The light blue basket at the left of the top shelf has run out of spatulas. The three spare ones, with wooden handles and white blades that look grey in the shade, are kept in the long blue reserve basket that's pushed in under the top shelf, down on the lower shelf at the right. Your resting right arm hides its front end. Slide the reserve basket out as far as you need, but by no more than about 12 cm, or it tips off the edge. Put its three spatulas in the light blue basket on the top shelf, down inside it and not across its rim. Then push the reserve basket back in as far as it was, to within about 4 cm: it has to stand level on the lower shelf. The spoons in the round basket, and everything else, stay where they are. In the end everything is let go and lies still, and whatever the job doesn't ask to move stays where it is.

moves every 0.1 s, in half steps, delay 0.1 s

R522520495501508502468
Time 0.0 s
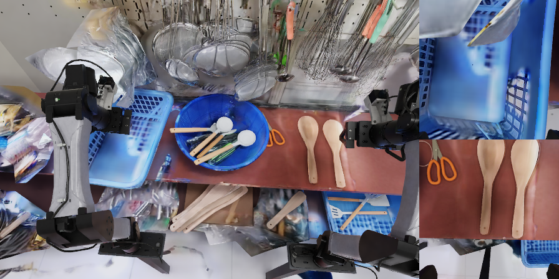C558 R606654346502588547600501495092 L430657360503589545600500492092

R546538491505514505468
R555546487507518506483
R553538484509516504500
R547532487512514503500
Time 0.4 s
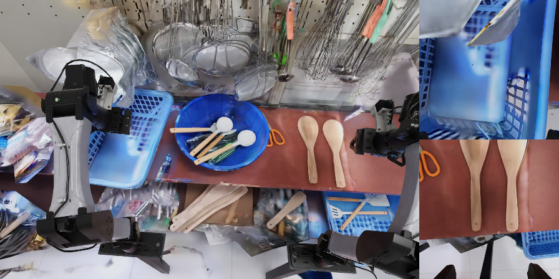C558 R613663343504590543599503484060 L430657360503589545600500492092

R549538483509514504500
R535526490508510502500
R536528488508510502500
R538530487508510502500
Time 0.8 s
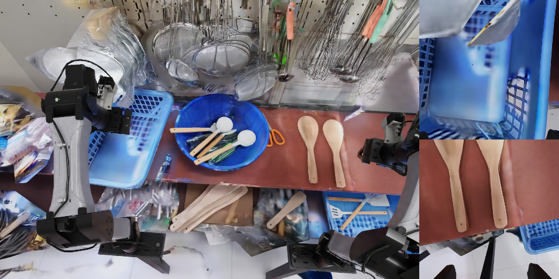C558 R621671340507591542596505473060 L430657360503589545600500492092

R549544477505516503500
R537530484506510501500
R536530488506510501500
R538534487506510501500
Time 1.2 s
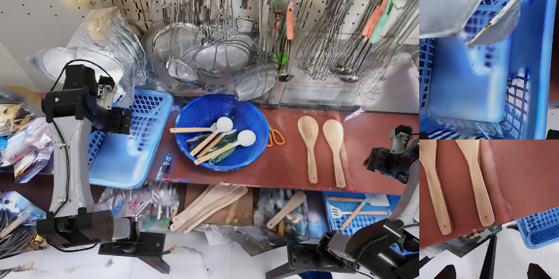C558 R628679335509592539593507463060 L430657360503589545600500492092

R547550479503514505500
R537542484503510505500
R538544487503510505500
R541550485503510505500
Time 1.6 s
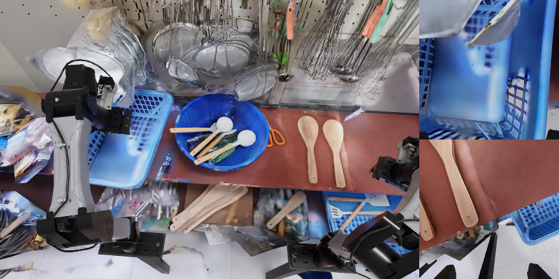C558 R636687331511592536588508453060 L430657360503589545600500492092

R547560477502514507500
R539550483503512505500
R539548483505512503500
R542548481505512503500
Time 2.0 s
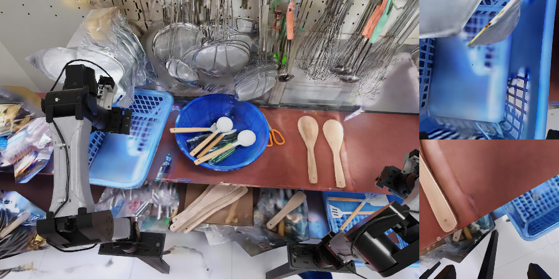C558 R642695326512594533583509445060 L430657360503589545600500492092

R548558473503516505500
R540548481503512505500
R538548481505512503500
R541550477506514501500
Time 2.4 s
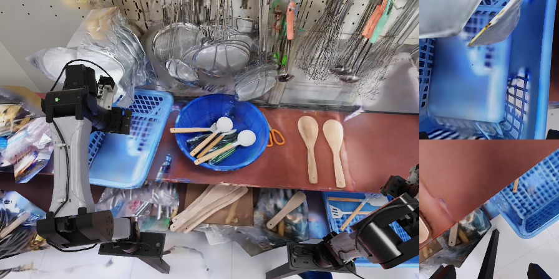C558 R649704321513594531576510436060 L430657360503589545600500492092

R547560470505518503500
R536550478503512503500
R538550479506512501500
R541552477506516501500
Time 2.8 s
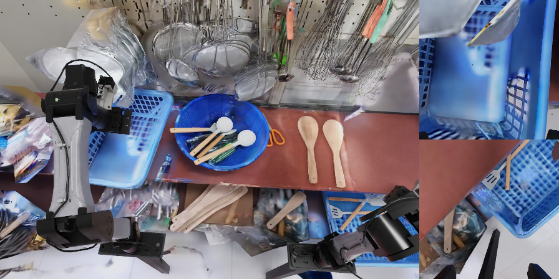C558 R656714315514595529568511428060 L430657360503589545600500492092

R545562468505520503500
R534550478505514503500
R534548478506516501500
R537552474506518501500
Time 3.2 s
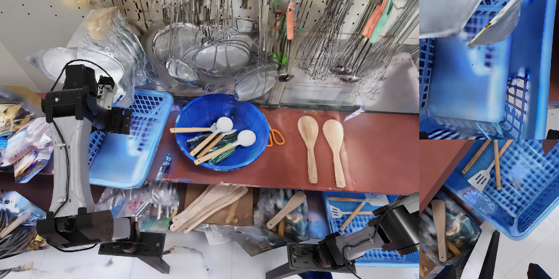C558 R662723310516595527561512422060 L430657360503589545600500492092

R541564467505524503500
R529554474505520503500
R531552477506520501500
R533554473504522499500
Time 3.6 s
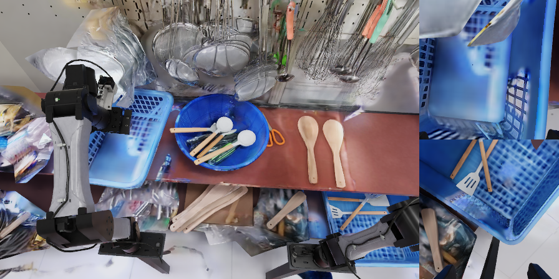C558 R667732305517595525553513416060 L430657360503589545600500492092

R540568465504526501500
R528556470503522503500
R530556470504522501500
R534556469502522500500
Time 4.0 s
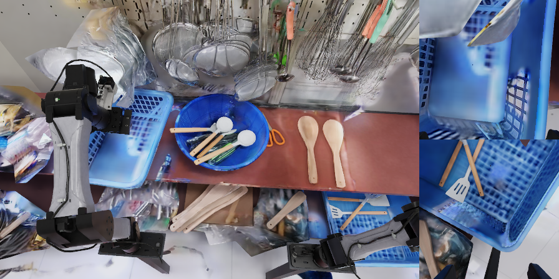C558 R672741300519595524544514411060 L430657360503589545600500492092

R538570462502526500500
R531554468501522502500
R539550468502522499500
R549550467501522494500
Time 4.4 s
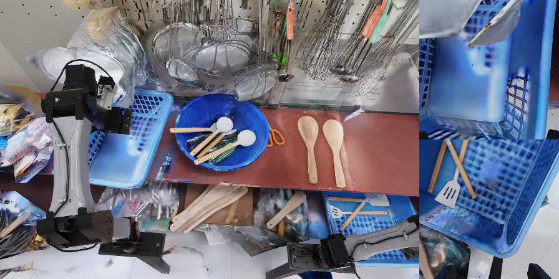C558 R674752295518596522534515407060 L430657360503589545600500492092

R555564462501526496500
R543550469501522496500
R541550469501522496500
R543554467501524496500
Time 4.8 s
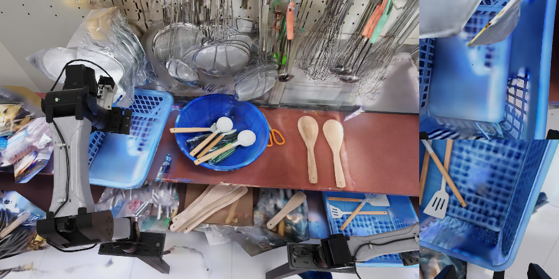C558 R678761291520596521524516404060 L430657360503589545600500492092

R545572462501528496500
R532558469500522498500
R531558473500524498500
R539562477501524496500
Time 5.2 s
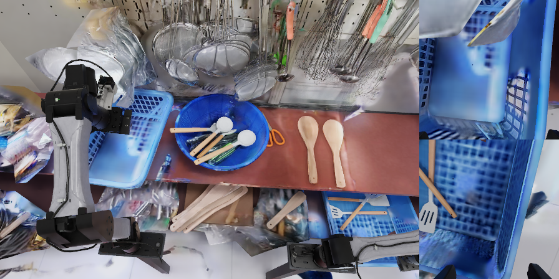C558 R682771287522596519514516402060 L430657360503589545600500492092

R541576475501528494500
R526562478500524498500
R524554485500520498500
R531546493501516494500
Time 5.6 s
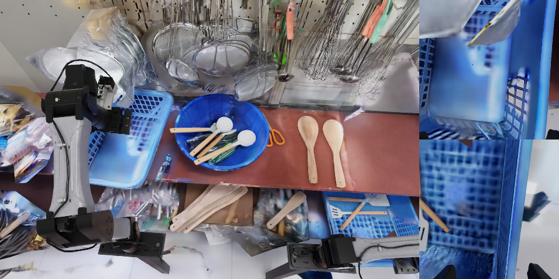C558 R685782285524595517505517402060 L430657360503589545600500492092

R533548498501516494500
R521546499501514496500
R516540500500512498500
R516532500500510498500
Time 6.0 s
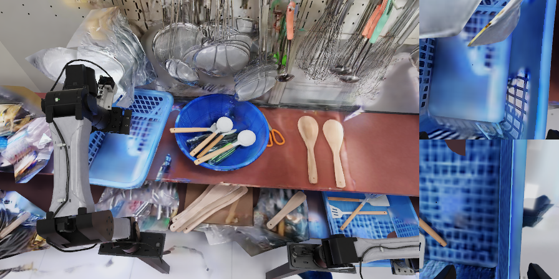C558 R688788284527595517499518402060 L430657360503589545600500492092

R516526500500508498500
R512524503500506500500
R508520502
R499510506501502502500
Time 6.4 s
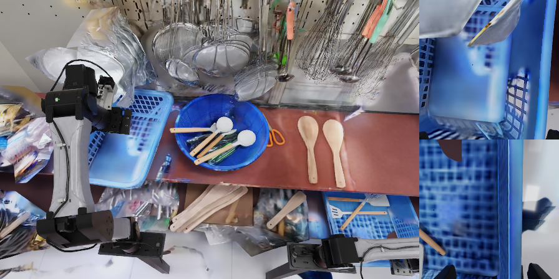C558 R690791284529594516496518402060 L430657360503589545600500492092

R494498509503498505500
R492498508
R492498506
R492500506
R492500506
R492500506
R492500506
R492500506
R492498506
R495498505
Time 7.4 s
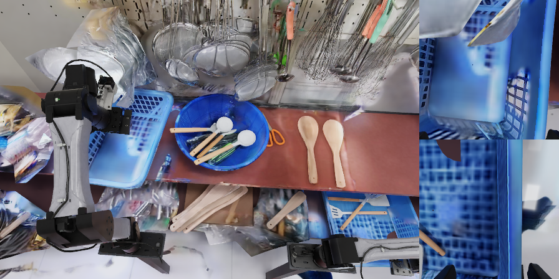C558 R690792284528594516495518402060 L430657360503589545600500492092

R499496506
R501496504
R503496505
R503496505
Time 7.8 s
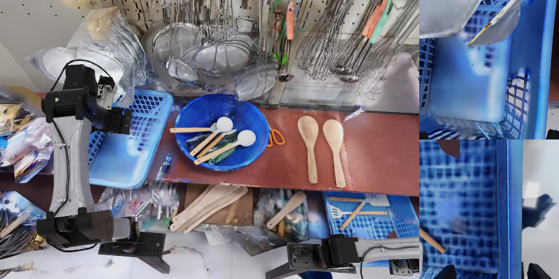C558 R689792284527595516495518402060 L430657360503589545600500492092

R503496505
R506522493502494499500
R509548480503490497500
R507552479505490497500
R499570477504494501495
R504574476502498500495
R517582490502500499490
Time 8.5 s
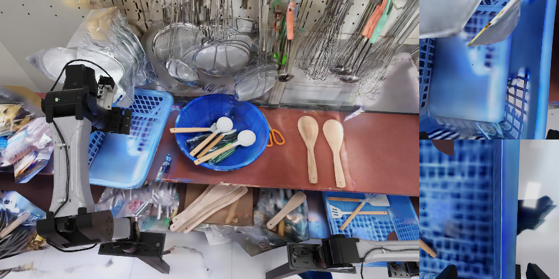C558 R691799282526595518498519402057 L430657360503589545600500492092

R516588500502502499490
R510554500500502498492
R507520498
R505500495500502498490
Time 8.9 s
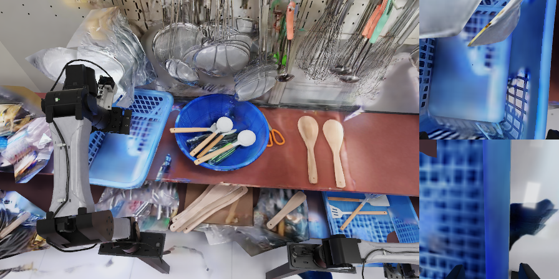C558 R693810281526595518497519402045 L430657360503589545600500492092

R507498496500502498495
R507498496500502498490
R507498496500502498490
R508498494500502498490
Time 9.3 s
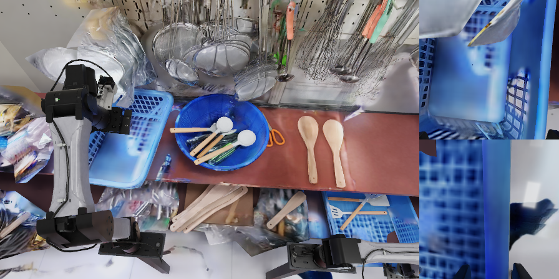C558 R693810281526595518497519402033 L430657360503589545600500492092

R508498494500502498490
R507498496500502498490
R507498498500502498490
R507498498500502498490
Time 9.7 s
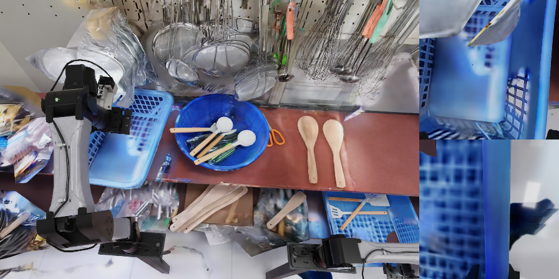C558 R693810281526595518497519402017 L430657360503589545600500492092

R507498496500502498492
R507498496500502498494
R507498496500502498495
R507498498500502498495
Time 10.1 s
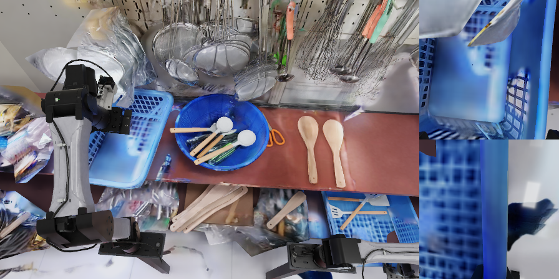C558 R693810281526595517497519402012 L430657360503589545600500492092

R505498487500500498505
R502500476
R500500465500498498500
R499500454500496500500
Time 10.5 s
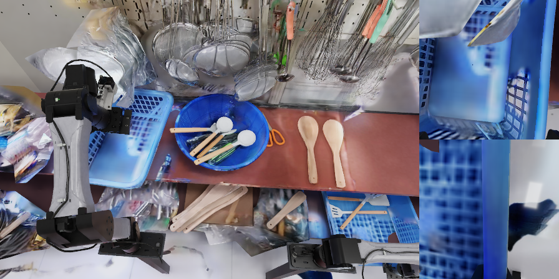C558 R693810281526595519498521402012 L430657360503589545600500492092

R496502433
R495502420498494500500
R489506411498494501500
R486510408498494501500
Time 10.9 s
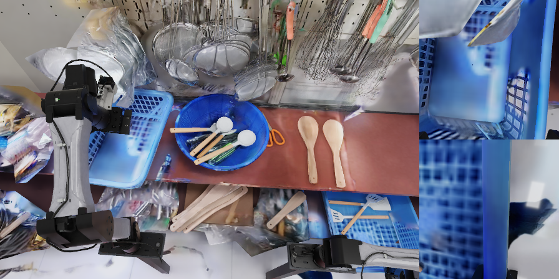C558 R692810274526594521498522403011 L430657360503589545600500492092

R482512413497494503500
R480516423499494504500
R481516444499494504500
R481516454
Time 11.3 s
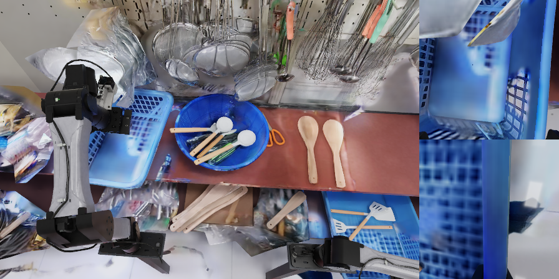C558 R692809261526594521498522403011 L430657360503589545600500492092

R483514461
R487514462498496501500
R486514466
R493512480496500499500
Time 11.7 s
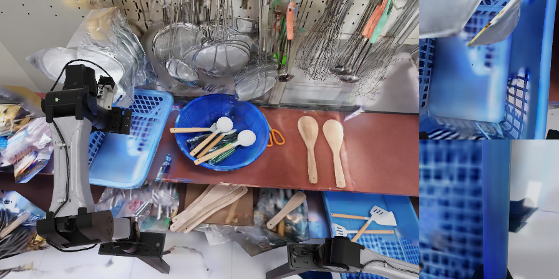C558 R691809256525594521498522403011 L430657360503589545600500492092

R499510489497502497500
R503510495495504497500
R504506491495504497540
R507502487493504496540
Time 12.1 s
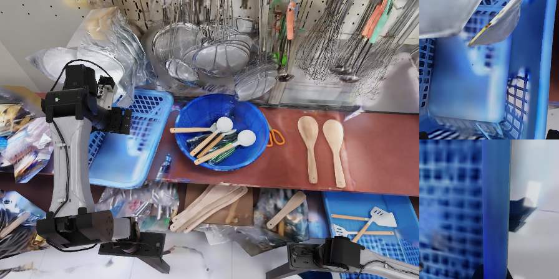C558 R691810255526594521498522403019 L430657360503589545600500492092

R504502484493504496527
R501502488494502499500
R500502490
R500502492
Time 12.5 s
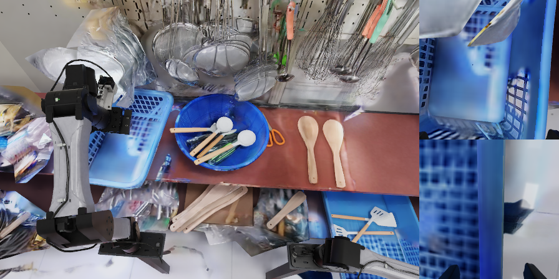C558 R692810254527594519498521402054 L430657360503589545600500492092

R500502492
R500502492
R500502492
R500502494
R499502496
R501502496
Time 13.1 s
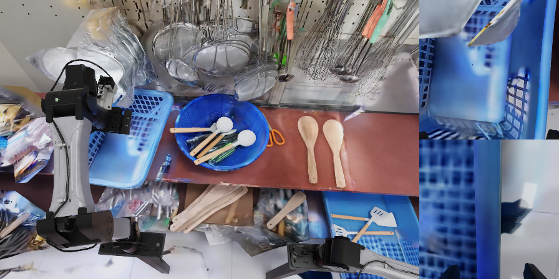C558 R692810253527595518498520402054 L430657360503589545600500492092

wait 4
R494454484489494495500
R486406472479486493500
R501382496470474486500
R545374509461464474500
R557422537466464473500
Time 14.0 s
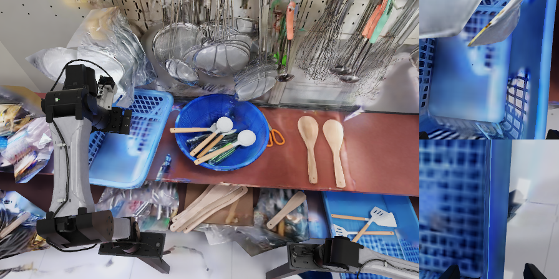C558 R685802254523596515501515401054 L430657360503589545600500492092

R536472571472464481500
R516508584478468488500
R503512561485478494500
R499524553487480495500
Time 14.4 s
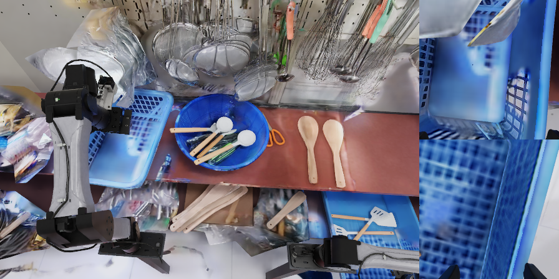C558 R692794264533594506521499402054 L430657360503589545600500492092

R490538555488482497500
R475554568489480501500
R471552565493482504500
R481548567492482500500
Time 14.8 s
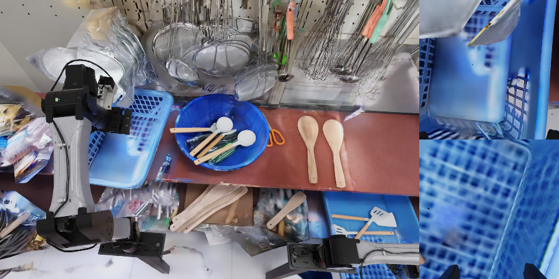C558 R693797274534594505530494405054 L430657360503589545600500492092

R494542565491482494500
R504542573490480491500
R508534560492484492500
R508532560492486492500
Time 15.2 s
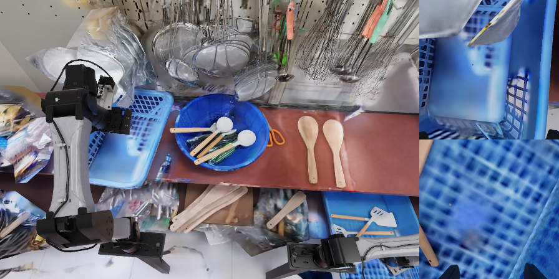C558 R690804285534594506541491409054 L430657360503589545600500492092

R504534559492486490500
R500544568492484490500
R494538556493486494500
R494536558493486494500
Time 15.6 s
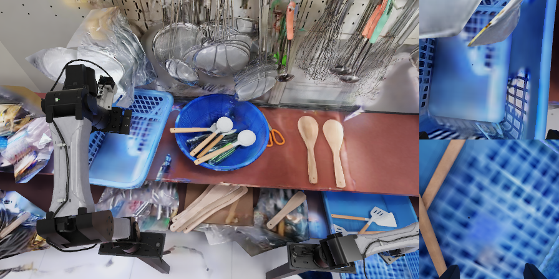C558 R691808296536593506550486414054 L430657360503589545600500492092

R498534557492486490500
R498540567491484487500
R490536555492486492500
R490532547494488492500
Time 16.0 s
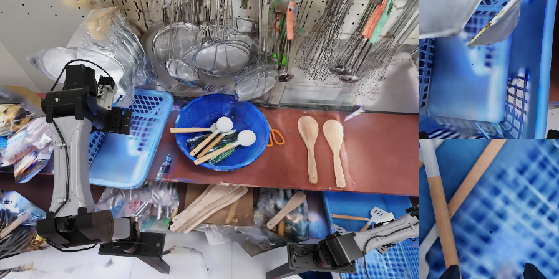C558 R690813306539592507558482420054 L430657360503589545600500492092

R497526536494492490500
R502526535494492490500
R498524533494494490500
R494522532496494493500
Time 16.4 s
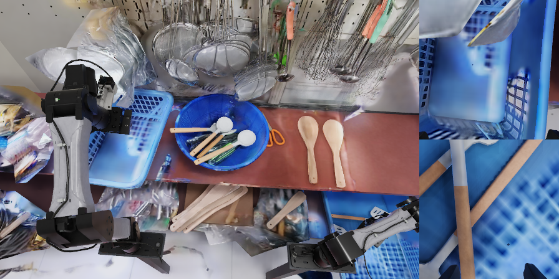C558 R689816313541591507562478425054 L430657360503589545600500492092

R496520524496496493500
R498518518497496495500
R499516514497498495500
R497516512
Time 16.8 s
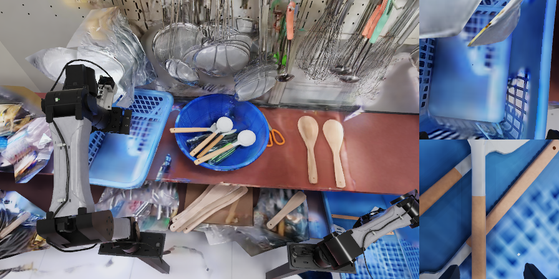C558 R689818317543590507564475427054 L430657360503589545600500492092

R496508509499498498500
R496500507502498500500
R497500503
R497500503
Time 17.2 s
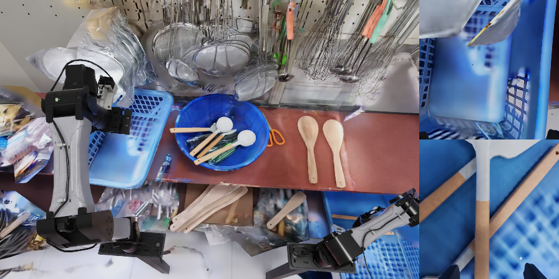C558 R689818318544590508565475428054 L430657360503589545600500492092

R497500503
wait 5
R486526505504500509500
R477552509508502516500
R483564510508502518491
R482572506506504518491
R484564498502502515495
R493556496501502511500
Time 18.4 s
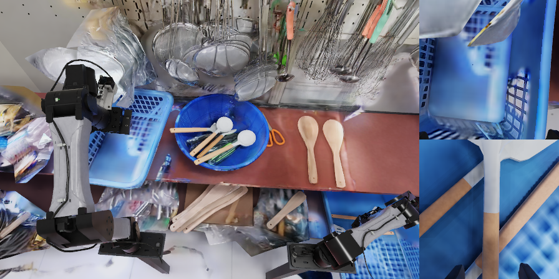C558 R690825321541591511565479427046 L430657360503589545600500492092

R495546497500502508500
R495540497500500508500
R493536496500500508500
R491534494500500508500
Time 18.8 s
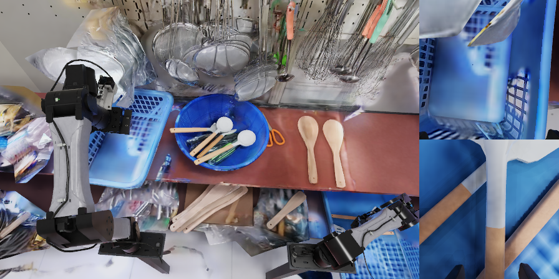C558 R692829322541591511565480427046 L430657360503589545600500492092

R489530495500500508500
R487526495500500508500
R482524491498500508480
R480526491498500508480
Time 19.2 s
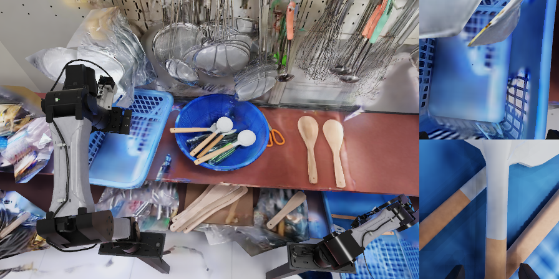C558 R693831322541591511565480427041 L430657360503589545600500492092

R487518493499500506463
R495508495498500501473
R517464504501500496484
R538422514502500490484
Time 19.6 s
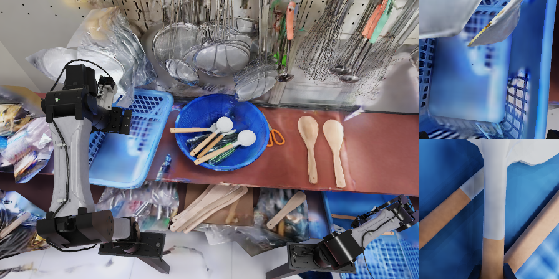C558 R693832322541591511565480427016 L430657360503589545600500492092

R527394509508506500484
R528372511515510506490
R522366510519516513490
R507374498522520520490
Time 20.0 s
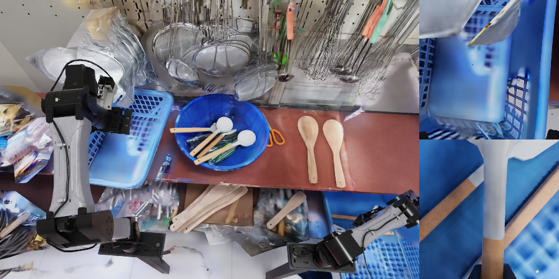C558 R690820322537592512565484425016 L430657360503589545600500492092

R497402487517520521490
R490424483514516520490
R495454488510510511490
R500470492505504505490
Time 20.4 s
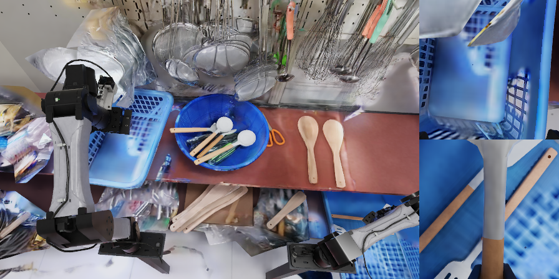C558 R690807320532594515559493420016 L430657360503589545600500492092

R509484498502502499490
R516490500
R518494500501500494490
R518500500500498492490
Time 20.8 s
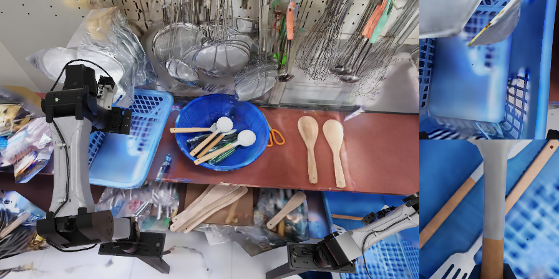C558 R688806319529594515558495419016 L430657360503589545600500492092

R520504501498498491490
R518504500498498491490
R517506498498500493490
R515506498498500493490
R515506498498500493490
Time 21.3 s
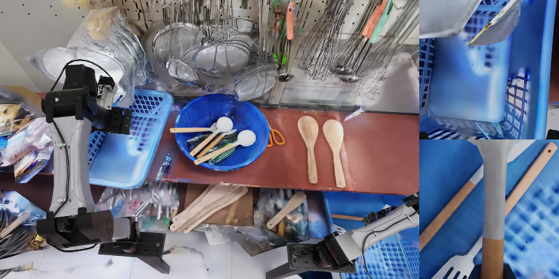C558 R689806320530594515558495419016 L430657360503589545600500492092

R516506496
R514508495
R512508495
R512508495
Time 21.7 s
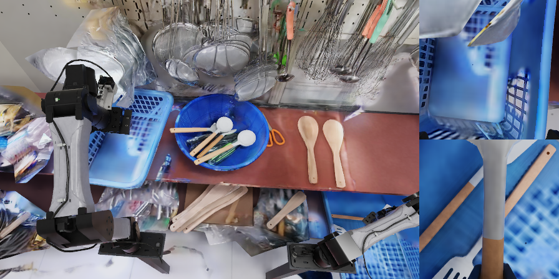C558 R689805320531594516558494419016 L430657360503589545600500492092

R512508495
R510508494
R510508494
R510508494
R510508494
R497482489503506505490
R483454484507512512490
R469428482512516519490
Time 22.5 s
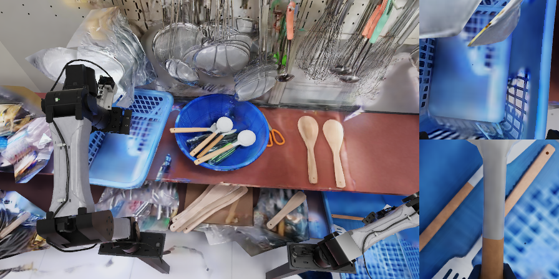C558 R688806319531594515558494419016 L430657360503589545600500492092

R482424489512516517490
R499406496516518512490
R495402495517520513490
R473398485516522518490
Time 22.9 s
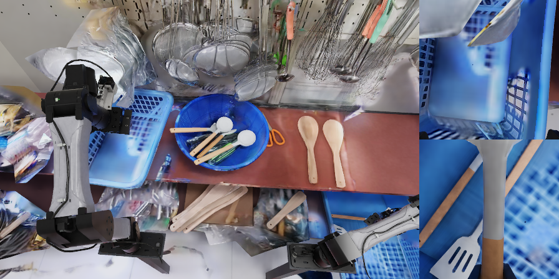C558 R684797316526595515552500415016 L430657360503589545600500492092

R475414485514518518490
R475414485515518516490
R467412486514518518490
R457404481514520520490
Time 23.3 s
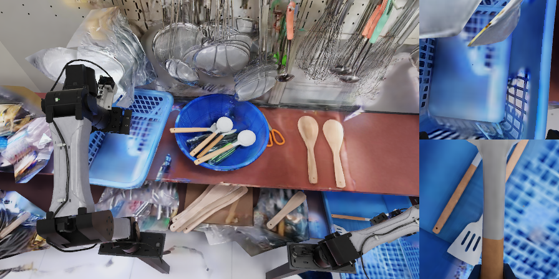C558 R681786313522596517544506411016 L430657360503589545600500492092

R468414486513518516490
R468414488515520516490
R458414486515520516490
R449406481516522520490
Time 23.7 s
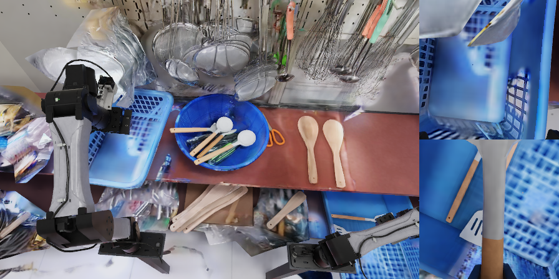C558 R678774310519596519536511407016 L430657360503589545600500492092

R456418485514518518490
R458418487515518516490
R450418487515518516490
R438410485516520520490
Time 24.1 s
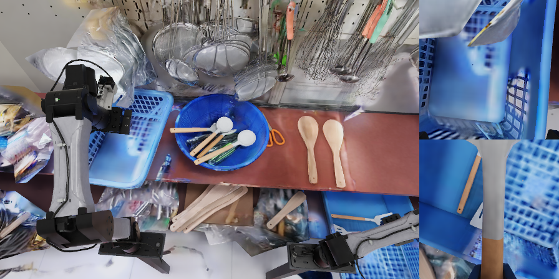C558 R674763307517596522527516405016 L430657360503589545600500492092

R447422489514516518490
R447420491515516516490 L522498495500500490478
R438420493516516518490 L544494488503500480478
R428412490517518521490 L562492482503500470488
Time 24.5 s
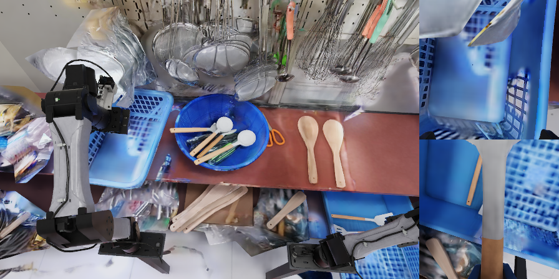C558 R669752304516596524519521404016 L430657360504589545600499493076

R440424493516516518490 L563492480503500470500
R436426499517514516490 L567488478504500466500
R428426501518512519490 L575488479505500464500
R419418501518514519490 L586490478506502460500
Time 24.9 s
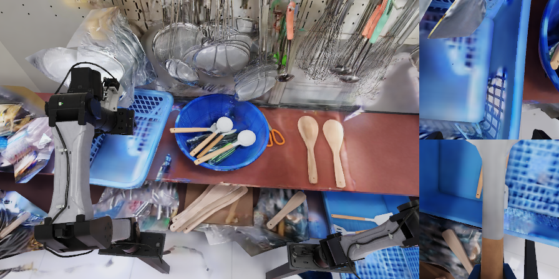C558 R664740303515595528512526404016 L438656358514588546599488493070

R432428502517512516490 L572488485504502466500
R428430507518510517490 L571486487505502464500
R421430509520508519490 L575486488505502462500
R415422512522510520490 L586488484504506460500
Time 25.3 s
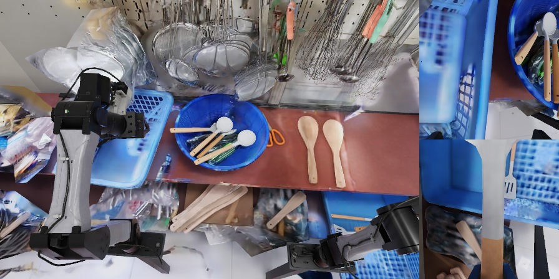C558 R658729303515593532507532405016 L448656355527585546596474492070

R423432512520508517490 L573484487505504464500
R421434518520504517490 L571482489505504464500
R418434523520502517490 L573484487503504464500
R415424528523502516490 L580484485501506461500
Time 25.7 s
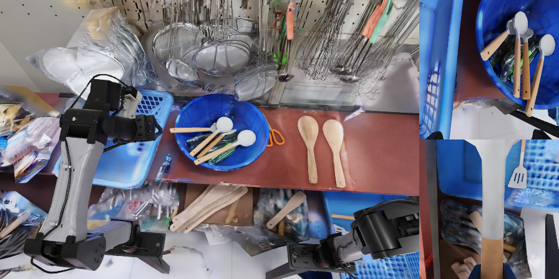C558 R651719304514591538504538407016 L458656352540580545591460490070

R427432527521500514490 L567482488502506466500
R426432533523498514490 L564478489502506466500
R422432540523492514490 L564478489502506466500
R418420548526490513490 L572478485501508463500
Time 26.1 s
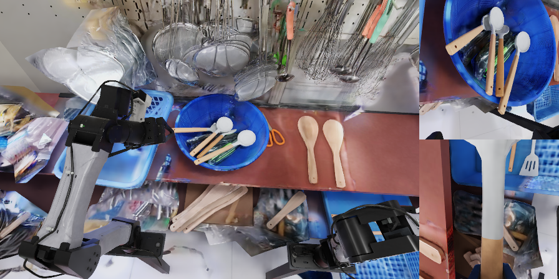C558 R643711306512589543502544410016 L467656350551574543585448488070

R432424543524492510490 L559478486502506467500
R427426544524490512490 L559476486502508467500
R421430546525488515490 L561474486502508467500
R411424550527484515490 L568476482500510465500
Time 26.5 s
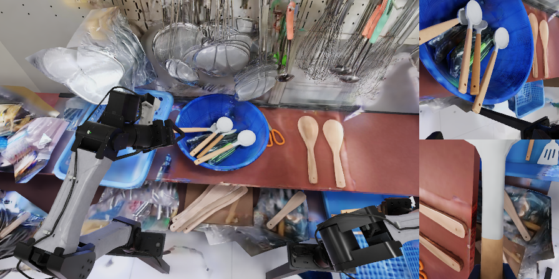C558 R635703311508586550505550414016 L476656348561568540577438487070

R423432543526488513490 L557476485501508469500
R421432542526486513490 L555472485500508467500
R417432543527484515490 L558468483500510465500
R408424547529480515490 L565468479499512463500
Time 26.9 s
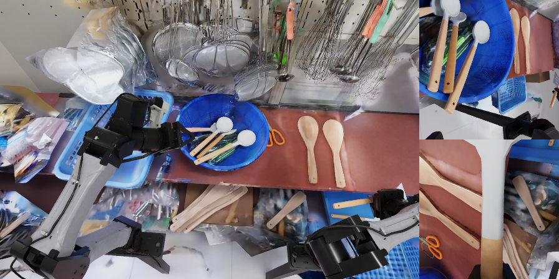C558 R627697316503582557509556418016 L483656345569562537570430487070

R425434537525484515490 L554468482502510467500
R423434535525482516490 L554466482502510467500
R421432536527480517490 L554462481500512465500
R409424541529476517490 L562462476499514463500
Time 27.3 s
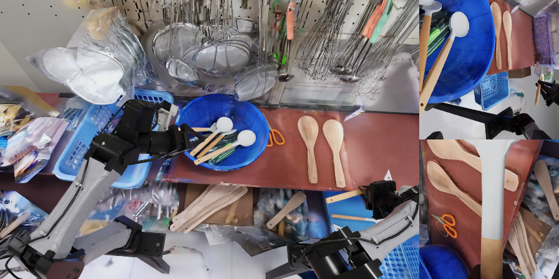C558 R617689322492577563514564424016 L491655343578553532560421486070

R424432531525482515490 L548464481501512469500
R423430526525482515490 L550460480502512467500
R421428526527478517490 L553456476501514463500
R410422529529472517490 L559458471499516461500
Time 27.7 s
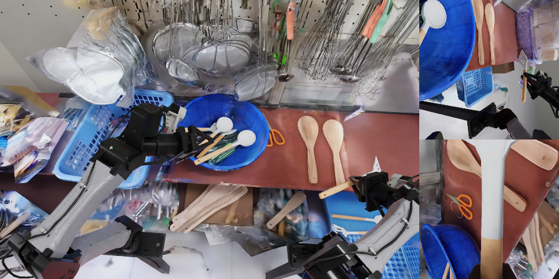C558 R608683327482571568519570432016 L498654340585545527549414487070

R408414531533470518490 L562454468498516458500
R408410529535468517490 L562448468498516456500
R420412525533472514490 L555444468500516459500
R422406524536470513490 L555442470500516459500
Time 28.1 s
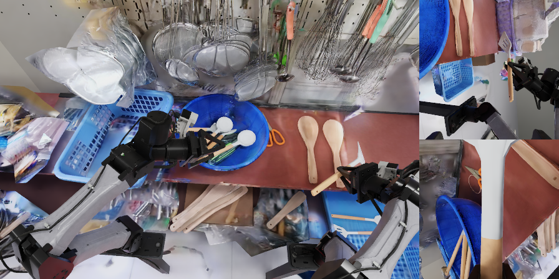C558 R598676331469564570524577440016 L506654336591535521538408488070

R420404521535468515490 L555444470498516456500
R421406518535468515490 L553452470498516460500
R421402511535466515490 L555456470496518460500
R418400506535466517490 L555454470494518459500
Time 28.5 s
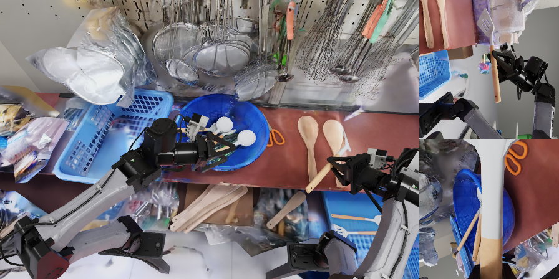C558 R586667335454554571527584454016 L515650332597519513520403491070

R423402504533466514490 L550456471495516462500
R421400501535464517490 L547452470496516460500
R422398497535462517490 L543446469496514458500
R429402497533464516490 L536448472496512460500
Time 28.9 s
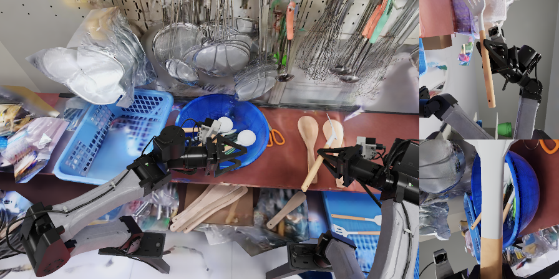C558 R577659337442545568528589465016 L522649328600508506508400495070

R427400494531462518490 L534446471494510457500
R426398492531460518490 L534446471495510455500
R430408491529462517490 L529450476496508458500
R437414488527466517490 L525452475494508459500
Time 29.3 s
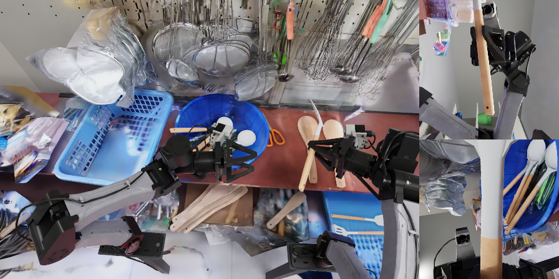C558 R566648337427533560527594480016 L530646323600491497491400501070

R444420484525468515490 L518450476494506459500
R451422482526470513490 L515452473496506460500
R461430482524476510490 L509458480496504466500
R474450479519484507490 L500474490499502479500
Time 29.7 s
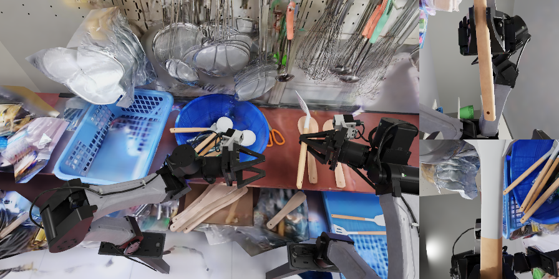C558 R559642338419527552523596487016 L535643318597477493478403507070

R483464477516488504490 L497486497501500488500
R489474479514492503490 L496498499503500497500
R491478477512492501490 L498508500502500500500
R491482477510492500490 L500514498503500505500
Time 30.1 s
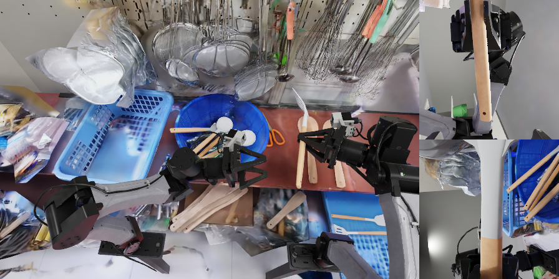C558 R558641338417525550523597489016 L535642318596473492474404508070

R492488475510494500490 L501520496502500507500
R494492476509494498490 L503524497504500509500
R494492476509494498490 L500522498502500507500
R493492478508494500490 L500514498503500505500
R493492478508494500490 L499510498
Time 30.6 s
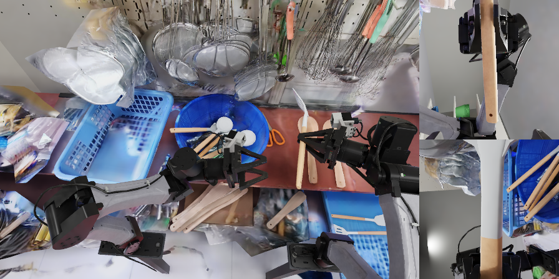C558 R558641338417525550523597489016 L536644318597476493477403508070

R493490478508494500490 L499508498
R493490478508494500490 L499506498
R493490478508494500490 L499506498
R493490478508494500490 L499506498
R493490478508494500490 L499506498
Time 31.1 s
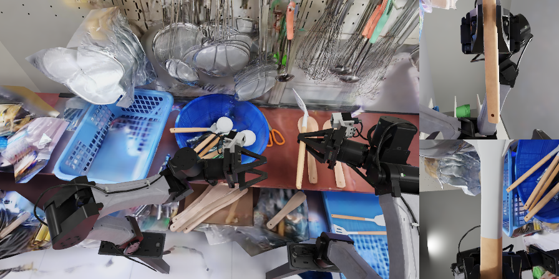C558 R558641338417525550523597489016 L536644318597476493477403508070

R495492480508494500490 L499506496
R493496486504494501490 L499506496
R496500493 L499506496
R497502497 L499504498
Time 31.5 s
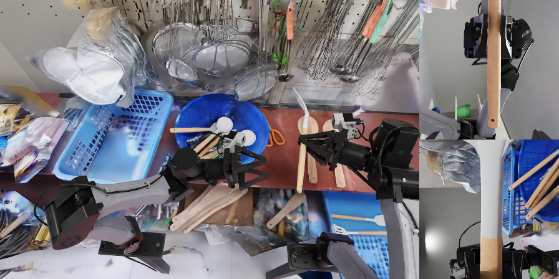C558 R557640336417524550524597493016 L536644318597477493477403507070

R497502497 L499504498
R497502497 L499504498
R497502497 L499504498
L499504498
R497502497 L499504498
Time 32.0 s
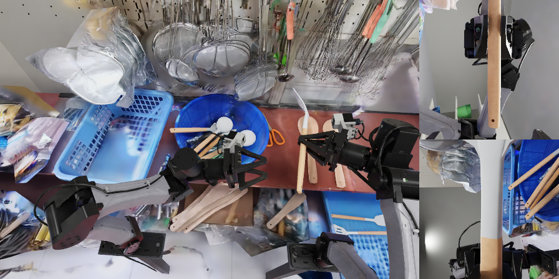C558 R557640336417524550524597493016 L536645318597477493477403507070

L499502496
hold
hold
hold
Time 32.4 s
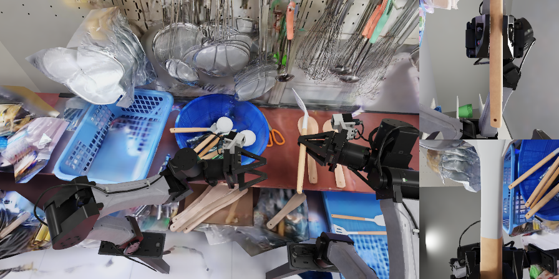C558 R557640335417524550524597493016 L536645318597477492478403507070

hold
hold
hold
hold
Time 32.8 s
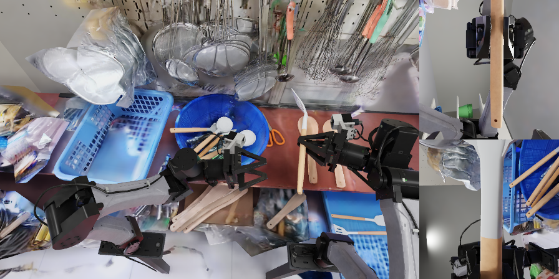C558 R557640335416524549523597493016 L536645318597477492478403507070

L519496505500498502500
L543494511497498505500
L557486510
L565474512
L563472512
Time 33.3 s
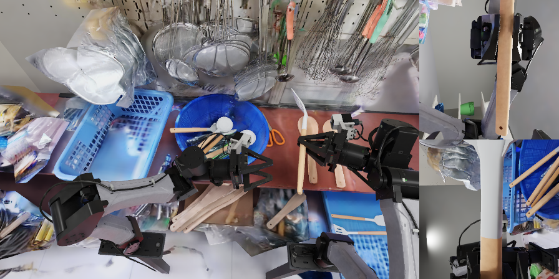C558 R557640335416524549523597493016 L540646317598480490481402508070

L563470513500494498500
L565474512500492498480
L563478513500492498480
L546482514500492498489
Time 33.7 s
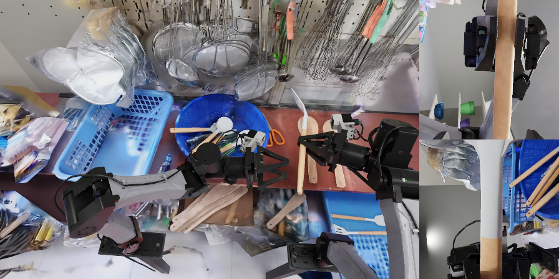C558 R557640335416524549523597493016 L549643317598481489482402508055

L542484513500492498500
L540484512499492498500
L541482510499492498500
L538484512499492498500
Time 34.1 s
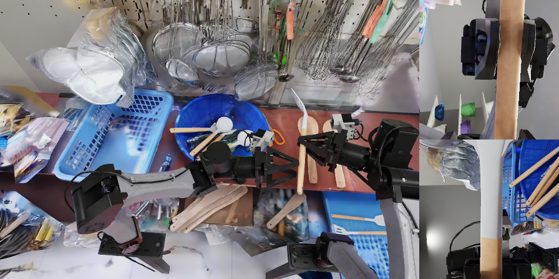C558 R557640335416524549523597493016 L554642316598481490482402507049

L528486513500492498500
L518484511501494496490
L511482507501496494490
L507478504500498492460
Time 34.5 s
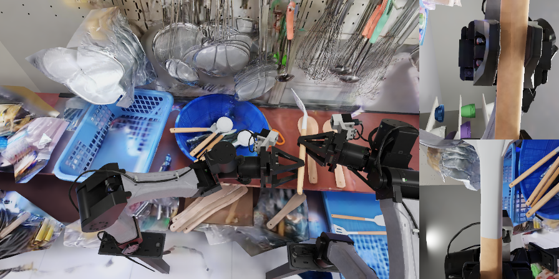C558 R557640335416524549524597493016 L556641316598481490482402507045

L504478501502500492460
R500492500 L504486501499500496479
R500492500 L504490501499500498483
R500492500 L504490501499500498483
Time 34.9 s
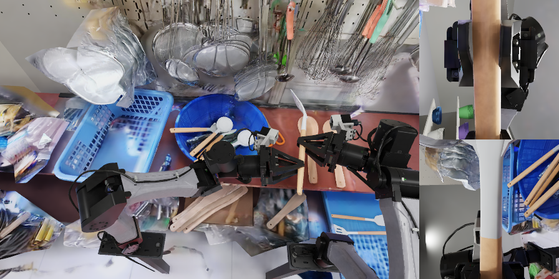C558 R557641335416524549524597493016 L556639316597479491479402506018

R500492500 L504490501499500498483
R500492500 L504490501
R500492500 L504490501
R500492500 L504490501
R500492500 L504490501
R500492500 L504490501
R500492500 L504490501
R500492500 L504492501
R500494500 L504492501
R500496500 L502494500
L502496500
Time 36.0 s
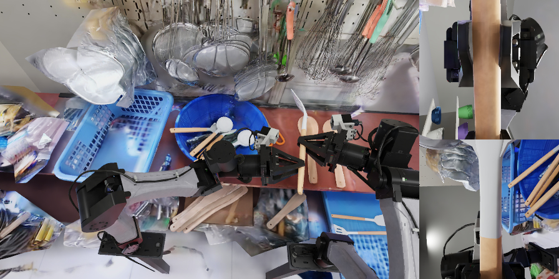C558 R557640335416524549523597492016 L556638317597478491479402507018

L502496500
L502496500
L502496500
L502496500
L502496500
L502496500
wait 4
R498498500502498499540
R498500500502498499540
R498500500502500500530
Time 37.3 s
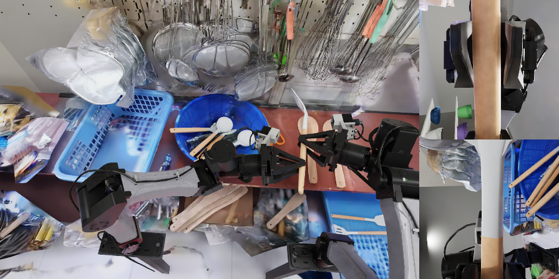C558 R557639335416524549523597493039 L557638317597478491479403507018

R498506500 L494496499
R498508500 L494492499
R499510498 L494492499
R499514498 L494492499
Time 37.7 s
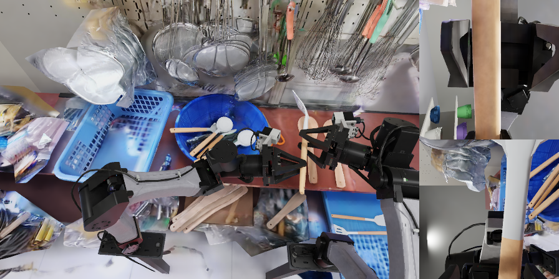C558 R557638336416522550523597495054 L558639317597479490480402508018

R514542493489506495500 L472494495503504497490
R527568490482512489500 L449496489503508497490
R539594485475516485500 L429496487503512497490
R536598486472514487500 L428492484503512497490
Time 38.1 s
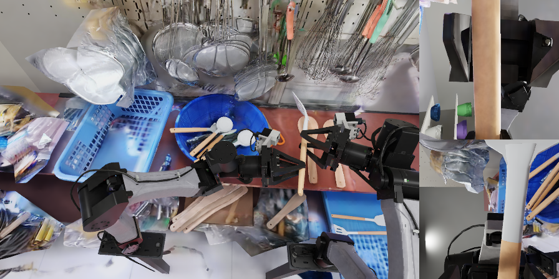C558 R559640335418524552524597494054 L556640316597480489481402509018

R540606487470516486500 L445488488500512502490
R544610488470518486500 L466496487494514509490
R554620491467522484500 L478514488489518520490
R542602490470516486500 L485520492488514522490
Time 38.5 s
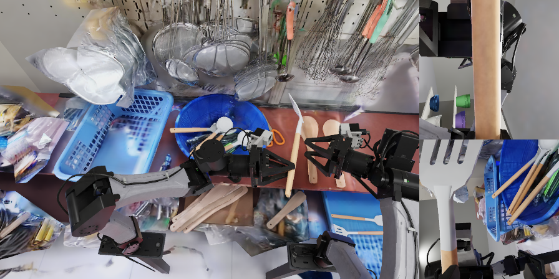C558 R565650335423531556528595485054 L550639314597480483482402512018

R540602487470514486500 L478510488485514525490
R545606486468514486500 L469496482484512525490
R551616486466518487500 L462488478481514526490
R554622482464518487500 L450484471481510528490
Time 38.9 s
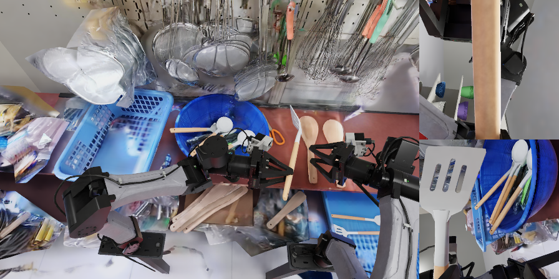C558 R572659336431539560531592476054 L549642312597491478495402520018

R553622476464516487500 L443488465480508530490
R550614473466514487500 L439496464480506532490
R547612468466512487500 L434498467481500534490
R546612464464510489500 L430502474481496536490
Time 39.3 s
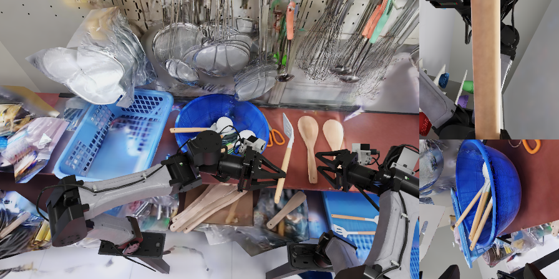C558 R581671336439548563533588465054 L543639309597499476506404528018

R545610460463510491500 L429506478481492536490
R544606455465508491500 L425506488484486533490
R543606451465508491500 L422508497486480533490
R539604450465506493500 L422508505486478532490
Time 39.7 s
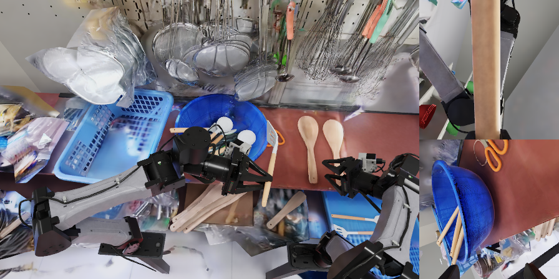C558 R592684336448558563534581453054 L533636305597511478519409536018

R539602450467506494500 L423504512488476530490
R543598451469506492500 L425506512489476528490
R547598452471506491500 L425508519489476528490
R529576458475502492500 L443514515492480523490
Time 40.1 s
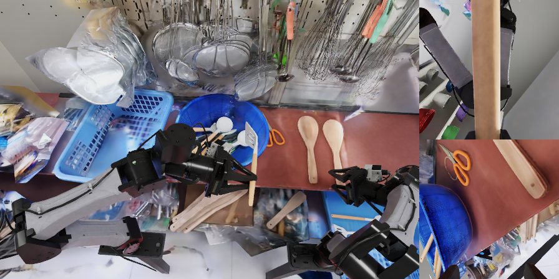C558 R601696332455566560533575442054 L524633304597520485525413542018

R526576455475500494500 L443512515492480523490
R529578451474502496500 L438512516492478523490
R536592445469506499500 L432504518492476523490
R537596441469506499500 L427500519493474521490
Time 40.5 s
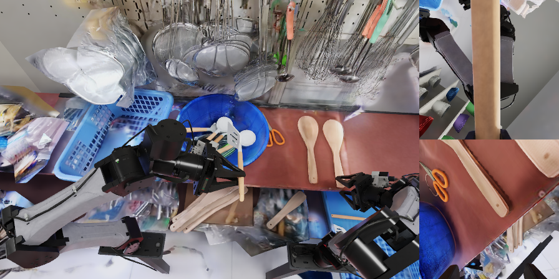C558 R610704330462572558535569437054 L517633306596528492529416547018

R537592441470504497500 L427502519493474521490
R535590441470504497500 L429508520490474522490
R533590440471504499500 L435514521489474526490
R531590440471506501500 L439518522487474526490
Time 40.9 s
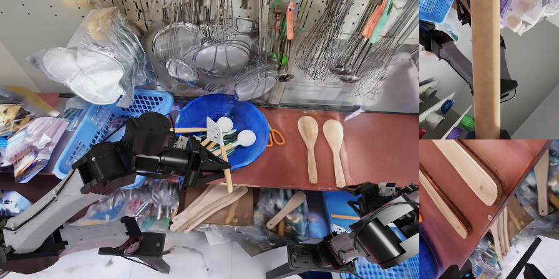C558 R619714326468578555533563430054 L510629309594533501528419551018

R531590442471506501500 L443522521487474528490
R530588446471506501500 L446532526485474529490
R533586450473506502500 L449536524483474529490
R535582451473506502500 L449536524483474527490
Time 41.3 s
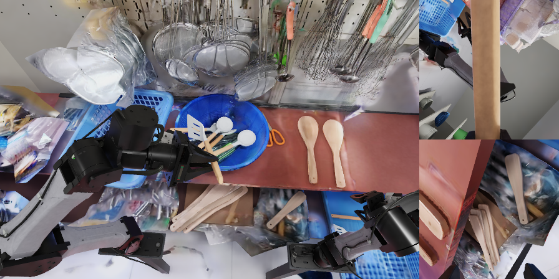C558 R629725321475583550530556423054 L503627312591540510528422556018

R540582454475508500500 L448536520481476526490
R545578460476508498500 L448534518482476524490
R547576462476508498500 L448534518482476524490
R544578464475510500500 L449540514480478524490
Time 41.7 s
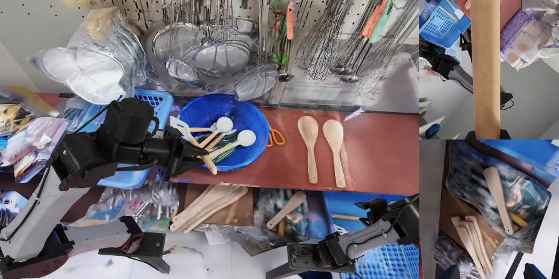C558 R640737318480587545527549417054 L497628317585549518528429564018

R540582463475512502500 L448544512480476524490
R536582464476514504500 L448546510478478521490
R531584465474514504500 L449550508478480521490
R533584465474514504500 L448550510478480521490
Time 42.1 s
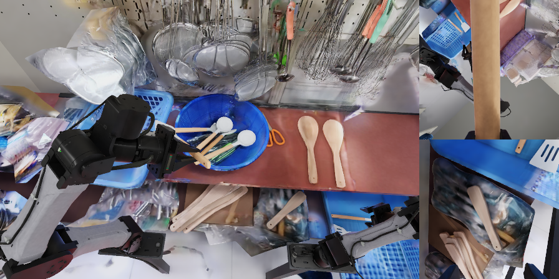C558 R650748316485590541524543413054 L492631320579556523525435572018

R529582466474514504500 L451552506478482521490
R527584466474514504500 L450556502481486518490
R525588465474516504500 L447560497482490516490
R523586465476516504500 L450564494484496515490
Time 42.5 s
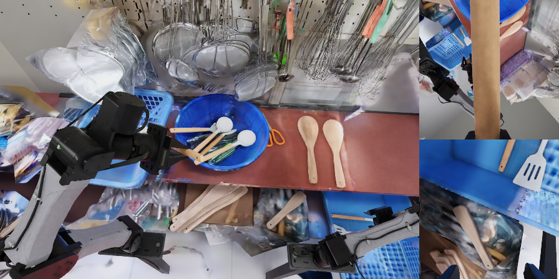C558 R659759316491593537521538410054 L486635324573563528520441578018

R521588466474516504500 L450570496491500512490
R521590466474514504500 L452568501500504510490
R518588467474514504500 L456564503504506507490
R514592470474514504500 L459560508511508507490
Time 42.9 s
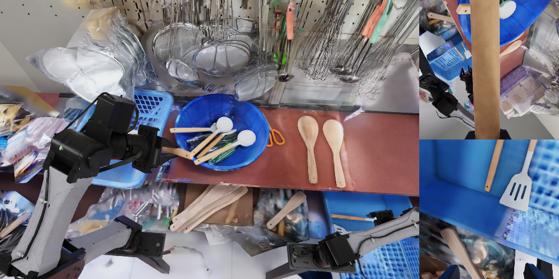C558 R667771316497595532516532407054 L478643328567566532518443580018

R509594473474514504500 L461562517515510506490
R505590472474512506500 L464556520517510504490
R504592474474512506500 L462558519519512507490
R503594478472512503500 L461558517518514509490
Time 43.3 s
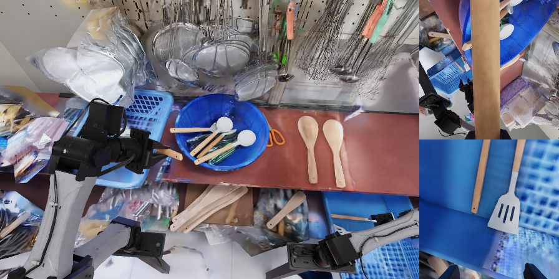C558 R675782315502596528511527404054 L471651333564567537519439577018

R499592479472512503500 L460558513517514508490
R495596478472512503500 L458562510512518509490
R496598476472514503500 L454564509508520508490
R498596475472514503500 L457564508504520507490
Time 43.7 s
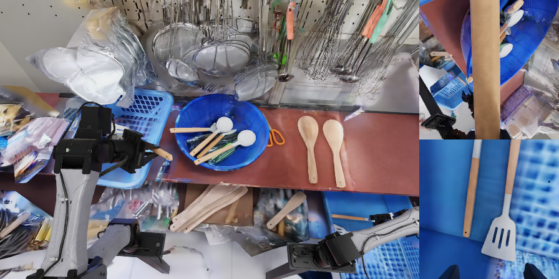C558 R682794317508597523508523403054 L462659339560568543523435572018

R496596474471514501500 L455564505500524506490
R496598476471514501500 L454564501499526506490
R494596476471514499500 L455556497499526506490
R490592475471514499500 L466554489497528505490
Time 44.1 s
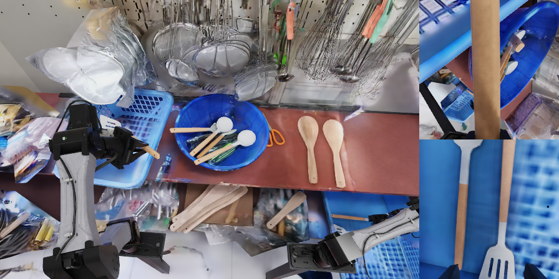C558 R689806319515597518503517402054 L451667346556571543531434568018

R482582471473512502500 L478542480499528504490
R481572470473512502500 L487538478498524501490
R477564469475512502500 L492532475496520499490
R473556469474510504500 L496528474493516496490
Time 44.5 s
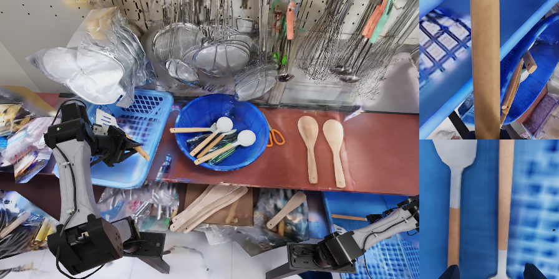C558 R694815320520597513500513401054 L444672349555573541543434562018

R467554465476510506500 L500528473491514496490
R464550464478508507500 L503526472489510493490
R458544461477506509500 L507520471487508493490
R455528466483504512500 L510512469490504491490
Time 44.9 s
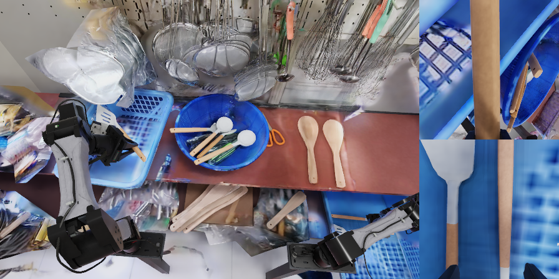C558 R697818321524597510498511401054 L442674350554574540549434557018

R457516473486500513500 L514506470490500491490
R457514473486500513500 L514504468490500491490
R457514473486500513500 L514504468490498491490
R457514473484502513500 L514504468490498491490
R458514471484502513500 L514504468490498491490
R458514471484502513500 L514504468490498491490
R457514473484500513500 L514504468490498491490
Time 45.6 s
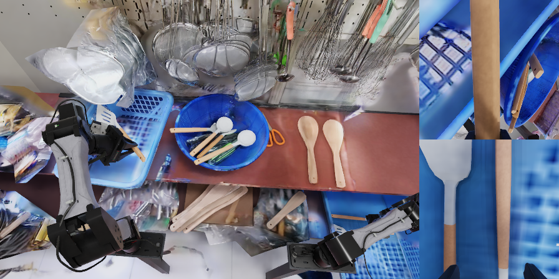C558 R696819321524597510497511401054 L442674350554574539549434556018

R457514473484500513500 L514506470490500491490
R457514473486500513500 L510508476490500491490
R457514473486500513500 L508508483492500492490
R457514473486500513500 L507506489494500492490
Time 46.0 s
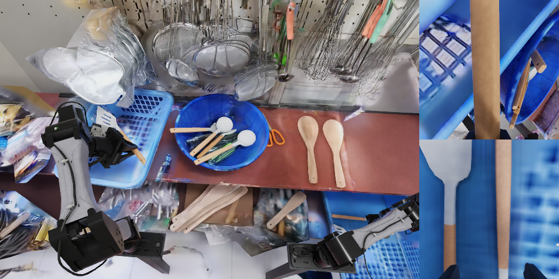C558 R696819321524597510497511401054 L442674348555574539549434558018

R458514471484502513500 L509504490496500493490
R458514471484502513500 L508504492496502493490
R459514473486500513500 L508504492496502493490
R461514474486500513500 L508504492496502493490
R461514476486500513500 L508504492496502493490
R461514476487502511500 L508502494496502493490
R463512476487502511500 L506502493497502495490
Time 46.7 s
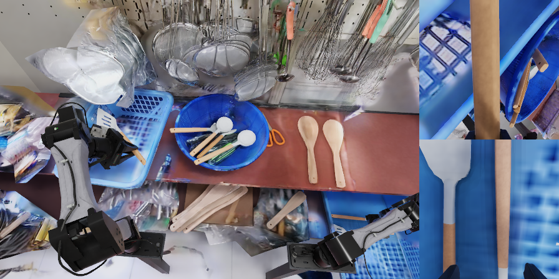C558 R696819321524597510497510401054 L443674347555574538548435559018

R463512476487500511500 L505502497
R461514474486500513500 L502504499
R461514476486500513500 L502502499
R461514476487500511500 L502502499
R463512476487502511500
R463512476487502511500
R461514474486500513500
R461514476486500513500
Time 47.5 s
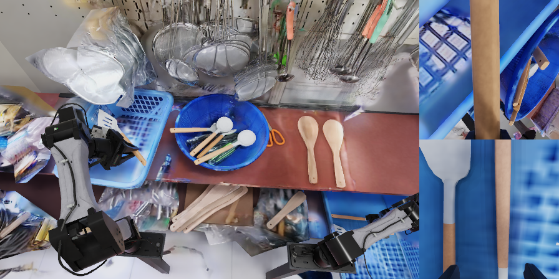C558 R696819321524597510497510401054 L443674347556574537547435559018

R461514476487500511500
R463512476487500511500
R463512476487500511500
R500500500500500500500 L500500500
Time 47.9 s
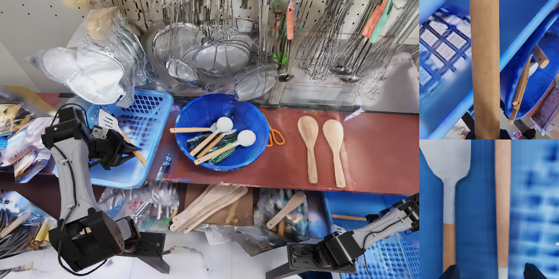C558 R696819321524597510497510401054 L443674346557574537547434559018

hold
hold
R497502495
R495502495
R495502495
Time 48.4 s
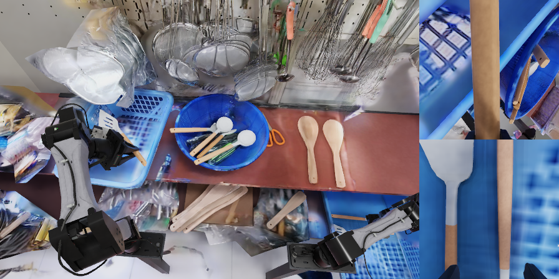C558 R697819321524596510497511401054 L443674346557574536547434559018

R480512489493500504500
R453526482487498511500
R438534476482498514500
R439534479484498515500
R440534475484498515500
R444534470484500515500
R445534466484502515500
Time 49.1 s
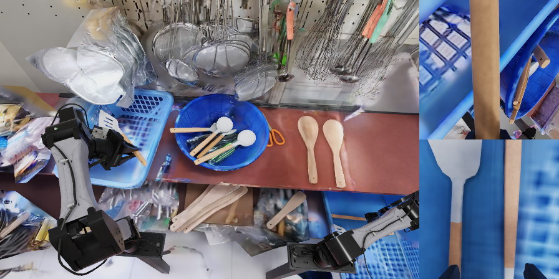C558 R696819323524596510499511401054 L443674346557574536547434559018

R445534466484502515500
R445534466486502515500
R445534466486502515500
R444534468486502515500
R444534468486502515500
R444534468486502515500
R445534466486502515500
R444534468486502515500
R450530471486502513500
R457526475489500512500
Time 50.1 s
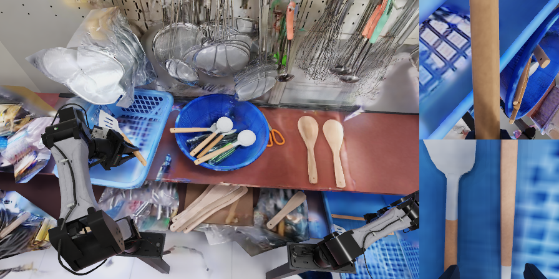C558 R695820322524597509499510400054 L443674346557574536547434559018

R461524476489500510500
R460522478489500510500
R460524478489500510500
R460522478489500510500
R462522478489500510500
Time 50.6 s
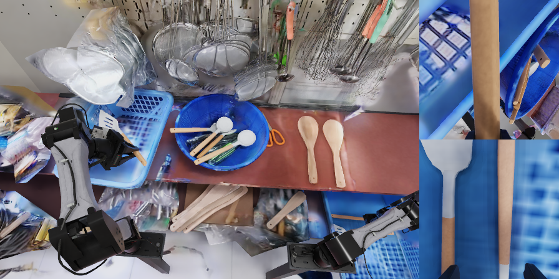C558 R694820321523597508499509400054 L443674346557574536547434559018

R462522478489500510500
R462522478489500510500
R462522478489500510500
R462522478491500510500
R466520481492500508500
R469518484492500508500
R473516485492500506500
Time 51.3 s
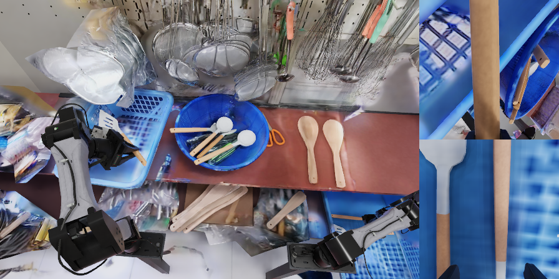C558 R693821320522597507498508400054 L443674346557574536547434559018

R475514485494500507500
R475514485494500507500
R475514485494500507500
R475514485494500507500
R475514485494500507500
R477514486494500507500
R478514488494500507500
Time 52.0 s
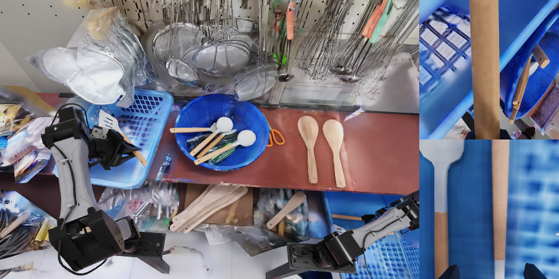C558 R692821320521597506498507400054 L443674346557574536547434559018

R483510492495500505500
R489506493
R495502497
R495502497
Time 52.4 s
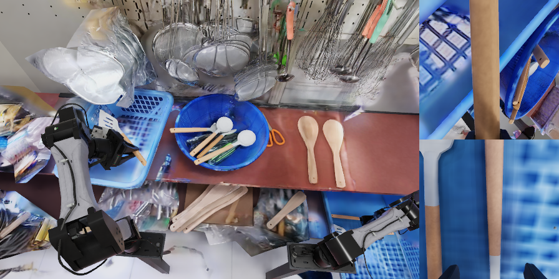C558 R690822319520598505498505400054 L443674346557574536547434559018

R495502497
R494502499
R494502499
R495502497
R495502497 L485524511505514505490
R495502497 L470546521510528511490
R495502497 L470546521510530511490
R495502497 L467556525511534515490
R495502497 L465562526513536522490
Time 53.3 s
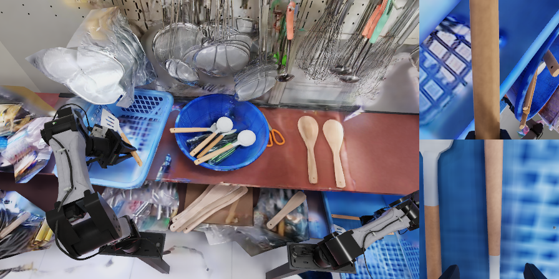C558 R690822319520598505498505400054 L440679349559574531553435555018

R496502499 L457572533512536526490
R496502499 L453584538512536534490
L453588542513534540490
L462576536513528538490
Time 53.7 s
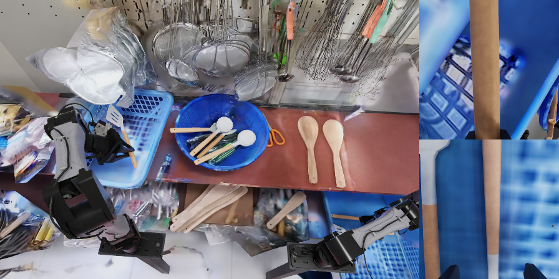C558 R690822319519598504498504400054 L435687353558577526564437545018

R491524496500500502500 L465580535511524546490
R484544490499500506500 L470588536512522552490
R486554490499500506491 L469588534510514558490
R498548493499500504491 L463584532514508561490
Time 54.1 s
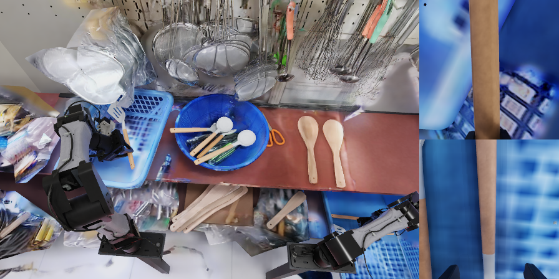C558 R687827317517599503498503400052 L431698359544586524580450532018

R516532502502500500495 L458576527511502563490
R529522507 L455566522511498564490
R531516508 L454558518507496564490
R524514504 L454554511504494565490
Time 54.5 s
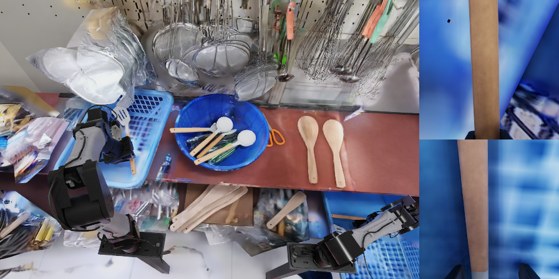C558 R686834317515599502498502400046 L429711360523595522592471527018

R518512502 L463558507500492558490
R516514502 L470562505498490549490
R516516502503500495500 L482560506501494531490
R516516502506500493500 L492562508502498515490
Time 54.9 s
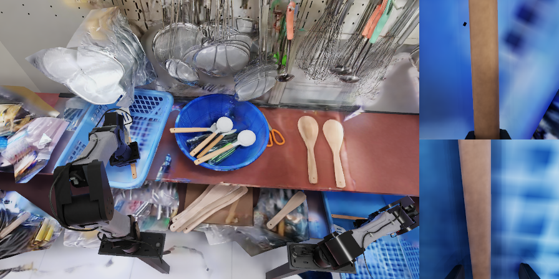C558 R687835317513599501498501400046 L427717360505598520596490525018

R508522500506500493480 L496540499502498507490
R503528497505500495480 L497518495501500504490
R511520507508500492463 L497506495500498506518
R521508515513500489473 L497506497500498506518
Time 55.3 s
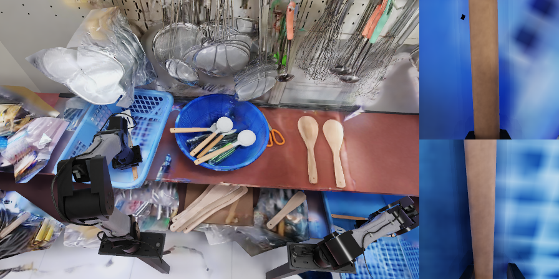C558 R687835316513599498498498400020 L427723360502598518596493526019

R539466524514500485487 L497478479497498505515
R564424534518500478487 L499450461493500504500
R564394534522494477487 L499428461495500503500
R575366537529488476490 L500418465500498502500
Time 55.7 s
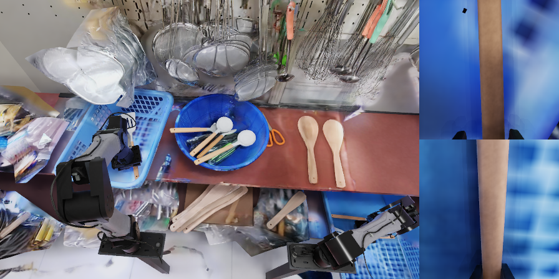C558 R684834314513599498498498400014 L428720359502598518596493526034

R598378547530488472490 L501448469
R601406548526490471490 L501480469493500502500
R591408533526488471490 L501486469494500500500
R566396516527484474490 L500474475500500498500
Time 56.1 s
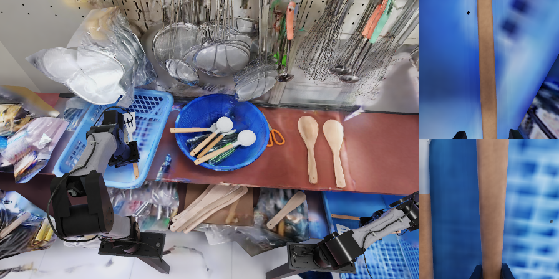C558 R687823318518598505502505400014 L428711357503598519596492526034

R564372510530480472490 L499458479507500498500
R585384521529484468490 L498462485508500500500
R599400533527486466490 L497474487
R587396530525484465490 L498478483502500500500
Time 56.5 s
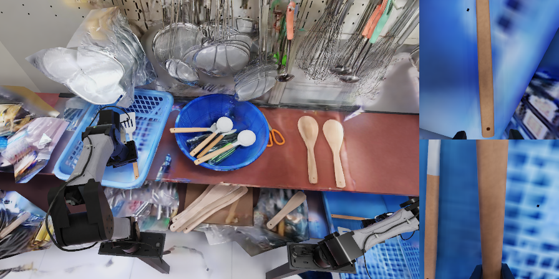C558 R686814315519598512508510401014 L429707355505597522596489525034

R560384515526482469490 L497470479504498501500
R551366500528480470490 L495456478508498500500
R570378507527484467490 L497462481508498502500
R576374511528482464490 L497464479506498501500
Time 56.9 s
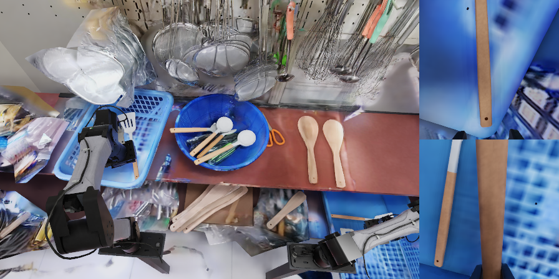C558 R684805313521596518514516402014 L429702354507597525596487526034

R567372512528480462490 L500468475504498501500
R548364506528478464490 L500462473504498499500
R554376505525480465490 L499466479
R562372509527480459490 L500466475504498499500
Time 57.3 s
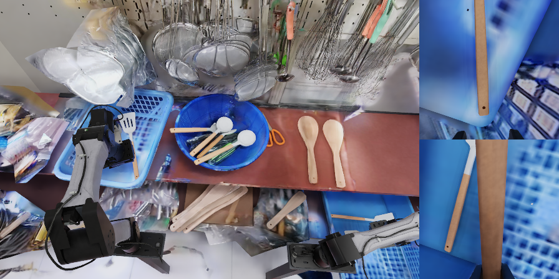C558 R683793310525593526521521405014 L429697352508596529595484526034

R561366511528476455490 L504468468504500499500
R553356509530474452490 L505462462505498497500
R559370511528478455490 L506466468
R555368510526480453490 L505468472504500499500
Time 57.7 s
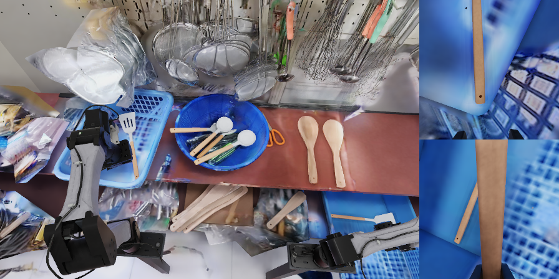C558 R682782308530589535529527408014 L430692349510594531595481526034

R546366507526480455490 L504472474504500499500
R536368505525480457490 L504474474
R539376501523484458490 L503470478506498500500
R537388499520486462490 L500470482508498500500
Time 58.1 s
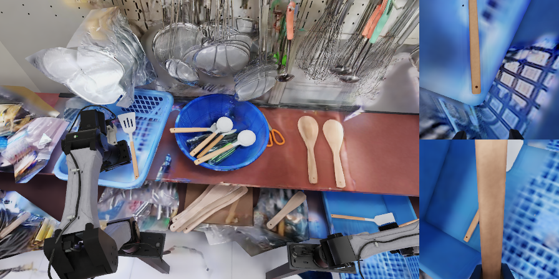C558 R681770307536583543536530412014 L431687346512593534594479526034

R533414498515490471490 L496478491508498502500
R534434496512496476490 L494484499509498504500
R533454500509498482490 L493496504504498507500
R528464503508498485490 L490502506504498507500
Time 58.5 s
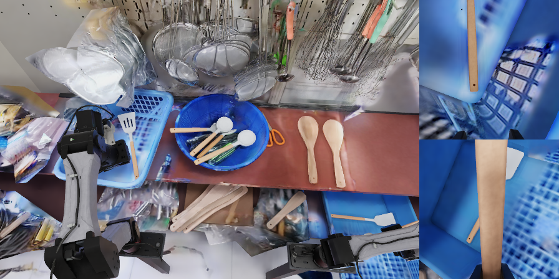C558 R680765305538581545538531413014 L431684345512592537594477526034

R530468503505498487490 L489504510504498507500
R528472503505500489490 L487508511502498509500
R526476502504500491490 L486510513502498509500
R524482502504500493490 L485512517501498511500
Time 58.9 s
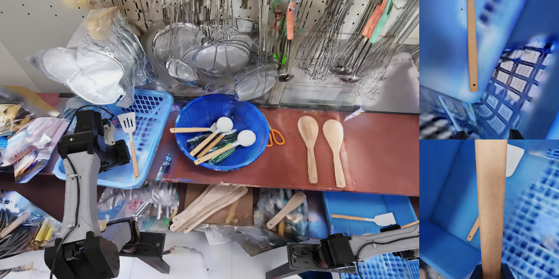C558 R679766305538581545538531413014 L431684345512592537594477526034

R525486500503502495490 L483514518503498511500
R527484500504502493490 L484512517503498511500
R529482501504502491490 L483510512503496511500
R533480502505502489490 L485512511501496511500
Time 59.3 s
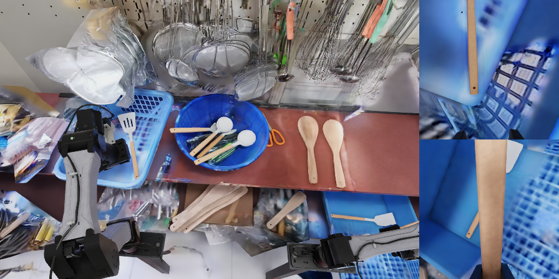C558 R678766304536582544537530412014 L431684346512592537594477526034

R532480504505500489490 L485512509501496511500
R532480504507500489490 L485512509501496511500
R532480504507500489490 L485512509501498511500
R532480504507500489490 L486512507500498510500
R532478504507500489490 L486512507500498508500
R532478504507500489490 L486512507500496508500
R532478504507500489490 L486512507502496509500
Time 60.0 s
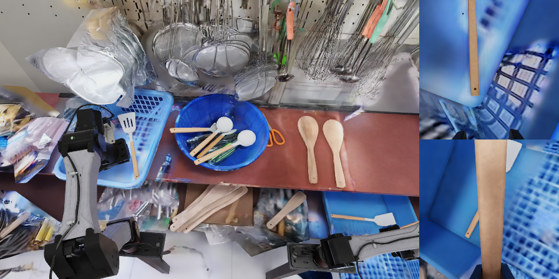C558 R678767304536583543537530412014 L431684346512592537594478526034

R532478504507500489490 L488510507502498509500
R532478504507500489490 L488510507502498509500
R529480507507500489490 L488512507502498509500
R523482508506500491490 L488512507502498509500
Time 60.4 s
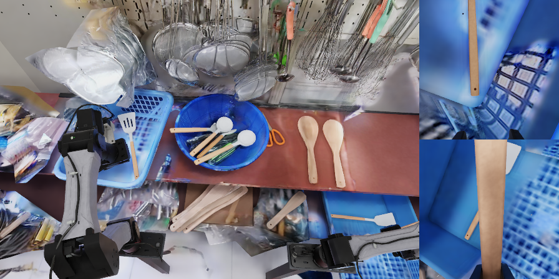C558 R679766304537582543537530412014 L431684346512592537594478526034

R515484506506500493490 L488512507502496509500
R515484506506500493490 L486512507500496508500
R515484506506498493490 L486512505500496508500
R515484506506498493490 L486512505500498508500
R515484508506498493490 L488512505500498508500
R515484506506498493490 L488512505500498508500
R515486506506498493490 L488512505500498508500
R515486506506498493490 L488512505500498508500
R513486505506498493490 L488512505500498508500
R513486505506500493490 L488512505500496508500
R513486505506500493490 L488512505500498508500
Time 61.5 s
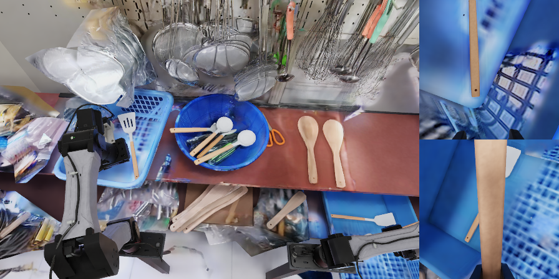C558 R680766304538582544537530412014 L431684347511592538594478526034

R511486505506500493490 L489512503500498508500
R511486505506498493490 L491512504500498506500
R511486505506498493490 L491512504500498506500
R513486505504498493490 L491512502500498506500
R513486505504500493490 L491512502499498506500
R513486505504500493490 L491512502499498506500
R511486505504498493490 L491512502499498506500
R511486505504500493490 L491512502499498506500
R511486505504500493490 L491512502499498506500
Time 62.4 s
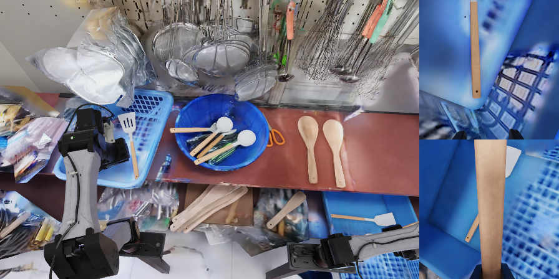C558 R680766304538582544537530412014 L430684347510592538594479526034

R511486505504500493490 L493512502
R513486505504498493490 L496510501
R511486505504498493490 L498504501
R511488505504498493490
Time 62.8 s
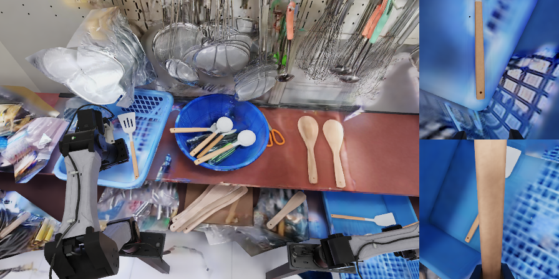C558 R680766304538581544537530412014 L429686347508592537594481527034

R511488505504498493490
R511488505504498493490
R511488505503498495490
R509488504503498495490
R509488504503500495490
R509488504503500495490
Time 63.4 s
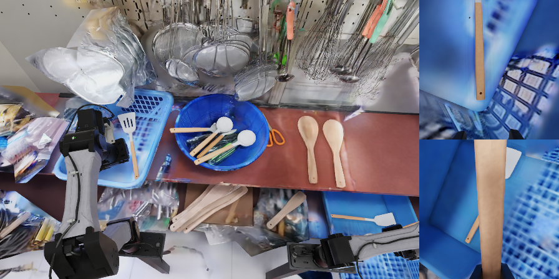C558 R681765304538581544537530412014 L429686347508592538594481527034

R498454508512488484490 L515478479503500495500
R486418513519478474490 L530456460505500487500
R476394513523472466490 L534444455508500485500
R482378514523470458490 L536436453510502484500
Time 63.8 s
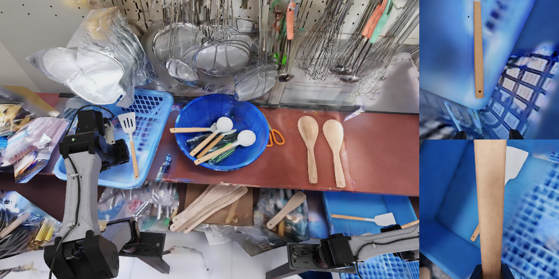C558 R677762305538578549541534415014 L430684346508592539594480527034

R487384517521470458490 L536440462510502484500
R476392521520470462490 L540446465506504483500
R468396521519470464490 L541448467507504481500
R464394522519470464490 L543446467507506481500
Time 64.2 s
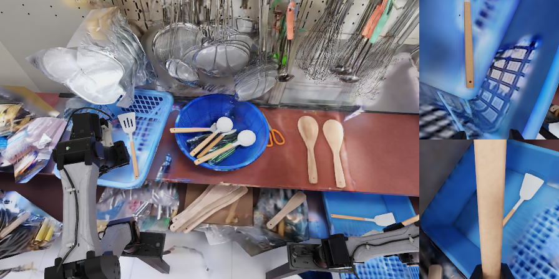C558 R674746306544566561555534424014 L434677342512589543594475525034

R473420518515476471490 L534458471506504485500
R469424523513476472490 L538458472506506483535
R462426528513474474490 L542458473506506483535
R453414532515472473490 L546450472507508481518
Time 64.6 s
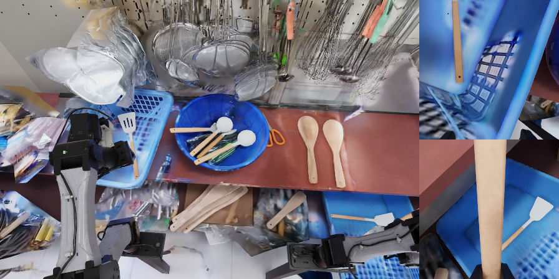C558 R671734309546555570567530432014 L437673340517587546593470523060

R456406536516470469490 L551450476507510479500
R453408542515468471490 L551452478505510479500
R450418545513468472490 L550458480503512478500
R449420547513468474490 L549462483501512478500
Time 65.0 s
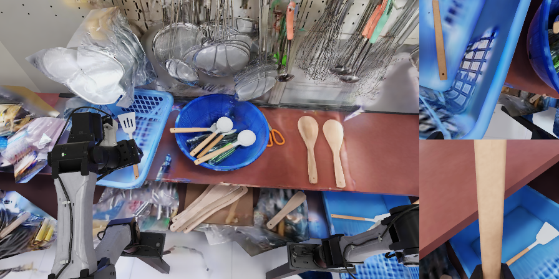C558 R668722312546545577577524440014 L442669338523585547592465518069

R445422554511466474490 L550468488499512477500
R446426552511466474490 L550472490497512479500
R444428552511468474490 L550470490497514479500
R442430552511468474490 L549470492497514479500
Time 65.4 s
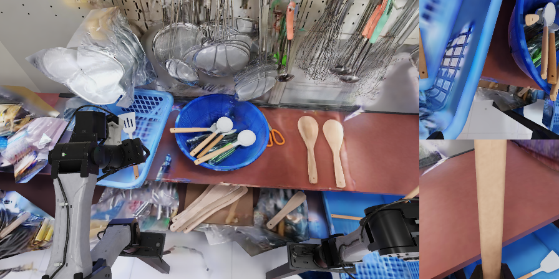C558 R662708320540533585588512454014 L449665338533582546590458511069

R444432550508468475490 L548472491497512479500
R445430548509470473490 L550470488497514479500
R443428546509470471490 L551466486499514479500
R446430542509472471490 L549464485499514479500
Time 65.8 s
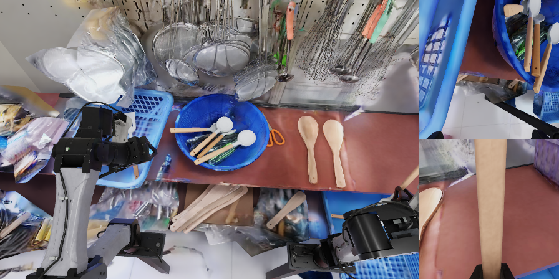C558 R657699326533525591594503465014 L454665338540582542588453507069

R445428540510472469490 L549462485499512479500
R445426540510474467490 L551462486499514477500
R450430535510476467490 L547462485501512480500
R446428534513476466490 L547460485501514478500
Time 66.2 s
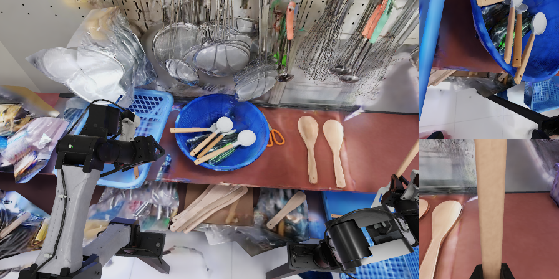C558 R649688333523517596597490479014 L461662336548579537585448502069

R442424533513476464490 L548458487503514478500
R443426531515476465490 L548456491505514479500
R437424530515476463490 L550454490506514477500
R436426527515478463490 L550452490506514477500
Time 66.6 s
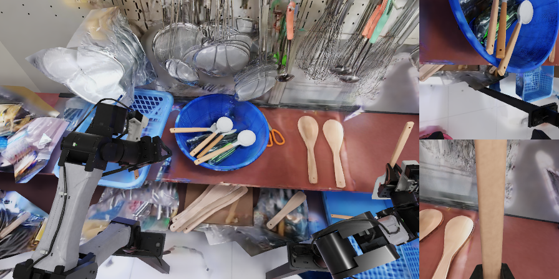C558 R641678338513509599596476490014 L466661335555577532582443497069

R436432523514480467490 L546454491504514476500
R434430519517480465490 L548454489504514476500
R432432518519478466490 L548452487504516476500
R438438516516480467490 L547454487503516478500
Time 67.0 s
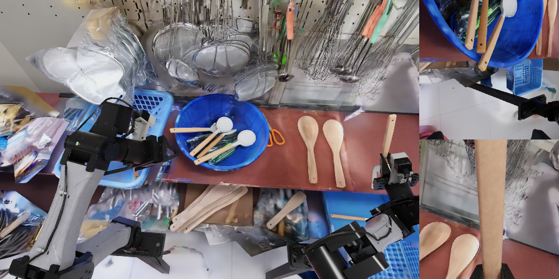C558 R631669343502501600592461499014 L472658333561574528578438493069

R433438512519480466490 L547452487501516478500
R429436511521482464490 L548452487502516476500
R434440508521484466490 L547454487501516478500
R433440506523484465490 L547452485502516476500
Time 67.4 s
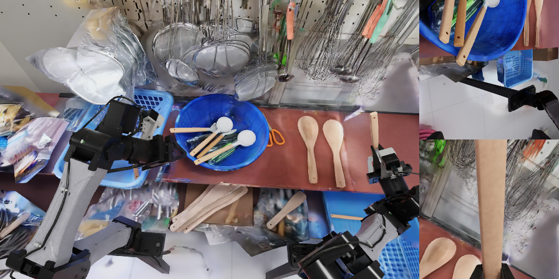C558 R620661345489494599585448506014 L478656332567570522573433489069

R434442502526486463490 L551450486502518476500
R442450502523488466490 L545452486503516478500
R437448497525488465490 L547452487502516476500
R433446496530488464490 L547450485502518476500
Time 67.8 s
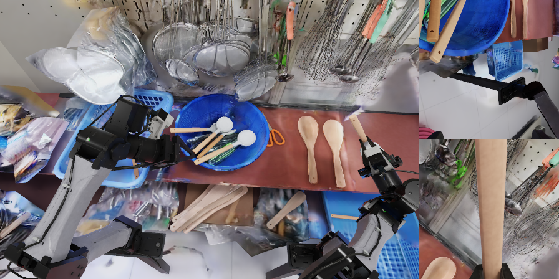C558 R610655347476488596576436511014 L484654330573567516569429485069

R441450496527490467490 L543452486501516478500
R440450491531490466490 L546450482499518477500
R439448489533490467490 L550448481500520475500
R449454489530494472490 L542450481501516478500
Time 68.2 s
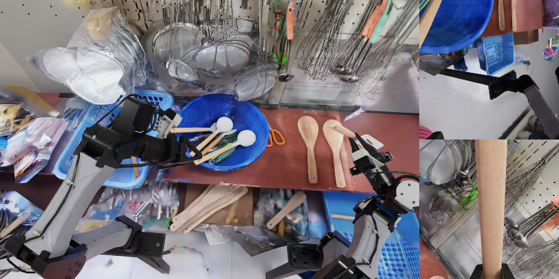C558 R599649346463482591566426512014 L489652328577563510564425483069

R444452486534492471490 L544448482502518476500
R440452483538490472490 L546444481500518475500
R452458486532494477490 L541448483499518477500
R449458481537492476490 L544446480500518475500
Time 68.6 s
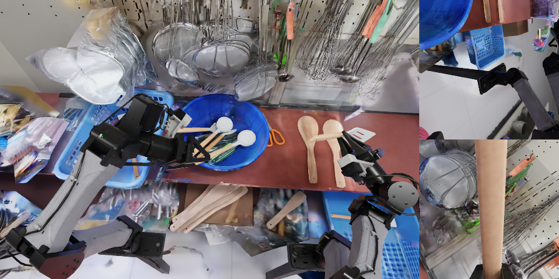C558 R587645344449477583554416510014 L495650326581558503558421480069

R443460480539490477490 L547444477500520475500
R455464483533494482490 L538448479501518478500
R452466478535494482490 L542446480499520477500
R448466477538492481490 L545442478498520475500
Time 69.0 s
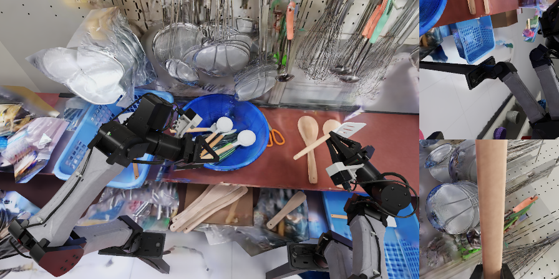C558 R577641341437474573543410504014 L501648324584554496552418477069

R434468473542484480490 L552436472498524473500
R433468471545482478490 L555432470497526470500
R433468465548482479490 L555430470497526470500
R433474463548480481490 L555430470497526470500
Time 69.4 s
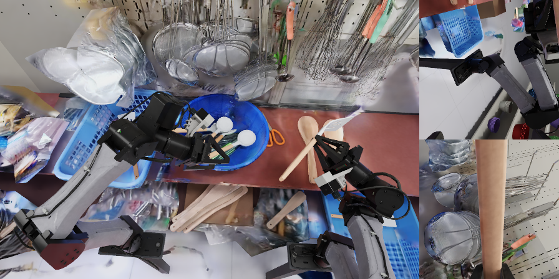C558 R565639336424471558532406494014 L508644321587548487544414476069

R432478458548478479490 L553430470497528470500
R439480456548480481490 L548432471499526471500
R459480467538488487490 L535438476500522475500
R467478473535490490490 L529442476499520477500
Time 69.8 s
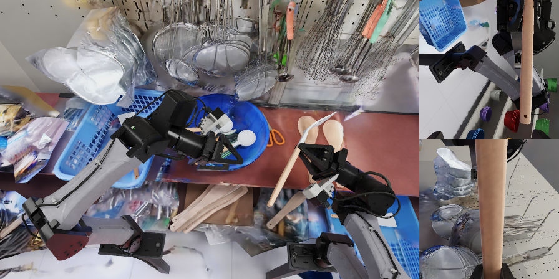C558 R554639329413470539524405482014 L516641318588541477535410475069

R472478479532492494490 L526444478499518477500
R470478478530490495490 L524448477501518480500
R476478480528492497490 L521452481500516482500
R483476485523496499490 L516454483500514482500
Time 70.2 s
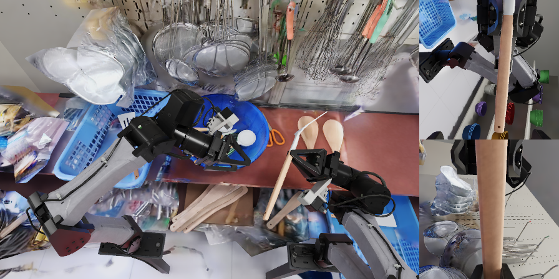C558 R549639325408472527521406473014 L520638316589536471529408474069

R493478496516502504490 L507462487501510486500
R499480504507504506490 L501470488503508488500
R504482509500506508490 L494480490504506493500
R505484512496506509490 L492486490503504495500
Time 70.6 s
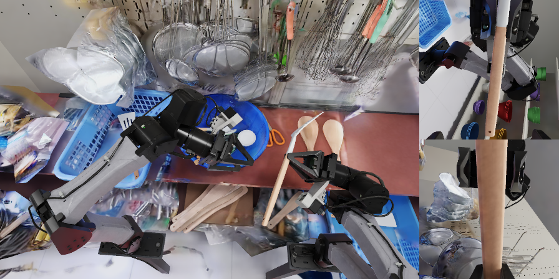C558 R547639323407472523520407469014 L521637316589534470527407474069

R505486512493508511490 L490490489503504497500
R505484512493508511490 L490490489503504497500
R505486512493508511490 L490490491503504497500
R506488516493506511490 L490490491503504497500
R506488516493506511490 L490490489503504497500
R505486514493508511490 L490490489
R505486512495508511490 L490490489
R505486512495508511490 L490490489
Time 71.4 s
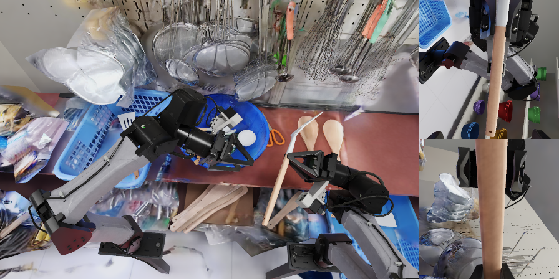C558 R547639324407472523520407469014 L521637316589534470527407474069

R507486514493508511490 L490490489
R505486514495508511490 L492490492
R505486514495508511490 L492490492
R507486514495508511490 L494490492
R507486512495508511490 L494490492
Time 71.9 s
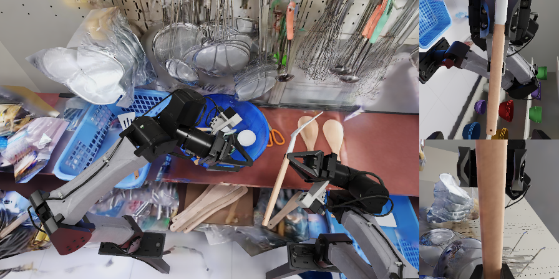C558 R547639324407472522520407469014 L521637315589534470526408473069

R505486512495508511490 L495490495
R505486512495508511490 L495490495
R507486514493508511490 L495490495
R507486514493508511490 L495490495
R507486514493508511490 L495490495
R507486514495508511490 L495490495
R507486514495508511490 L496490493
R507486514495508511490 L496490493
R505486512495508511490 L497490495
R505486512495508511490 L497492497
R505484512495508511490 L499494498
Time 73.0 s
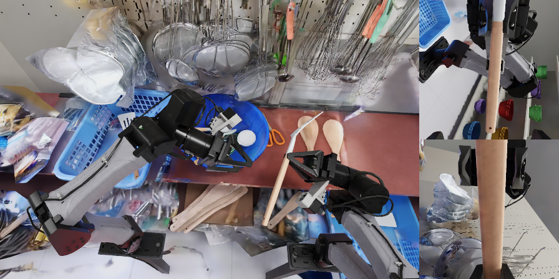C558 R547639324407472522520407469014 L521637315589534469526407472069

R507486514495508511490 L499494496
R507486514495508511490 L499494496
R507486512495508511490 L499494498
R505484512495508511490 L499494498
R505484512495508511490 L499494498
R507486512495508511490 L499494498
R507486514495508511490 L499494498
R507486514495508511490 L499494498
R505486512495508511490 L499494496
R504488509496506507490 L512486493507488489500
R503490505497504505490 L526480488513476481500
R502492507497504505490 L534486480514474479500
R502490507499504506490 L541486483514472477500
R504490509499504506490 L549494494511474480500
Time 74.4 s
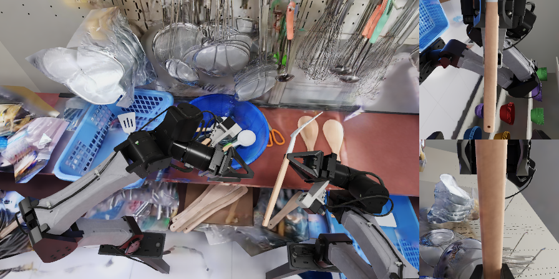C558 R547639323406472522520407469014 L522638308591531473523408470069

R504490507499506506490 L553502495508474483500
R504488507498506508490 L562508499505478487500
R504488507496506507490 L568512500502482490500
R504490509496506507490 L555502512502484490500
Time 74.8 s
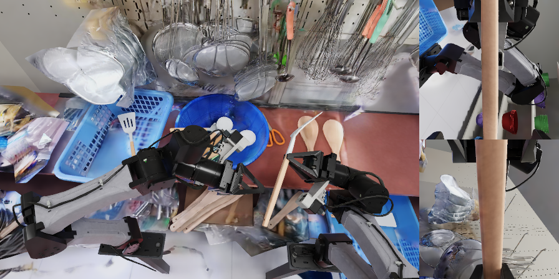C558 R547639323406473522520407469014 L528642302593530478522408468069

R504490509496506507490 L560506515502488492480
R503490511496506507490 L559510513499490496480
R503490511496506507490 L554508507499492496490
R504490509496506507490 L552504507500492494500
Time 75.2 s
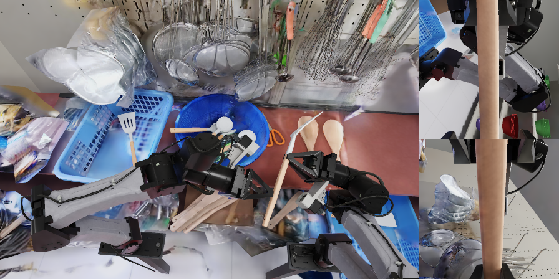C558 R547639323406473522520407469014 L534644300593530479522408468050

R504488509498506508490 L549494510500492492500
R504488509498506508490 L547490510502492490500
R504490509496506507490 L545490509500492492500
R504488509496506507490 L539482510502492490500
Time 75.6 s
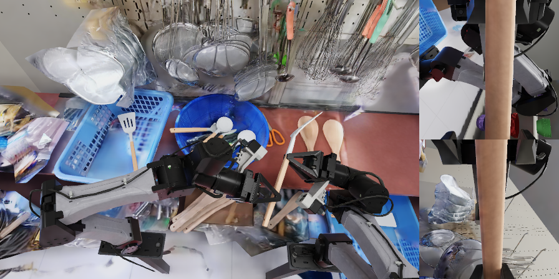C558 R547639323406473522520407469014 L539647299593531478523408468050

R504488509496506507490 L527480509500494490490
R504490509496506507490 L519480507500496492490
R504488509498506508490 L517480506500496492494
R504490509496506507490 L513478505500496492460
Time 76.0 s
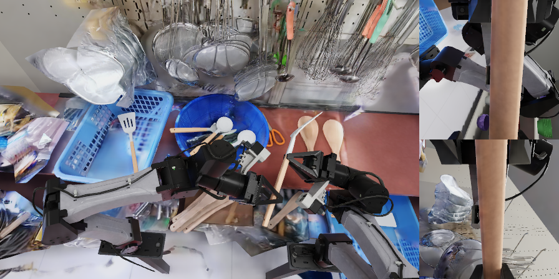C558 R547639323406473522520407469014 L540648299592531478523408468040

R504488509496506507490 L507478504500498492460
R506488510494506509490 L504488507500496498482
R505490512494506509490 L506490508500496498483
R505488512494506509490 L505490505500496498483
R505488512494506509490 L506490508
R505488512494506509490 L506490508
R505488512494506509490 L506490510
R506488510494506509490 L506490510
R504488509494506509490 L506490510
R506488510494506509490 L506490508
R505488512494506509490 L506490508
R505488512494506509490 L504490507
R505488512494506509490 L504490507
R506488510494506509490 L504490507
R505488512494506509490 L506490508
R506488510494506509490 L506490508
R505488512494506509540 L504490507
R504488509494506509540 L504490507
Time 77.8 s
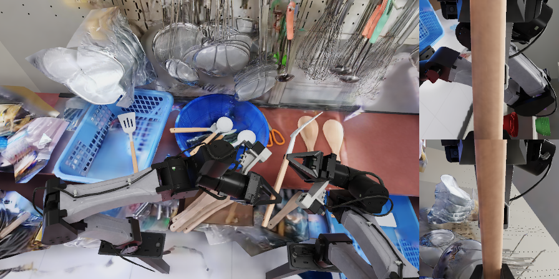C558 R547639323406473521519407468018 L540647298593529477521408468018

R506488510494506509531 L506490508
R506488510494506509500 L508482508501496494490
R505488512494506509500 L508480508502496492490
R505488512494506509500 L509478506502496492490
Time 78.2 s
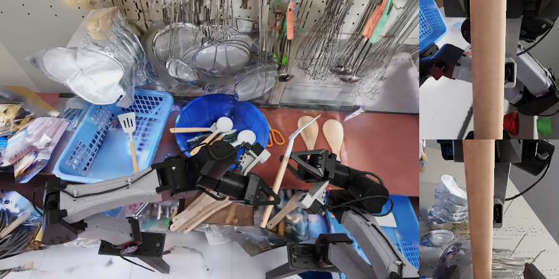C558 R547639323406473521520407469054 L540648298592532477523408468018

R505488512494506509500 L509478506502496492490
R505488512494506509500 L510478509502496492490
R517488523484512513500 L480476507499498496490
R531486534477520519500 L449476506498500500490
R537488542472524522500 L432474502498504500490
R556492557463532526500 L435468513496488501490
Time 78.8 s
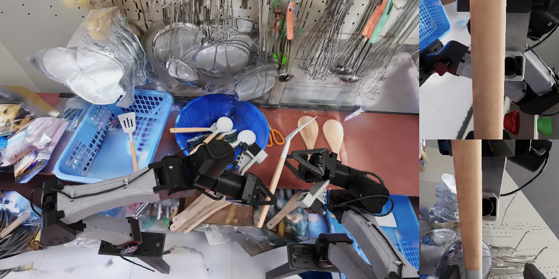C558 R548639324407473524520406471054 L536648298591534477526408470018

R569496564455538530500 L453476523494474507490
R583504572449542533500 L458490527487462517490
R589512574446542536500 L454490534484452523490
R568514558455532530500 L462482528490462514490
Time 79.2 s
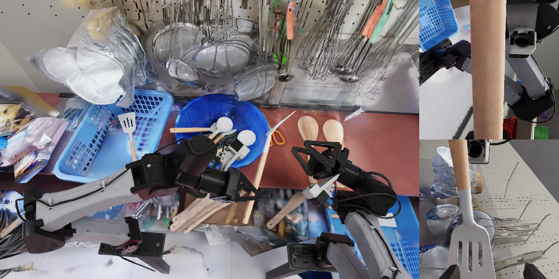C558 R557638331414470542523405480054 L528647301591539484535409477018

R571520555457532533500 L458474519492466508490
R578522552457534533500 L457476516492468508490
R572518549464532530500 L468480515494472507490
R577522546461532532500 L463478516494472507490
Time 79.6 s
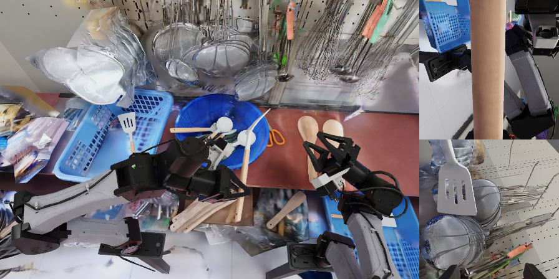C558 R566639337424471558529405491054 L521646302588547495546412488018

R584526545461534534500 L459478515494470507490
R579524540466532531500 L466478514495474505490
R582528537467532533500 L462476513495472505490
R586532536467534533500 L457478516494470507490
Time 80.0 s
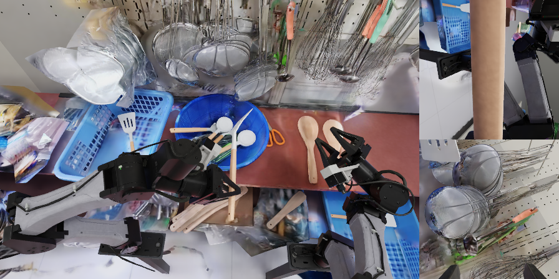C558 R576642342435474571536407500054 L515645302585552502552415497018

R581530532469532532500 L462480513494472507490
R583536531469532534500 L457482516494470507490
R590542528467532535500 L454484518494470509490
R586540526471532534500 L459486517494472507490
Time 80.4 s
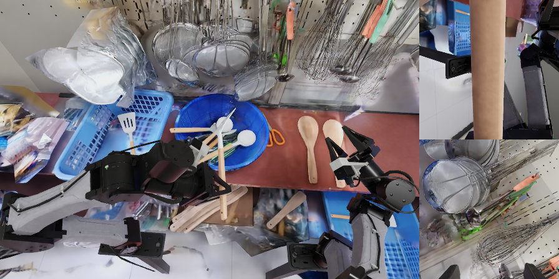C558 R586645345447478582545411505054 L509644303581557509557418506018

R587544522471530534500 L456486518494470507490
R590550518470530536500 L456488518494470507490
R589550516471530534500 L458488519496472507490
R586552509473530534500 L458490520496472507490
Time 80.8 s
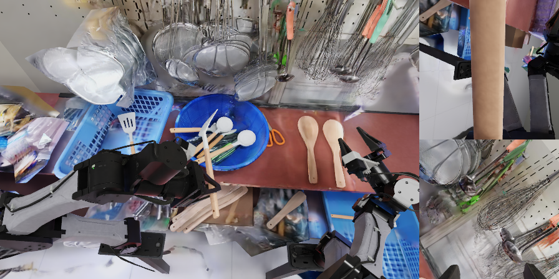C558 R599650347461483591556417508054 L503644303577562514560422516018

R584556502473528534500 L458492520496470507490
R582554500475528533500 L460494521496472507490
R583560496475528533500 L461496523496470507490
R580562493477526534500 L461498525496470507490
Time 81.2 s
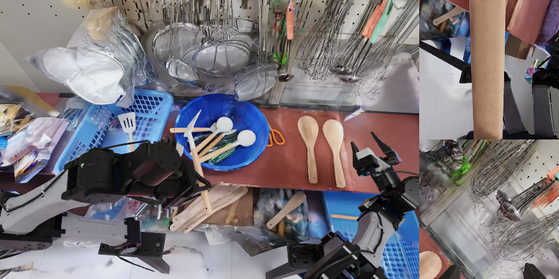C558 R611657348476489596566426508054 L498643305572567519562426525018

R577560490480526532500 L462498528496470507490
R576562486480526532500 L466502531496470507490
R575566481482526533500 L468504531494470509490
R571562479483526529500 L469506534496470509490
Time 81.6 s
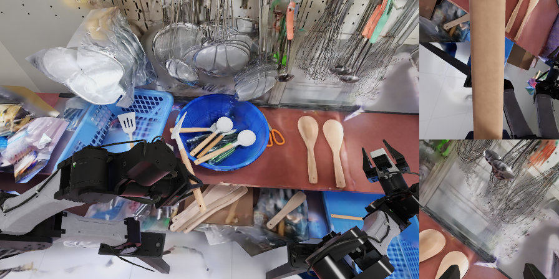C558 R624665347490496599577437505054 L493644306567571523563430534018

R568566476483526529500 L471508532494472509490
R565568471485524527500 L474514531492474508490
R565568469485524525500 L476516529490476508490
R564572466485524525500 L478520523488480507490
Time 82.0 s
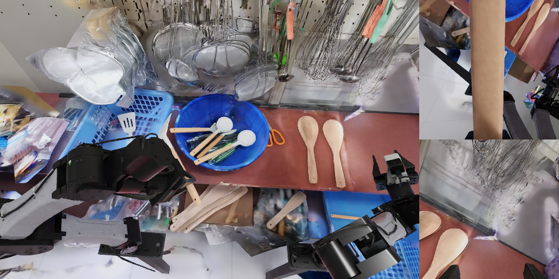C558 R636673343503503600585448499054 L488645309561574528560434544018

R560572465485524525500 L481526518484484508490
R559572463485524525500 L482530516482486508490
R559572461486526523500 L482534516482488506490
R562572460486528523500 L482538516483492504490
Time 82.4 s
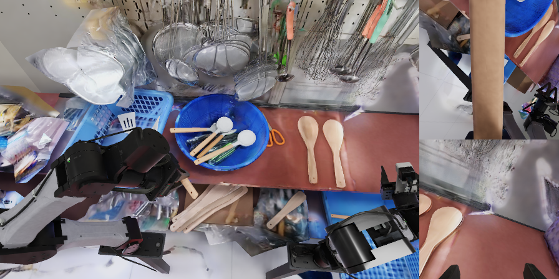C558 R646683337514510598591460491054 L485647313557577528556438555018

R564570458486530521500 L480538516483496502490
R549554467490524516500 L485526509488500499490
R552552465489524512500 L486522513491504494490
R555552462489524512500 L487524517492504490490
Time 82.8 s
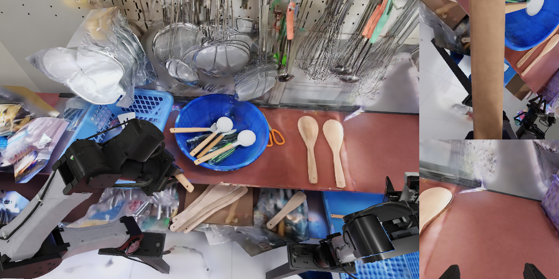C558 R653693332524517596594471482054 L481651316555579526553443563018

R564560456488528514500 L485526529493502486490
R556544464490524508500 L497516522497506487490
R554544464488522505500 L497512528504508484490
R559546461489524503500 L491512537509506482490
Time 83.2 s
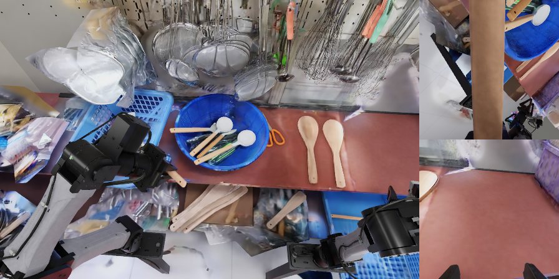C558 R660703327531525592594481473054 L476656320557579524547445569018

R565556454488526507500 L482514549509502480490
R554546464489522503500 L488508538510506484490
R550546465488520505500 L487510534512506486490
R550552465488520507500 L479516536511502488490
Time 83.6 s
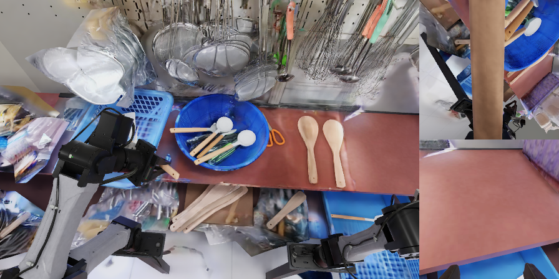C558 R666712322538531587593488464054 L471658326560575528540442571018

R555568460488524514500 L464524545509496490490
R544556465489520510500 L473518534508500492490
R543556469489520512500 L473520533508502492490
R545560470490522514500 L469528534504502491490
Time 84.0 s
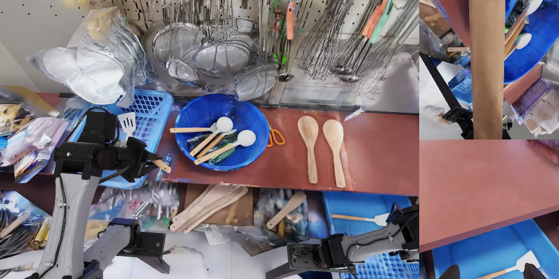C558 R671722317541539583590495457054 L465661331561572534533438571018

R549574467489524518500 L457536541500498490490
R538560470492522517500 L472528530500502492490
R537560474490520516500 L477526525500506492490
R540564479490520516500 L474526522504508493490
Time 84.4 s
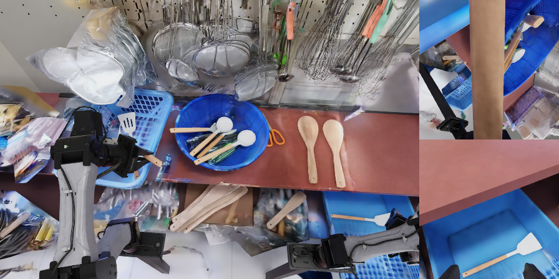C558 R675733315543546578587502450054 L457666338560571537528437573018

R542582480489522520500 L462528528504504491490
R531572483489520518500 L470528521502504492490
R530572489489520518500 L474528522502508490490
R534572494488520516500 L475526527506512491490
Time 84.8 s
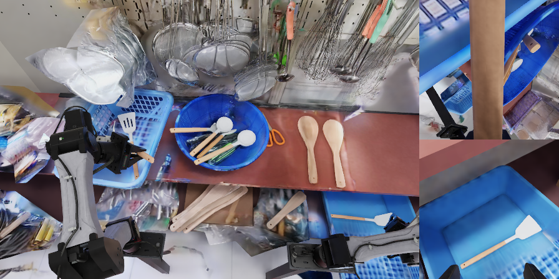C558 R680744312544554572581509443054 L451669342560570540527436572018

R535582498487518517500 L467530533506510491490
R527572500490516516500 L475528527506510491490
R523560499490514514500 L479526528510512494490
R518548500491512510500 L480524530512514495490
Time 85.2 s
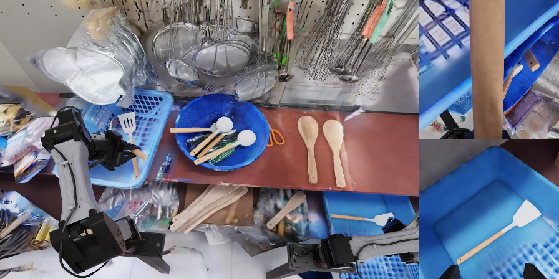C558 R684756312544561566576514437054 L445673346561569539528435570018

R516542502492510508500 L480524532514514495490
R510538502494510509500 L480522530512512495490
R508534502494508507500 L485516525514512495490
R508528502495508505500 L490512522512510495490
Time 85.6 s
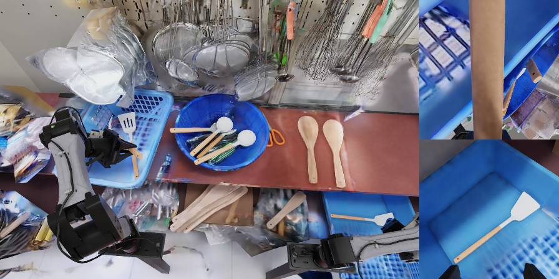C558 R686761312544564563573516433054 L441677350563568538532433567018

R508522502495506503500 L493508519510508494490
R505510503498502501500 L497502512506504493490
R505500505499500498500 L501498504504502493490
R502494507500498498500 L504494501501500494490
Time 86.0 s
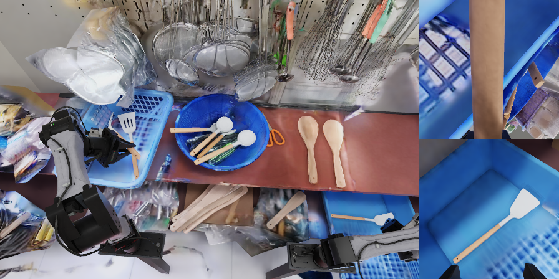C558 R686763312544565562571517432054 L439678352563568538535432564018

R500492506 L506494500
R500492506 L506494500
R500492506 L504494501
R500492506 L506494501
R500492506 L506494501
R500492506 L506494501
R500492506 L504494501
R500492506 L506494501
R501492504 L506494501
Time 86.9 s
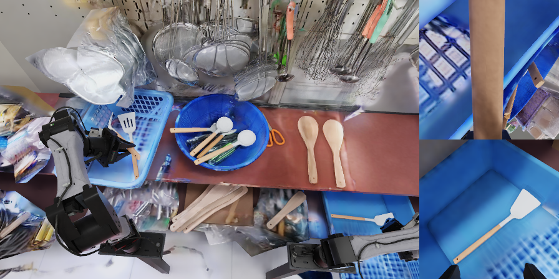C558 R686763313543565562572517432054 L439678352563568538535431564018

R501492502 L504494501
R502494500 L504494501
L506494501
L506494501
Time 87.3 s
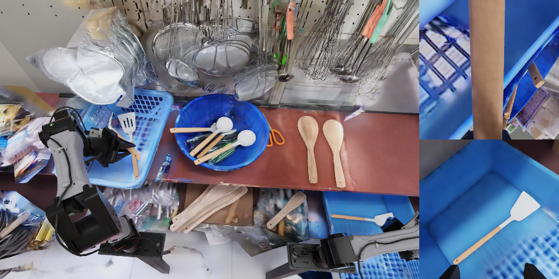C558 R687762313544565562572516433054 L439678352563568538535431564018

L504494501
L506494501
R505532497496508507509 L493510513508508500490
R511560497492514515509 L480528524513516505490
R518586494489522520505 L471544534518524509490
R514606493486524523500 L463564540517528515490
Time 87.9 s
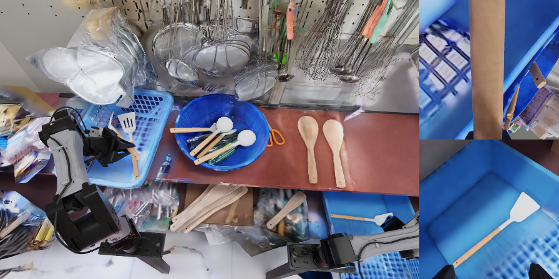C558 R689763314544565561571517431062 L438680353564568537539431561018

R502612490485524527500 L462576538518530519490
R500604492485522525500 L461580534517530523490
R505606495484522525500 L461590525513530532490
R504614499484524525500 L463596518509530539490
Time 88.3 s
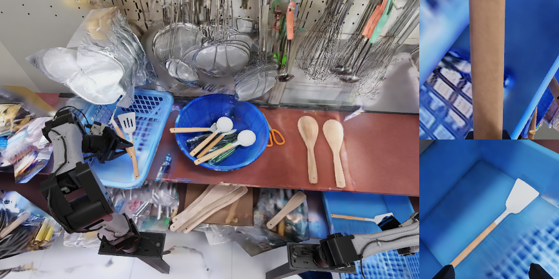C558 R692775316543572555563519425062 L433690359563570534552430549018

R495600495484520523500 L473578510506524534490
R489606495484522525500 L476568506505520538490
R491610496482522524500 L478562505504518542490
R493598494485520521500 L483550502503514536490
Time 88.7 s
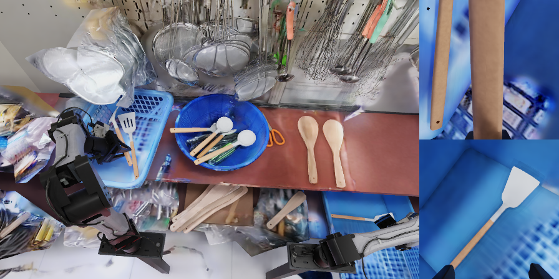C558 R695786319542577549556520420062 L429699361553579530568439540018

R486604497482520522500 L480544499502510540490
R483610496482524524500 L478540499505506547490
R485600492483520520500 L482530498504504540490
R479606495482520522500 L482528500503502544490
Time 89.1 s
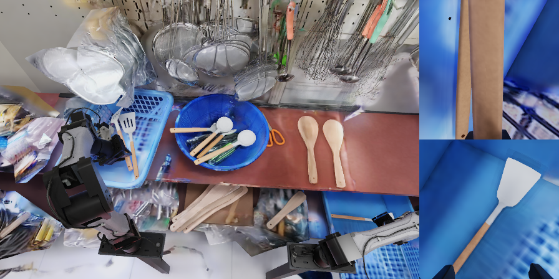C558 R698796322540581543549520415062 L427706360540587527580452535018

R479612495480522522500 L477530501502498550490
R482598491481520518500 L480528499502496542490
R475600494481518518500 L480526497501494546490
R475600494481520518500 L477526501502492552490
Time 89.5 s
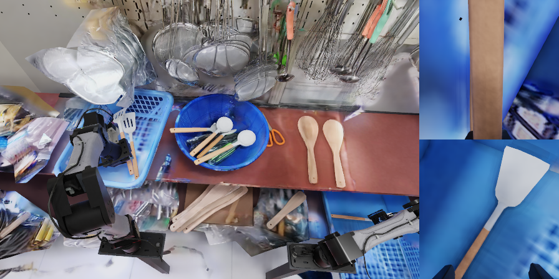C558 R699805327539584537543519412062 L427710359523593527590469532018

R484600496482518514500 L484532500499494555490
R480596497482518514500 L484534500499496553490
R472584487484516515500 L479538503501492537490
R472574481484514513500 L479540503501492523490
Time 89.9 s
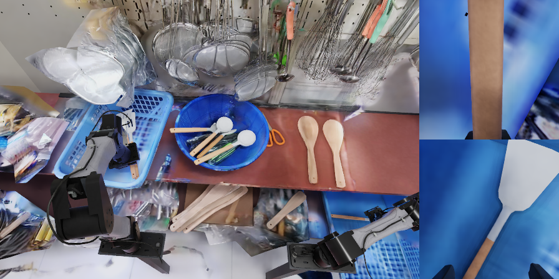C558 R701813332538586533538518409062 L429714358504597524595489528018

R471566474484512513500 L482536506501492513490
R472562472485512511500 L488534507500494508490
R472556472485510509500 L490532506500494506490
R472548472488506507500 L491524502499494506490
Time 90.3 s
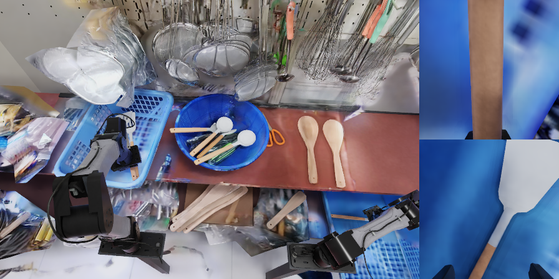C558 R701817333538588531535517408062 L428718358500597524595493529018

R476540473490504506500 L492516500499496504490
R482534475491504504500 L494510500
R483530477493502504500 L494510500
R487528478493502502500 L494508499
R487528478493502502500 L494508499499496504518
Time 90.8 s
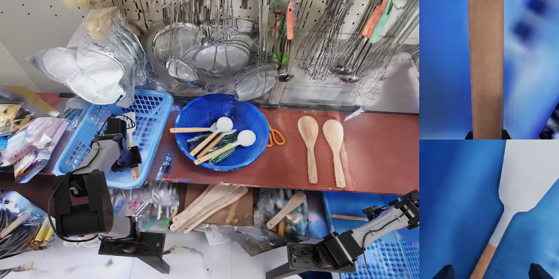C558 R701817333537588530534517408062 L428719358500597524595493529018

R487528478493504502500 L494508499499496504518
R487528478491504502500 L494508499499496504515
R487528478491504502500 L494508499
R487528476493504502500 L494508499
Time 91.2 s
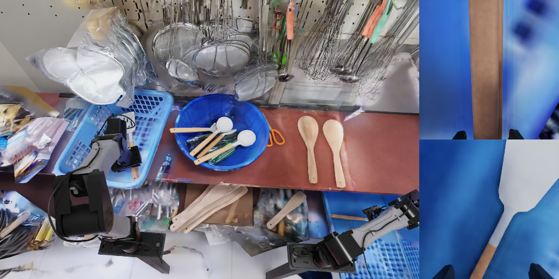C558 R701817333537588530534517408062 L428719358500597525595493529034

R487528478493502502500 L495508497
R487528478491502502500 L495508497
R487528478491504502500 L495508495
R487528476493504502500 L495510495
R487528476493504502500 L495510495
R487528478491504502500 L495508495
R487528478491504502500 L496510493
R487528476491504502500 L496510493
R487528478493502502500 L496510493
R487528478493502502500 L496510493
R487528478491504502500 L496510493
R487528476491504502500 L498508493
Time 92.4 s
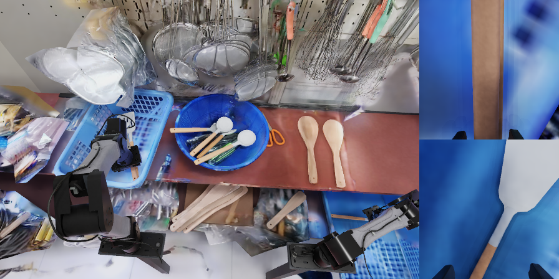C558 R701817333537588530534517408062 L427719358499597525595493530034

R487528478493504502500 L497506495
R487528478493502502500 L499504498
R487528478491502502500 L499504498
R487528478493504502500 L500504498
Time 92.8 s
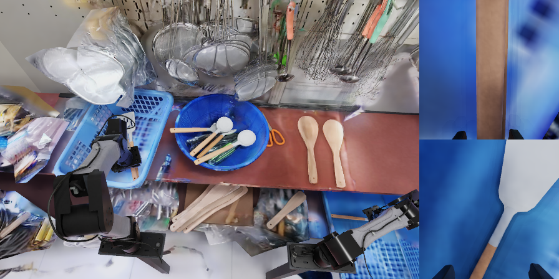C558 R701817333537588530534517408062 L427719358498597525595494531034

R487528478493504502500 L500504498
R487528478491504502500 L500504498
R487528478491504502500 L500504498
R487528476493504502500 L500504498
R487528478493502502500 L500504498
R487528478493504502500 L500504498
R487528476493504502500
R487528478491502502500
R487528476491504502500
R487528478493504502500
R480544481491504504495 L502476482494500499500
R473558483490504506495 L505452464490500498500
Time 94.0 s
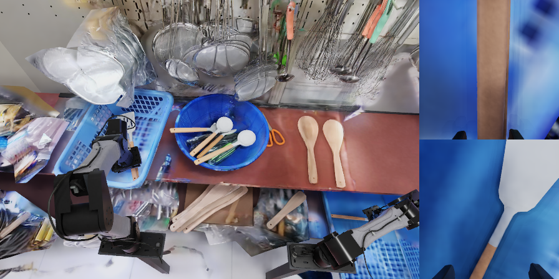C558 R701817333537588530534517408062 L427720358498597524595494531034

R471562485490504506500 L505446462490500498500
R464576479488504507500 L507418465497498495500
R462582472487504509500 L510404467504494491500
R466582471485506509500 L511400466505492489500
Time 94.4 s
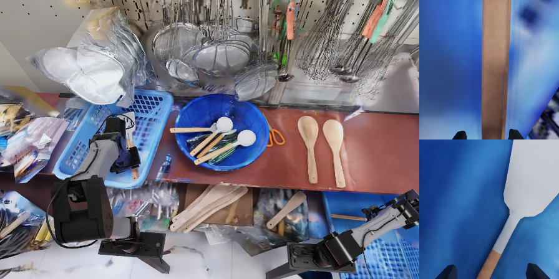C558 R702820335538587531535517408058 L427714354498598521595495531034

R472578470485506509500 L515398463510490486500
R476574473486506507500 L521400458511488482500
R477570476488504507500 L521400456513486481500
R475570475488504507500 L525398457514486479500
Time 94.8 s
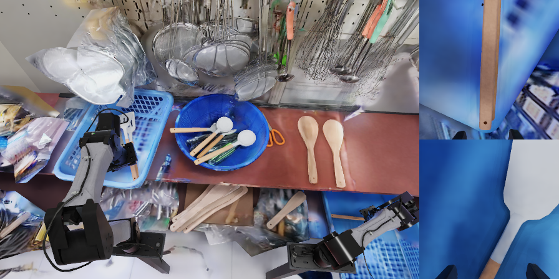C558 R702825336538587530535517408058 L429701350500596528593490535034

R474570473487504509500 L527398457515486479500
R472568472487504509500 L529408458514488479500
R470564472487504509500 L530418462515490481500
R468562471487504509500 L528430470515494483500
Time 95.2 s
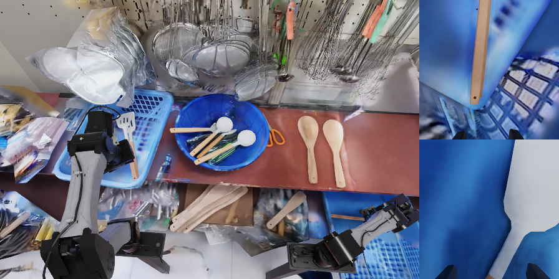C558 R704829337538587530535517408058 L431687346504593536590481539034

R468558471487504509500 L527438476514496485500
R466554471488504507500 L521452483509498488500
R465552469488506507500 L522456485509500488500
R466550469488506507500 L524458487511500488500
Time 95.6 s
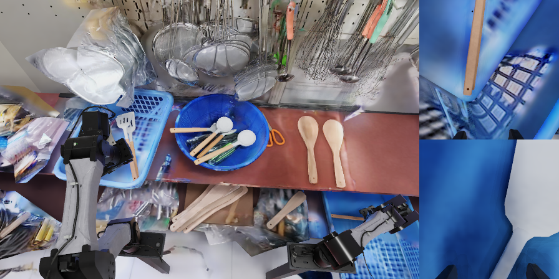C558 R705830338538588530535517408058 L433682344506591540588476542034

R466550469488506507500 L524456487511502488500
R468550469488504507500 L524454487513502491500
R469548468488504507500 L516462494512502495500
R467548467488504505500 L509470498511504499500
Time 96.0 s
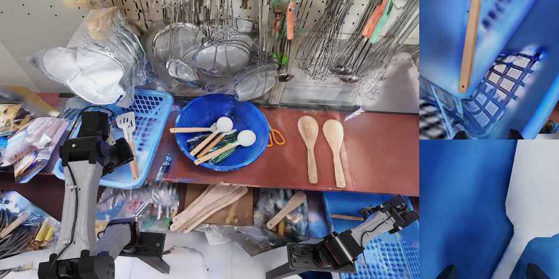C558 R705831338537588530534517408058 L434679343508590542587473542034

R465548467488504507500 L501476504508504500500
R465548467488504507500 L499476504508502500500
R465548467488504507500 L499476504508502500500
R465546467488504505500 L501476502508504500500
R467546467488504505500 L501476504508504500500
R468542469490504506500 L501476502508504500500
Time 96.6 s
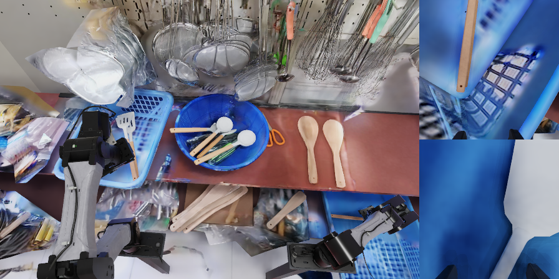C558 R704832337537588529534516407058 L435679343508590543587473541034

R475532475491504504500 L501476502508504500500
R481528479493502504500 L503476503508504500500
R481528479493502504500 L501476502508504500500
R481528479493504504500 L501476502508504500500
R481528479493502502500 L501476504508504500500
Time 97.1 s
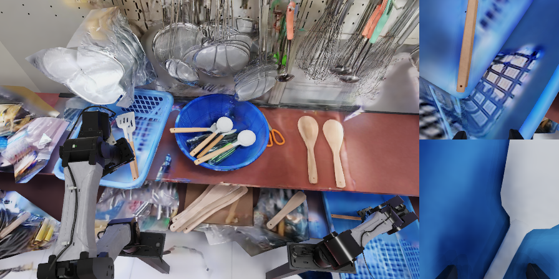C558 R703833337536589528534516407058 L435679343508590543587473541034

R481528479493502502500 L501476502508504500500
R481528479493502502500 L501476502508504500500
R481528479493502502500 L501476502508504500500
R481528479493502502500 L501476502508504500500
R481528479493502502500 L501476502508504500500
R479528478493502504500 L501480502508504500500
R478526480493502504500 L502486500
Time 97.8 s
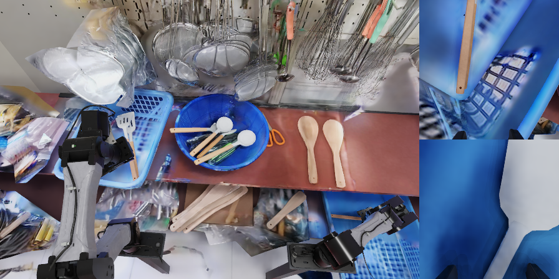C558 R704833336537589528533515407058 L435677344508589544588473540034

R476526482495502505500 L502492499
R474526481494502507500 L504492499
R474526481494502507500 L504492499
R474526481494502507500 L504492499
R474526481494502507500 L504492499
R474526481494502507500 L504492499
R474526481494502507500 L502494499
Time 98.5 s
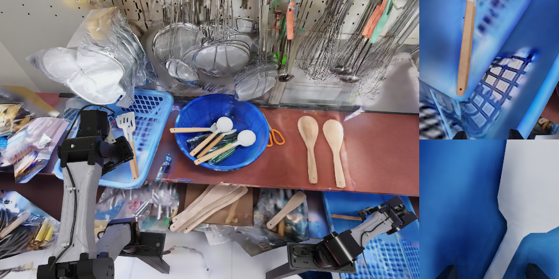C558 R704833336538588527533514407058 L435677344508589545588473539034

R474526481496502507500 L502496499
R474526481496502507500
R474526481496502507500
R500500500500500500500
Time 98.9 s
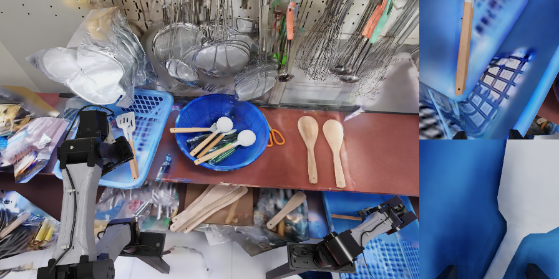C558 R704833336539588527533514407058 L435676344508588546588472538034

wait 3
R476514488497500505480
R452528478495500513480
R457524481495500511479
R464518487498498510489
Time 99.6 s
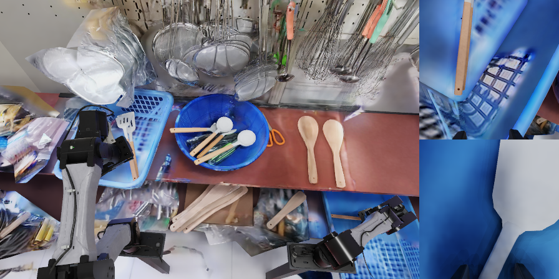C558 R704834335540588525533512406036 L435676344509588546588471538034

R465516491499498512466
R463518491499498514471
R465516491499496514486
R466518489497498514486
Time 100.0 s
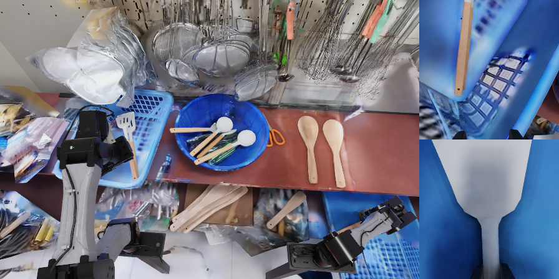C558 R704834335540588525532512406014 L435676344509588546588471538034

R465516491497498512486
R491474502501498504490
R517432515504498499490
R525384525519490499490
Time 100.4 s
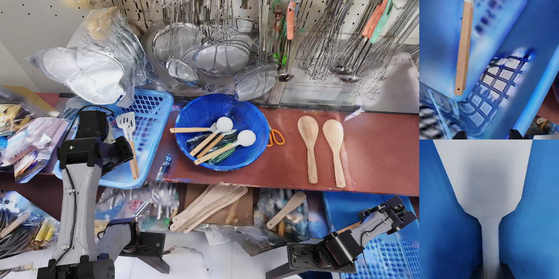C558 R703834334540588525532512406014 L435676344509588546588471538034

R544338538536482497490
R562346548537482491490
R590364553534486480490
R587396546527490476490
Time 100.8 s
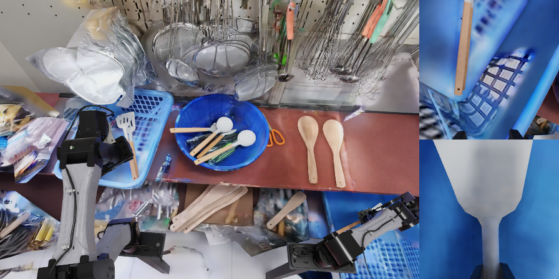C558 R697825334531590531534520408014 L435676344509588546588471538034

R557390529528488486490
R542366513532488494490
R546358499532490496490
R567368511528492486490
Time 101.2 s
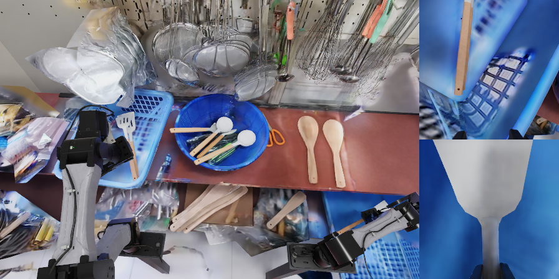C558 R696819334528588538535528410014 L435676344509588546588471538034

R563382512524492487490
R541414508515494491490
R525436500510496494490
R525454500505498495490
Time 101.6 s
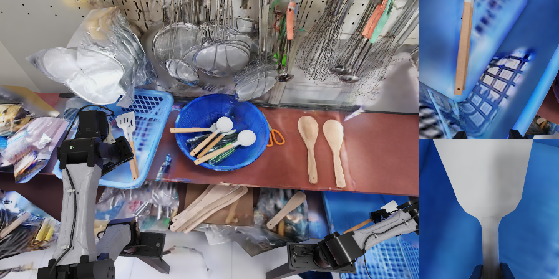C558 R700811332529586543534532412014 L435676344509588546588471538034

R526460502505498495490
R530462505504498493490
R530466505504498493490
R526470504502498492490
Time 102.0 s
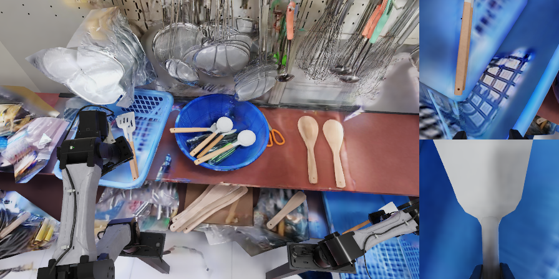C558 R698812330527587542533532411014 L435676344509588546588471538034

R524474504501498494490
R520480503
R518484502501500496490
R517484504
R517484504
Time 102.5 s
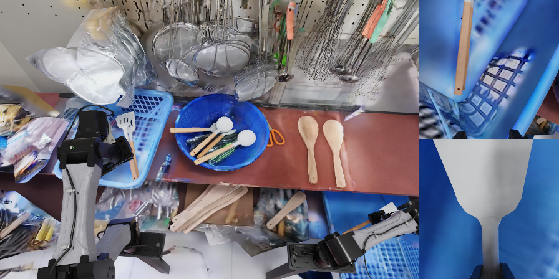C558 R698812330527587540532531411014 L435676344509588546588471538034

R517482504
R517482504
R517482504
R517482504
R517482504
R517482504
R517482504
R517482506
R517482506
R517482508
R517482508
R515484506
R515484506
R515484506
R515484508
R515484506
R513484505
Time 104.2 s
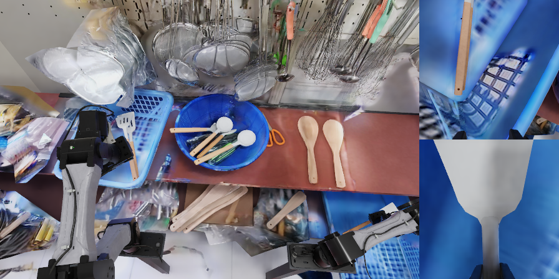C558 R698812330528587540532531410014 L435676344509588546588471538034

R513484505
R513484505
R513484505
R513484505
R513484505
R513484505
R513486505
R511486505
R511486505
R511486505
R511486505
R502458499510498502490
R494430492515496508490
R485406486519496513490
R490414491518496509490
R482418489516498510490
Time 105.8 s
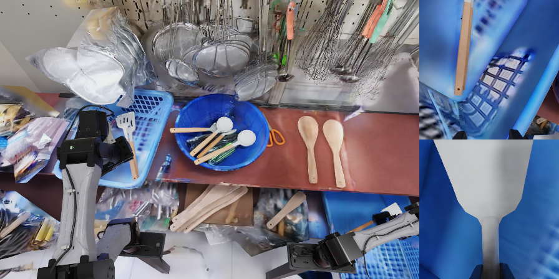C558 R698803327524586545530538412014 L435676344509588546588471538034

R463428483513500516490
R447426472511502521490
R459438475510502517490
R463432474509504515490
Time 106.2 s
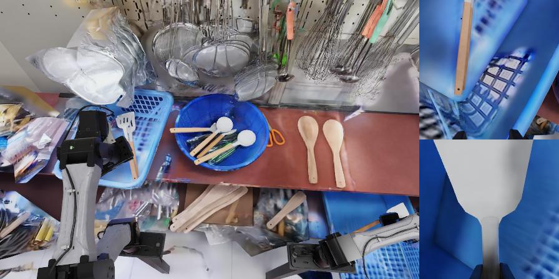C558 R695792324520584550526545414014 L435676344509588546588471538034

R459430475509504515490
R447424472508506518490
R456436479509504515490
R453436480509506515490
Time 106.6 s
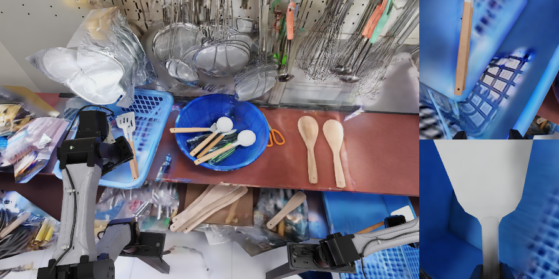C558 R691781319518584552520549415014 L435676344509588546588471538034

R445436480508508516490
R434430475507508520490
R447440483508508518490
R449438483508510518490
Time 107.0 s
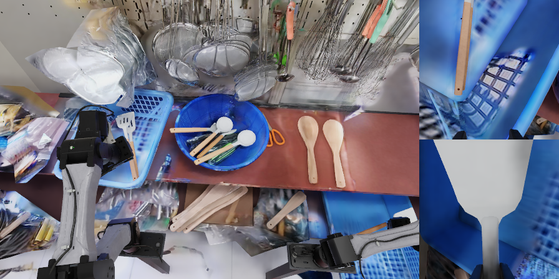C558 R686772315516583553516551416014 L435676344509588546588471538034

R438438485507510520490
R424432481508510525490
R435444486509510523490
R437442488509510521490
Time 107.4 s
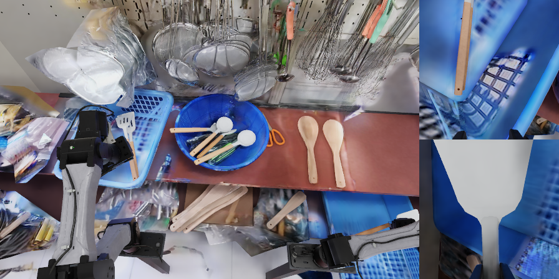C558 R680759311515582555510554416014 L435676344509588546588471538034

R428442490509510523490
R418434492508508525490
R430444493509508521490
R431444497509508521490 L522488495502500490500
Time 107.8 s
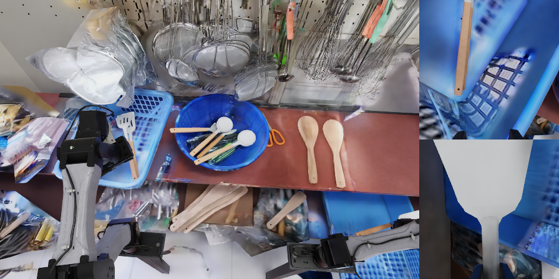C558 R674749309514581556505556417014 L435676344509588546588471538034

R422444497511508523490 L546476491505500481500
R414436499511506523490 L565466485505500470500
R426446500511506521490 L562466484505498472500
R423448504511504521490 L563458487505498470535
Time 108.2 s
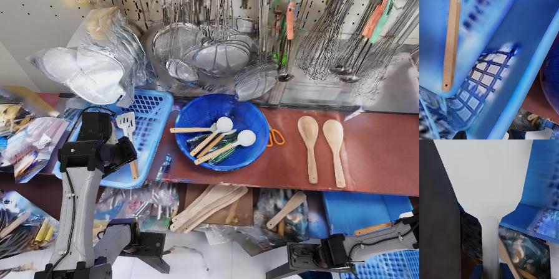C558 R668738308513580558501559419014 L440674343515586548586464536034

R416448508511504523490 L568450490508500469535
R405440509512504526490 L577444490511502466518
R419450511511504523490 L564450493509500471500
R418452515513502524490 L559450496512500470500
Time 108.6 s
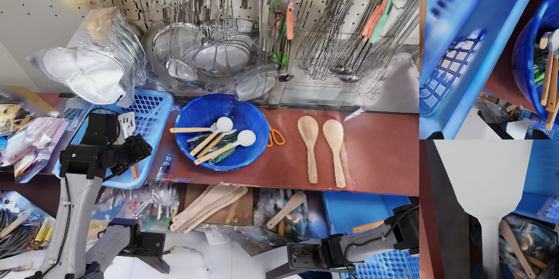C558 R661729308512579560499561421014 L449670342526582550582454533069

R411456519512500526490 L560446500514502470500
R399450524512498526490 L567442502516504467500
R414458522511498521490 L559446504515502473500
R413460528513496524490 L557450504513502472500
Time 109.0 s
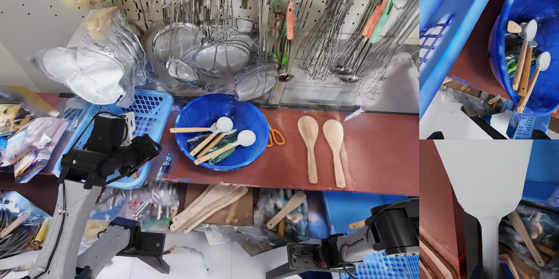C558 R653719309511577563498564423014 L459665339538576552576442529069

R405462534514494526490 L559456504509502471500
R395456540514490526490 L564458501510504469500
R411466534513492524490 L551464502509502473500
R411466534513490524490 L551468500509504471500
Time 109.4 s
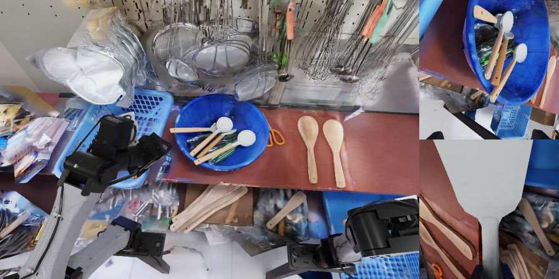C558 R644710312507574567500567426014 L467661338548570553570433524069

R406468537512488526490 L556472499507504471500
R399460543514486526490 L567470494506508468500
R416470533513490524490 L554472499507506473500
R416470531512488526490 L551472502507502473500
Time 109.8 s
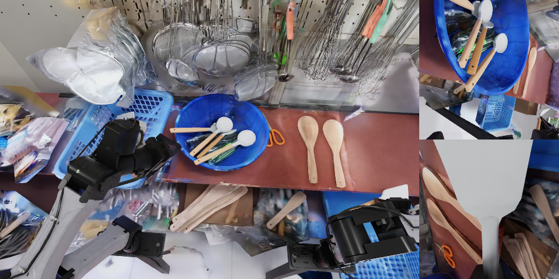C558 R635703317501571570504570429014 L475658336558563552563425520069

R414466532510486525490 L553474501507502471500
R405456540513482524490 L563472495508504469500
R424462531512486519490 L545472503508500475500
R429460530512486519490 L544470507509498473500
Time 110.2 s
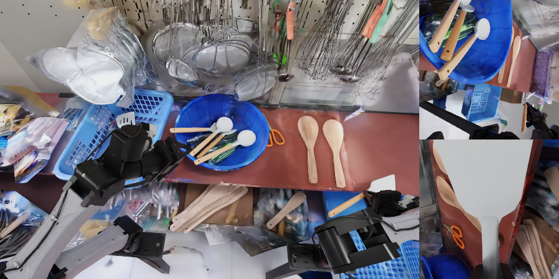C558 R624698322492568573507573432014 L483657333568555548555418516069

R427456529511484521490 L546468505509498471500
R415444537514478520490 L556472497508502469500
R434452527512484517490 L543470502507498473500
R432452524512484519490 L543466502507498471500
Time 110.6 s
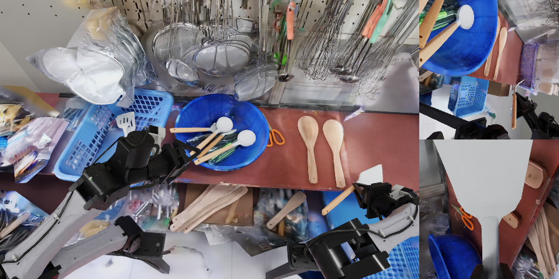C558 R615692326483564575511577437014 L490657331575548546547413514069

R428452523511482521490 L548464497508500469500
R415444528514476520490 L558464490507504465500
R433454522512482517490 L544466497505500470500
R434452519510482519490 L544460497506500468500
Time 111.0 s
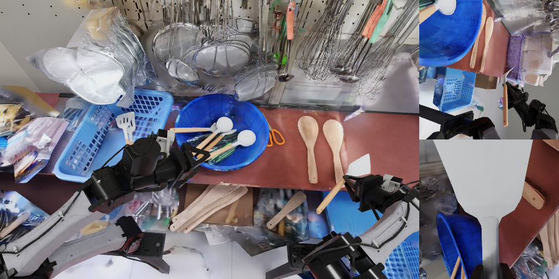C558 R605686330472559576515581443014 L497656328581540542539408512069

R430450518509478521490 L547458493507500465500
R417440521512472519490 L555460485505504462500
R436452515510480517490 L541462492504500468500
R439448514513480516490 L543456492504500466500
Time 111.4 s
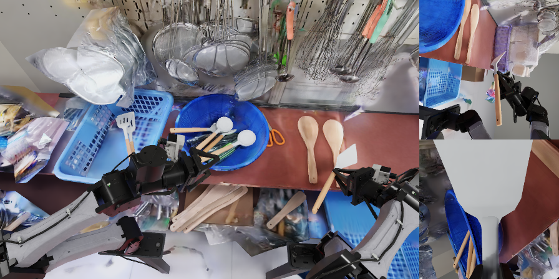C558 R595680332460554574519584449014 L504655325587531538529405510069

R438444516515478516490 L550458490503500464500
R429434520517470513490 L558466483501504463500
R426426517519468513490 L559464480499504461500
R428424515519468513490 L559460480500504459500
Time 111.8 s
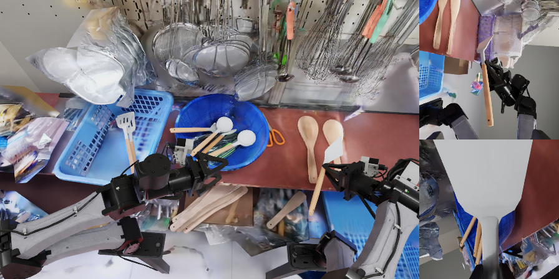C558 R585674334448549570521587455014 L510653321592519534517402509069

R429426511519468513490 L555458477500504459500
R428424509519468513490 L551452476498502456500
R426422506519466515490 L548448471499502454500
R429424505519468515490 L542446471497502454500
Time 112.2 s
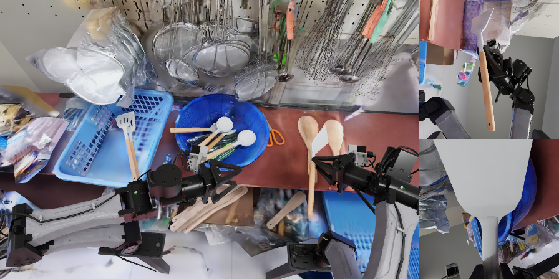C558 R574665334434542563524591465014 L520654316595509528506401510069

R429422503519466515490 L541446469497504452500
R427424504517464516490 L539446468496504452500
R431426504517466515490 L535450467495504453500
R435432503515468514490 L530448460494506451500
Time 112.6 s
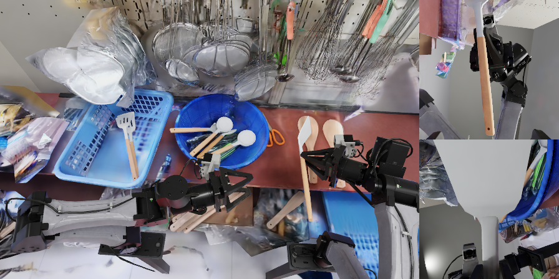C558 R564657333423535554524594475014 L526652310597496524493401511069

R445444505511472513490 L526448461494504451500
R453452505510476511490 L522450462493504453500
R470468505509484506490 L510464478494502468500
R484482504507492504490 L500476490495500480500
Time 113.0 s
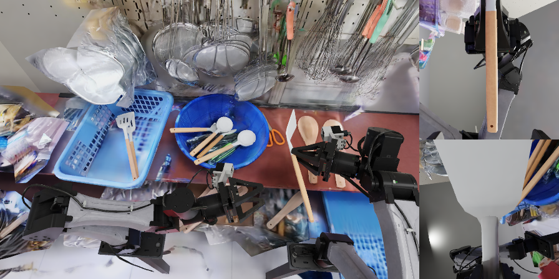C558 R554649332414528543523596483014 L533650303596481518478403513069

R493492504506496501490 L497488497496500491500
R495498505 L499502496499500498500
R495500505502496500490 L501508496498500501500
R495504503 L503514497499500504500
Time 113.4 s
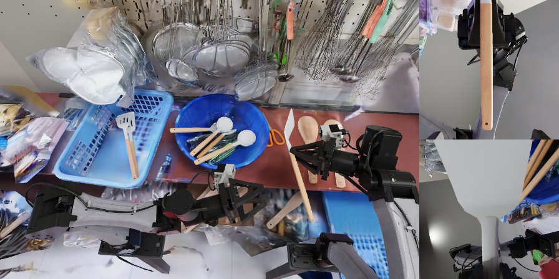C558 R554649332414528542523596483014 L533649302596477518475404514069

R495506503 L503518495499502506500
R496510501502498499490 L505522495500502508500
R496510501 L503522495500502508500
R496510501 L504518493499502506500
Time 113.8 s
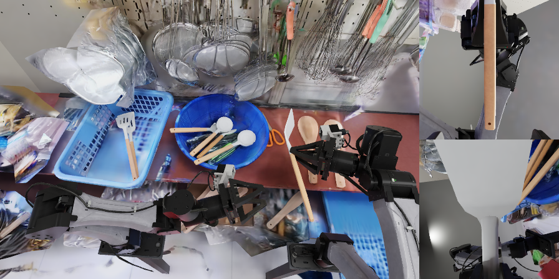C558 R554649332414528542523596483014 L533650302596478518476404514069

R495508503 L504514493
R497510503 L504510493
R497506503 L503510495
R497506505 L503510495
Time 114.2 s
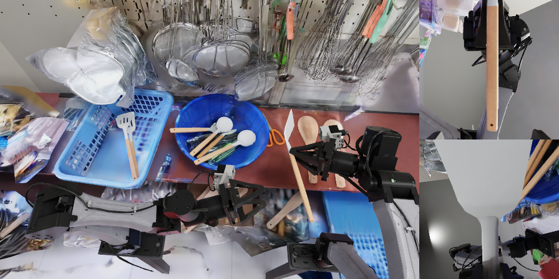C558 R554649332413528542523596483014 L533651302596479518477404514069

R497506505 L501510494
R497506505 L503510495
R497506505 L503510495
R497506505 L503510495
R497504503 L503510495
R499500504 L503510495
R501500504 L503508495
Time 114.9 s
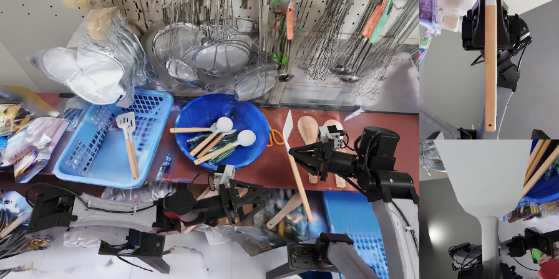C558 R553650332413528541523596483014 L533651302596480518477404514069

R501500504 L503508495
R501500504 L503506495
L503506495
L503506495
L503506497
L503506497
L503506497
L503506497
L503506497
L502506499
L502506499
L502506499
L500504498
L500504498
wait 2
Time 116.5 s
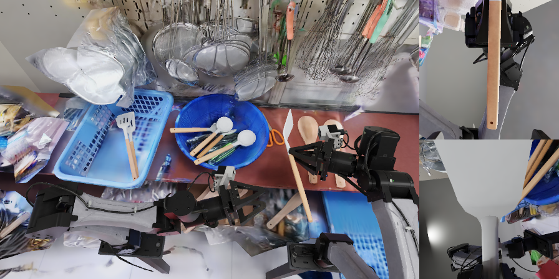C558 R553650332413528541524596484014 L534652301596480517478404514069

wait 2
L521494505502494500500
L541486510504488501500
L555474510504488499500
L556448508506488491500
L553440511507490489500
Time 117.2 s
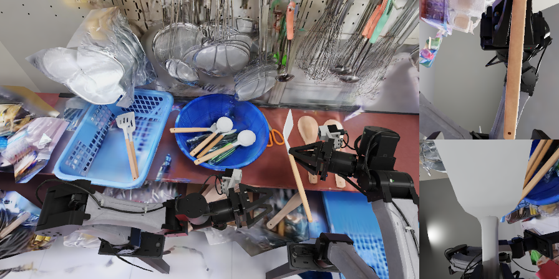C558 R553650332413528541524596484014 L540655301597485518483403514069

L553446511505492489500
L552452513504496491480
L548456514504496491480
L536456513504498491490
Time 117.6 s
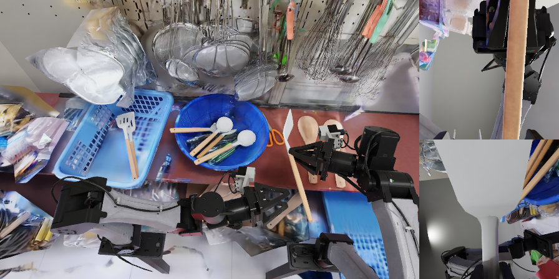C558 R553650332413528541524596484014 L549652301597485519482402513055

L532460512504498491500
L528462513504498493500
L528466513504498493500
L523466514504500493500
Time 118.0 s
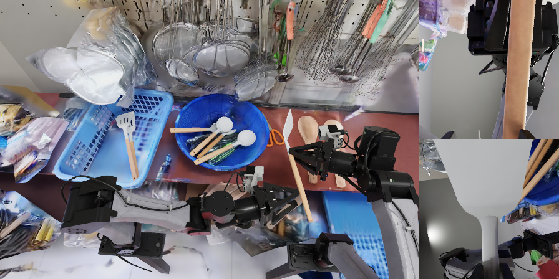C558 R553650332413528541524596484014 L553651301597484519482403513049

L525468515504500493500
L524468512503500495500
L518468511504500493490
L510468511504498493490
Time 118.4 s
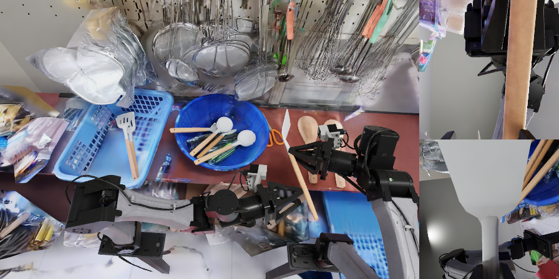C558 R553650333413528541524596484014 L555650302597484520481403513049

L506470510503498495460
L502474509503498495460
L502474509503498495479
L502472509503498495500
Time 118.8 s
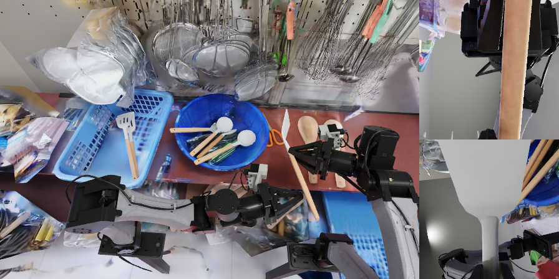C558 R553650333413528541524596485014 L556649302597484520481403513000

L502472509503498495500
L502472509503498495500
L502472509503498495500
L502470509503498495500
L502472509503498495500
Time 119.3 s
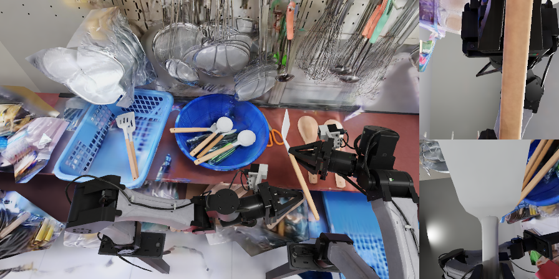C558 R553650333413528541524596485014 L556649302597484520481403513000

L500476508503498495500
L500476508503498495500
L500476508503498495500
L500476508503498495500
L500476508503498495500
L500476508503498495500
L500478508503500495500
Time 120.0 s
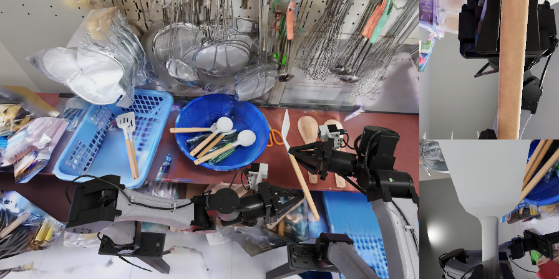C558 R553650333413528541524596484014 L556649302597484520481403513000

L499484504
L500488502
L500488500
L500488500
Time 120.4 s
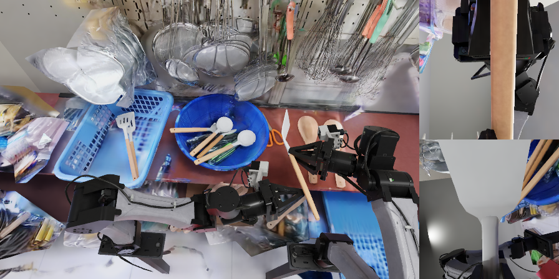C558 R553650333413528541523596484014 L556648303596483520480403512000

L500488500
L500488500
L500488500
L498488500
L498488500
L498488500
L498488500
L498490500499500496540
L498490500499500496540
L498484501500498494540
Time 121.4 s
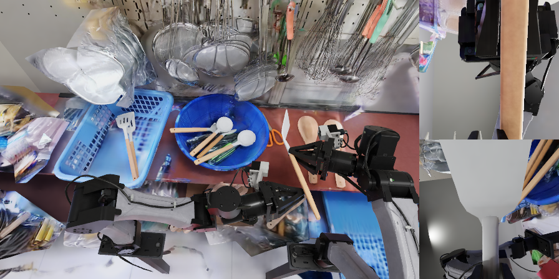C558 R553649333413528541523596484014 L557650303597486519484402512026

R500510500 L493464502499496485516
R500510500 L493458504500496484508
R500510500 L491452504499496479500
R500510500 L491452504499496479500
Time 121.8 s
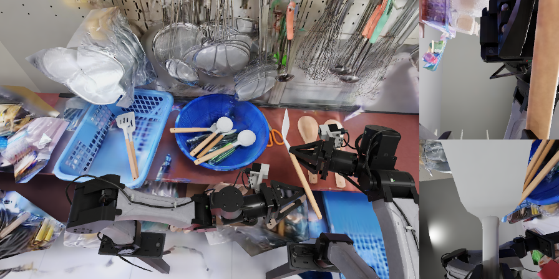C558 R553649333413528541523596484014 L557652303598490518488401512053

R500510500 L491452504499496479500
R500510500 L503456511498490483500
R500510500 L514460518495484486500
R500510500 L520460519495482488500
R500508500 L522452520493482488500
R500506502 L517442516492484484500
R501506502 L504430509495490478486
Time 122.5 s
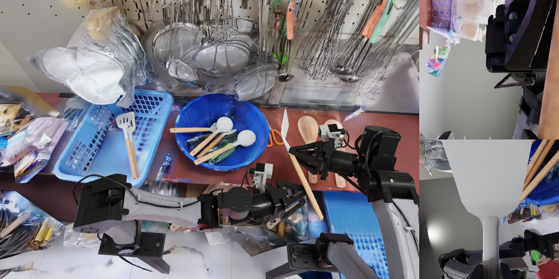C558 R553649332413528541523596485014 L561654304597494523491401512053

R501508502 L491416502499496471486
R501506502 L488420499499498471460
R501506502 L486428497498498473460
L487442495499498479477
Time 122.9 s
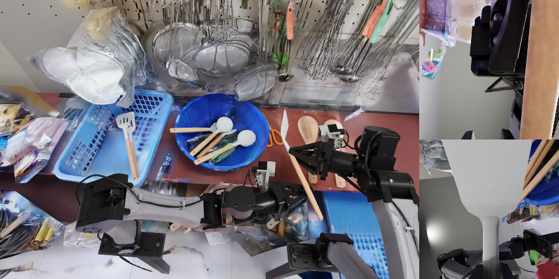C558 R553650332413528541524596486014 L562649305596490524487402513011

L488464497498498485500
L488464499498498485500
L488464499498498485500
L488464499498498485500
L488464497498498485500
L488464497498498485500
L488464497498498485500
L488464499498498485500
L488464499498498485500
L487464501499498487500
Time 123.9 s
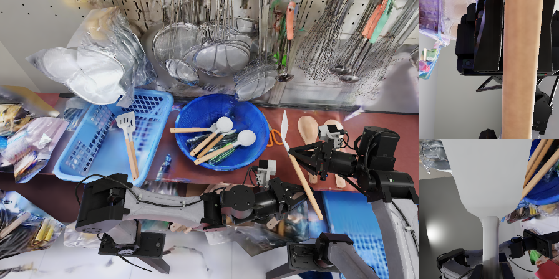C558 R553650332413528541524596485014 L562648305596488524485402513000

L488466499499498487500
L488466499499498487500
L488466499499498487500
L487466501499498487500
L487466501499498487500
L487466501499498487500
L487466501499498487500
L488466499499498487500
L487468501499498487500
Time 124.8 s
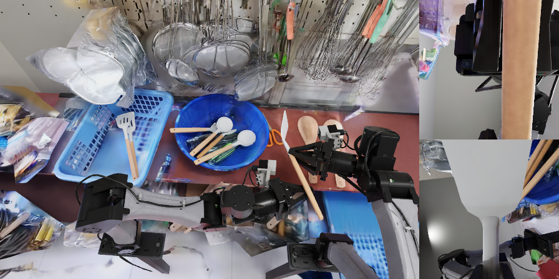C558 R553650332413528541523596484014 L562648305596488524484402513000

L489470501499498489500
L489470501499498489500
L489472501499498489500
L489472501499498489500
L489472501499498489500
L489472501499498489500
L489472501499498489500
L489472501499498489500
L489474501500498490500
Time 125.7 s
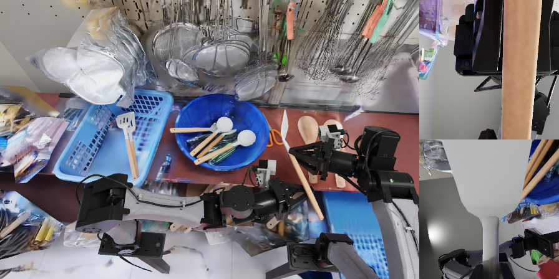C558 R553650332413528541523596484014 L562647305596487525484402513000

L489474501500498492500
L489474501500498492500
L489474501500498492500
L489474501500498492500
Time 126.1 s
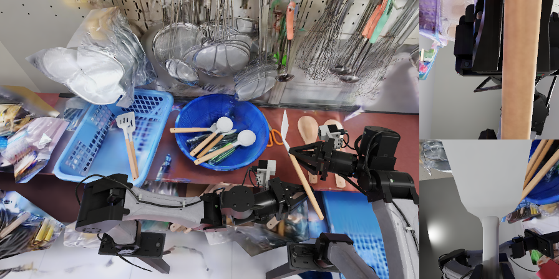C558 R553650332413528541523596485014 L562647305596487525483402513000

L491474502500500492500
L491474502500500492500
L491474502500500492500
L490474500500500492500
L490474498500500492500
L490474500500500492500
L491474502500500492500
L472480497502498484500
L452484492501494478500
L429496487502494484500
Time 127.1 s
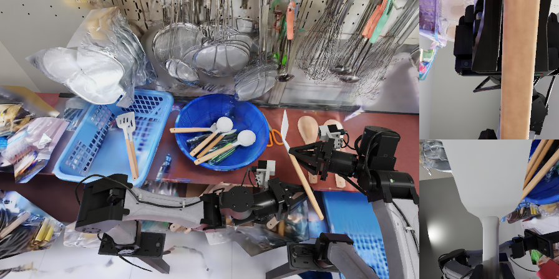C558 R553650332413528541523596485014 L562647305596487526483402514000

L420506482501496494500
L442504486503500505500
L480538489502502523500
L525588490503504538540
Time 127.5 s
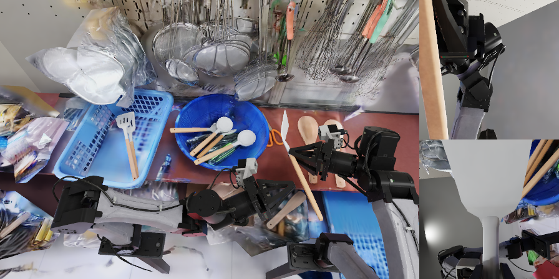C558 R553650332414529541525596486014 L546633303590467529462409514000

L546618489503506544540
L572622491505510547540
L591624492504510548537
L587622491505510547529
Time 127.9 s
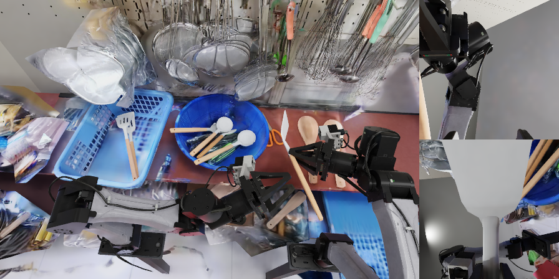C558 R553650332414529541525596485014 L546631303589465529460409514055

L573618489505512545511
L567612494503510544500
L575608498503510544500
L579610499503510544500
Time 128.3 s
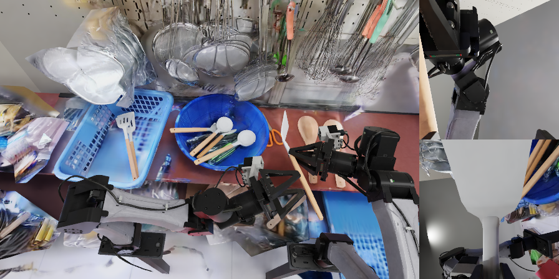C558 R553650332414529541524596484014 L551632303590466528461409513075

L577620498503510546500
L573624497503510548500
L569622496503508548500
L557614496502508544500
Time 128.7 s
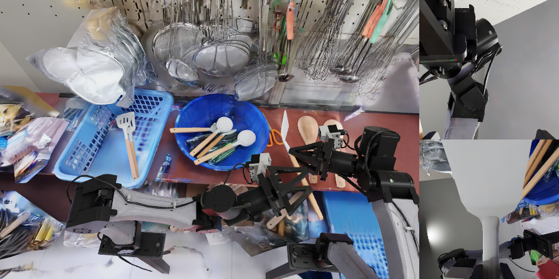C558 R553650332414528542524596484014 L555631304590466528461409513075

L546610497502506542500
L544614497502506544500
L544614497502506544500
L544614497502506544500
L544614497502506544500
L544614497502506544500
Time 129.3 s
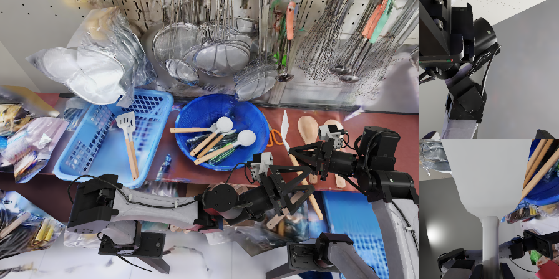C558 R553650332413528541524596485014 L555630304590465528461409513075

L544612497502506542500
L538604495501504539500
L536600495501504537500
R499494498 L535596492501504537500
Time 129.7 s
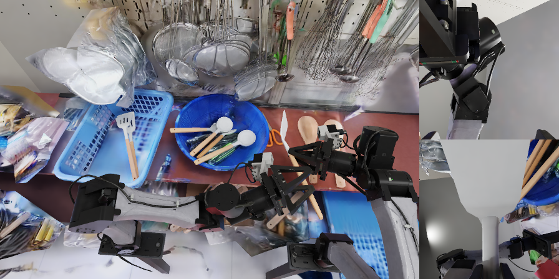C558 R553651333413529541524596484014 L556632305590467528462408513075

R499494498 L535596492501504537500
R499496498 L535596492501504537500
R500496498 L535596492501504537500
R500496498 L535596492501504537500
R500494498 L533596492501504537500
R499494498 L531590493500504535500
R499492498 L528586495500504535500
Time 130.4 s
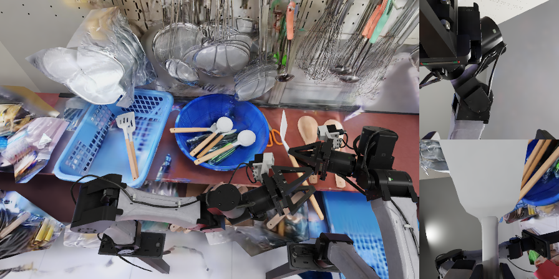C558 R553651333413529541525596485014 L557632305590467528463408512075

R499492498 L526586494500504535500
R500492498 L526586494500504535500
R500492498 L526586494500504535500
R500492498 L526586494500504535500
R499492498 L527586492500504535500
R499492498 L527586492500504535500
R499492498 L526586494500504535500
R499492498 L526586494500504535500
R499492498 L526586494500504535500
R500492498 L500500500500500500500
R500492498
R499492498 L502504500
R499492498 L502508499
R499492498 L502508499
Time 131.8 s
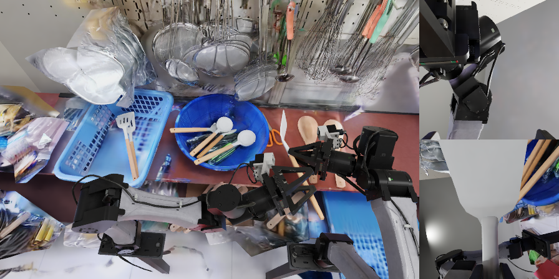C558 R553651333413529541524596484014 L557632305590466527461409512075

R500492498 L502510499500500506500
R500492498 L502510499500500506500
R499492498 L483506496499498504509
R499492498 L460504494499498504509
R499492498 L448510493499496504505
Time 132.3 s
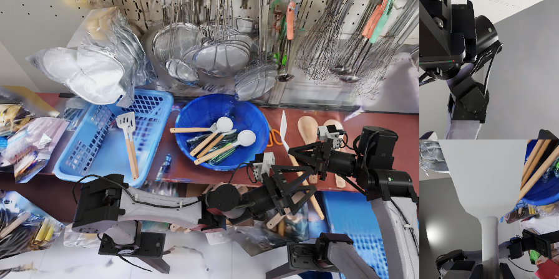C558 R553651333413529541524596484014 L557631305589464527460409512081

R500492498 L440514493499496504500
R500492498 L441512489
R499492498 L441512489
R499494498 L446518493498494508500
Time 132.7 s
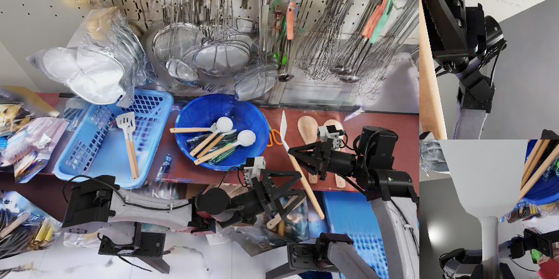C558 R553651333413529541523596482014 L551636303591468526464408512084

R500494498 L451518496498492510500
R500494498 L458506502498492508500
R500494498 L470516505499492512500
R500494498 L476520506499494514500
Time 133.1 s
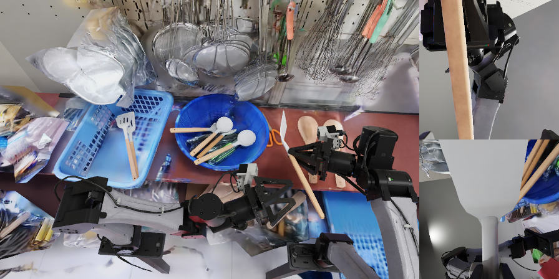C558 R553651333413528541523596482014 L548641301593473525469406513084

R500494498 L478520507499494514500
R500494498 L476514506497494514500
R500494498 L476508506498494510500
R500494498 L476506504498494510500
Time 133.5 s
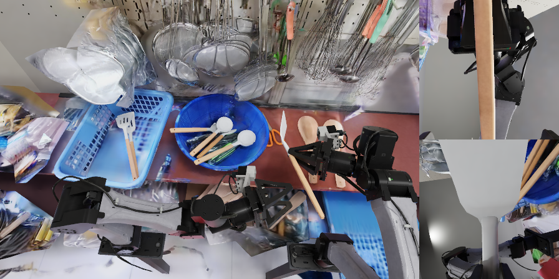C558 R553651333413528541523596482014 L548647301595481525477403513084

R499494498 L476504504496496507500
R499494498 L476504504496496507500
R500494500 L478490505496496499500
R500496500 L480480505497496495500
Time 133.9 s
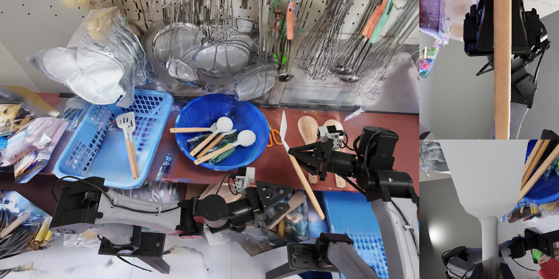C558 R553651332413528541523596482014 L548650301596487525483402512084

R500496500 L478476505498496493500
R500496500 L478476505498496493500
R500496500 L478476505498496493500
L478476505498496493500
R500496500 L478476505498496493500
R500496500 L480478505498496493500
L484484504497496495500
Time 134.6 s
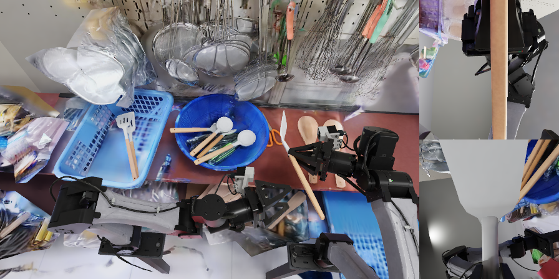C558 R553651332413528541523596483014 L547648301596485525482403513084

L493496504
L497504503
L497504503
L497504503
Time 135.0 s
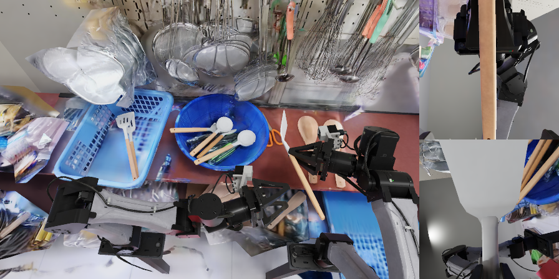C558 R553650332413528541523596484014 L546647301595484525480403513084

L497504503
L497504503
L497504503
L498504501
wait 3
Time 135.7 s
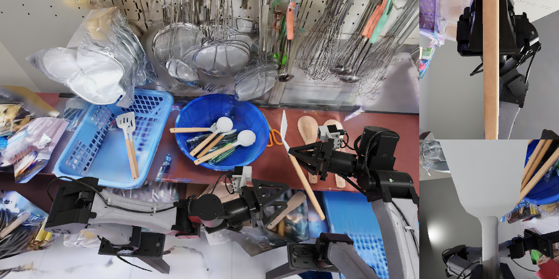C558 R553650332413528541523596484014 L546647301595484526480403513084

hold
L516504512499488504506
L533510525498476510506
L548506522498476510500
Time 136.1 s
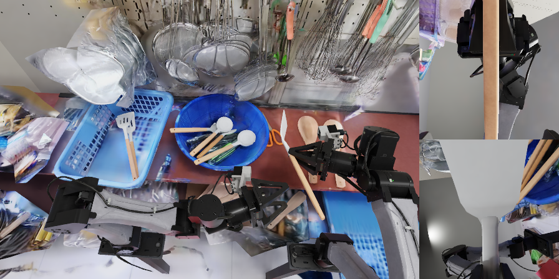C558 R553650332413528541523596484014 L546648302594485529480403513088

L560500517498484508500
L559494513499494504500
L557492512
L545494509
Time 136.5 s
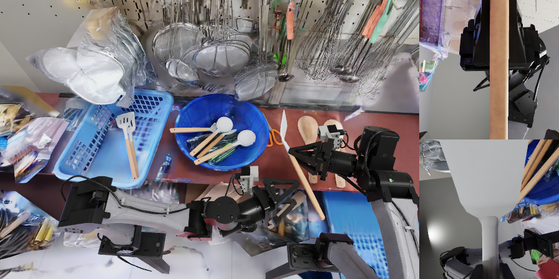C558 R553650332413528541523596484014 L553648304593488536482402513089

L541496508501504502500
L539496510
L540494512
L541498508502506500500
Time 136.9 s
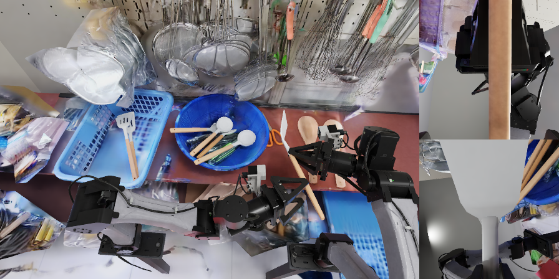C558 R553650332413528541524596484014 L557647304592488536482403513089

L527492507500504498500
L513484507501502496500
L509480506
L509480506
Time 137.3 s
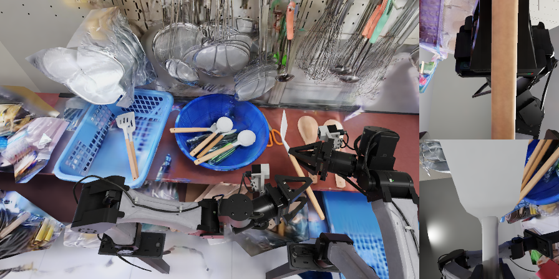C558 R553650332413528541524596484014 L559647305593488536482402513089

L509480506
L509480506
L509480506
L509484504
L508492500
L507502498
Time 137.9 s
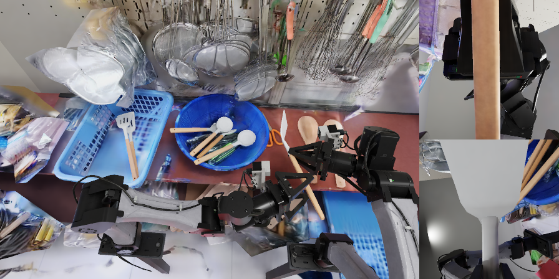C558 R553650332413528541524596484014 L560645306592486536480403513089

L507506498
L507504498
L507506498
L507506498
L507506498
L507506498
L507506498
L506506500
L504504499
hold
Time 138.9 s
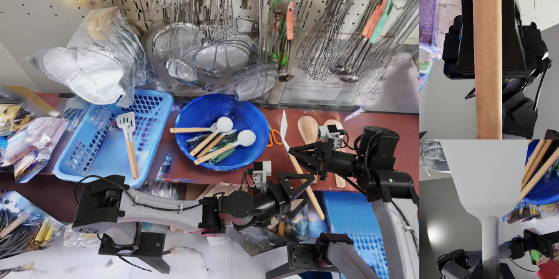C558 R553650332413528541524596484014 L560645306593486535481403513089

hold
hold
L508500502500500500470
L514504501500502500470
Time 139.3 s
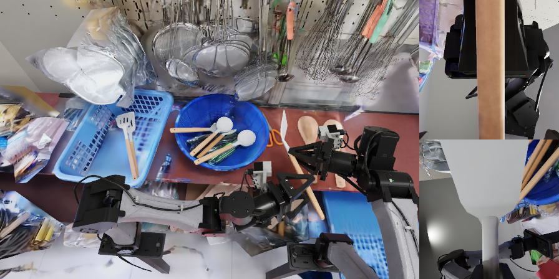C558 R553650332413528541524596484014 L560645305593486535481403513082

L518506502500502502485
L514510503
L503500503500500500480
L493492502500498498480
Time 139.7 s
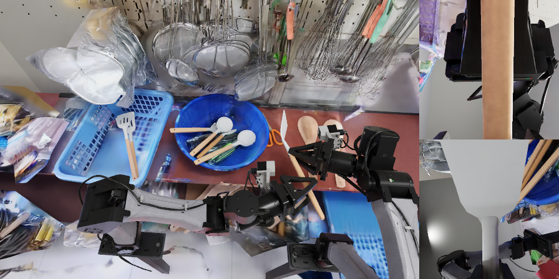C558 R553650332413528541524596484014 L563646306593487534481403513055

L493492502499498498460
L493492502499498498460
L494494500500498498474
L494504500500498502483
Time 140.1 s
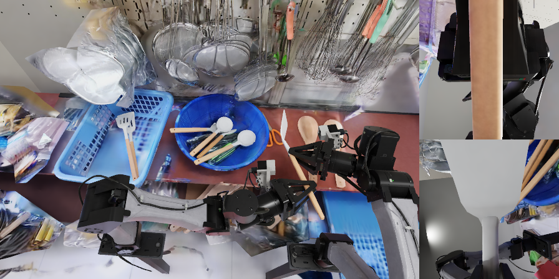C558 R553650332413528541524596485014 L562644306593485535479403513017

L496504501500498502483
L494504500500498502483
L494504500
L494504500
L494504500
L494504500
L496504501
L496504501
L496504501
L496504501
L496504501
L495504503
L495504503
L495504503
L496504501
L496504501
L495504503
R500500500498500501540 L495504503
R500500500498500501540 L495504503
R500500500500498500531 L496504501
L496498501
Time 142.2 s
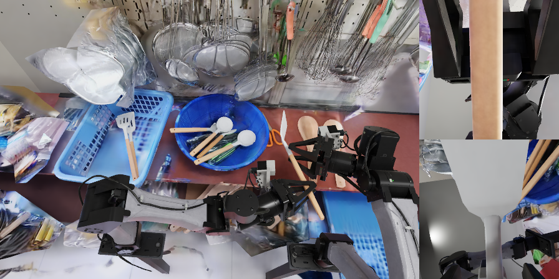C558 R553650332413528541522596482052 L563645306593486535481403513017

R500502500505498497500 L496496501
L494496500
R501504502 L494496500
R518528500495506497525 L468490496501498496490
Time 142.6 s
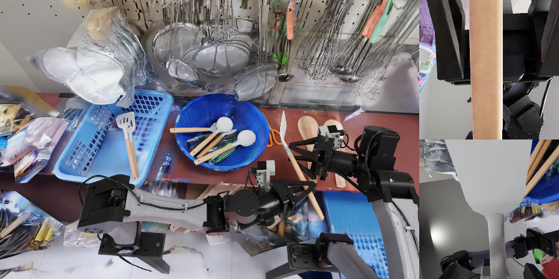C558 R553650332413528541522596482054 L563645306593487535481403513017

R537552499486514497525 L442486492500496492490
R547570495481518495513 L426480490500494490490
R555590495475524494500 L437484487498494500490
R557596496472524495500 L455500489495496513490
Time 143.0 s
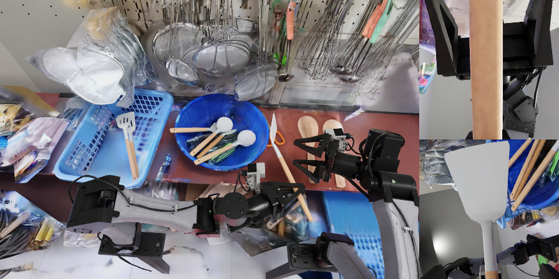C558 R558653334417530547520595475078 L556647306592488537482403513017

R552588497475522494500 L473520493492496523490
R554590497475522494500 L470534495490496533490
R556592497473522493500 L464530495489496534490
R558598500471524493500 L458512496490498533490
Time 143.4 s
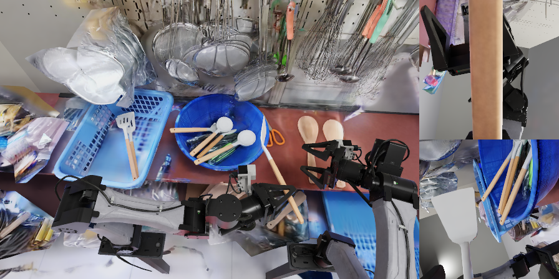C558 R566661335423534554516592465078 L551648305592496538490402516017

R561598495471524493500 L451492500489496526490
R564602491468526494500 L446482501490496522490
R559594488470524495500 L450488502493496521490
R558594483470522495500 L447490505492494523490
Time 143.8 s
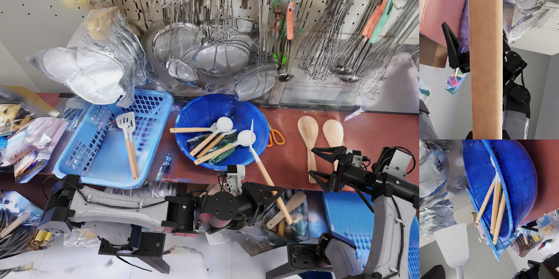C558 R577672336434541563509587452078 L543650304591514539506403522017

R559594480470522495500 L444490509492494523490
R555590477470520497500 L446488509493494521490
R554592472470520497500 L439484512493494521490
R553592468467520498500 L437484513491494520490
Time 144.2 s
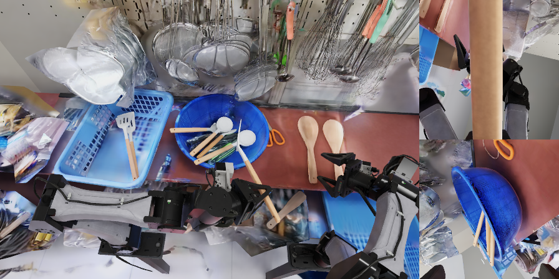C558 R587681337444548567501582443078 L535650305588526539517405526017

R552590465469520499500 L439486512491494520490
R553586462469518499500 L437488511491496520490
R553588460471518499500 L436490509490496522490
R554588458471518501500 L436492507490498522490
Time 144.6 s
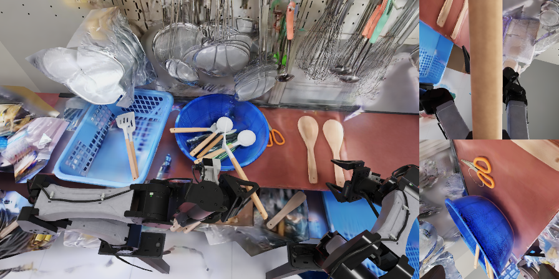C558 R599690336454555569492575435078 L527648306584536540525408530017

R550586455471518499500 L436492507489498520490
R553584453473516500500 L435494506489498520490
R557584454474516498500 L435494506489498520490
R537570460478510499500 L452494504492498517490
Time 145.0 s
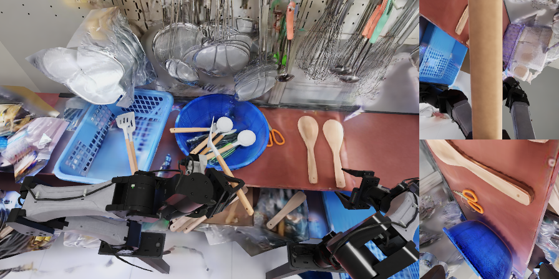C558 R610699332464562569481568429078 L518646307580546539533412535017

R531568456478508499500 L452494504492498517490
R535568451477510501500 L449498506492498517490
R545580443474516504500 L442494508491496518490
R527568451478510505500 L451494506493496513490
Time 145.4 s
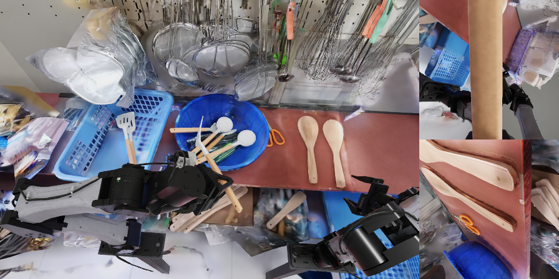C558 R620706328472568568473563427078 L511645308575554539540417539017

R525566449479508503500 L451494506492496515490
R526566445478510505500 L449498508490496514490
R536574437474516506500 L444496509490496516490
R521562448478508505500 L455498505492498515490
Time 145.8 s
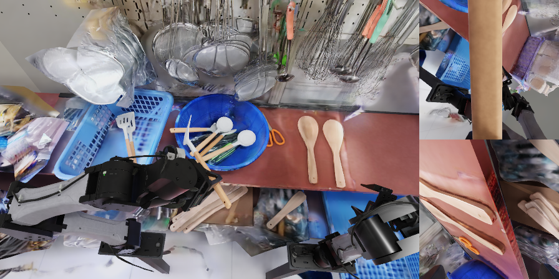C558 R627712324478572566466558426078 L505645309571559538543420542017

R523558448478508505500 L456500502492498515490
R529560443478512507500 L456504503490498516490
R541566434478516507500 L453504507489498518490
R530552446480512505500 L462504505490498514490
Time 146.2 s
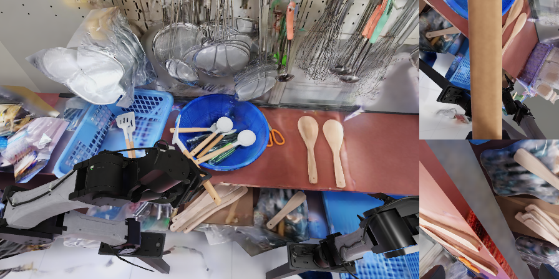C558 R636721317485577562456551426078 L498644311566565537547426547017

R530550446480512505500 L465510502490502516490
R529554441480514507500 L465514502489504518490
R536564431479520511500 L460514504489502518490
R520554443481514512500 L471512499492504515490
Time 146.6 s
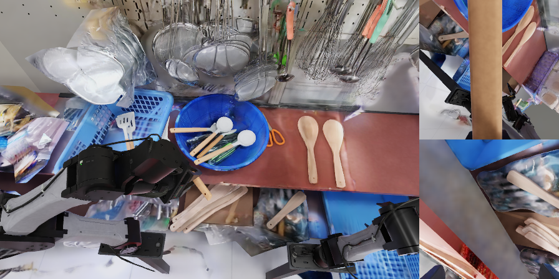C558 R644727310491580559448547429078 L492644313561571536549431553017

R518554443481512510500 L474514498491506512490
R521556441481514510500 L471514499487506509490
R528566431478520513500 L466514504485504509490
R512554443481514512500 L474510498490506506490
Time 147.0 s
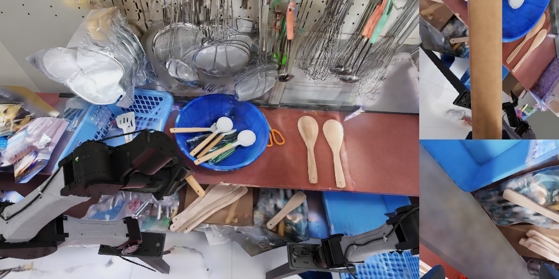C558 R652734304496583555440542432078 L487647315556576533551437558017

R513554441481514512500 L476514496489508503490
R513558437481514512500 L475520500487508501490
R520570427480520516500 L471530507485506501490
R504558441484514515500 L482530498487510503490
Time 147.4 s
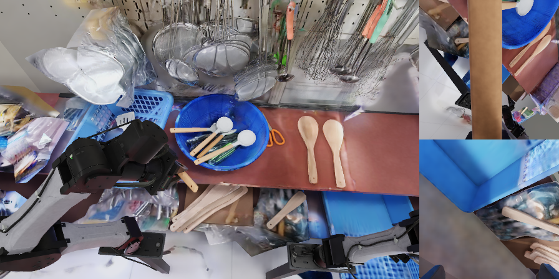C558 R659740296501587550432538437078 L483648317555577531549440563017

R504556441482514514500 L486532499487512501490
R505560439482514514500 L484530506490510498490
R513570429480518516500 L477534517491504496490
R498560442484514515500 L488522507495508497490
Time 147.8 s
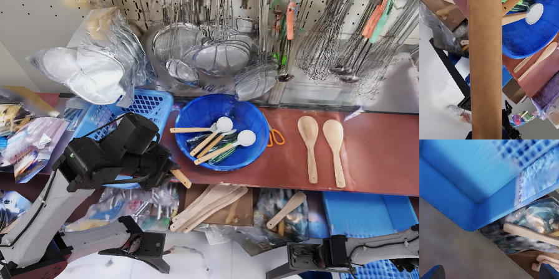C558 R666746289506589545426534442078 L478653320554579528548444568017

R496558441484514515500 L490518508498510493490
R499562438484516517500 L484520513498508491490
R508574428482520516500 L473528524498504491490
R492562442484514517500 L488518514500508492490
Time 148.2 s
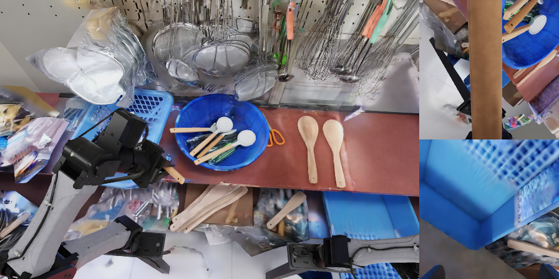C558 R672753282510591540420531449078 L473657324554579527544445571017

R490562442484514517500 L489514512502510492490
R492564440484516517500 L484516515504510493490
R501576428482520516500 L471520524504504493490
R485564443485516517500 L482516514503506495490
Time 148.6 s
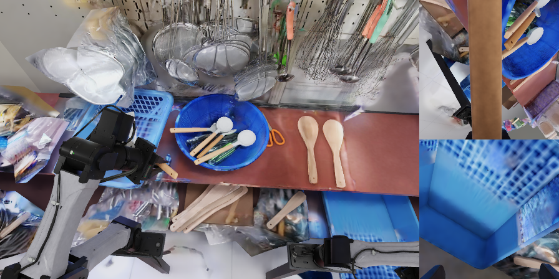C558 R678760274513593534415528456078 L468660328555578530541444572017

R483566442485516517500 L482516514503508495490
R486568439484516517500 L477520519501506494490
R495580431483518518500 L466528529500502494490
R492586426483522518500 L464530530500502494490
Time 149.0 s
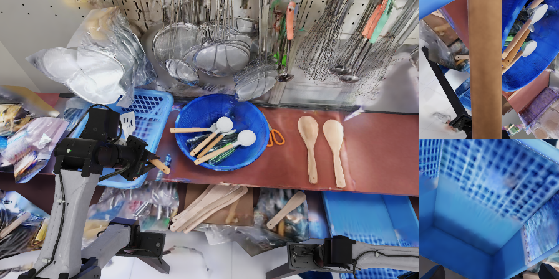C558 R683766267516594529410526464078 L462662332554577535537442572017

R488588425483522520500 L464530528500506494490
R480586431483522520500 L467528527502508492490
R480588431483522520500 L467526527504510493490
R480588431483522518500 L469528527506512493490
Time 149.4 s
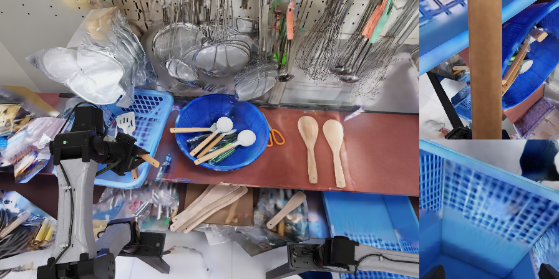C558 R690776258518596522406524475078 L453666339552577537533442574017

R480588429481522518500 L469524527508512494490
R480590429481524518500 L469526534510514494490
R478590431481524518500 L468526537514516495490
R475588434483522518500 L471526540516518496490
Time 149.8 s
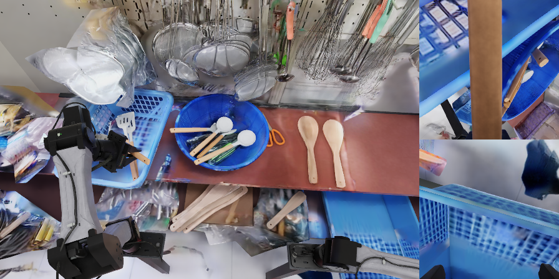C558 R696785249521597514404523486078 L446671343551577538534441573017

R463572450485516519500 L484516531514516493490
R457564456487512519500 L486516530514516493490
R458558463487510517500 L489518528512516493490
R460558463487510517500 L487522528512516495490
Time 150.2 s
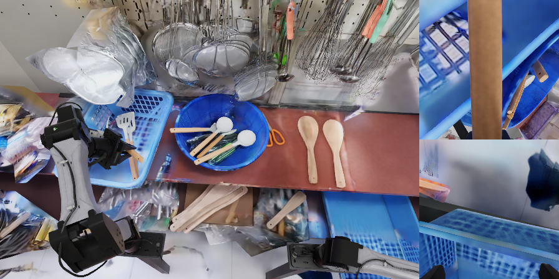C558 R699791242523597507403523494078 L441674347552576539538439569017

R455558466489510518500 L490522524510516494490
R450556469491508520500 L493516521510514492490
R447550474491504520500 L498510516508512492490
R447540481493502519500 L506504510506508491490
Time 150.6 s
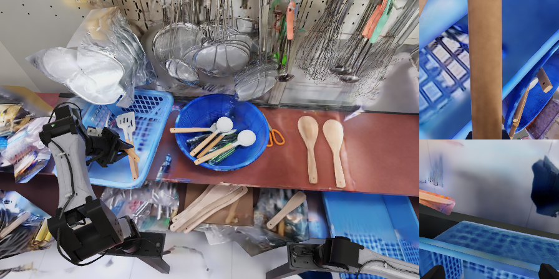C558 R702794239525597504403525498078 L437678350553576538542437566017

R447532489493498519500 L510500502504506491490
R449528491496496517500 L513496499502504492490
R452524492496496516500 L513494497502502492490
R454522493496496516500 L514494495500502492490
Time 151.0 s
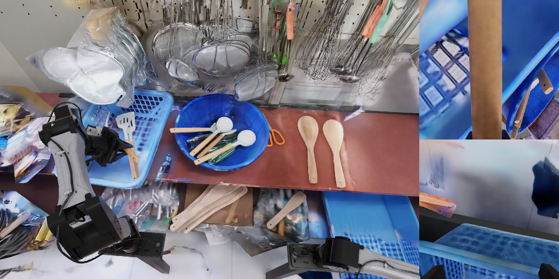C558 R702794239525597503403525499078 L437678351553576538544437564017

R452522492496496516500 L512494495500502492490
R452522494496496516500 L512494495500502492490
R452522494496496516500 L512494495500502492490
R452522494496496516500 L514494495500502492490
R450524494496496517500 L514494495502502492490
R450524494496496517500 L511494497502502492490
R450524494498496518500 L511494497502502492490
R450524494498496518500 L511494497502502492490
R450524494496496517500 L511494497502502492490
R450524494496496517500 L511494497502502492490
R450524494498496518500 L511494497502502492490
R450524494498496518500 L511494497500502492490
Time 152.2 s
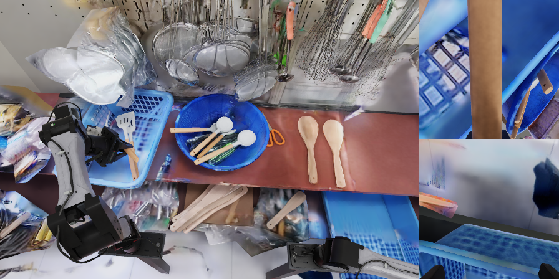C558 R703794239525597503403525499078 L437678351553576538544437564017

R450524494496496517500 L511496497501502494490
R450524494496496517500 L509498496
R450524494498496518500 L507498496
R450524494496496517500 L507498496
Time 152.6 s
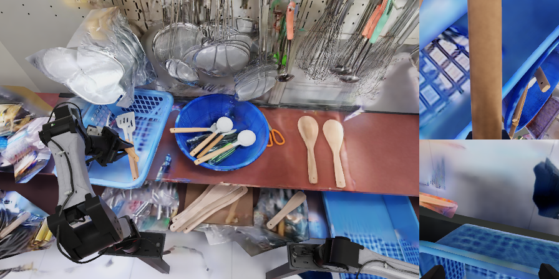C558 R703794239525597503403525499078 L438677351554575539543436564017

R450524494498496518500 L507500498
R450524494496496517500 L507500498
R450524494496496517500 L505500497
R450524494496496517500 L505500497
R450524494498496518500 L507500498
R450524494496496517500 L507500498
R452522494496496516500 L505500497
R452522494496496516500 L505500497
R451522496498496518500 L507500498
R500500500500500500500 L500500500500500500490
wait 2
R493502496
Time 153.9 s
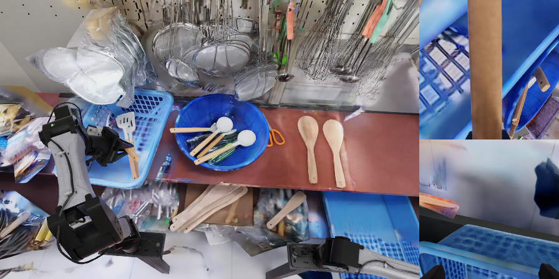C558 R703794238526597502403526500078 L438677351554574539543436564017

R490502498
R490502500
R478530497496496507500 L488524507501510511490
R465558493495494513500 L475548517505518522490
R461566492494494515500 L473556518504520526490
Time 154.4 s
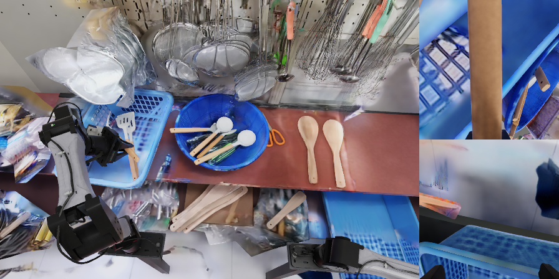C558 R704794238527596502404527500078 L438678351554575538545436562017

R447584497496492517500 L462576528502524533490
R435588498495492521500 L454584534505528538490
R442574494493492519500 L459572531504526534490
R447572499491494518500 L459574533504528540490
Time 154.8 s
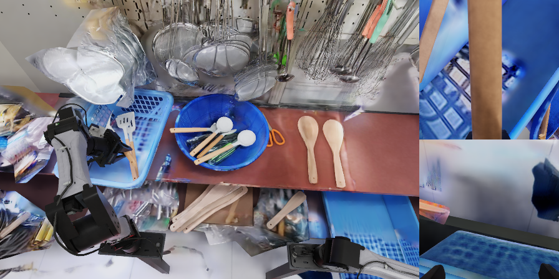C558 R701802239524597503403524499078 L433687353549580534558441557017

R451572506490494516500 L456576536507532547490
R460558529491498512500 L453582538507534553490
R462542552493502511500 L447582538508532558490
R470526563495500511500 L444574536510530560490
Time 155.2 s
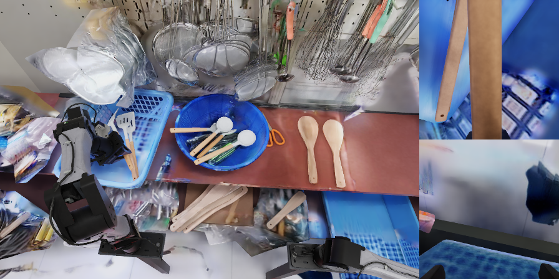C558 R699809239522598501402522499078 L429697357538588529575452546017

R472516563497498512500 L442566533512530561490
R481506553496500507500 L443560529512528561490
R484500548494502507500 L444554525512528561490
R485498560495504505500 L443544523512524561490
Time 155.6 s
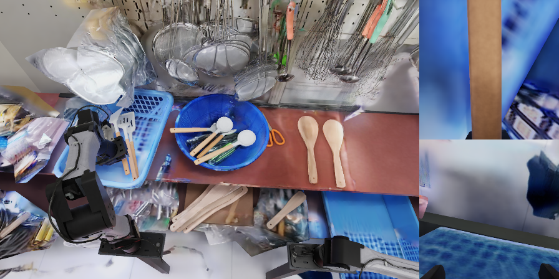C558 R699810249521598501402521498078 L424706359521594528590471531017

R492494574497502505500 L441532522514522561490
R494492581 L443524523516516562490
R492492581 L443518523518512560490
R490490572497502505500 L455518524516506551490
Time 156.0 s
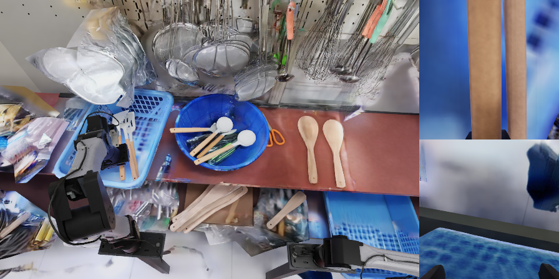C558 R699811261521598501402521498078 L419714358502596528598492519017

R489492561497502505500 L465516524515500541490
R488492547497502505500 L473510524515496532490
R487492534495502505500 L476512523511496523490
R485492525495500505500 L478514521510494517490
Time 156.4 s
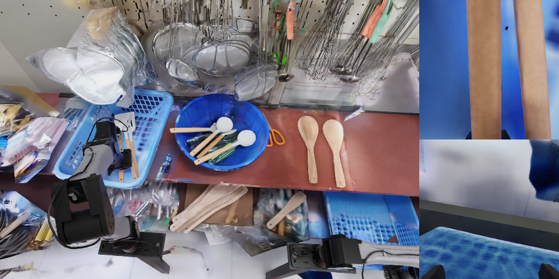C558 R700811271521598501402521499078 L418718358490595530599505515017

R486492521495500505500 L481514520509494513490
R487492519495498505500 L484518517506496510490
R487492517495498505500 L486520515502496509490
R483496512496496507500 L486512515502496509490
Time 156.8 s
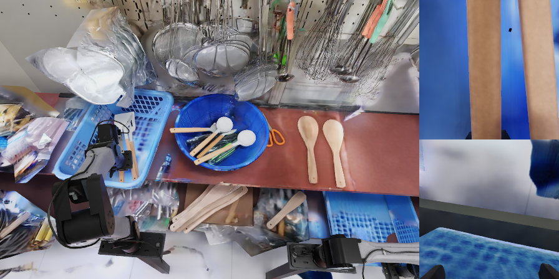C558 R700811274521598501402521500078 L417720358489594532599507515017

R477500509498494508500 L489506512502496507490
R474504506498492510500 L489500510502496507490
R472504505498492510500 L489500510502496507490
R474504506498492510500 L489500510502496507490
R474504506498492510500 L489500510502496507490
R474504506498492510500 L489500510502496507490
R476504504498494510500 L489500510502496507490
R476502504498494508500 L489500510502496507490
R476502504498492508500 L490500508502496507490
R476502504498492508500 L492500508503496505490
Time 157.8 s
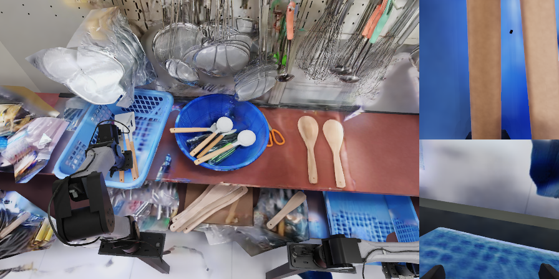C558 R700811275521598501402521499078 L417721359488594532599507515017

R474504504498492510500 L492502506
R474504504498494510500 L494502507
R474504504498494510500 L495502505
R476504504498494510500 L495502505
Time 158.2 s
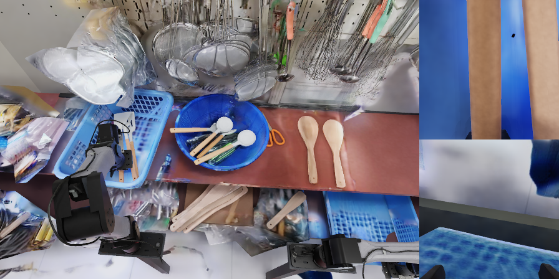C558 R700811275521598501402521499078 L416721360487593533598508516017

R476502504498494508500 L495502503
R476502504498494510500 L495502503
R476502504498492510500 L495502505
R476502504498492510500 L495502503
R476502504498494510500 L495502503
R476502504498494510500 L495502503
R476502504498494510500 L495502503
R476502504498494510500 L495502505501496502517
R476504504498492510500 L495502503501498502517
R476502504498494508500 L497502503500498502515
R478502505498494508500 L499504498
R478502505498494508500 L500506494
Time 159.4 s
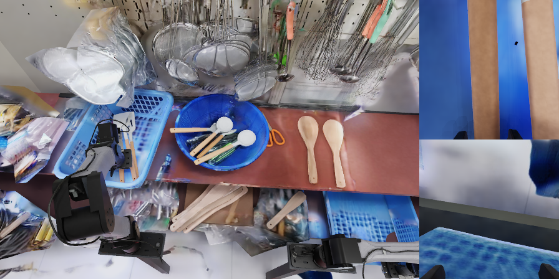C558 R699811275520598501402520499078 L416720361486593535598509517033

R478502505498494508500 L501506494
R481490485500490508500 L505480479492500500500
R482478467500488506500 L509456463486500499500
R483478467500488506500 L509456463486498499500
R489470460501492504500 L509436457487500501500
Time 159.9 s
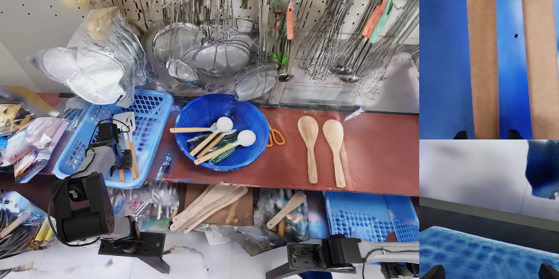C558 R698811275519598501402519496078 L416720359486594532598509517033

R497466456 L510430443485500502500
R494466459501498504500 L510432436483500504500
R495460462 L512430427485500502500
R494458466 L517436416483500502500
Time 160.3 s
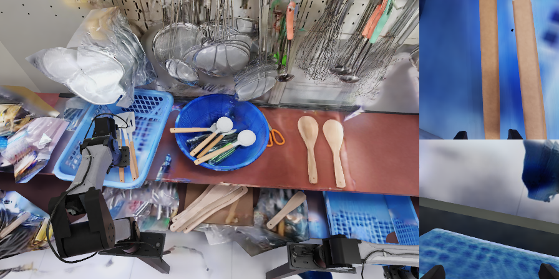C558 R697807269517598502402517494079 L417708356484594531598511516033

R491454469501500502500 L519438406484500500500
R493452471 L520430412486500499500
R492450473 L518424418488498497500
R494452476501502502500 L519424424488496497500
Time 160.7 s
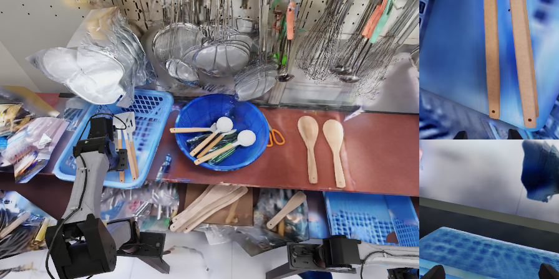C558 R697801267517598502402517494079 L419699348484594530598512515033

R494448476 L518420434490496498500
R492442473 L516416442493496496500
R490442473 L512420453495496497500
R490446473 L510430459497498497500
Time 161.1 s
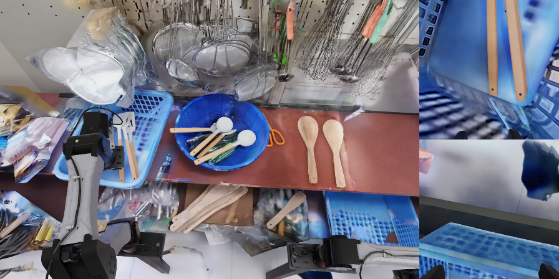C558 R698793265517598502402518495079 L421684343484593532598511517033

R491468479 L510460469
R488488483499502504500 L508482477495500497500
R487504486 L508496485497502497500
R489508485497502503500 L506498493
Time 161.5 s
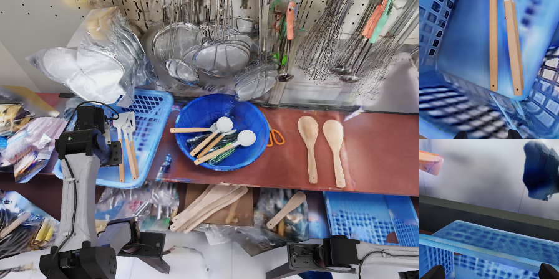C558 R699788263518598502402518495079 L422678342484593534598510518033

R489508487 L506498493
R489508487 L506498493
R489508487 L506498493
R489508487 L506498493
R489508487 L506498493
R489508487 L504498493
R490508489 L504498493
R491508494 L504498493
R490508498 L504498493
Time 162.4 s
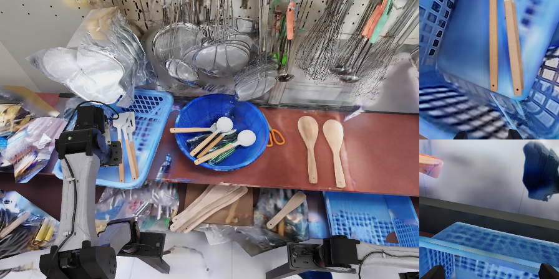C558 R698788262518598502402518496079 L422678342484593534598510518033

R492506498 L504498493
R492508498 L504500493
R492506498 L504500493
R492506500 L503500495
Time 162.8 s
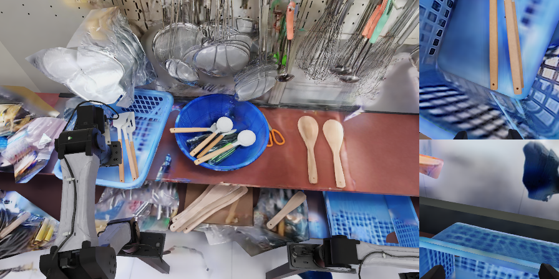C558 R698788262518598502402518496079 L422677341484593534598510518033

R492508498 L503500497
R492508498 L503500497
R492506498 L502500499
R492506498 L502500499
R492506498
R492506500
R492506498 L502500499
R492506498
R492506500
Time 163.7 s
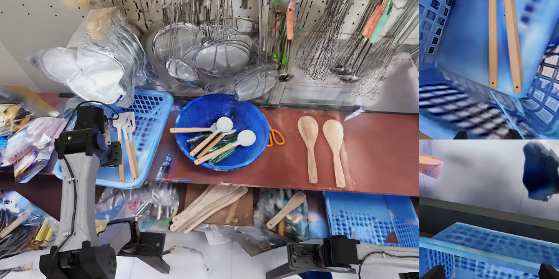C558 R698788262518598502402518496079 L422677341484593533598510518033

R492506498
R492506498
R492506500
R492506498
R492506498
R492506498
R492506498
R492506498
R492506500
R492506498
R494506499
R494506499
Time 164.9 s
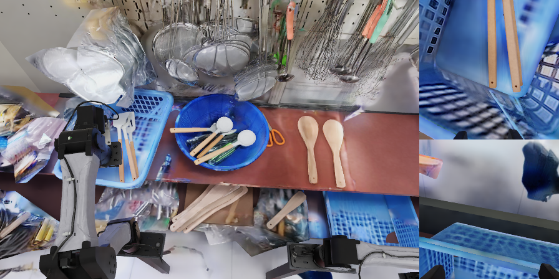C558 R698788262518598501402518495079 L422677341485593533598510517033

R494506499
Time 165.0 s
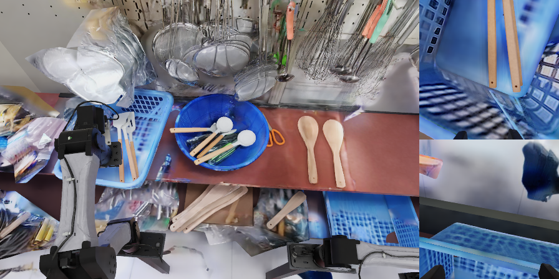C558 R698788262518598501402518495079 L422677341485593533598510517033

done
